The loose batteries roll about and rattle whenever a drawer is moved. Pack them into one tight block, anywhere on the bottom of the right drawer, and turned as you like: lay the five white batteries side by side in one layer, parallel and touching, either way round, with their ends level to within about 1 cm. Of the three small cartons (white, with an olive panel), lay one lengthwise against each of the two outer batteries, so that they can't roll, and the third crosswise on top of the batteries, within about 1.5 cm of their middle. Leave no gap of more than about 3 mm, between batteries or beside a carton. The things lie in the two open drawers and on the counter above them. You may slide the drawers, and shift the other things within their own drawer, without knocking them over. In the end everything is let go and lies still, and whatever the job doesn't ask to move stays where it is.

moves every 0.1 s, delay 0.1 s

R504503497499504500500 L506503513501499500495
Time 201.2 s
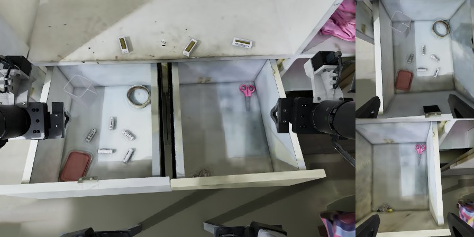C566 R567606302498587550600502501092 L431609299500589546600499501092

R509507495497507500500 L511505526503497500495
R513510492496511500500 L515508538504495500494
R516510491496514499500 L514510545506492501494
R519510489496516499500 L512510547506491501494
R516506490498513499500 L507506536506491501494
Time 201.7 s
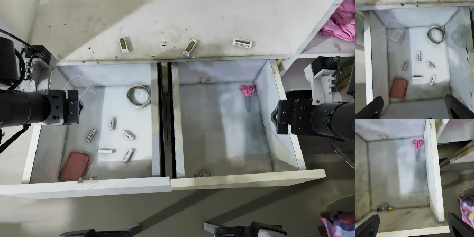C566 R569610301501589545600502494092 L437612309501588548600499501083

R517504490498514499500 L506504537507491501494
R517504489498514498500 L508503539507490501494
R518505487498516498500 L512506545507491501494
R515504488498514498500 L508504538506492501494
R511500491500510498500 L507498540509491501494
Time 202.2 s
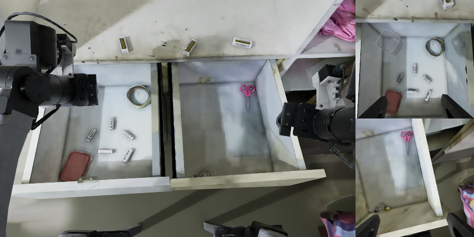C566 R574614298506592540598501481092 L443618322498587550600499507072

R508496493501507498500 L509492542511491502494
R506496494501505499500 L513492548512491502494
R506495494501505499500 L510494540510492501494
R505495494501504499500 L508496540509492501494
R504495494501504499500 L508494542510491501494
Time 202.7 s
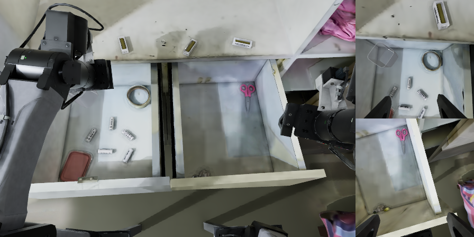C566 R576615298508592539597501477092 L449621335493584554599500512062

R503495495501503498500 L513494549511491502494
R502496496 L511495539509493502494
R501498497 L510497539509492502494
L509495540509492502494
L511495546510491502494
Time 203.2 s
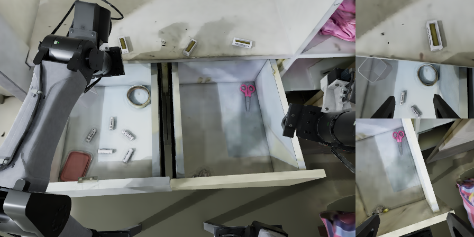C566 R577614297511591540596500474092 L454624349489581558598501518051

L510497538509493501494
L508498533508493501494
L506496528507493501494
L506493529508493501495
L505495524507494502500
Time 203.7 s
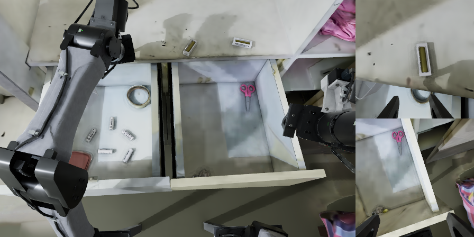C566 R577614297511591540596499473092 L459626361485577562597501523041

L504497520505495502500
L503497518505495501500
L502496516505495501500
L502498513504495501500
L502498513504496502500
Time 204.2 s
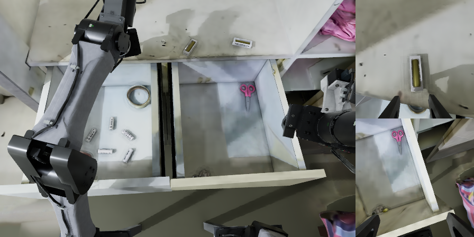C566 R577614296511591539596499473092 L461626367483575564597500525039

L502498513503496502500
L501498511503496502500
L500499507502496501500
L498500503501497501500
L498500502501497501500
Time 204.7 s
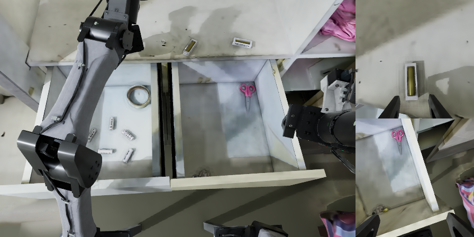C566 R577614296511591539596499473092 L462626370482573566596500526039

L498500502501497502500
L498500502501497502500
L499500502
hold
hold
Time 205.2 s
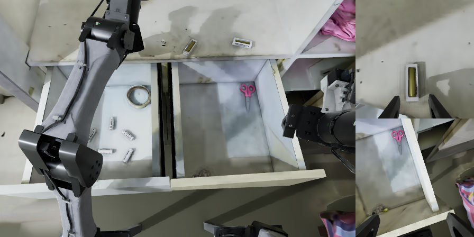C566 R577614296511591539596499473092 L462626371480572566596501528039

hold
hold
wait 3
L497507508501500499500
L494513517503500499500
L493518519
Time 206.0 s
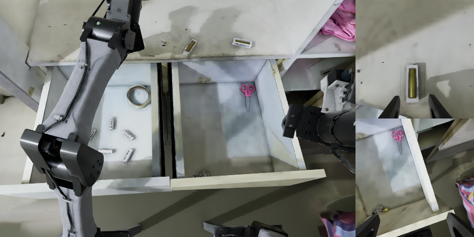C566 R577614296511591539596499473092 L462626371479572566596501529039

L493519519502500500500
L492517514
L491514510
L492508508
L492505506
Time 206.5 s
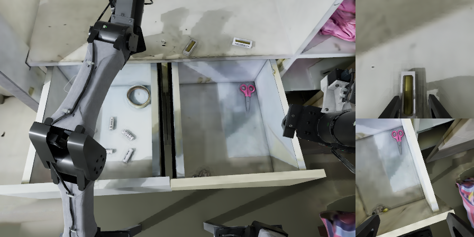C566 R577614296511591539596499473092 L462632375479572566595501530039

L493506505500501500495
L493506504500501500495
L493505503500501500495
L493505503500501500495
L494506503500501500495
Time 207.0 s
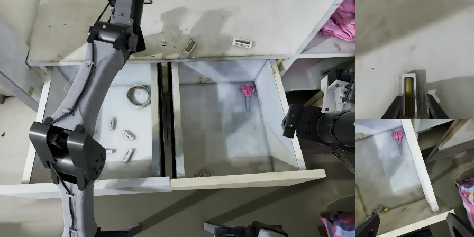C566 R577614296511591539596499473092 L461632376479571567595500530033

L495505503500501500495
L498502502500502500495
L502499501500502500495
L503499500500502500495
L502500500500501499495
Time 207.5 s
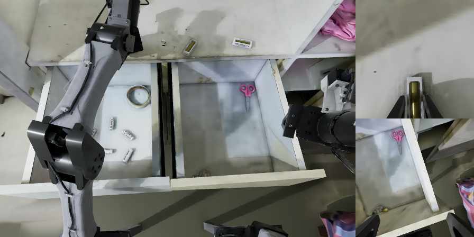C566 R577614296511591539596499473092 L459633377478571567595501530024

L502500500500500499495
L501499499500500500495
L501499499500500500495
L501499499500500500495
L501499499500500500495
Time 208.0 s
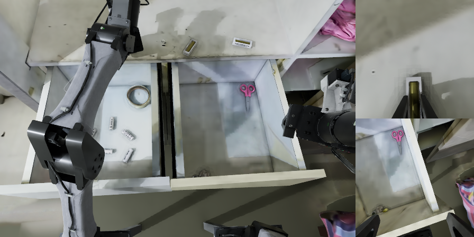C566 R577614296511591539596499473092 L460633377479571567596501529016

L500499499500500500495
L500499499500500500495
L501499499500500500495
L501499499500500500495
L501493491498500500508
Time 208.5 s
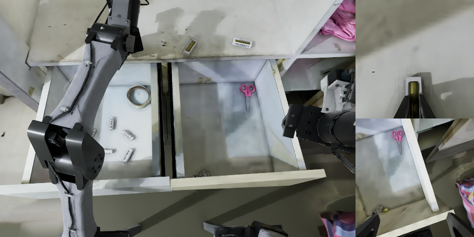C566 R577614296511591539596499473092 L460633377479571567596501529014

L502487483497499501500
L505471477498499500500
L507455470500499500500
L519456465499503500500
L530459464500505499500
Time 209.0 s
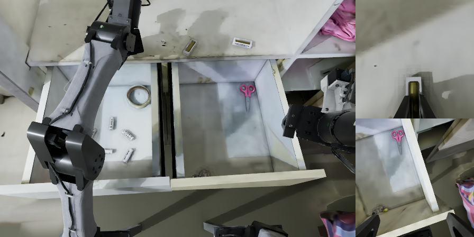C566 R577614296511591539596499473092 L461632373479574564596503528014

L530465468501505498500
L531476469500505498500
L531486468498505498500
L533492466497505499500
L536494467497505499500
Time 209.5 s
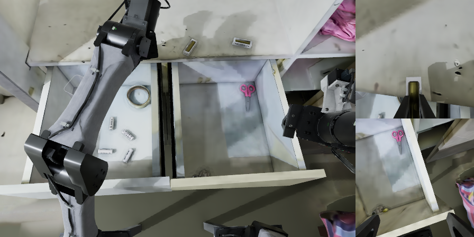C566 R577614296511591539596499473092 L474627364486575564598503518014

L537493467497505498500
L535492468498505498500
L532494468498504498500
L531497468498504498500
L532498470498504498500
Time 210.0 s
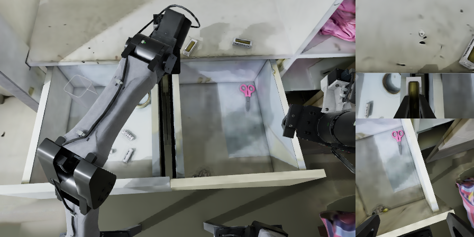C566 R577614296511591539596499473092 L491631354492579561600505507014

L532500471498504498500
L532501473498504498500
L532503473498504498500
L531506474499504498500
L531510475498504498500
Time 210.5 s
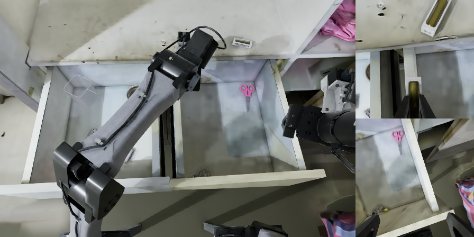C566 R577614296511591539596499473092 L506637344497582557600506496014

L531511476499504498500
L531510479500505497500
L530516480499505497500
L529518480499505497500
L528520481499506496500
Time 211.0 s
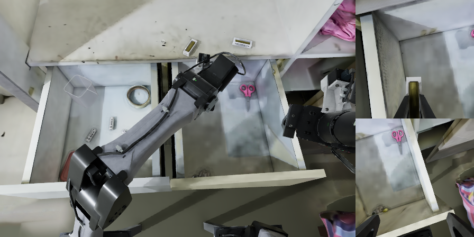C566 R577614296511591539596499473092 L517646334501585553599507486014

L527525480499506496500
L525527480498507496500
L522526480499507496500
L519526482500508495500
L516525483500508495500
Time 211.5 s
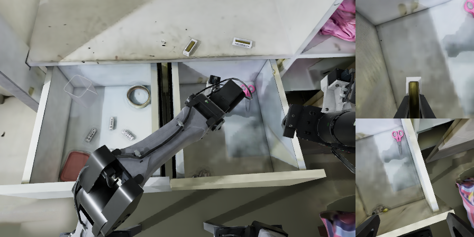C566 R577614296511591539596499473092 L525661325506588548597506477014

L514511489501507495500
L513502493503507494500
L512499495503507494500
L508502492502507496500
L508498493502506496500
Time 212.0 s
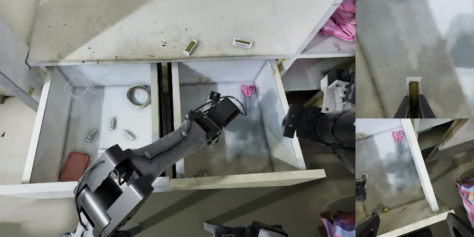C566 R577614296511591539596499473092 L526673320510589544595504470014

L509494494503506495500
L508491495503505495500
L508490496503505496500
L508488497503504496500
L508488497503504496500
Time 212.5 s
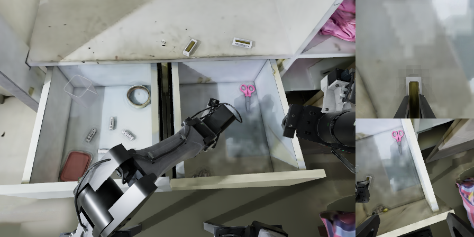C566 R577614296511591539596499473092 L526678318513590543594503465014

L507490495503504496500
L506487496503503496500
L507484498503503496500
L508481500503502496500
L507481500503502496500
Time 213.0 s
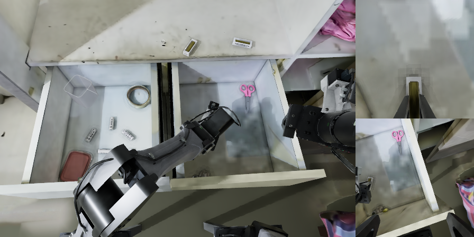C566 R577614296511591539596499473092 L526681317514589542593502463014

L506481500503502497500
L506481500502502497500
L505484499502501498500
L503490499
L501497499
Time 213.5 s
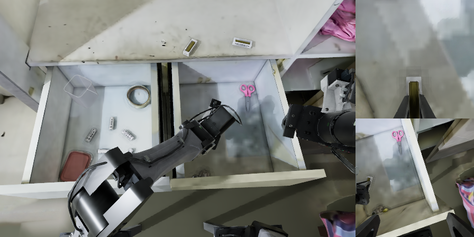C566 R577614296511591539596499473092 L528676317518588544592500462014

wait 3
L500506502500500500500
L502511503501500499500
L501516503
L500521502
L498525500499500501500
L497526499
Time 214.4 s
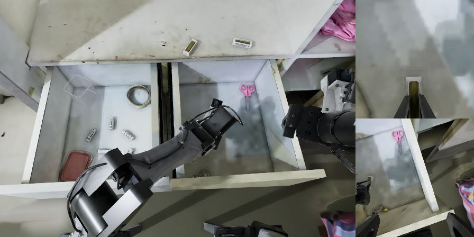C566 R577614296511591539596499473092 L529676317520587546592499462014

L497524499
L497525499498500502500
L496526498498500503500
L496527498497500503500
L495527497497500503500
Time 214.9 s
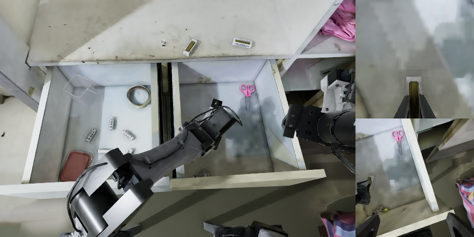C566 R577614296511591539596499473092 L529676317520586546592499462014

L495527497497500503500
L495527497497500503500
L495527497497500503500
L495527497497500503520
L495523497497500503520
L497514499498500502511
L500503501
L501499501
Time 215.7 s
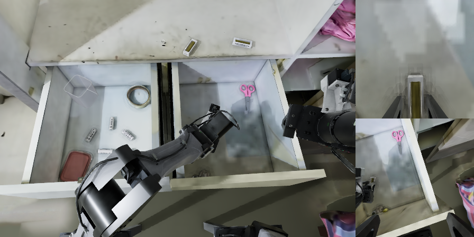C566 R577614296511591539596499473092 L528683316518588544592501461033

hold
L499495499
L497491497499500502500
L496483497
L495474496498500502500
L499459500500500500500
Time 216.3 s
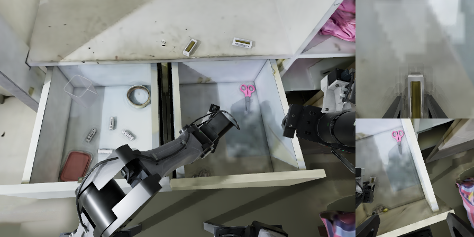C566 R577614296511591539596499473092 L527684315517589543592501461033

L505443504503500497500
L508426504502499497500
L506417501500498499500
L497412496498497501500
L483415488495497503500
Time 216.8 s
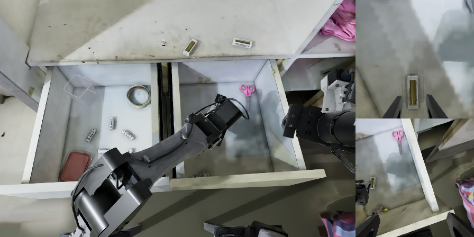C566 R577614296511591539596499473092 L531668318517589543592501461033

L464423480492497505500
L452428477490497505500
L457448480492497505500
L454458483493498504500
L453466482493499503500
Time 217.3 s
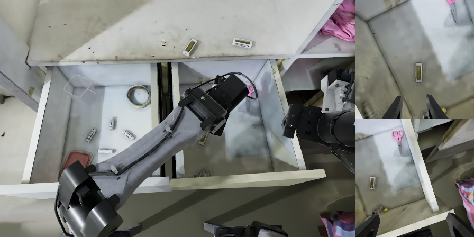C566 R577614296511591539596499473092 L524646315513592537593501463033

L450466481494500503500
L446466482495500502500
L444472480494500502500
L444479478493501502500
L445486478493501502500
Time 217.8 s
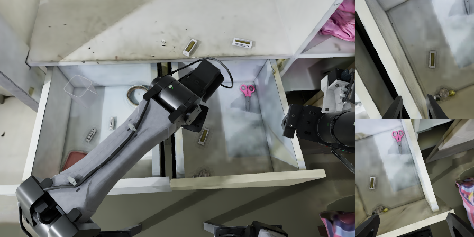C566 R577614296511591539596499473092 L508638313511594532593501464033

L446489477493502502500
L448490477494502502500
L449493478494502501500
L450497477494503501500
L451499478494503501500
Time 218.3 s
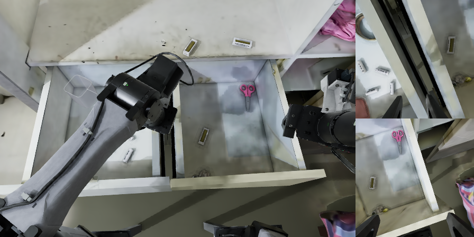C566 R577614296511591539596499473092 L488638310509596526594501465033

L455506478494503501500
L459511477494503501500
L462515477494503501500
L469519481495503500500
L474522485497503499500
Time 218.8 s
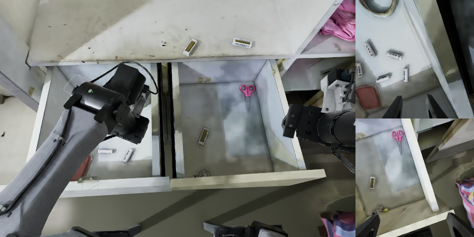C566 R577614296511591539596499473092 L471646304506599516593500464033

L478524487498503499500
L483526489499503499500
L486527491500502499500
L489526493501502499500
L493515496
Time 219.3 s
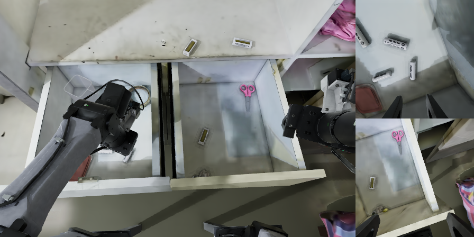C566 R577614296511591539596499473092 L462661298504600507593499462033

L496511498502501499500
L498510499
L497512496500501500500
L497512495
L497510496
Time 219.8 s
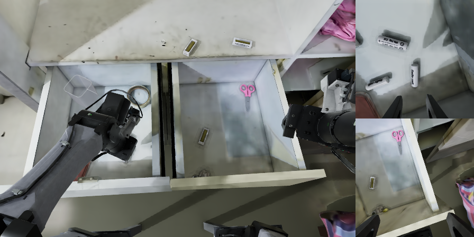C566 R577614296511591539596499473092 L461668297504600509592500460033

L497510495498500500500
L497510494497499501500
L497510494497499501500
L496509493497499501500
L496509492497499501500
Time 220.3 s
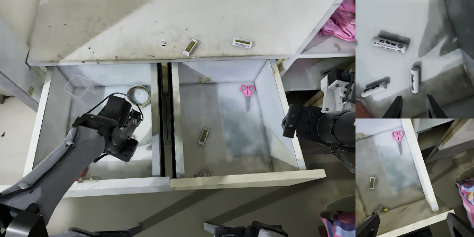C566 R577614296511591539596499473092 L461672298504600509591500460033

L496506493497499501500
L497503494497499501500
L497501494
L497500494
L497500494
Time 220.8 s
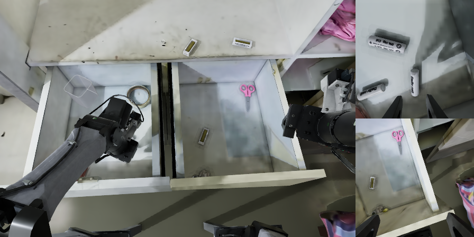C566 R577614296511591539596499473092 L461674297504600508591500460033

L497500494
L497500494
L497499496
L497500496
L497500496
L498500496
L498499496
L499499497
L499499498
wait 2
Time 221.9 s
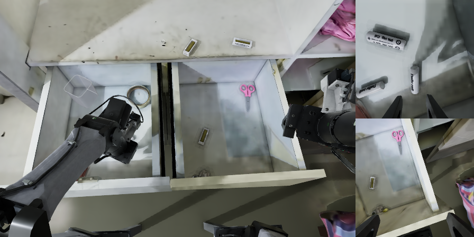C566 R577614296511591539596499473092 L461674296503600506592499460033

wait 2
L502509505502500499500
L504520510504501499500
L504525509503501499500
L504526509
L504519509503500499500
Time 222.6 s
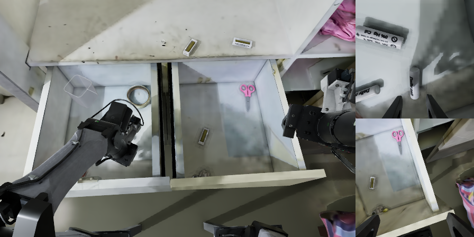C566 R577614296511591539596499473092 L460679295503600504592499460033

L504513509503500499500
L503508508
L503507506
L503506505502501500495
L503505506501500500495
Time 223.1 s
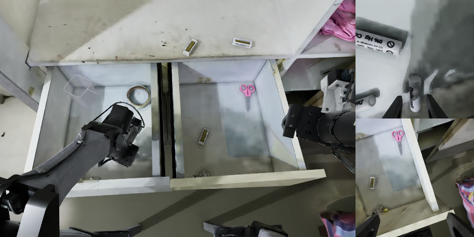C566 R577614296511591539596499473092 L460682295503600505592499460032

L503504506501500500495
L503504506502500499495
L504503507502501499495
L503502506502500499495
L502502504501500500495
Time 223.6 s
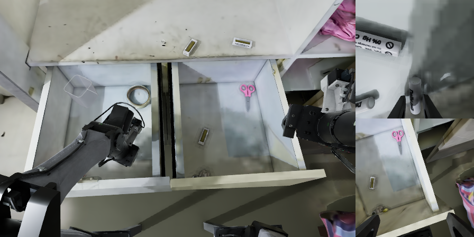C566 R577614296511591539596499473092 L460683296503600505592499460024

L502500503501500500495
L502500502501500500495
L501499501501500500495
L500499501500500500495
L500500500500500500495
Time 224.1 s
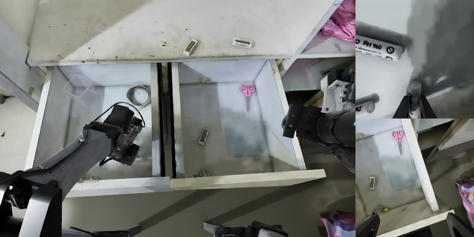C566 R577614296511591539596499473092 L461683296503600506592499460015

L500499500500500500495
L500500500500500500495
L500500500500500500495
L499492496498500500508
L498484492496500501500
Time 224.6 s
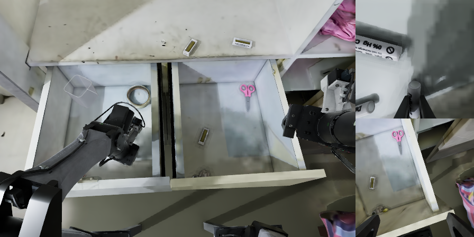C566 R577614296511591539596499473092 L461683296503600506592499460014

L500469498499500500500
L501456504502500500500
L502441506504499498500
L502433504504498498500
L507428501503497498500
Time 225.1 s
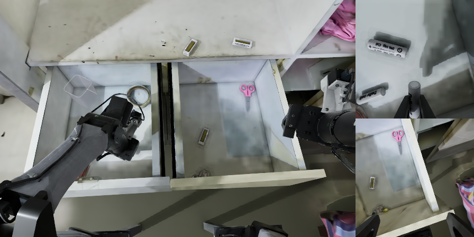C566 R577614296511591539596499473092 L461673299504600508592500460014

L513427498501497498500
L523430497500497498500
L531432497499497498500
L540443496498497499500
L545455497496496500500
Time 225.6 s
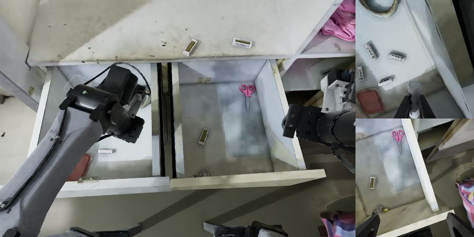C566 R577614296511591539596499473092 L471644306508598518592499462014

L544475495494496502500
L539485496495495503500
L533489497496495503500
L519491498497495503500
L521493500498496503500
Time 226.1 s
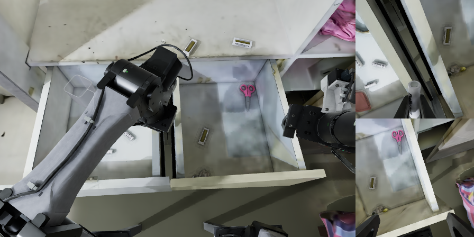C566 R577614296511591539596499473092 L492635308510598515593496462014

L525496500499497503500
L535497503499498503500
L526499500499499503500
L524504501499498503500
L523509501499498504500
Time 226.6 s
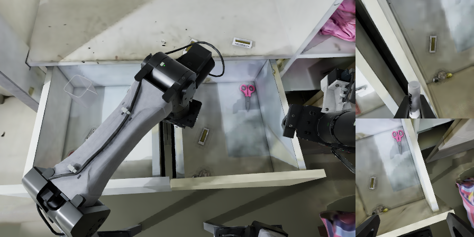C566 R577614296511591539596499473092 L505635309510598514593496463014

L531512504499498503500
L523511502499499503500
L520517501499499503500
L518520502499499503500
L524525505
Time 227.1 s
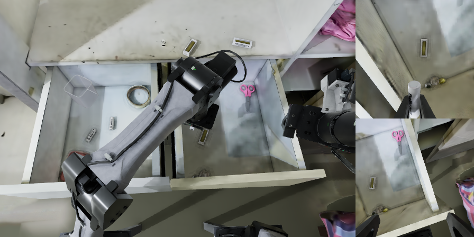C566 R577614296511591539596499473092 L516641310508599512593497464014

L520520505
L520524505501500502500
L520525507
L522532509502500501500
L518526508
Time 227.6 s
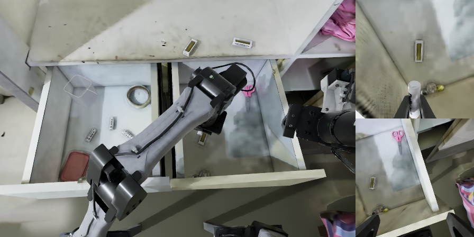C566 R577614296511591539596499473092 L523652310505600509593499464014

L517530506501501501500
L516533506501501501500
L517537505500501501500
L513535503
L511533501499501503500
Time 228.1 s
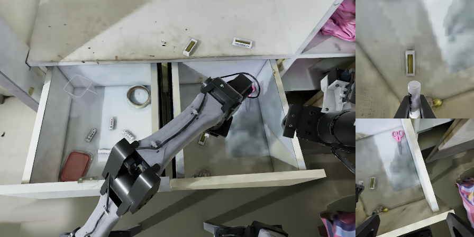C566 R577614296511591539596499473092 L529663312505600508593499463014

L509528501
L508525501
L508522501500501501500
L506519501
L504518499
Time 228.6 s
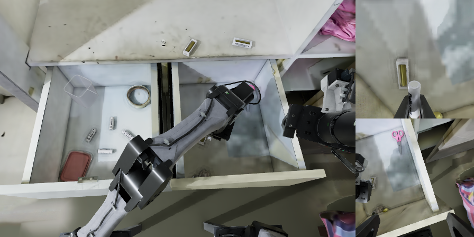C566 R577614296511591539596499473092 L533672313504600507593499463014

L503518499499501502500
L503518498498501503500
L503518497498501503500
L504516498
L505508500
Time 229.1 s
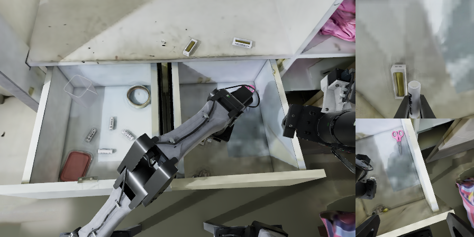C566 R577614296511591539596499473092 L533677313502600506593500462014

L505502501
L505501501
L504501501
L504501500
L504501500
L503501500
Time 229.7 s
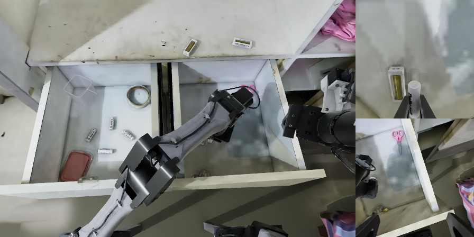C566 R577614296511591539596499473092 L534678313502600506593500462014

L502501501
hold
hold
hold
hold
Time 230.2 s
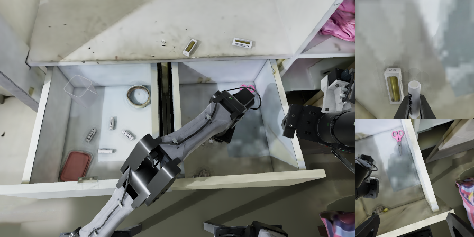C566 R577614296511591539596499473092 L535679313503600506592500462014

L500506502501499500500
L502513503502499499500
L500518502
L497522498500499501500
L495519496
L495515496
L495513496
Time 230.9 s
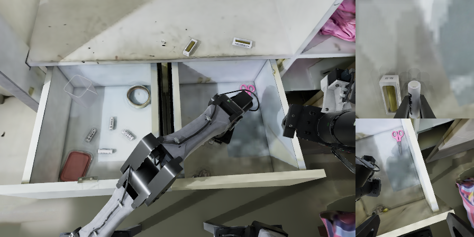C566 R577614296511591539596499473092 L536683313504600507593499463014

L495511496498499502500
L496507497
L495507496
L496506497
L496505497
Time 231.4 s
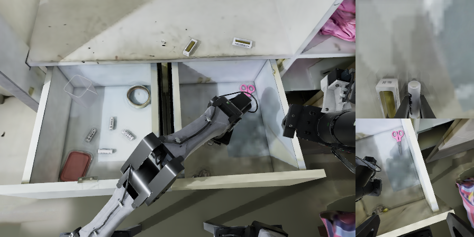C566 R577614296511591539596499473092 L535685313504600507593499463014

L496505497
L496505497
L496505497499500502514
L496505497499500502507
L497504497
L498503498
hold
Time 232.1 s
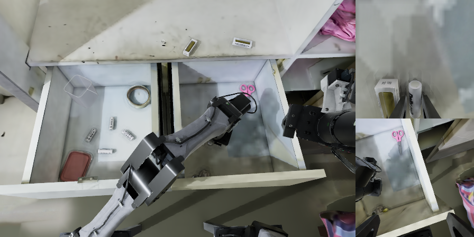C566 R577614296511591539596499473092 L535686313503600506593500463022

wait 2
L498495498500500501500
L496490497499500502500
L495481496498500503500
L493472494498500503500
L498460499500500501500
L502453502501501499500
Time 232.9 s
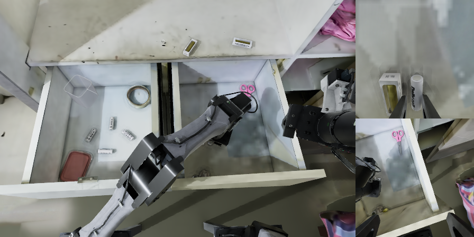C566 R577614296511591539596499473092 L534683312501600505593501463022

L498440501503496497500
L490436497503492497500
L476431491502486498511
L471413493505483496511
L478420496506487495507
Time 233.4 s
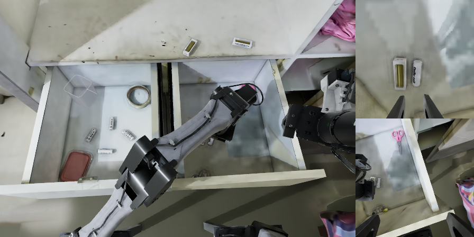C566 R577614296511591539596499473092 L533671311501600506595501470029

L470420498507485494500
L461425499506482495500
L445429499505478497500
L453445498503483498500
L447450497503482499500
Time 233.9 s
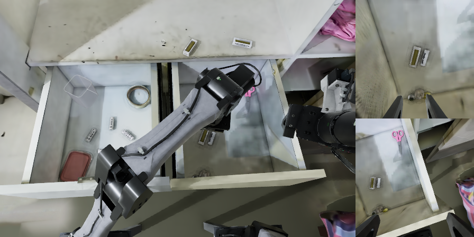C566 R577614296511591539596499473092 L524648312505599513599497489032

L448462496502484500500
L443468495502483500500
L442468496503484499500
L458470497504488498500
L461474499505489498500
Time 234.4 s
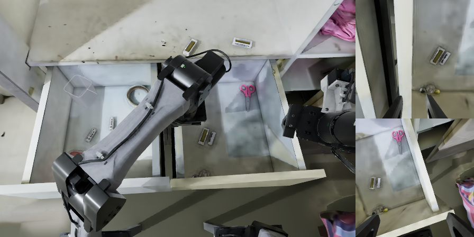C566 R577614296511591539596499473092 L505640312500599513600498509032

L460479499505489498500
L451482499505487498500
L463479503507489497500
L464480505508489497500
L464485504508489497500
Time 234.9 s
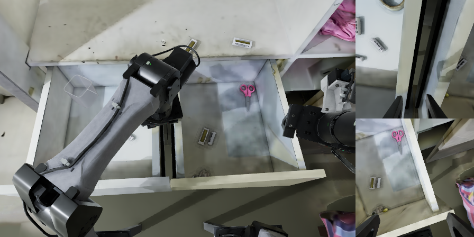C566 R577614296511591539596499473092 L490639311497599513597500523032

L455491503507487498500
L464487504507489498500
L468491506508489498500
L469498505508489498500
L463506504508486499500
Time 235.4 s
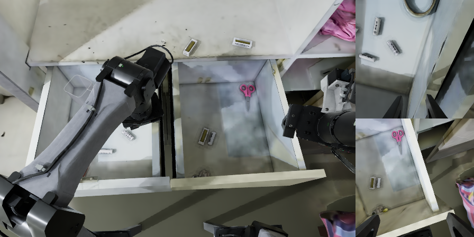C566 R577614296511591539596499473092 L478643312495599513593500537032

L470498506508489499500
L476500508509489499500
L479506509510488499500
L473516508509486500500
L478507508509488499500
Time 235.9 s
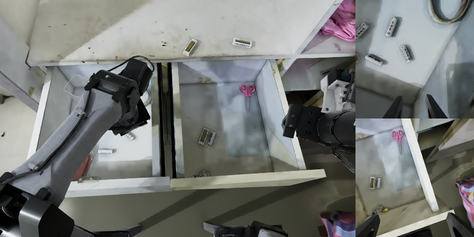C566 R577614296511591539596499473092 L467653311491599512587502550032

L483507512510488500500
L487511513511487500500
L485518512509486501500
L486513510508488501500
L490510513508489501500
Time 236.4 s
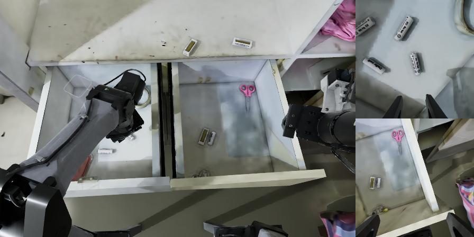C566 R577614296511591539596499473092 L461664312487598512579503562032

L493512512506490501500
L494515510504491502500
L495514507503492502500
L495511506503493502500
L496506506504494501500
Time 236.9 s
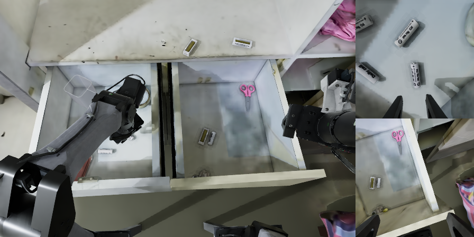C566 R577614296511591539596499473092 L460671314484598514572502569032

L496505506504495501500
L497505505503496501500
L497506504502496502500
L497506504502496502500
L496503503502497502500
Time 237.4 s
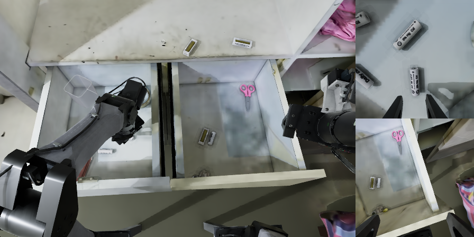C566 R577614296511591539596499473092 L460674315483597515568501573032

L496499502502498501500
L497497502
L497496502
L497496502
L497496501
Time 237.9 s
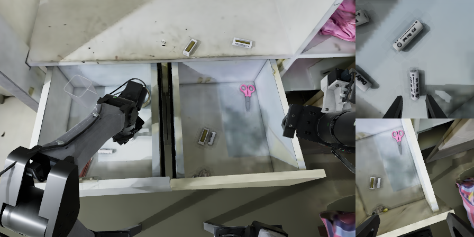C566 R577614296511591539596499473092 L459676315482597515567501574032

L497496501
L498497501
L499497501
L500497501
L500497501
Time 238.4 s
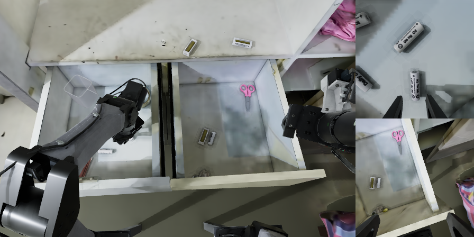C566 R577614296511591539596499473092 L459675315481597515567501574032

L500497501
L500497500
L500497500
L500497500
L500497500
L500497500
L500497500
L500498500
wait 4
L500509504501498500500
L500518507502497500500
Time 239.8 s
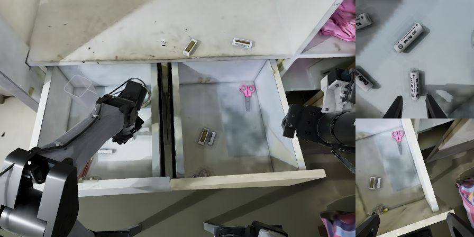C566 R577614296511591539596499473092 L459675315481597516567501575032

L500522506501497500500
L499525504499497500500
L499524502498498501500
L498523500497498501500
L498519499497498501500
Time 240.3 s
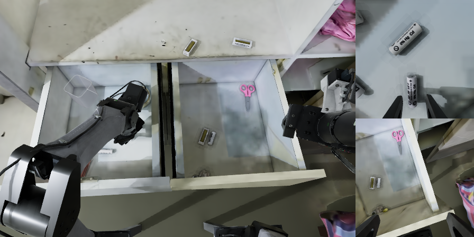C566 R577614296511591539596499473092 L459678316482597518565498576032

L498516499497499501500
L498515499497499501495
L498515499497499501495
L498515499497499501495
L498515499496499501495
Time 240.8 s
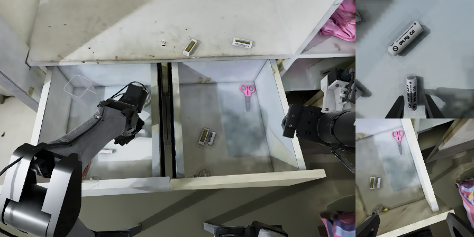C566 R577614296511591539596499473092 L459679317482597518565498576028

L498512498497499501495
L498506499498499501495
L499501501500499500495
L499500501500499500495
L499500501500500500495
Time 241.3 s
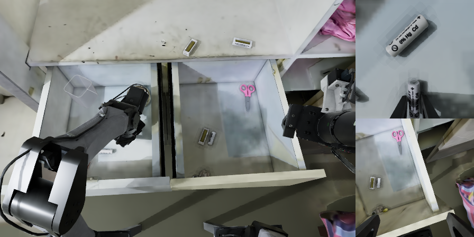C566 R577614296511591539596499473092 L459683316481597515565501576019

L499500501500500500495
L500499501500500500495
L500499501500500500495
L500499501500500500495
L500499501500500500495
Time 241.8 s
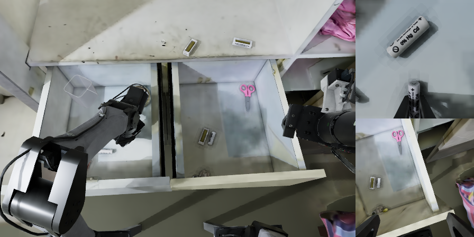C566 R577614296511591539596499473092 L458683316481597515564501577014

L499492497498500501508
L498484493497500501500
L499470497498500501500
L501456503501500500500
L502440503503505498500
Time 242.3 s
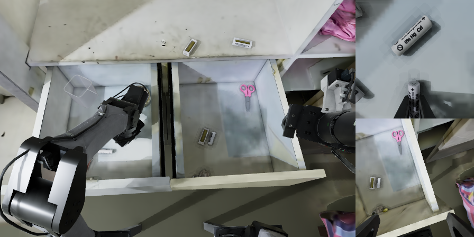C566 R577614296511591539596499473092 L458681315480597513564503577014

L502429499502510497500
L510420493501516497500
L520418491499521497500
L534424485497525498500
L544430480495527498500
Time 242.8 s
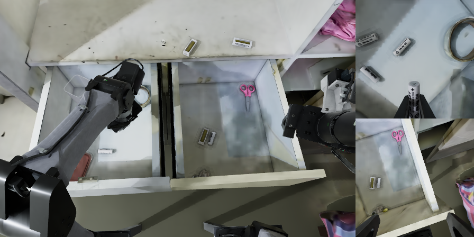C566 R577614296511591539596499473092 L460657321482596520571498570014

L556440476494529498500
L560448476494529499500
L556469478492526500500
L551486479491523501500
L546495480491520502500
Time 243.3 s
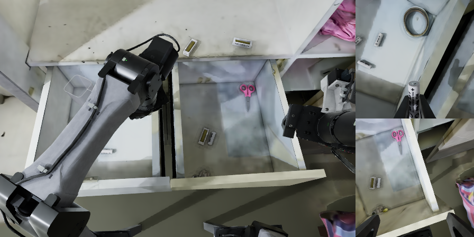C566 R577614296511591539596499473092 L482635319490596527589496545014

L533495483493515501500
L535496485495515499500
L538498486496516499500
L546500487497518499500
L539501487497516499500
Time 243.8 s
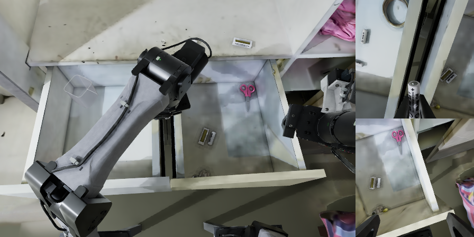C566 R577614296511591539596499473092 L496635317492597524595500530014

L538505487497516499500
L538508488497516499500
L544512490497518499500
L537510490497516498500
L536514490498516498500
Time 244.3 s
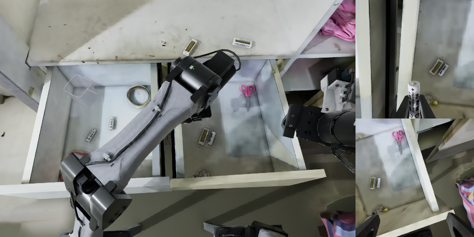C566 R577614296511591539596499473092 L510640315494597524599503514014

L536517492499516496500
L541524493500518496500
L535524493499515497500
L535530492498516497500
L535532493498516497500
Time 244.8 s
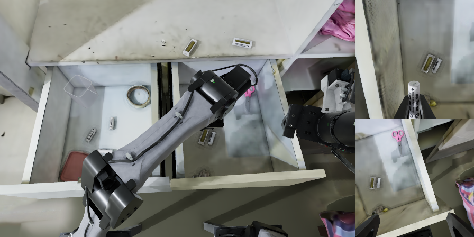C566 R577614296511591539596499473092 L519647313496597524600504500014

L537536493499517497500
L533529492499515497500
L533532491499515496500
L533532492499516496500
L534536493499517496500
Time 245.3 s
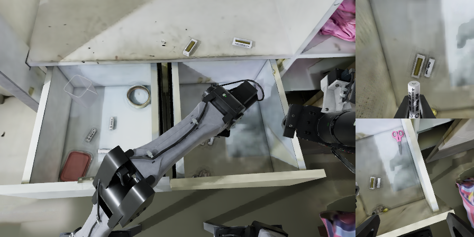C566 R577614296511591539596499473092 L527659313499597524599505487014

L531531492499515496500
L528528491498514496500
L526522492499513496500
L525520492499512496500
L523521490498511497500
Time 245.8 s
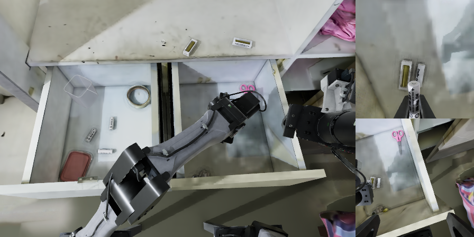C566 R577614296511591539596499473092 L533670313502597525597504476014

L520519489498510497500
L518516489497509497500
L517513490498509497500
L517513490498509497500
L517513489498509497500
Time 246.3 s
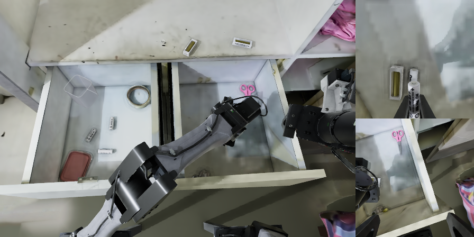C566 R577614296511591539596499473092 L536675313504597525596504471014

L516514488497509498500
L514512489497508498500
L513509489497507498500
L512505489497506498500
L512503489497506497500
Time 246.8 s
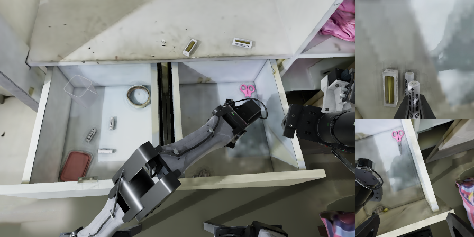C566 R577614296511591539596499473092 L538678313504597525595504468014

L512504489497506497500
L512503489497506497500
L510503491498505498500
L506503493498503499500
L502503497
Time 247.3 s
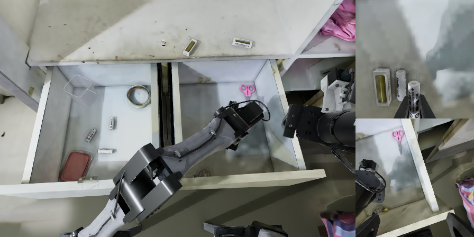C566 R577614296511591539596499473092 L541678310508597523593501464014

L499503500
L498502501
L498500501
L498500501
L499499501
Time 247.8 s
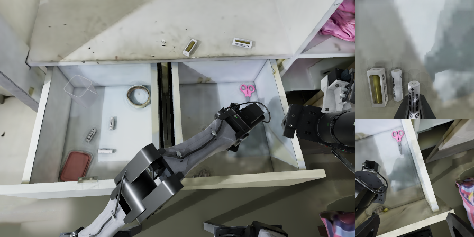C566 R577614296511591539596499473092 L541679310508597522593501463014

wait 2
L501505504
L503512507501499499500
L504516507
L504517506
L501513504
L500509503
L500505503
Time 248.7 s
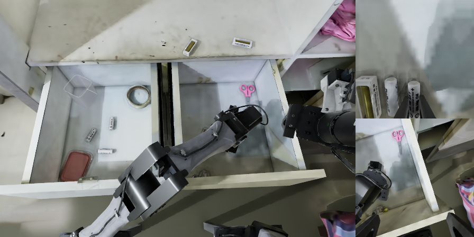C566 R577614296511591539596499473092 L542685310508597522593501463014

L500503503501499500500
L499503502
L498504502
L498504502
L498504502
L498504502
L498504501
L498504501500499501514
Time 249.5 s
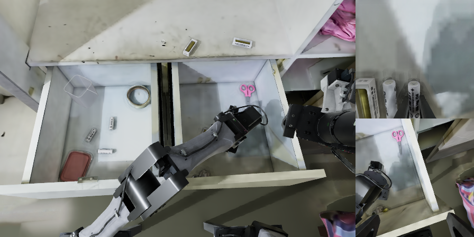C566 R577614296511591539596499473092 L542685310509597522593500463014

L498504501500499501507
L498502501
L498500501
L497500501
L497500501
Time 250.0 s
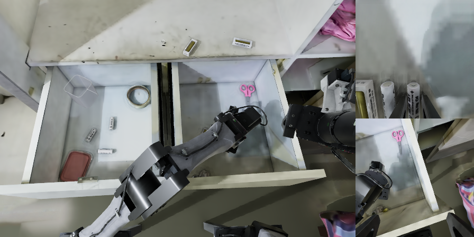C566 R577614296511591539596499473092 L543686310509597522593500463022

L497500501
L496496500499499502500
L494491498499499503500
L494482498499500503500
L493473498499500503500
L498460501500500501500
L505448505502500497500
L500435508503498496500
L490429507503497497500
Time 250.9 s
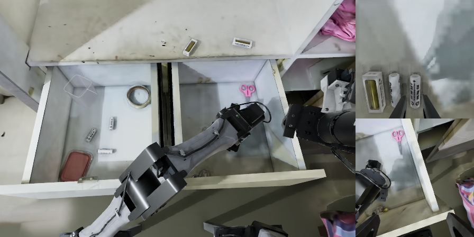C566 R577614296511591539596499473092 L542680310507597521593502463021

L475421507503496497511
L478431505504497497511
L473421505505497496507
L468417507506496495500
L475429504506498495500
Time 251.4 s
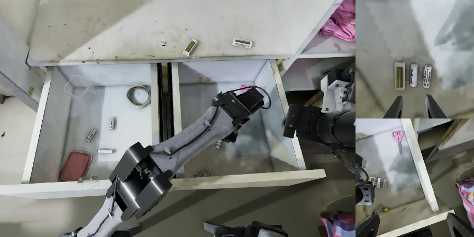C566 R577614296511591539596499473092 L535666313504598521595503468032

L466426506506497495500
L457429506506497495500
L445429506506496496500
L457440503506498496500
L459452499505499497500
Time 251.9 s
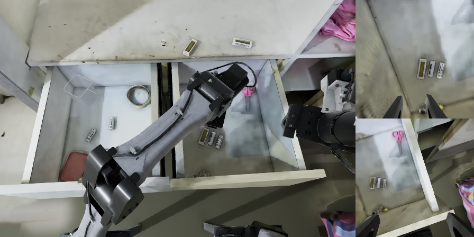C566 R577614296511591539596499473092 L521648318505597526597501476032

L463464496503500498500
L458469496502500499500
L468468498503500497500
L466466498504500496500
L465468496504500496500
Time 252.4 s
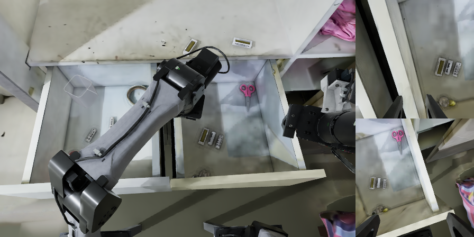C566 R577614296511591539596499473092 L506643321503596526598502482032

L459470497504500496500
L470470498504500495500
L471474498505501495500
L471478497505501495500
L464481498505501494500
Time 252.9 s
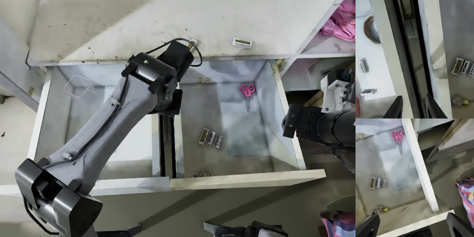C566 R577614296511591539596499473092 L491641321499597525599505487032

L474476502506501493500
L476479504507501493500
L478484503508502493500
L472491502507501494500
L479486503508501494500
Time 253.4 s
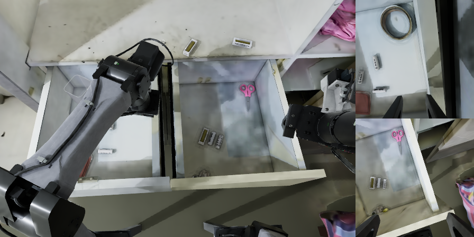C566 R577614296511591539596499473092 L476644322497597523600505492032

L482488506509501494500
L483493507510502494500
L476500507509501494500
L483493508509501494500
L486494510510502494500
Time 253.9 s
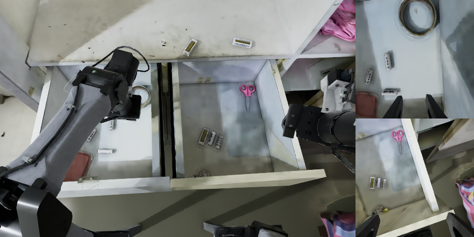C566 R577614296511591539596499473092 L462652322495597522600505497032

L489497511511503494500
L483506509510502494500
L488497510510502494500
L490497513511502495500
L491500515512503495500
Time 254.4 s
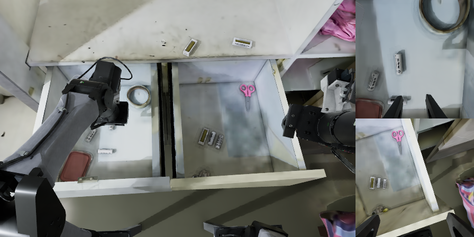C566 R577614296511591539596499473092 L453662322495597522600505501032

L488508513511502495500
L490502512510502495500
L494499516511502495500
L498498517510503495500
L498501514509503496500
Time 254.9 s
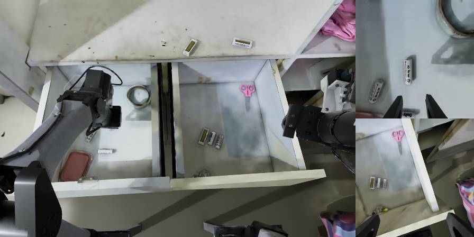C566 R577614296511591539596499473092 L446669323496597525600504503032

L498501512507503496500
L500502511506503496500
L501501510506503496500
L501499509505503496500
L502498509505503496500
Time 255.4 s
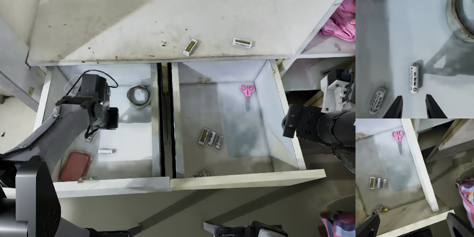C566 R577614296511591539596499473092 L443674324496596528600503504032

L502498510505503497500
L502499509505503497500
L503497508505503497500
L503495508505503496500
L504492508505503496500
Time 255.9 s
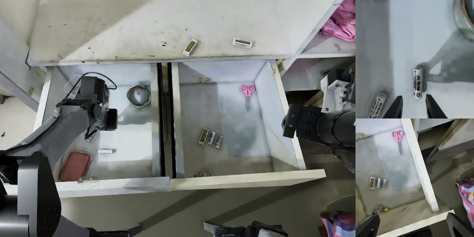C566 R577614296511591539596499473092 L442676325496596528600503504032

L505491508505503496500
L506492507504503497500
L507492506504503497500
L506492505504503497500
L504493504503502498500
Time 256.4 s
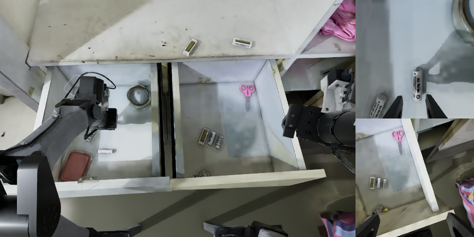C566 R577614296511591539596499473092 L442676325497595530600502503032

L503493503502501499500
L501493502
L500494502
L500494502
L500494502
L500494502
L500494502
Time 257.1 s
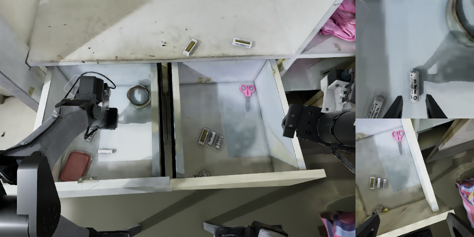C566 R577614296511591539596499473092 L443676326499595531600500502032

L500495502
L500497501
L500498501
L500498501
hold
L500498501
hold
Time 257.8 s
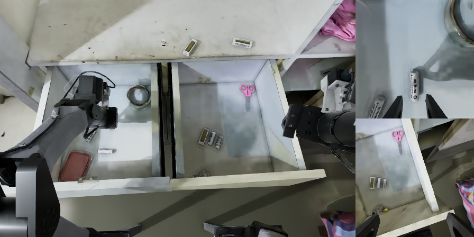C566 R577614296511591539596499473092 L443675326499595532600500502032

hold
hold
hold
hold
hold
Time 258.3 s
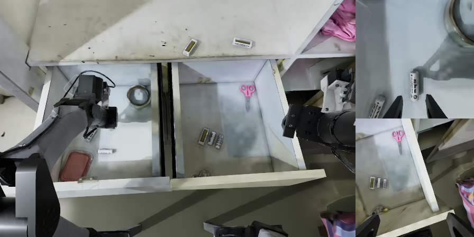C566 R577614296511591539596499473092 L443674326499595532600500502032

hold
L500509503502500499500
L500519507503500499500
L500525505
L500533500500500500500
L500535494497500500500
L500533493496500500500
L500530493496500500500
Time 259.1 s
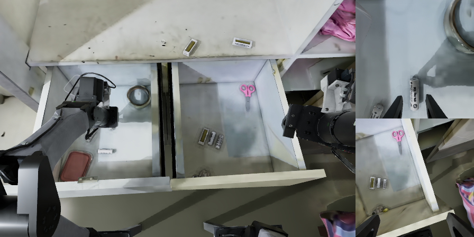C566 R577614296511591539596499473092 L443677329499593536600500502032

L500527493495500500500
L500526492495500500495
L500525492495500500495
L500524492496500500495
L500524492496500500495
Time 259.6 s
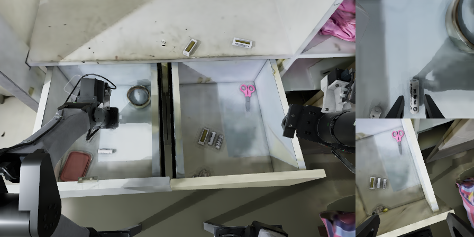C566 R577614296511591539596499473092 L443678329499593536600500502028

L500524492495500500495
L500521493496500500495
L500512496498500500495
L500504499500500500495
L500501500500500500495
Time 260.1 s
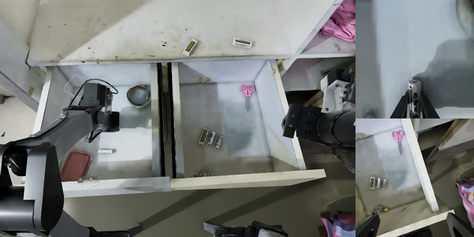C566 R577614296511591539596499473092 L443683327499595532600500502019

L500501499499500500495
L500501499499500500495
L500501498499500500495
L500501498499500500495
L500501499499500500495
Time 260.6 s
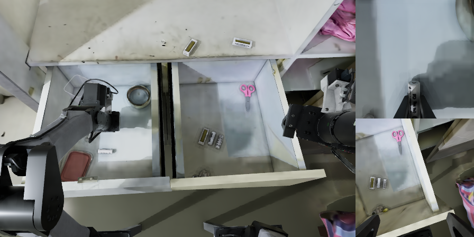C566 R577614296511591539596499473092 L443683327499594533600500502014

L500494495497500500508
L500487491496500500500
L500472495498500500500
L500456501500500500500
L509438502502501500500
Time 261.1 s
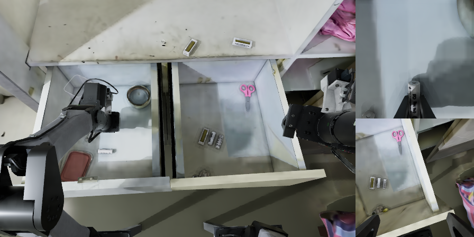C566 R577614296511591539596499473092 L443683325499596529600500502014

L517424504505503500500
L530418499505504500500
L539420492503505499500
L546427487500504500500
L546432483499503500500
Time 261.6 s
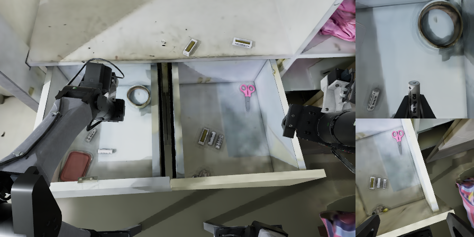C566 R577614296511591539596499473092 L454661328502595532600499494014

L548437481499502501500
L549441479500501501500
L544452481500500502500
L538464483499499502500
L532475486498498503500
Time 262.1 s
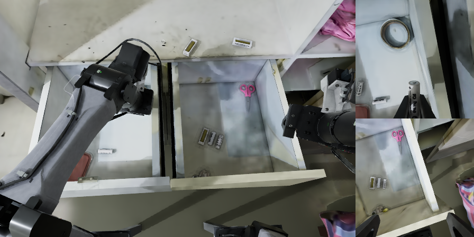C566 R577614296511591539596499473092 L477641324507594533599498484014

L519485490498497503500
L521489491499498503500
L525488491500498503500
L534485493501499502500
L528486494
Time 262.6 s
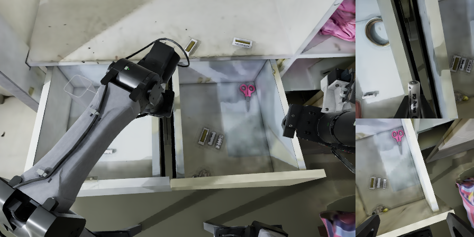C566 R577614296511591539596499473092 L491638320507595530598499481014

L526491494501499502500
L526495494501499502500
L533497495502500502500
L527496496
L527500496502499501500
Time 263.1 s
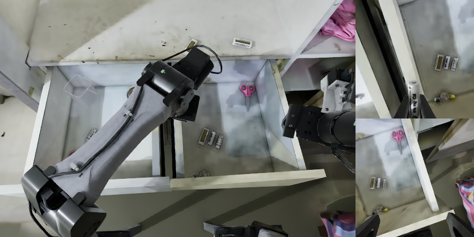C566 R577614296511591539596499473092 L506639317508595529597499477014

L526503497503499501500
L531507497503499501500
L525504499504499501500
L527506501505500499500
L527508504506500498500
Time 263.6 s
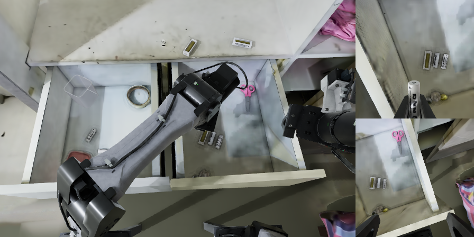C566 R577614296511591539596499473092 L517645313506596526596501473014

L532514504506500498500
L526513503505500499500
L526518502504500499500
L526519503505500499500
L528524502505500499500
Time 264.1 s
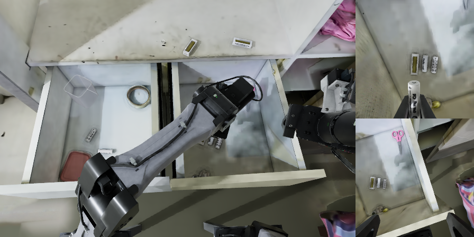C566 R577614296511591539596499473092 L528653312509596527595500469014

L522522501504500500500
L522524500504500500500
L522525502504500499500
L525528502504500499500
L521525501504500500500
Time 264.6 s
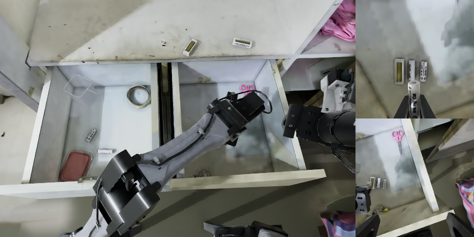C566 R577614296511591539596499473092 L537664310510596527594500466014

L518522501504499500500
L515516502504499500500
L514513504504499499500
L512512503504499500500
L511509503504499500500
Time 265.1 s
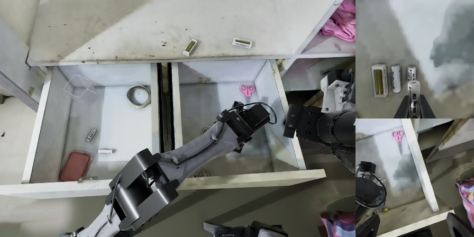C566 R577614296511591539596499473092 L543674309511596527593500464014

L510505504504499500500
L509503504504498499500
L509502505504498499500
L510500506504498499500
L510501505504499499500
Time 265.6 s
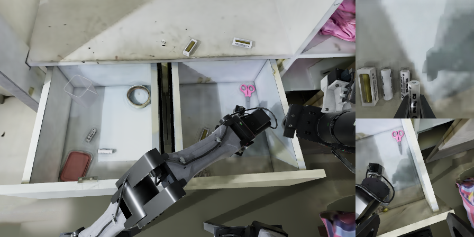C566 R577614296511591539596499473092 L545678308510596526593500463014

L509499505505499499500
L508494506505499498500
L507492507505498498500
L505492507504498499500
L504492506504498499500
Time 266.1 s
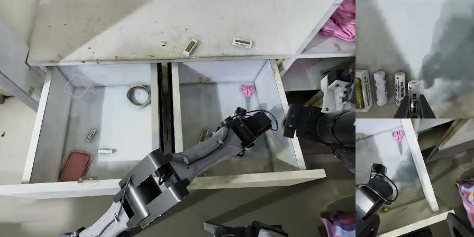C566 R577614296511591539596499473092 L547680307511596527593500462014

L504492506504498499500
L504493505504498499500
L505494504503499499500
L504495503
L502498502
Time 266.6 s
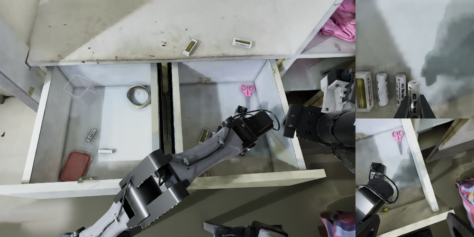C566 R577614296511591539596499473092 L548679309511595530593501464014

hold
L498503499
L498503499
L499502499
L499502499
L499502499
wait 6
R505498501501500500495 L501507500
R509497502502500500495 L502513500500500499500
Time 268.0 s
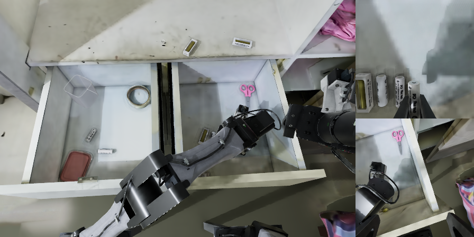C566 R577614296511591539596499473092 L548678309511595531593501464014

R518494505503500500495 L502517499
R525491508504500500495 L501519498
R529488512506499499495 L500516498
R530487514507497499500 L501513498500500500500
R528486515508496499500 L501509498
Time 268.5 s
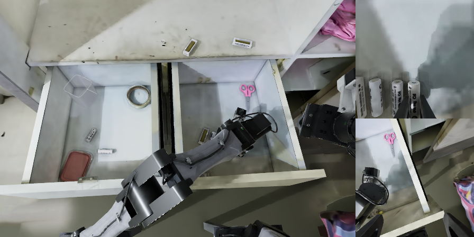C566 R585613296513591539595499470083 L548683309511595531593501464014

R526486516508496499500 L501507498
R519487515508495499500 L500505498
R513489513507496499500 L499506498
R507490511506496499500 L498506498
R504491510505497499500 L498506498
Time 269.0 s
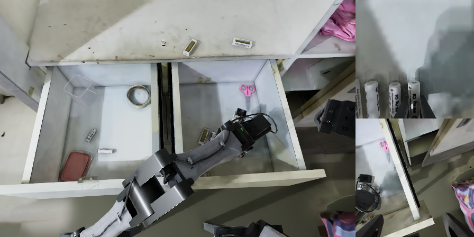C566 R594611298513590543596500471083 L548684309512594531593500464014

R503492509505498499500 L498505498
R503493508505499499500 L498505498
R503494508505499500500 L498504498499500501514
R503494508504499500500 L500501499499500501507
R503495507504499500500
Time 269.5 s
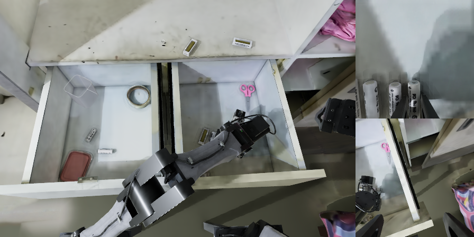C566 R594610299513589544596500473083 L548686309511595530593501464022

R502496505
R501498503
hold
hold
L498495498
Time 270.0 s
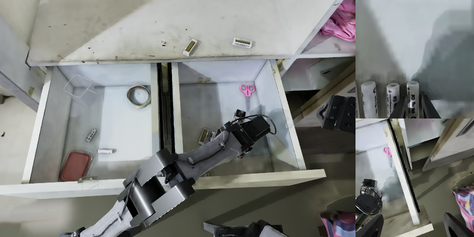C566 R594609301512587547596501473083 L548686309511595531593501464022

L496490497499500502500
L495481496
L494473496498500502500
L499461500500500500500
L503451502502500497500
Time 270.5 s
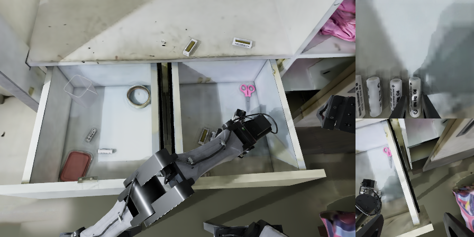C566 R594609301512587547596501473083 L547683308509595529593503464022

L494447505502501496500
L480448505501502496500
L474447505500503496500
L469440506500503495511
L466440507500503495511
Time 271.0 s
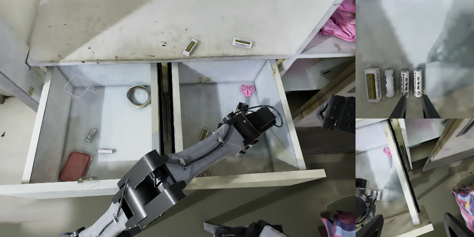C566 R594609301512587547596501473083 L545672309510595529593501464024

L463445503499504496506
L471458498499505497500
L471460496499505498500
L469459496499505498500
L463454497499505498500
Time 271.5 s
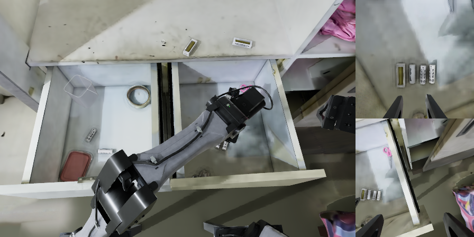C566 R594609301512587547596501473083 L536659313512595530593500464032

L468458497499504497500
L466457497500504497500
L464460494499505497500
L460459494499505498500
L466464494500504498500
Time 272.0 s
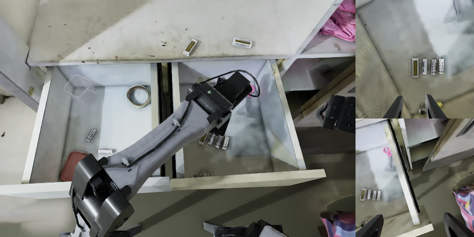C566 R594609301512587547596501473083 L525648314512595529593499463032

L464466494500504497500
L461469492500505497500
L454469493500505497500
L463471494501504497500
L463475493501505497500
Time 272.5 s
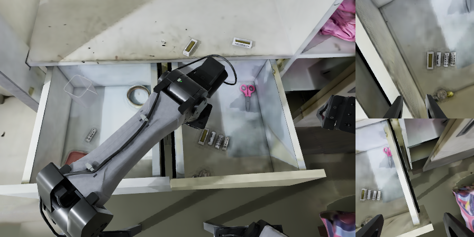C566 R594609301512587547596501473083 L511641315511595528593500464032

L462481491501506497500
L454484491500506497500
L464482494501505496500
L466483494502505496500
L465489492502506496500
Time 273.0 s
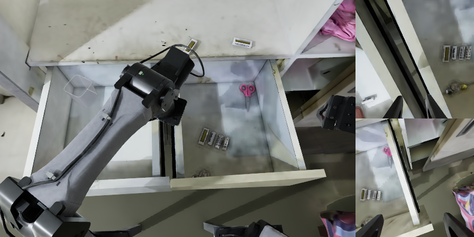C566 R594609301512587547596501473083 L496638316510596527593500464032

L458494491502506496500
L467490495503505495500
L471491498505506495500
L472495499506507494500
L465501498506506495500
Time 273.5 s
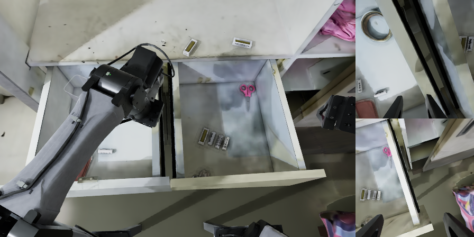C566 R594609301512587547596501473083 L481640314509597524593500463032

L473496500506505495500
L476497501508506495500
L476501501508507494500
L468507500507506495500
L476501502508505495500
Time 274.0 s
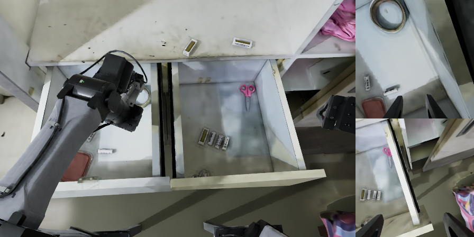C566 R594609301512587547596501473083 L467646314509597522593499463032

L479501503509506495500
L479504503509507495500
L471508503509506495500
L479503503508505496500
L480504504509506496500
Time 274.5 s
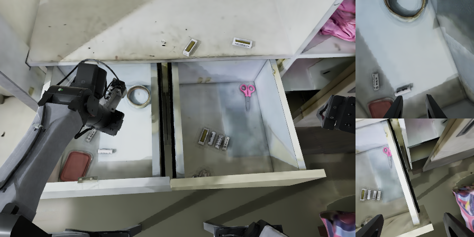C566 R594609301512587547596501473083 L454654314510597521593498464032

L480506505510507496500
L472513503509506496500
L479507503508505496500
L480508505509506497500
L480512506508507497500
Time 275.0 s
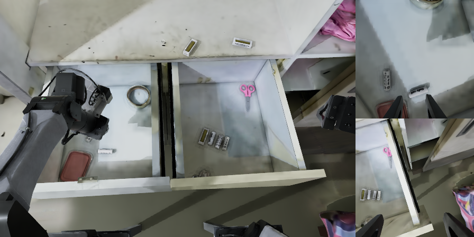C566 R594609301512587547596501473083 L443661314510597523593499464032

L475519504507506497500
L480516504506505497500
L485515504506506497500
L488512504506506497500
L488511504506506497500
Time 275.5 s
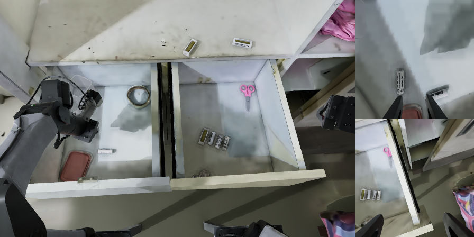C566 R594609301512587547596501473083 L433668314510596525593500463032

L490510502505505497500
L493508502505505497500
L496506501505505497500
L497505501505504496500
L497505500504504496500
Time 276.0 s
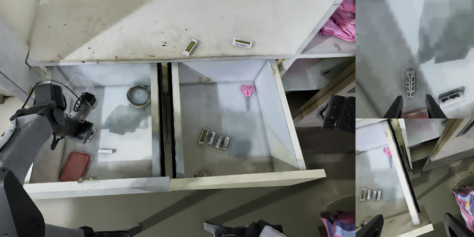C566 R594609301512587547596501473083 L428672315510596526593500462032

L497505500504504496500
L497506500504504497500
L499503500504504497500
L501501500504504497500
L503500499504503496500
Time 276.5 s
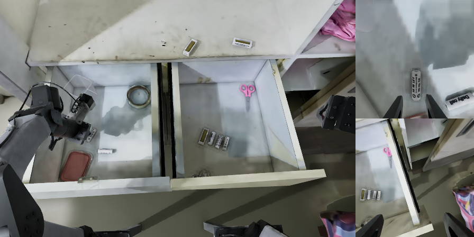C566 R594609301512587547596501473083 L425674315511596526592500462032

L503499499504503496500
L503499499504503496500
L504499499504503496500
L503498499503503497500
L503496501503502498500
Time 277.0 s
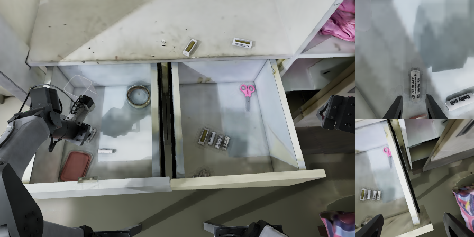C566 R594609301512587547596501473083 L426675315513595527592498460032

L502495502503501499500
L501495501
L500495501
L499495501
L499495501
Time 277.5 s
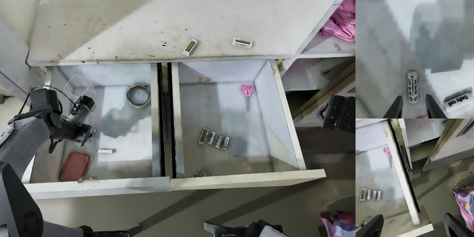C566 R594609301512587547596501473083 L427675315516595528591497459032

L499497500
hold
hold
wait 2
L498508504501499501500
L498516508502498502500
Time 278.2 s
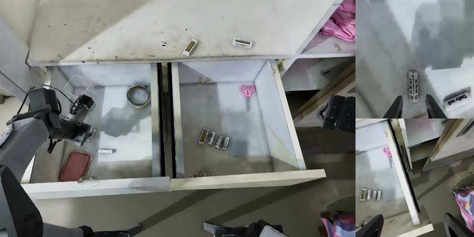C566 R594609301512587547596501473083 L427674315515594530591498459032

L498521507501498501500
L499524504499498501500
L500523502497498500500
L501522499496498500500
L501517498496498500500
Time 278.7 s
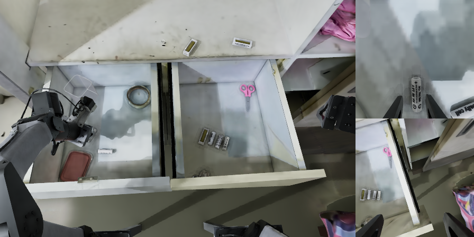C566 R594609301512587547596501473083 L426678316514593533591501459032

L501515498496498500500
L501514498495498500495
L501514498495498500495
L501514498495498499495
L501513498495498500495
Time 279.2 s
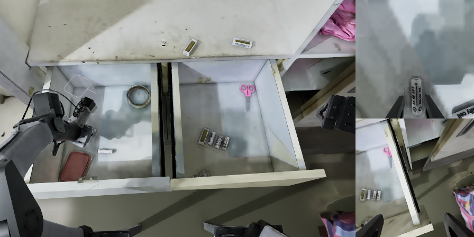C566 R594609301512587547596501473083 L426679316514593532591500459027

L500510498496498500495
L499504500499498501495
L499501501500499501495
L500500501500500501495
L500500501500500500495
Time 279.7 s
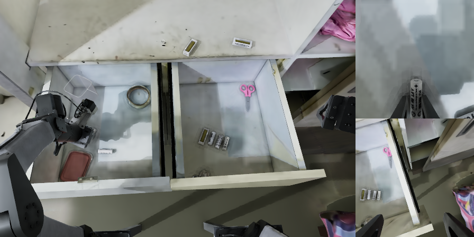C566 R594609301512587547596501473083 L426682316514595530592499461019

L501500501500500500495
L501500501500500500495
L501500501500500500495
L500500501500501500495
L500500500500501500495
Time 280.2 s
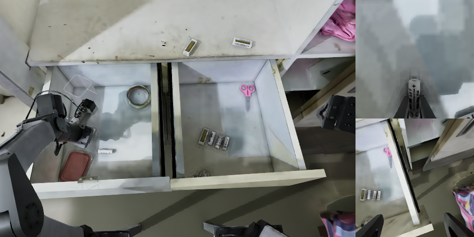C566 R594609301512587547596501473083 L426682316514595529592499462014

L502493496498501499508
L503486492496501499500
L501471497498501499500
L499455503502501500500
L510444504503500501500
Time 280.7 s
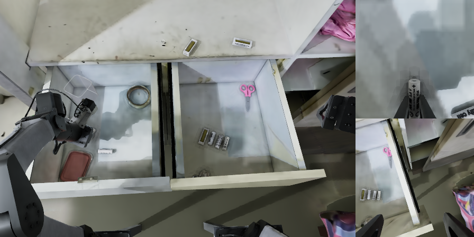C566 R594609301512587547596501473083 L426680315514595527592497462014

L523437499503500501500
L539437494
L547440490
L551445487499497499500
L551449486499495499500
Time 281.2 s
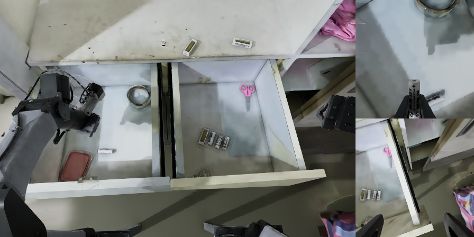C566 R594609301512587547596501473083 L439661318514594531591500458014

L545455487499494500500
L538460488499493500500
L532464489499493500500
L517472490500493500500
L519473491501494500500
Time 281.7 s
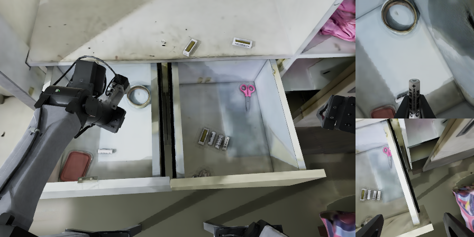C566 R594609301512587547596501473083 L459649316515595528591498458014

L523473491501495501500
L531467493502496501500
L523472495502496500500
L521479494501495500500
L523485493499495501500
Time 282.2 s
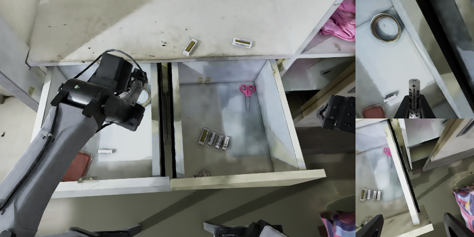C566 R594609301512587547596501473083 L472641315515594530591499458014

L531483494499495502500
L524485496499496501500
L522488496499495501500
L523490495499495502500
L531490497500495502500
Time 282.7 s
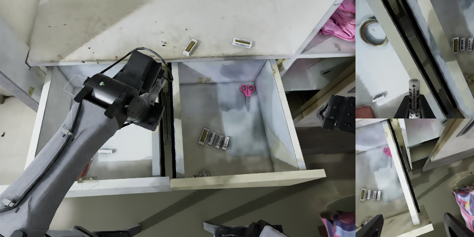C566 R594609301512587547596501473083 L485637313515595529592498460014

L525491496500497501500
L522494496500496501500
L523495497500495502500
L532496498500495502500
L525497497500496501500
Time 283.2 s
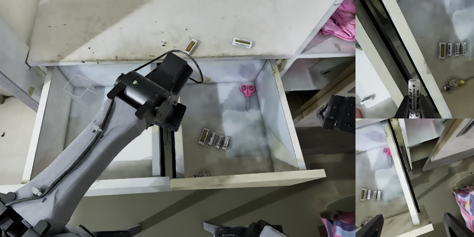C566 R594609301512587547596501473083 L499636312514595529592499460014

L522501497500496501500
L522503498501495502500
L531505500502496502500
L524503499501497502500
L522507499501497501500
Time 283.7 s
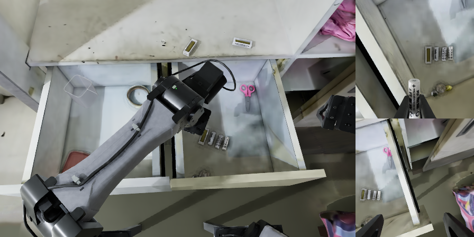C566 R594609301512587547596501473083 L513640310513595528592499460014

L521509502502496501500
L528513503503496500500
L523509504503497500500
L525511504504497499500
L526512506504496498500
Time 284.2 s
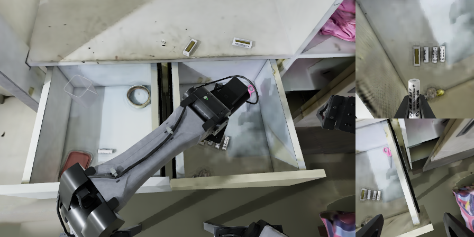C566 R594609301512587547596501473083 L523648307510596525592500461014

L531516507505496498500
L524512507504497498500
L524514506504498498500
L525514507505497498500
L530519508505497498500
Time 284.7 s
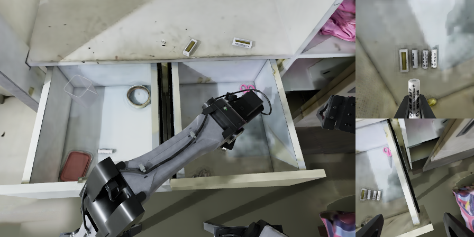C566 R594609301512587547596501473083 L533657306510596525592501462014

L524514507505498498500
L524516506504498498500
L524517507505497498500
L527520508505497498500
L523517506504498499500
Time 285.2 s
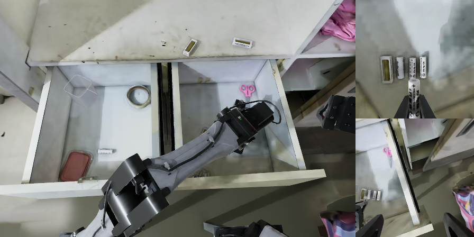C566 R594609301512587547596501473083 L542666306510596527593501462014

L520514506504498499500
L517508508504498498500
L515506509504498498500
L513507508504498499500
L511506507504498499500
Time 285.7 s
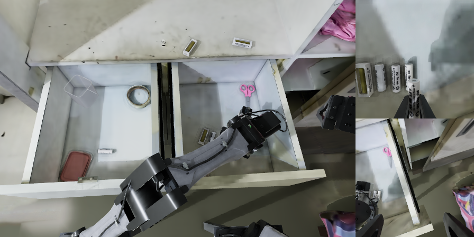C566 R594609301512587547596501473083 L549675305510596527593500463014

L510504506504498499500
L509502506504498499500
L509501507504498499500
L508502508504499499500
L507503507503499500500
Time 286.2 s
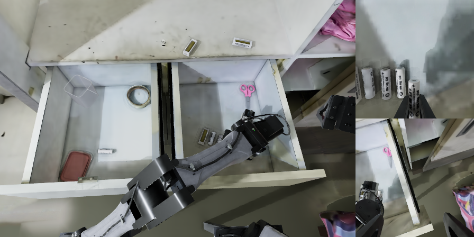C566 R594609301512587547596501473083 L552678304511596527593500463014

L505501507503499500500
L504498507503499500500
L501496506503499500500
L501495507503498500500
L501496506503498500500
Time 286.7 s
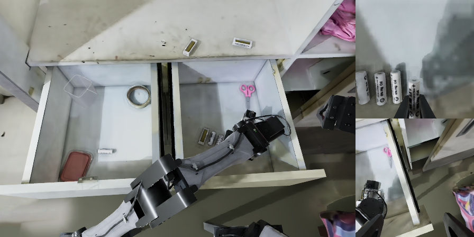C566 R594609301512587547596501473083 L554679305511596527593500463014

L501496506503499500500
L499498505
L499499503
L500499502
hold
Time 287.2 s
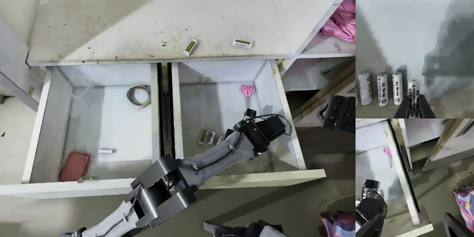C566 R594609301512587547596501473083 L554679306511595530593501464014

hold
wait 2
L500507502500499500500
L501513504501499499500
L501517504
L499519502
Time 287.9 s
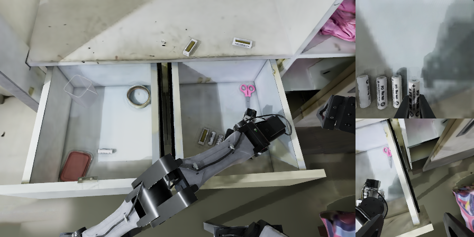C566 R594609301512587547596501473083 L555679307511594531593501464014

L495519500499499501500
L494518499
L494514499
L494512498
L494511498
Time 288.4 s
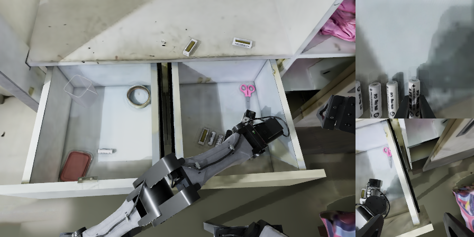C566 R594609301512587547596501473083 L555683307512594531593500464014

L494510498
L494508499
L494509498
L494509498
L494509498
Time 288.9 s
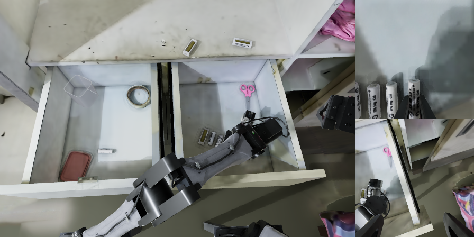C566 R594609301512587547596501473083 L555684307512594531593500464014

L495506498498499502514
L496504498499499501507
L497503498
L497503498
hold
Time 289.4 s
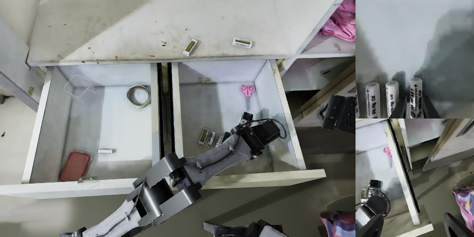C566 R594609301512587547596501473082 L554686306510595531594501465022

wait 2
L498495498499500501500
L496491497498501502500
L495482496498501503500
L495472496498501503500
L500459499500501500500
L505449503501501497500
L494440502502506497500
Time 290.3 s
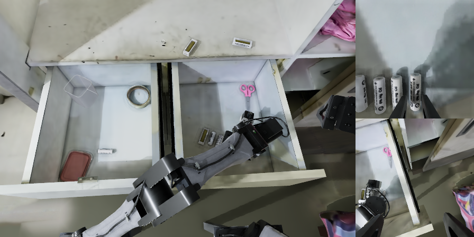C566 R594609301512587547596501473082 L553682306509595530594502465022

L481431500502511498500
L462425497501516499511
L467434499501513498511
L463433499501516497507
L457439495500519498500
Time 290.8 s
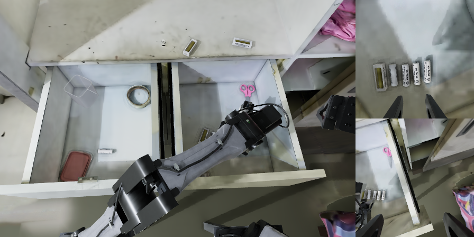C566 R594609301512587547596501473082 L545664307511595531590503457032

L446442490499523499500
L448443492500522497500
L454446493501521496500
L460454491501521496500
L473467489500518497500
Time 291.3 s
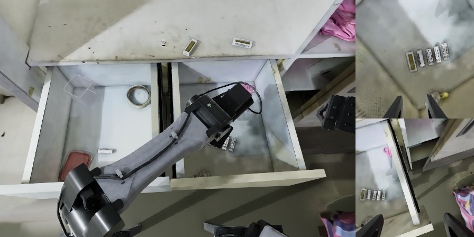C566 R594609301512587547596501473082 L526649308516595529582504442032

L470472488499518497500
L467472488499518497500
L459469488499519496500
L468468490501516495500
L468470488501517495500
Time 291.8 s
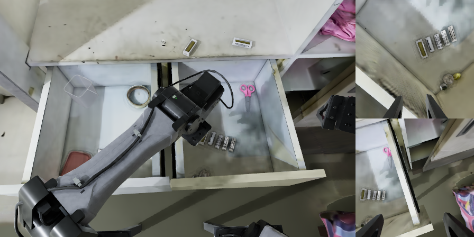C566 R594609301512587547596501473082 L512644307519595524572503431032

L467475486500519496500
L460478485499520496500
L468478487500517496500
L469481485501518495500
L468484484501519494500
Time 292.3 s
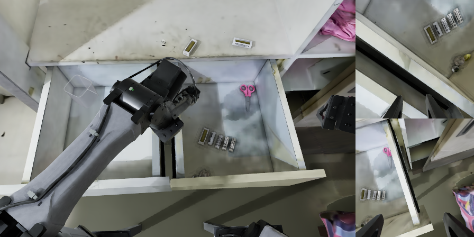C566 R594609301512587547596501473082 L497640307522595521563503422032

L461487484500520494500
L470485486501517494500
L474489485501519494500
L474495483501521494500
L467499484501521494500
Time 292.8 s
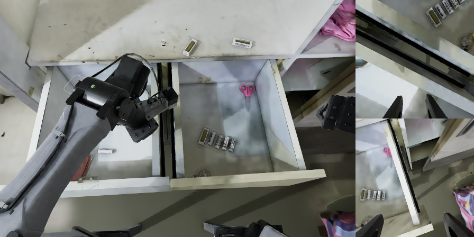C566 R594609301512587547596501473082 L482641307526595517551501414032

L474496485502517494500
L479498485503518494500
L481502485503519493500
L475508487503520493500
L482503491504516493500
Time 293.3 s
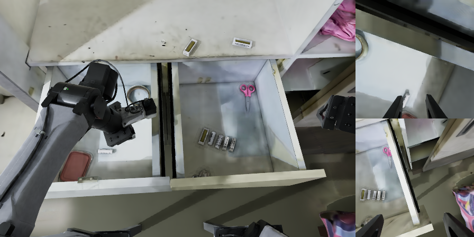C566 R594609301512587547596501473082 L468648304528596509539498408032

L485505493505517493500
L486509495505518492500
L480516495505518492500
L486512497504515493500
L487515498504515493500
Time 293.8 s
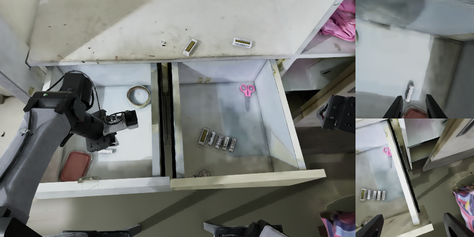C566 R594609301512587547596501473082 L456656302530595506527497404032

L487518499504516493500
L482523498503515493500
L487518498503514493500
L491514499504513493500
L494510499504512493500
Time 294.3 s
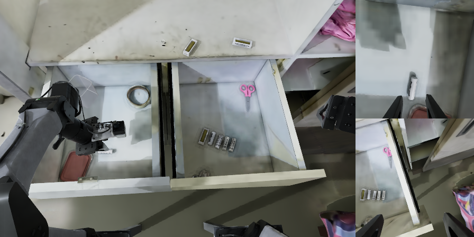C566 R594609301512587547596501473082 L446666301531595501515496401032

L495509499504511493500
L497508498503509493500
L499505498503508493500
L501503498502507493500
L501502498502506493500
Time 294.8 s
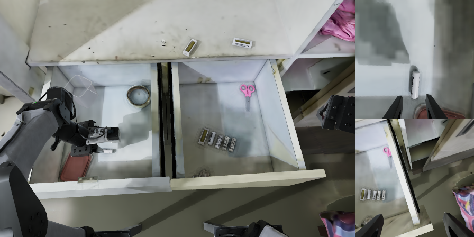C566 R594609301512587547596501473082 L441672301532595500507498400032

L502501497501506493500
L502501497501505493500
L502501497501505493500
L504499497501504494500
L505497497501503494500
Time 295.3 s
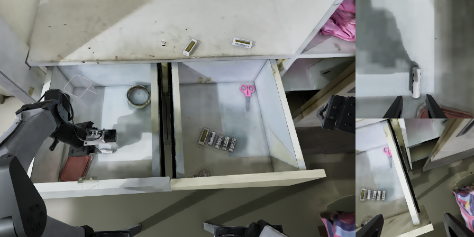C566 R594609301512587547596501473082 L439675301532595499503498400032

L507495497501503494500
L507495496501503494500
L507495496501502494500
L507495496500502494500
L507494497500501494500
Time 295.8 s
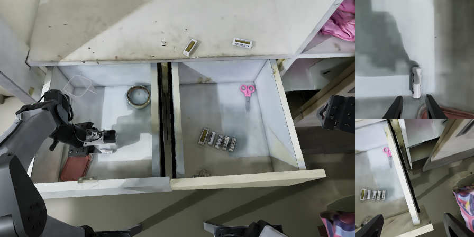C566 R594609301512587547596501473082 L439675301533594499501499400032

L506495497500501495500
L504495497499501497500
L503496496
L501497497
L500497499
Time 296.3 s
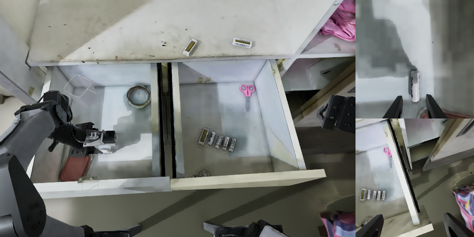C566 R594609301512587547596501473082 L440674300537593499500499400032

L500498500
L499498502
L499498502
L499498503
L499498503
L499498503
L499498503
L499498502
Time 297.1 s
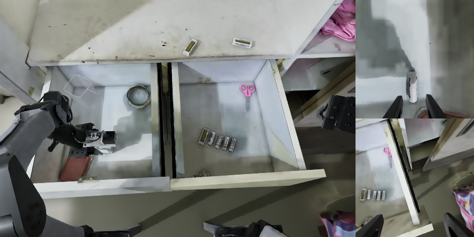C566 R594609301512587547596501473082 L441674300538593498500498400032

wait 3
L501509503502501501500
L502519506503502501500
L502524504502503501500
L503529500
L504528496498502500500
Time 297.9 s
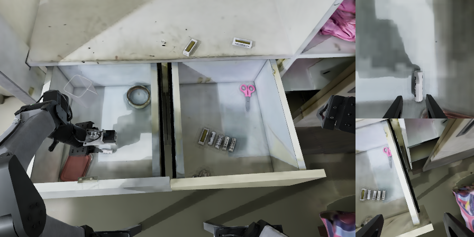C566 R594609301512587547596501473082 L440675302537593501500501400032

L504525495498502500500
L503520496
L503518495498502500500
L503517494497502499495
L503516494497502499495
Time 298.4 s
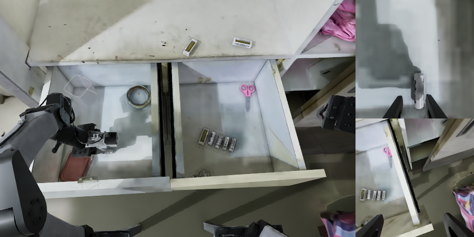C566 R594609301512587547596501473082 L440678302537593501499501400032

L503515494497502500495
L503514495498502500495
L503514495498502500495
L503513495498502500495
L502508497499501500495
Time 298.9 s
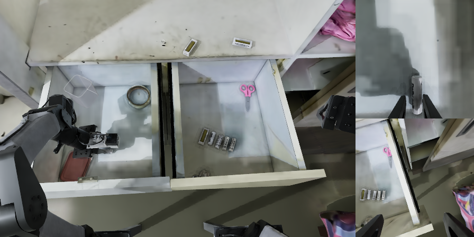C566 R594609301512587547596501473082 L441681301537593499498499400023

L500503499500501500495
L500501500501500500495
L500500500500500500495
L500500499500500500495
L500499500500500500495
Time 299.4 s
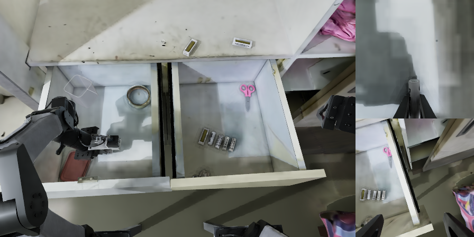C566 R594609301512587547596501473082 L441683300537593498497499400015

L500499500500500500495
L500499500500500500495
L501491496498500500508
L501482492496500499500
L501469496498500500500
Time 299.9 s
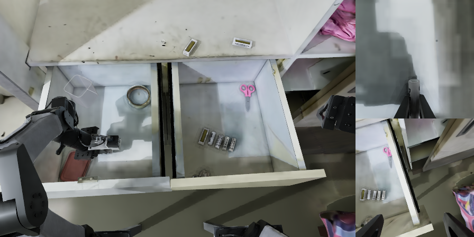C566 R594609301512587547596501473082 L441683300538593498497499400014

L499455503501500500500
L507441507504496501500
L516432505503491501500
L530429498501486500500
L539429496498482499500
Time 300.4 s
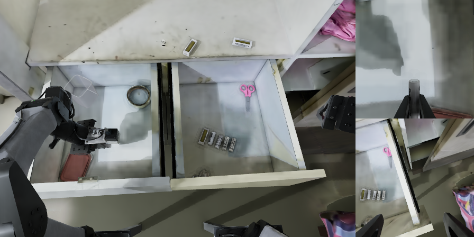C566 R594609301512587547596501473082 L444668302537593501498501400014

L546433495497478498500
L550436496497476498500
L554441496497473498500
L555444497498472499500
L548455499498472499500
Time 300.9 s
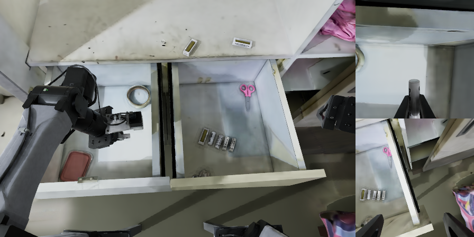C566 R594609301512587547596501473082 L465647302536593506514501401014

L541464501499473500500
L535470503500474500500
L522474505502478500500
L525478508503480500500
L529481510503480500500
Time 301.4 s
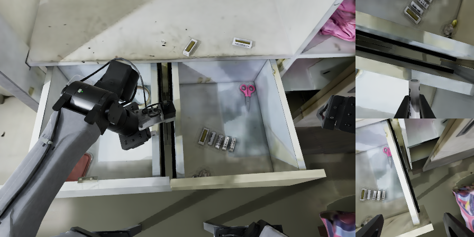C566 R594609301512587547596501473082 L483639300534594509534497406014

L538481512504479500500
L531485512504483499500
L530490514504482499500
L533492517505480499500
L542491521507479498500
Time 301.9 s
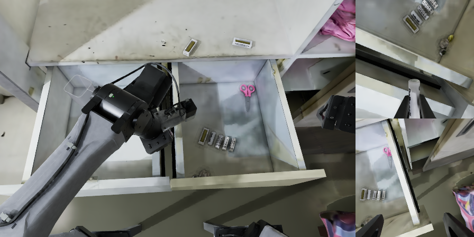C566 R594609301512587547596501473082 L495638298529595511547496412014

L536490519507483497500
L534492520507482497500
L536494521508481497500
L543497522508480497500
L537496519508484496500
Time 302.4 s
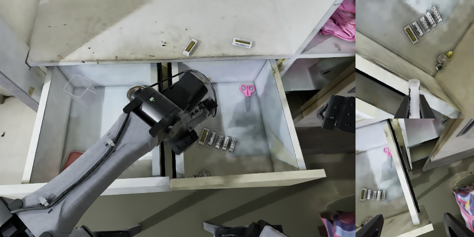C566 R594609301512587547596501473082 L509641298523596514559498419014

L536498520508483495500
L536500521508482495500
L543503522509481495500
L537500520508485495500
L536503519508484495500
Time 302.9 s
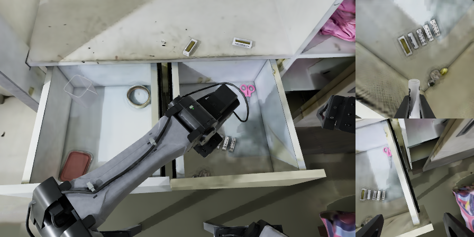C566 R594609301512587547596501473082 L522647299519597517569500427014

L536504521508483494500
L541508522509482494500
L535505519508485494500
L535507518508485494500
L536508519509484494500
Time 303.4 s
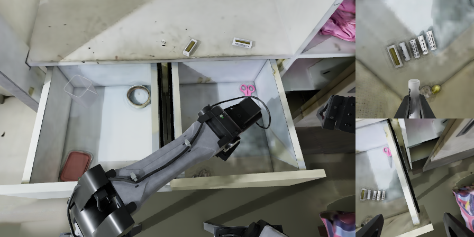C566 R594609301512587547596501473082 L533656299515597520577501436014

L541512520509483493500
L534508518508486494500
L533510517508486494500
L534510519508485494500
L538514520509484493500
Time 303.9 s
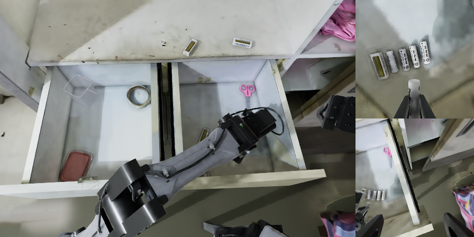C566 R594609301512587547596501473082 L543665300512597523584502446014

L532512517508486494500
L527510515507487495500
L525504516508488494500
L524502517508489494500
L520503515507490495500
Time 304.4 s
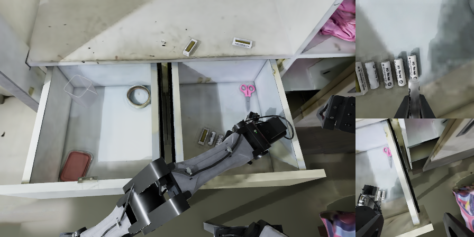C566 R594609301512587547596501473082 L552674301511596526589502454014

L519502515507491495500
L517500514507492496500
L515498514507492496500
L515497513507493496500
L513498512506493496500
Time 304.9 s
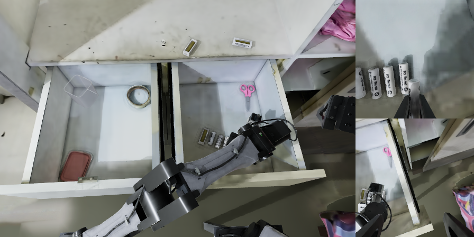C566 R594609301512587547596501473082 L556678302510596527591502459014

L512499512506493497500
L511498512506493497500
L509496512506494497500
L506494511506495498500
L506493511506495498500
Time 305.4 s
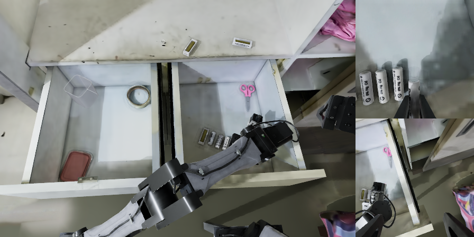C566 R594609301512587547596501473082 L558680302511595528592501461014

L505493511506495498500
L506493511506495497500
L504495509505496498500
L503497506503498499500
L504497504
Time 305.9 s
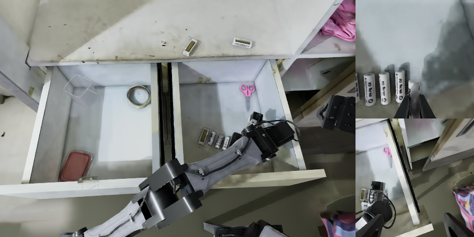C566 R594609301512587547596501473082 L559679304510594532593502464014

L503499502
hold
hold
hold
L502506501500500499500
L504512502501500498500
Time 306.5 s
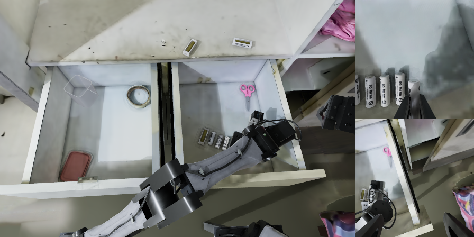C566 R594609301512587547596501473082 L559678305511594533594502465014

L502517501
L499521499
L495520497499500501500
L496515498
L497511498499500501500
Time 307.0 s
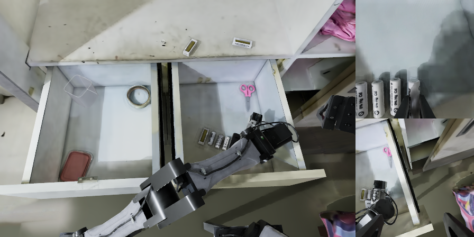C566 R594609301512587547596501473082 L560683305512593534594500465014

L497510498
L496509497
L496509497
L496508497
L496508497
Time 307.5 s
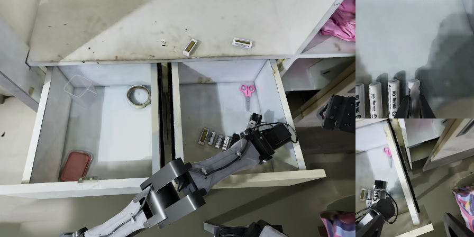C566 R594609301512587547596501473082 L560683305513593535594500465014

L495508497
L495508497
L495507497498500502514
L497504498499500501507
L498503499
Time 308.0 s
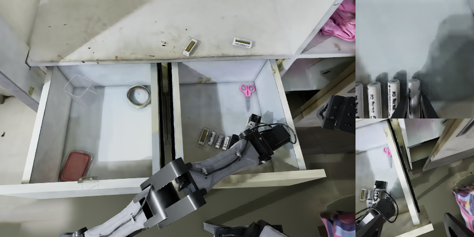C566 R594609301512587547596501473082 L560685305512593534594501465022

L498502499
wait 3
L498496498499500501500
L496491497498500502500
L494483497498500503500
L495473497498500503500
L501460500500500500500
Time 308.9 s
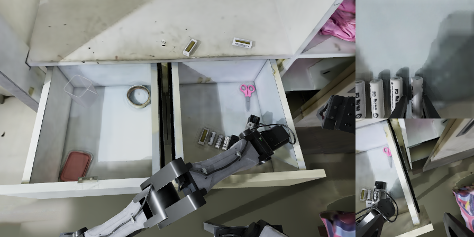C566 R594609301512587547596501473082 L559684304510594533594503465021

L505452502501500497500
L493453501
L480454499499499500500
L472454498
L467444498
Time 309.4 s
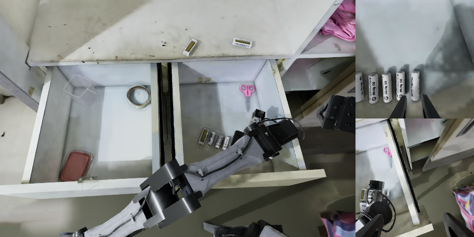C566 R594609301512587547596501473082 L558675304510594533594503465021

L462438501500500498500
L458439502
L468450502
L466457499
L464461498
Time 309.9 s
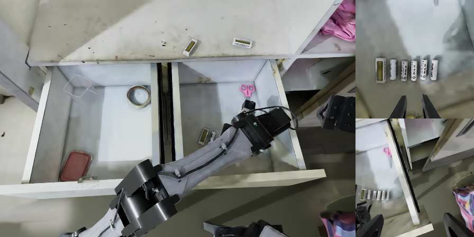C566 R594609301512587547596501473082 L547661305508594533595503468021

L458459497499503499500
L468458500501502497500
L467456500501502497500
L463459497501503498500
L456461495500503499500
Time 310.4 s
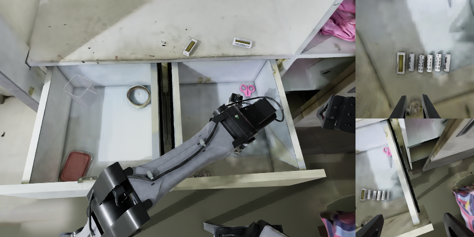C566 R594609301512587547596501473082 L535654305507594533595504469021

L463465496500503498500
L463464497500504497500
L461466495500504498500
L455466494500504498500
L464468494500504498500
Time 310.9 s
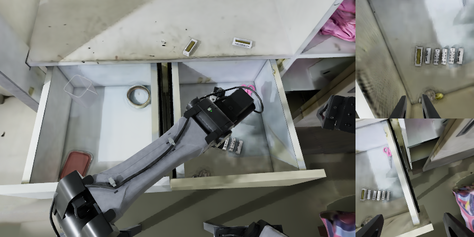C566 R594609301512587547596501473082 L521646305507594532595504469021

R497501507 L463468494501504497500
R493502515501500499500 L461470493501504498500
R490504521 L454471492500504498500
R492503520 L464472494501504497500
R493505527503503499500 L464472492501505497500
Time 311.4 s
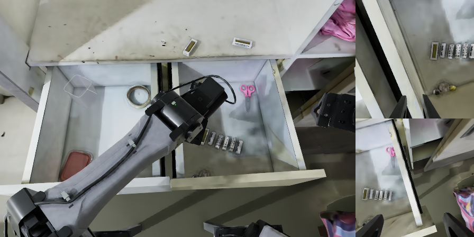C566 R591609303511587547597501476082 L506639306507594533595504470021

R492506534504503498500 L462474490501505498500
R487508542505503498500 L455474490501505498500
R492507535504504498500 L463475491501505498500
R493507536505505498500 L464476490501505497500
R492506538505505498500 L463477489501506497500
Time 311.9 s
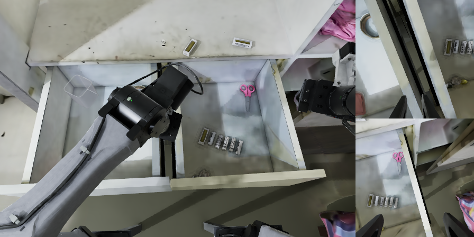C566 R585612313511587549597501477082 L492633306507594534595504471021

R488507543506504498500 L456477488501506497500
R492506536505504498500 L465478489501505498500
R492503537506504498500 L467478488502506497540
R491501539507505498500 L466480487501507497540
R486501545508504498500 L458478487502506497539
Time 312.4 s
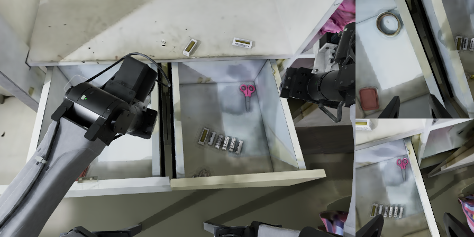C566 R580616324512586549597500476082 L478629306508594534595503470050

R490497539508504498500 L467479487502506497519
R491494540509504497500 L470479485502508497510
R490493542510504497500 L469481486502508497500
R486494547510503497500 L461479487503507497500
R489496539508503498500 L471478487504507497500
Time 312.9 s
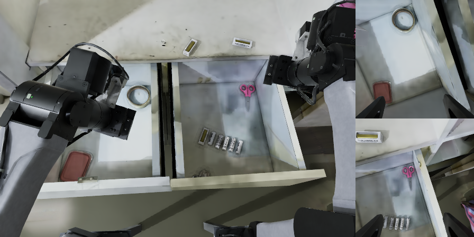C566 R573619336513585552597500476082 L461625306508594534596502472079

R490497540508504498500 L474476486504509496500
R489496541509504498500 L473474487505509496500
R484496547509504498500 L465471489506508496500
R487496539508503498500 L476472490507508496500
R487497540508503498500 L493476490507509497500
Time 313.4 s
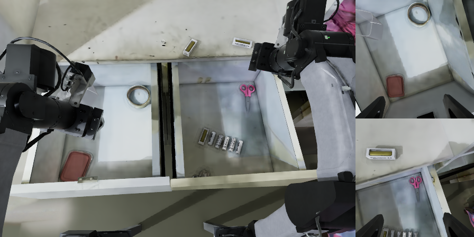C566 R567621349514583555597500476082 L445622304509594534596500473079

R486498541508504498500 L506481491506509497500
R484497545509504498500 L508481492506508497500
R486498537508503498500 L508481493506506497500
R489499531507503498500 L507481493506505497500
R492497528507504498500 L506481493506505497500
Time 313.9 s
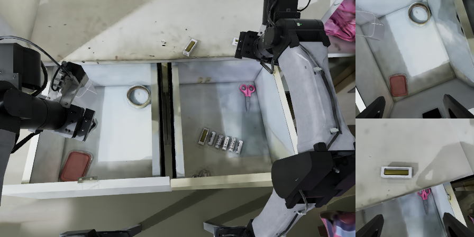C566 R561624361515581557597499476082 L443621303512594533595499468079

R492495529508503499500 L505483494505504498500
R491497527507503499500 L503488495504502499500
R492498524506503499500 L501495498
R493497522505503499500
R494498519505503499500 L499502501
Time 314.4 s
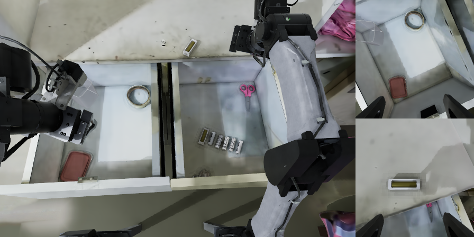C566 R559624368516578560597499475082 L445616302515591538593499464079

R494499516504502499500 L499502501
R494502514503502499500 L499502501
R494501515503502499500 L499502501
R495501512503502499500 L499502501
R496502509502502499500 L499502501
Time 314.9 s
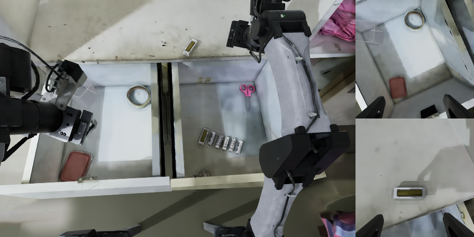C566 R557624372516577562597500475082 L445616302515591538593499464079

R497501506502502499500 L499502501
R498501506502503499500 L499502501
R498501506502502499500 L499502501
R497501506502502499500 L499502501
R497501506 L499502501
R498501506 L499502501
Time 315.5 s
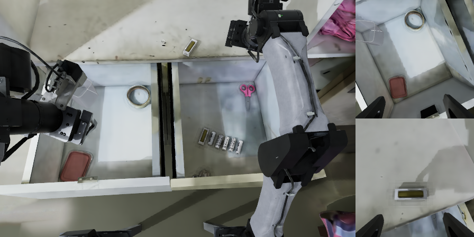C566 R557624372517577562597500474082 L445616302515591538594499465079

R500498505 L499502501
R501496504 L499502501
R501495503 L500502501
R501496502
R501497501
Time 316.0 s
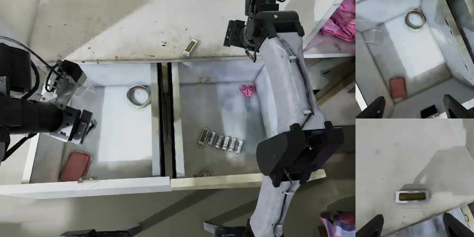C566 R556625374518576563596499473082 L445616302515591538594499465079

hold
hold
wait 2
R501510509
R502520519501498500500
R502526521
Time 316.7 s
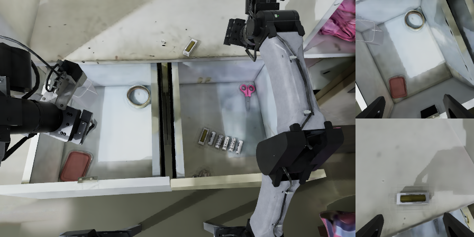C566 R556624375518575564596500473082 L445616302515591538594499465079

R502530518499498500500
R503525511497498500500
R504521507497498500500
R504516503497498500500
R504509502
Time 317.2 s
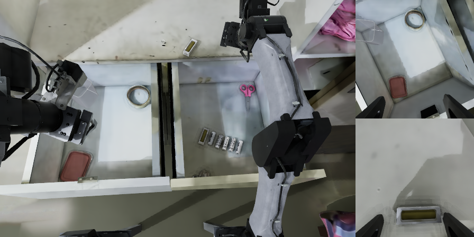C566 R556632380518575564596500473082 L445617302515591538594499465079

R503506501499498500495
R502507500498498500495
R502508499498498500495
R502508499498498500495
R502508499498498500495
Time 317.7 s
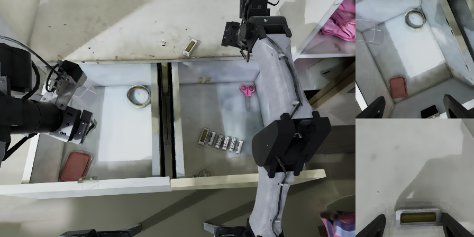C566 R556632381518574564596500473076 L445617302515591538594499465079

R502509498497498500495
R501508498497498501495
R499505498498499501495
R498505498498499501495
R498504498498499500495
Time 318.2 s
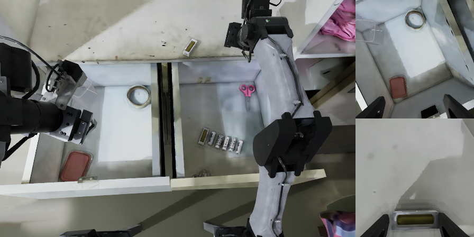C566 R557633381517575564597499474067 L445617302515591538594500465079

R499503499499499500495
R499503499499500500495
R499503499499500500495
R499502499499500500495
R499502499499500500495
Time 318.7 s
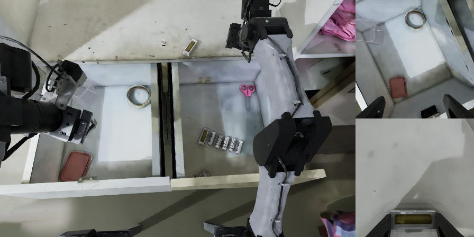C566 R557633381517575564597499475058 L445617302515591538594499465079

R499502499499500500495
R500502499499500500495
R500502499499500500495
R500502499499500500495
R499496491498501500508
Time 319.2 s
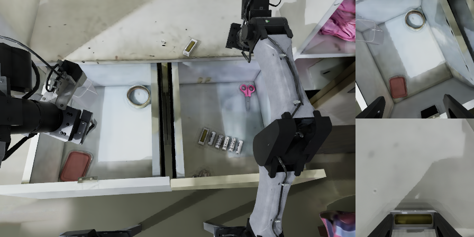C566 R557633381517575564597500475056 L445617302515591538594499465079

R498490483496501500500
R495473476498500500500
R493457469499500500500
R496458463498495500500
R496461459497489501500
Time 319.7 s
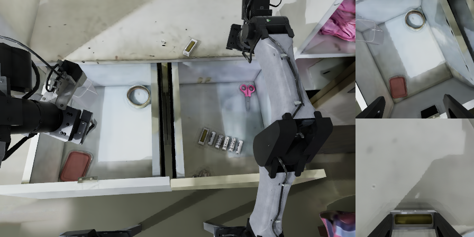C566 R557633378517578561597498475056 L445617302515591538594499465079

R496465457497482502500
R496471455497478502500
R500480454496476501500
R502487454496475501500
R500492456496474501500
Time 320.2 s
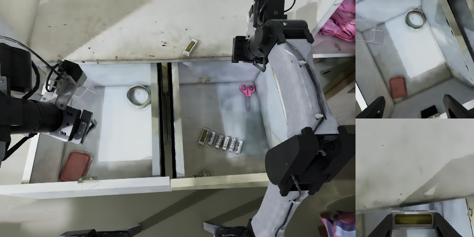C566 R556633363503585553600499496056 L445617302515591538594499465079

R498495456496473500500
R497498457497473500500
R496500457497473499500
R496492468500479500500
R497493470501479499500
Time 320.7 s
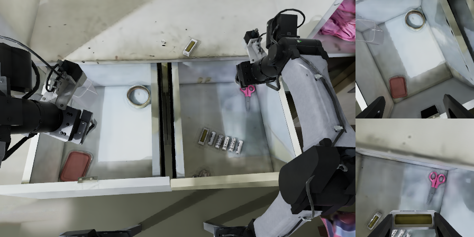C566 R557642348490591539597500525056 L445617302515591538594499465079

R498497468500478499500
R498494471501483499500
R499496471501482499500
R499499468500480498500
R500496472501483499500
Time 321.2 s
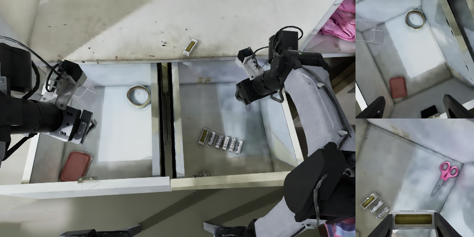C566 R558649338484594529589502545056 L445617302515591538594499465079

R501499471501482498500
R501502469501480498500
R500499473501483498500
R501500474502482497500
R502503473502480497500
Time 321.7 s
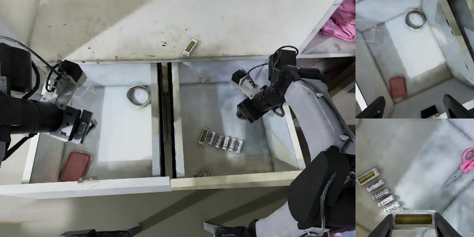C566 R559658327482597518578503563056 L445617302515591538594499465079

R503501476502483497500
R505503477503482497500
R507506477504481495500
R507504479504483496500
R509504479504483494500
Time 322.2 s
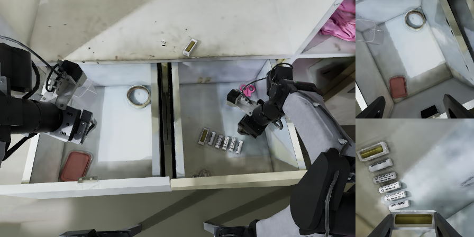C566 R560667316481598508563506578056 L445617302515591538594499465079

R512504482504483494500
R512505481504484493500
R510499488504488494500
R510496491505489495500
R510495493506491495500
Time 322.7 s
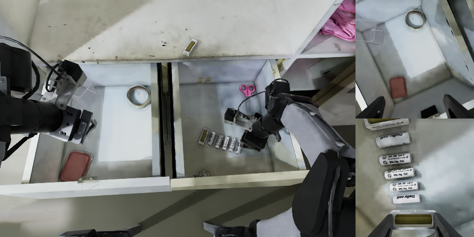C566 R562674308483599502548507587056 L445617302515591538594499465079

R510496491505491495500
R509496491504492495500
R508494494504493496500
R508493494504495496500
R508493494504495496500
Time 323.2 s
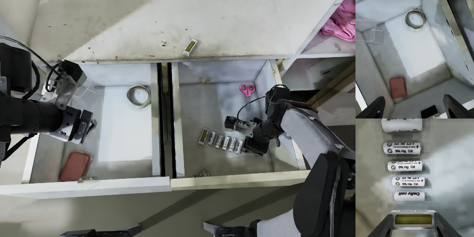C566 R563677305485599501540505592056 L445617302515591538594499465079

R508494494504495496500
R507493494504495496500
R506491496504497497500
R505489498504498497500
R505487500504499497500
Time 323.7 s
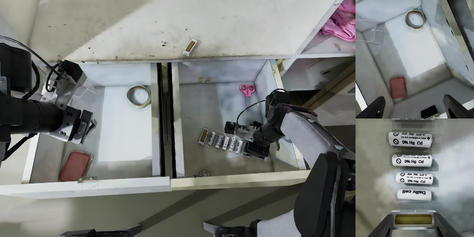C566 R564679303487599500535505594056 L445617302515591538594499465079

R505487499504500497500
R504487499504500498500
R504487499504500498500
R503489499503500498500
R502495498
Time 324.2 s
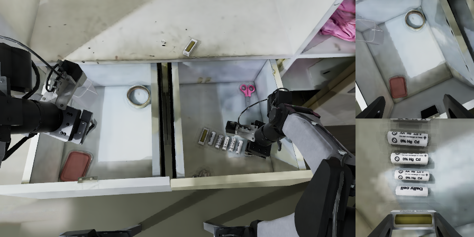C566 R565677304488599503535501594056 L445617302515591538594499465079

R501500496
R500502496
R499501497
R499500498
R499500498
R499500498
R499500498
R499500498
R499500498
hold
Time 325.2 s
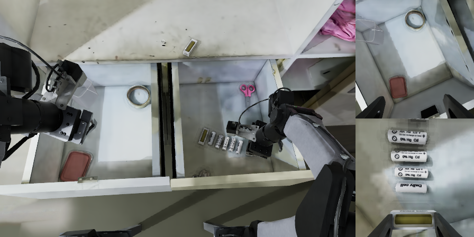C566 R566676303489599504534500594056 L445617302515591538594499465079

hold
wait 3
R499507502501500500500
R498513503502501500500
R497518502
R497520503
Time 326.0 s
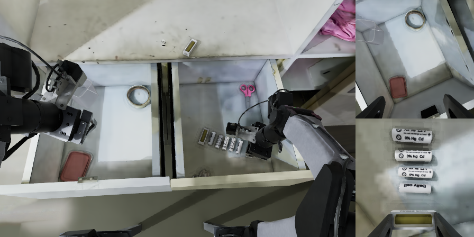C566 R565677301489599502534502594056 L445617302515591538594499465079

R499515507503501500500
R500513509503501500500
R500512509
R499512508
R499512506
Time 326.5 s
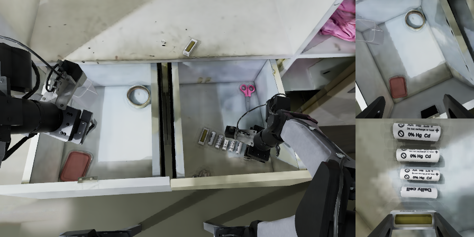C566 R565680301489599502534502594056 L445617302515591538594499465079

R499510506
R499510506501501500500
R499509506
R500509507
R500508507
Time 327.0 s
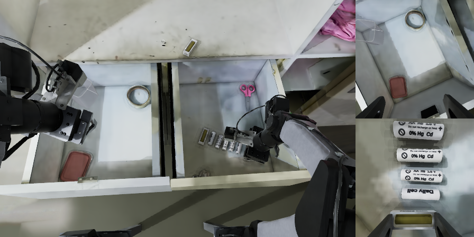C566 R565681300489599502534502594056 L445617302515591538594499465079

R500507507
R500506506502501500520
R499503504501501500520
R499502502501501500512
hold
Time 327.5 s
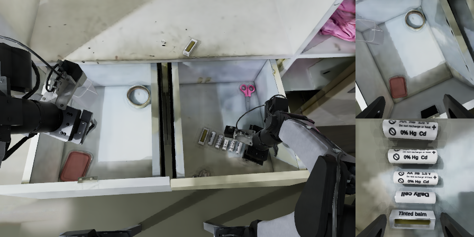C566 R566683302489599503536501593075 L445617302515591538594499465079

hold
hold
R501502498
R504503498
R506504497
R507504498
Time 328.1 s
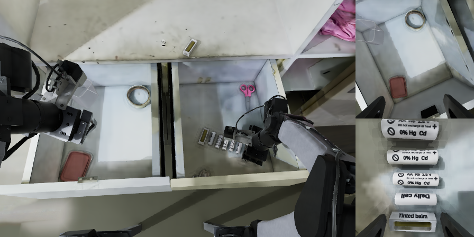C566 R565684302489599504536501593075 L445617302515591538594499465079

R508504497
R508502498
R506501499
R505500500
R504500500
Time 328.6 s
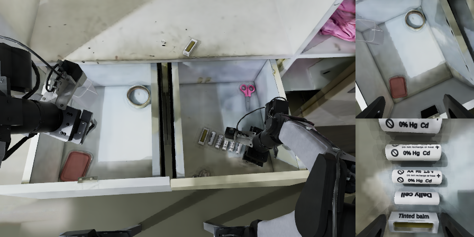C566 R566685301489599503536501593075 L445617302515591538594499465079

R504500499
R504500499
R503500499
hold
hold
hold
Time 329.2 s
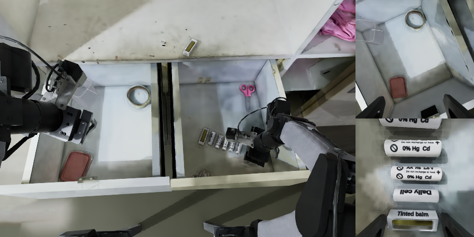C566 R567685301489599504536500593075 L445617302515591538594499465079

hold
R502500498500504500500
R504500497500507500500
R504500498500506500495
R503498500500505500495
R501498500500504500495
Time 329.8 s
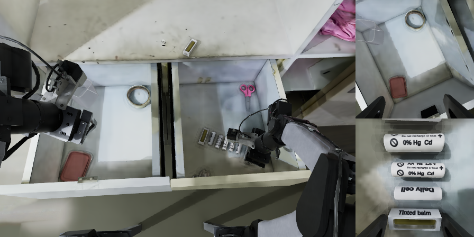C566 R568686300489599503538501593072 L445617302515591538594499465079

R500498500500503500495
R500498500500503500495
R500498500500503500495
R500498500500503500495
R500498500500502500495
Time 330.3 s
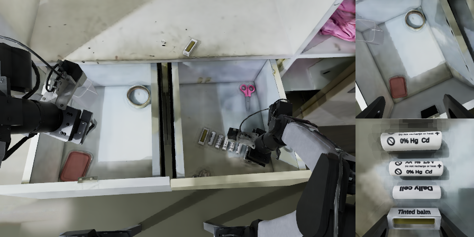C566 R568686300489599503539501592063 L445617302515591538594499465079

R500498500501501500495
R500498500501500500495
R500498500501500500495
R500498500501500500495
R500498500501500500495
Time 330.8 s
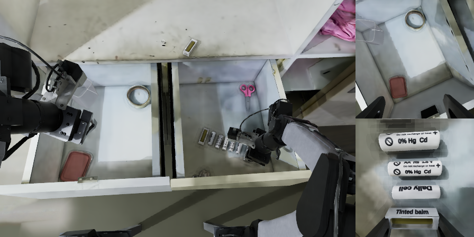C566 R568686300489599503541501591059 L445617302515591538594499465079

R498498501501500500508
R497498503
R493498505
R489498506501498500500
R485498508
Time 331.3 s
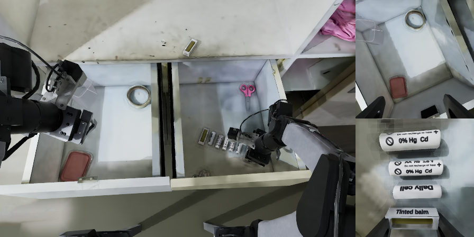C566 R568686300489599503542502591059 L445617302515591538594499465079

R481498510
R479498512
R478498514501498500500
R478498516
R478498518
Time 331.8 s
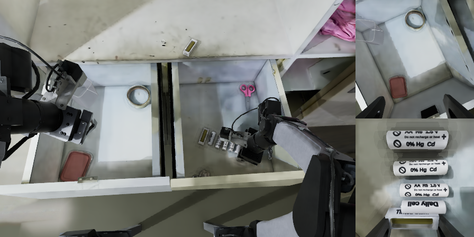C566 R561685301489599502540502592059 L445617302515591538594499465079

R479499518501499500500
R479500517501498500500
R485502514
R486502513
R487502514
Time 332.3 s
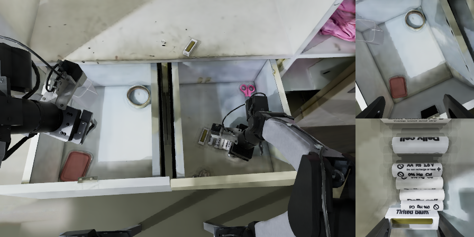C566 R555685304489599503538501592059 L445617302515591538594499465079

R485501515
R487501514
R488501513
R488502513
R489502513500498499500
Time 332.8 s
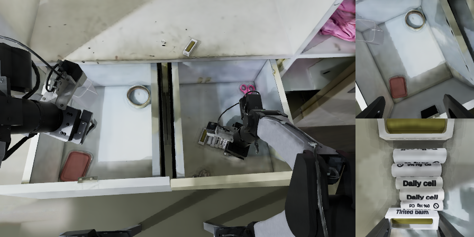C566 R551684305489599503539501592059 L445617302515591538594499465079

R490502513
R491502512
R493502509
R494502508
R496502508
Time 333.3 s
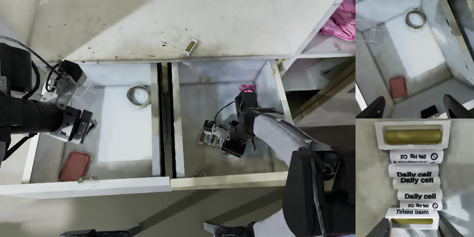C566 R549684307489599503538501592059 L445617302515591538594499465079

R496502508
R496502508
R496502508
R497502506
R499501502
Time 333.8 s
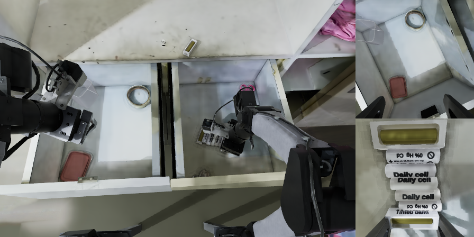C566 R548685308489599503537501593059 L445617302515591538594499465079

hold
hold
hold
R500500500500500500517
R500500500500500500517
R500500500500500500510
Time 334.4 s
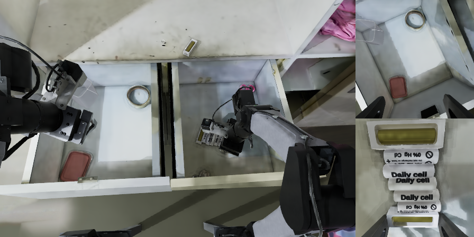C566 R548685309489599503537501593070 L445617302515591538594499465079

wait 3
R495500501
R490500503
R488500504
R492500503
R495500502
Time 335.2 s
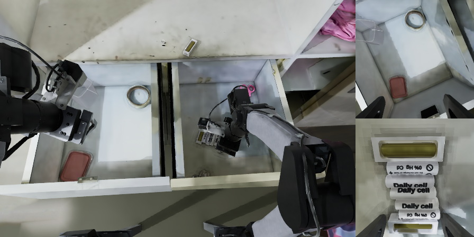C566 R545685310489599504536501593075 L445617302515591538594499465079

R495500502
R493500502
R493501501
R495501501
R496501501
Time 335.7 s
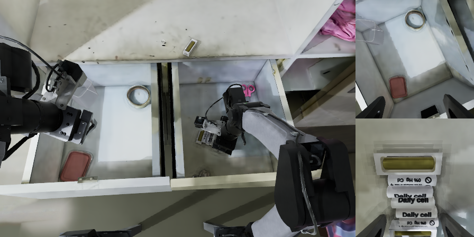C566 R542685311489599504536501593075 L445617302515591538594499465079

R497500501
hold
R500500500500500500495
R500500499500500500495
R500500499500500500495
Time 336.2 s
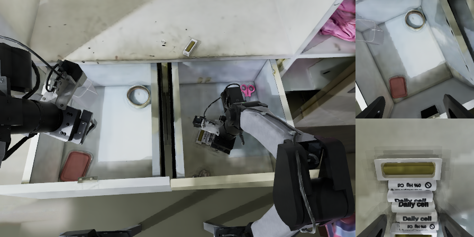C566 R541685311489599504537501593072 L445617302515591538594499465079

R500500499500500500495
R500500499500500500495
R500500499500500500495
R500500499500500500495
R500500499500500500495
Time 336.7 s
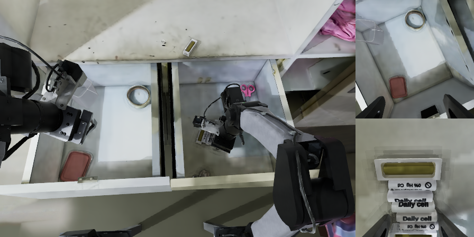C566 R541685311489599504537501593063 L445617302515591538594499465079

R500500499500500500495
R500500499500500500495
R500500500500500500495
R500500499500500500495
R500500499500500500495
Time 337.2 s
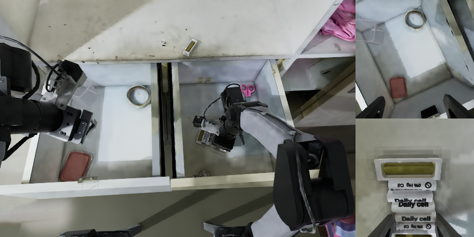C566 R541685311489599504537501593054 L445617302515591538594499465079

hold
hold
hold
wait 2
R500500500500500500514
R500500499500500500514
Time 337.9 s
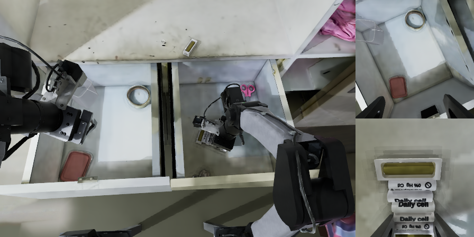C566 R541685311489599504537501593054 L445617302515591538594499465079

R500500499500500500508
hold
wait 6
R501495498499500500500
R501490496498500500500
R501480494
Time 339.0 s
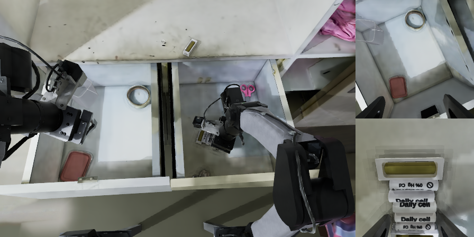C566 R541685311489599503537501593064 L445617302515591538594499465079

R501471494497500500500
R500459502500500500500
R499452509503500500500
R497454511504506503500
R495458509503512506500
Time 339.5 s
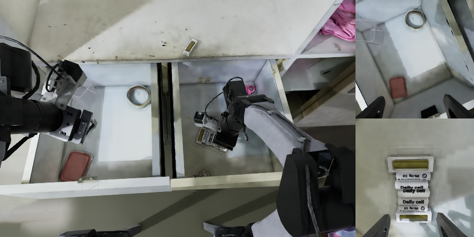C566 R541675312489599504537500593064 L445617302515591538594499465079

R493462511503518509495
R489462514503522512495
R485461519505524514495
R483459523507524514495
R482459525508525514495
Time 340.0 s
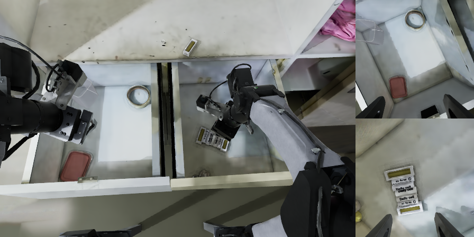C566 R539664317484598513556498583058 L445617302515591538594499465079

R482459527509525514495
R480459529511525514495
R478458532513525514495
R478457536515525513495
R479455542518525512495
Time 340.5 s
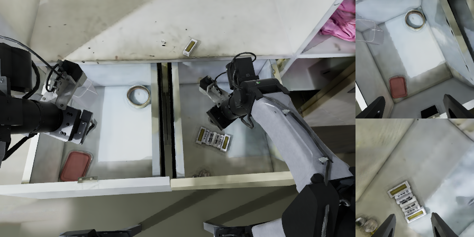C566 R534655323480595524578501562049 L445617302515591538594499465079

R481454545520526511495
R484453546521527509495
R485452548522528508495
R486450549523528507500
R487452550523528506500
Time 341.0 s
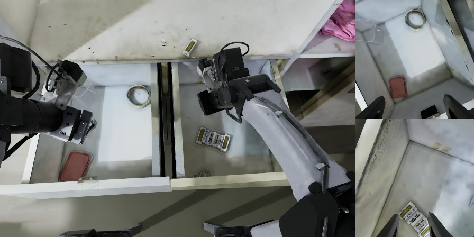C566 R526646332482589542593502537040 L445617302515591538594499465079

R489455550523528505500
R490460551522529503500
R490467551521529502500
R490471550520529501500
R491471549521529501500
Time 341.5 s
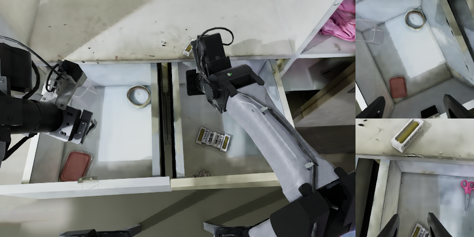C566 R519634344496579561600499509040 L445617302515591538594499465079

R492471549521530500500
R493471548522530499500
R498477537517523499500
R501483530515521498500
R503487527513520497500
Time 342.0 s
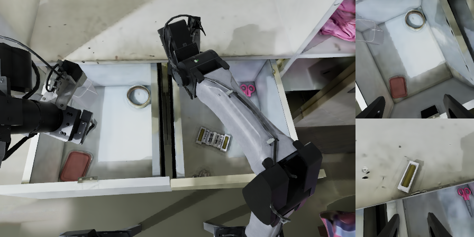C566 R513628357515567573598498481040 L445617302515591538594499465079

R501488528513520497500
R501494520509515497500
R503497515507513496500
R504496514506512496500
R502495516506512496500
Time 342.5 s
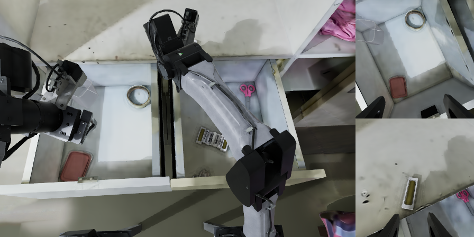C566 R512626364528559576594499465040 L445617302515591538594499465079

R501497515506511496500
R502501512505511496500
R503502511504510495500
R503501511504510496500
R504501508503508496500
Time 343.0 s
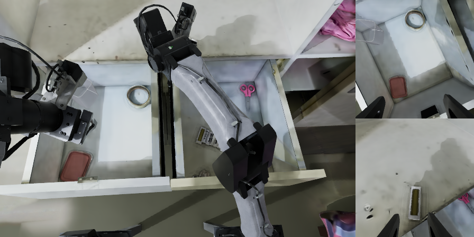C566 R510624368536554576590500457040 L445617302515591538594499465079

R505502505502506496500
R505503503501504496500
R504501504502504497500
R503501505502503497500
R503501505502503497500
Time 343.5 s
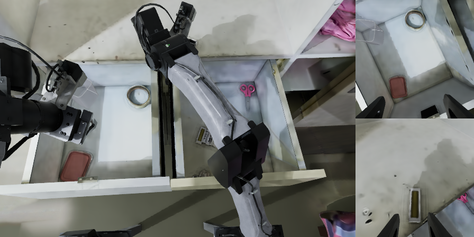C566 R511624369540553575589499453040 L445617302515591538594499465079

R502502504502502498500
R501502503
R500500502
R500501502
R499501502
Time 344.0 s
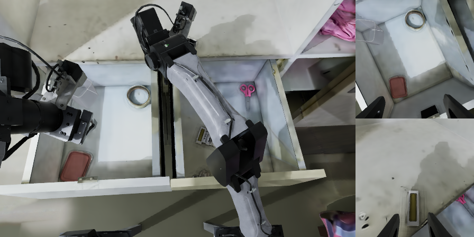C566 R512624369543551574587498451040 L445617302515591538594499465079

R499501502
R499501502
R499501502
R499502501
R500502500
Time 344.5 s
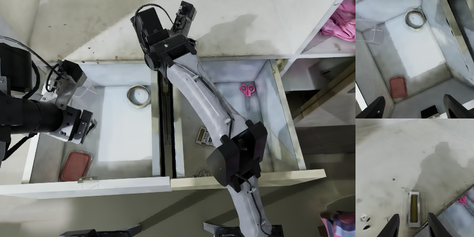C566 R511624370542551575587499451040 L445617302515591538594499465079

R500503500
hold
hold
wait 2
R502507506501500501500
R504514513502501502500
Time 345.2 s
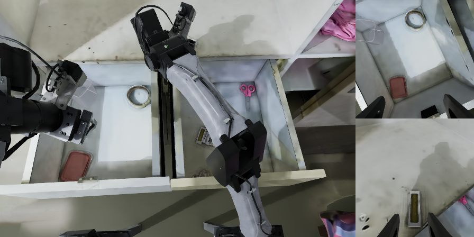C566 R511625370542551575587499451040 L445617302515591538594499465079

R506519514501501501500
R507518513
R509516511499500500500
R509513509
R506505507
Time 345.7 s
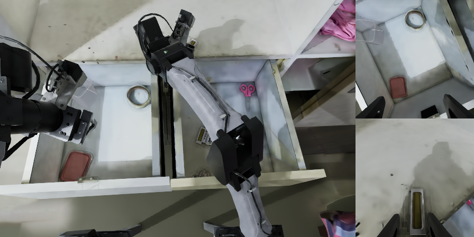C566 R512632372543550575587498451040 L445617302515591538594499465079

R504505505
R504505504499500501495
R504502503499500501495
R504501503499500501495
R504501503499500501495
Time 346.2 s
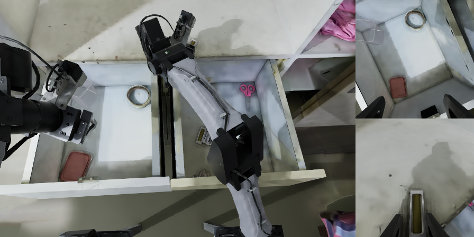C566 R512633373543550575587498451035 L445617302515591538594499465079

R504501504499500501495
R503501503499500501495
R501500503499500501495
R500498501500499501495
R499498499500499500495
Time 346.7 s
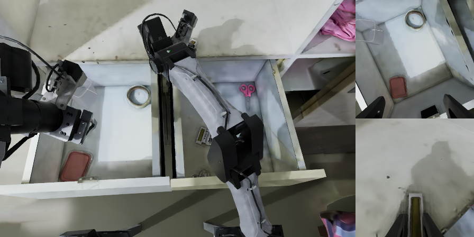C566 R513633375543550575587499450026 L445617302515591538594499465079

R500499498499499500495
R500499498499500500495
R501499497499500500495
R501499498499500500495
R501499498499500500495
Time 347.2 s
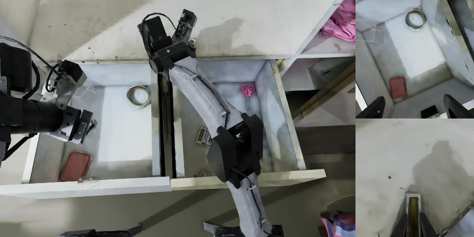C566 R513633375543551575587499451017 L445617302515591538594499465079

R501499498500500500495
R501499498500500500495
R501499498499500500495
R501499498
R500493490498500498508
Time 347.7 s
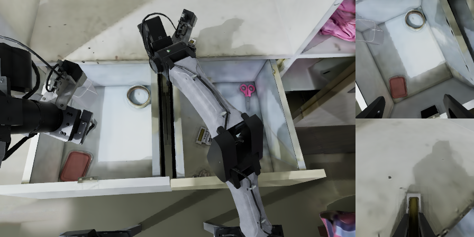C566 R513633375543551575587499451015 L445617302515591538594499465079

R499487482496500496500
R492470473498500498500
R486454467501500501500
R487456467504493502500
R494462470506487504500
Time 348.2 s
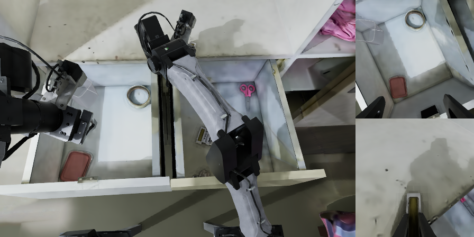C566 R512631369543555572588493453015 L445617302515591538594499465079

R505472471506481504500
R503474481509477507500
R502480487510474508500
R500485489510472508500
R498490490510470507500
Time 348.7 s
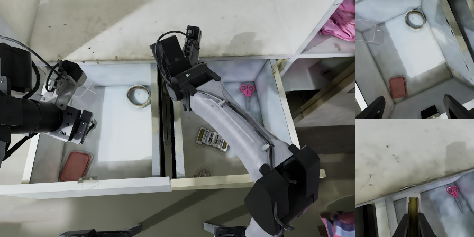C566 R517631352525560576596491475015 L445617302515591538594499465079

R496491489510469508500
R495493490510469508500
R495494489510468507500
R494496489510468507500
R494498488510467507500
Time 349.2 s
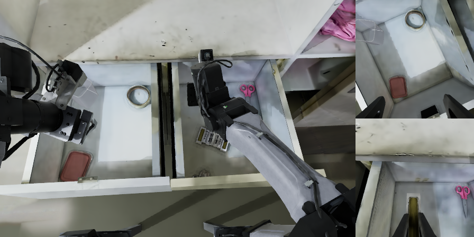C566 R523640341497565576600496508015 L445617302515591538594499465079

R494500487511466507500
R494502486511466506500
R494502486512465506500
R494502486512465505500
R495503485512465505500
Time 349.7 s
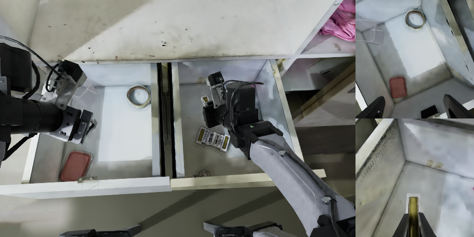C566 R529653331470568566592502540015 L445617302515591538594499465079

R496505483512464504500
R496507482512464504500
R497512481511463504500
R493509486509471503500
R493516482506473503500
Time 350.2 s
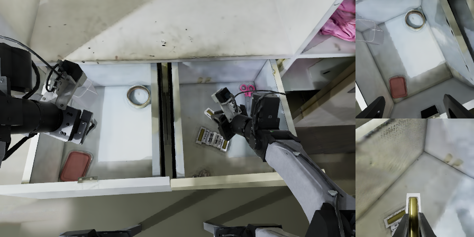C566 R534659324447565554573503569015 L445617302515591538594499465079

R494517480504475502500
R498519479503477502500
R497515483502482503500
R495510486502484503500
R495508488502485504500
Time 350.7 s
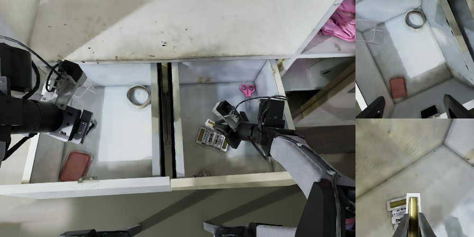C566 R535667318436565542555501583015 L445617302515591538594499465079

R496508490502486504500
R497505493502488504500
R496501496503489504500
R497499497503490504500
R497500497503491504500
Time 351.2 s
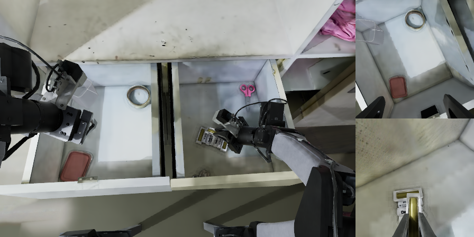C566 R536671314432565533545501589015 L445617302515591538594499465079

R497501496502491504500
R496499498502493504500
R495496500501495505500
R495495502501496505500
R495494503501497505500
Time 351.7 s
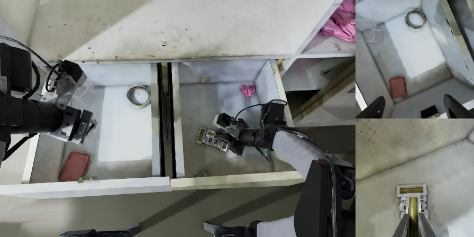C566 R537673312431566529539500592015 L445617302515591538594499465079

R495495503501498505500
R495495502501498506500
R496496502501499505500
R497497502501499503500
R498497501
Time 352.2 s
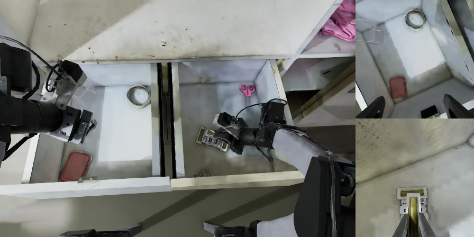C566 R536672313428563529537501593015 L445617302515591538594499465079

R499498501
hold
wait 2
R501507501
R503513501501500499500
R503517501
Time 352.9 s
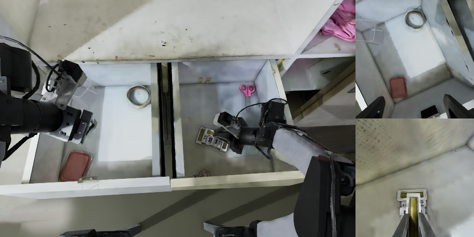C566 R536672313427562528537501593015 L445617302515591538594499465079

R503518500
R502515500
R502514498501500500500
R501511498
R501509498
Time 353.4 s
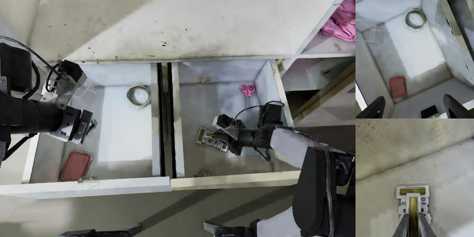C566 R536677313427563527536503593015 L445617302515591538594499465079

R501507499
R501506498
R501506498
R500506497
R500506497
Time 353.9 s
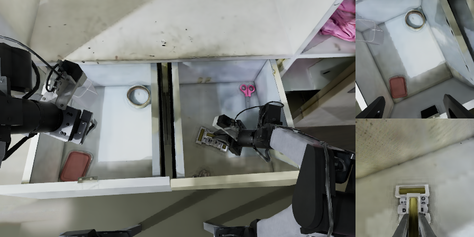C566 R536677313427563527536502593015 L445617302515591538594499465079

R500506497
R501505498501501500520
R501503500501501500520
R501501501501500500512
hold
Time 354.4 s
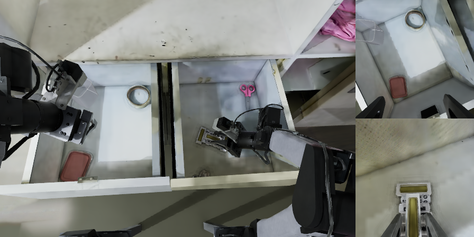C566 R536679312427562528537501593034 L445617302515591538594499465079

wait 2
R500495498498500500500
R499490496497500500500
R499481495497500500500
R499472495496500500500
R500458501500500499500
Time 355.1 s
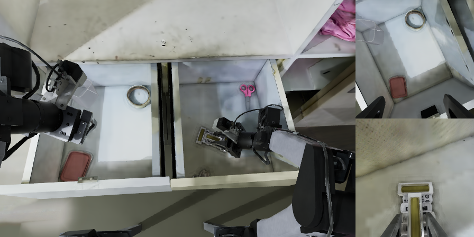C566 R536679311426562527537503593034 L445617302515591538594499465079

R501450506503500499500
R503459503500500493540
R505471497495500488540
R508483491490501482522
R511489488488501477500
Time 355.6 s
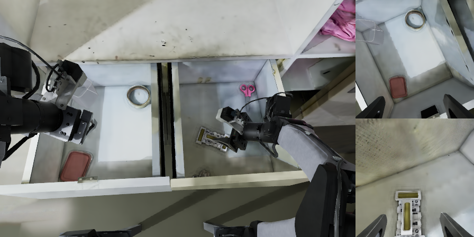C566 R538665315429565529537498593074 L445617302515591538594499465079

R511490486487500474500
R514489485487501473500
R517488485487502472500
R518488484487503472500
R515490485490502478500
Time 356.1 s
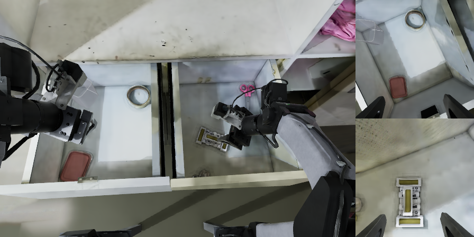C566 R540663313448583520535500594075 L445617302515591538594499465079

R512492486493502484500
R510494487495503490500
R507492491497502492500
R505490493498502494500
R504490493499501494500
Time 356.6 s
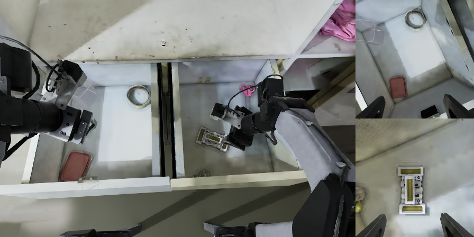C566 R543663311458590515536502593075 L445617302515591538594499465079

R503490495500501495500
R502493498500501497500
R501497499
hold
hold
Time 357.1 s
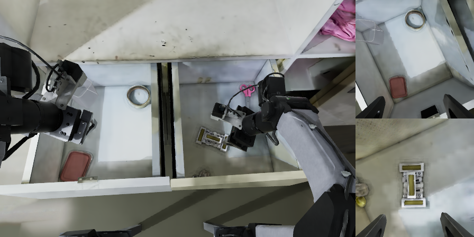C566 R544660310463592515538500593075 L445617302515591538594499465079

hold
hold
hold
hold
hold
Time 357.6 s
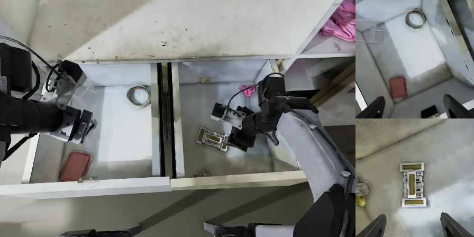C566 R544660310463592514538501593075 L445617302515591538594499465079

hold
hold
hold
hold
hold
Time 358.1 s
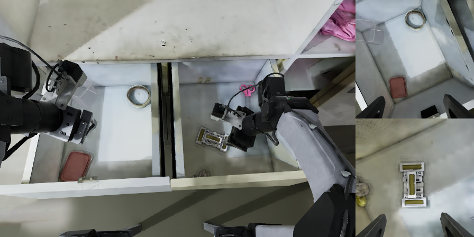C566 R544660310463592514538501593075 L445617302515591538594499465079

hold
hold
hold
hold
hold
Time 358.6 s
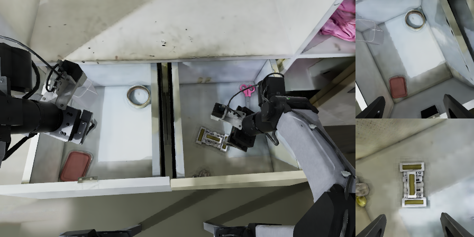C566 R544660310463592514538501593075 L445617302515591538594499465079

done
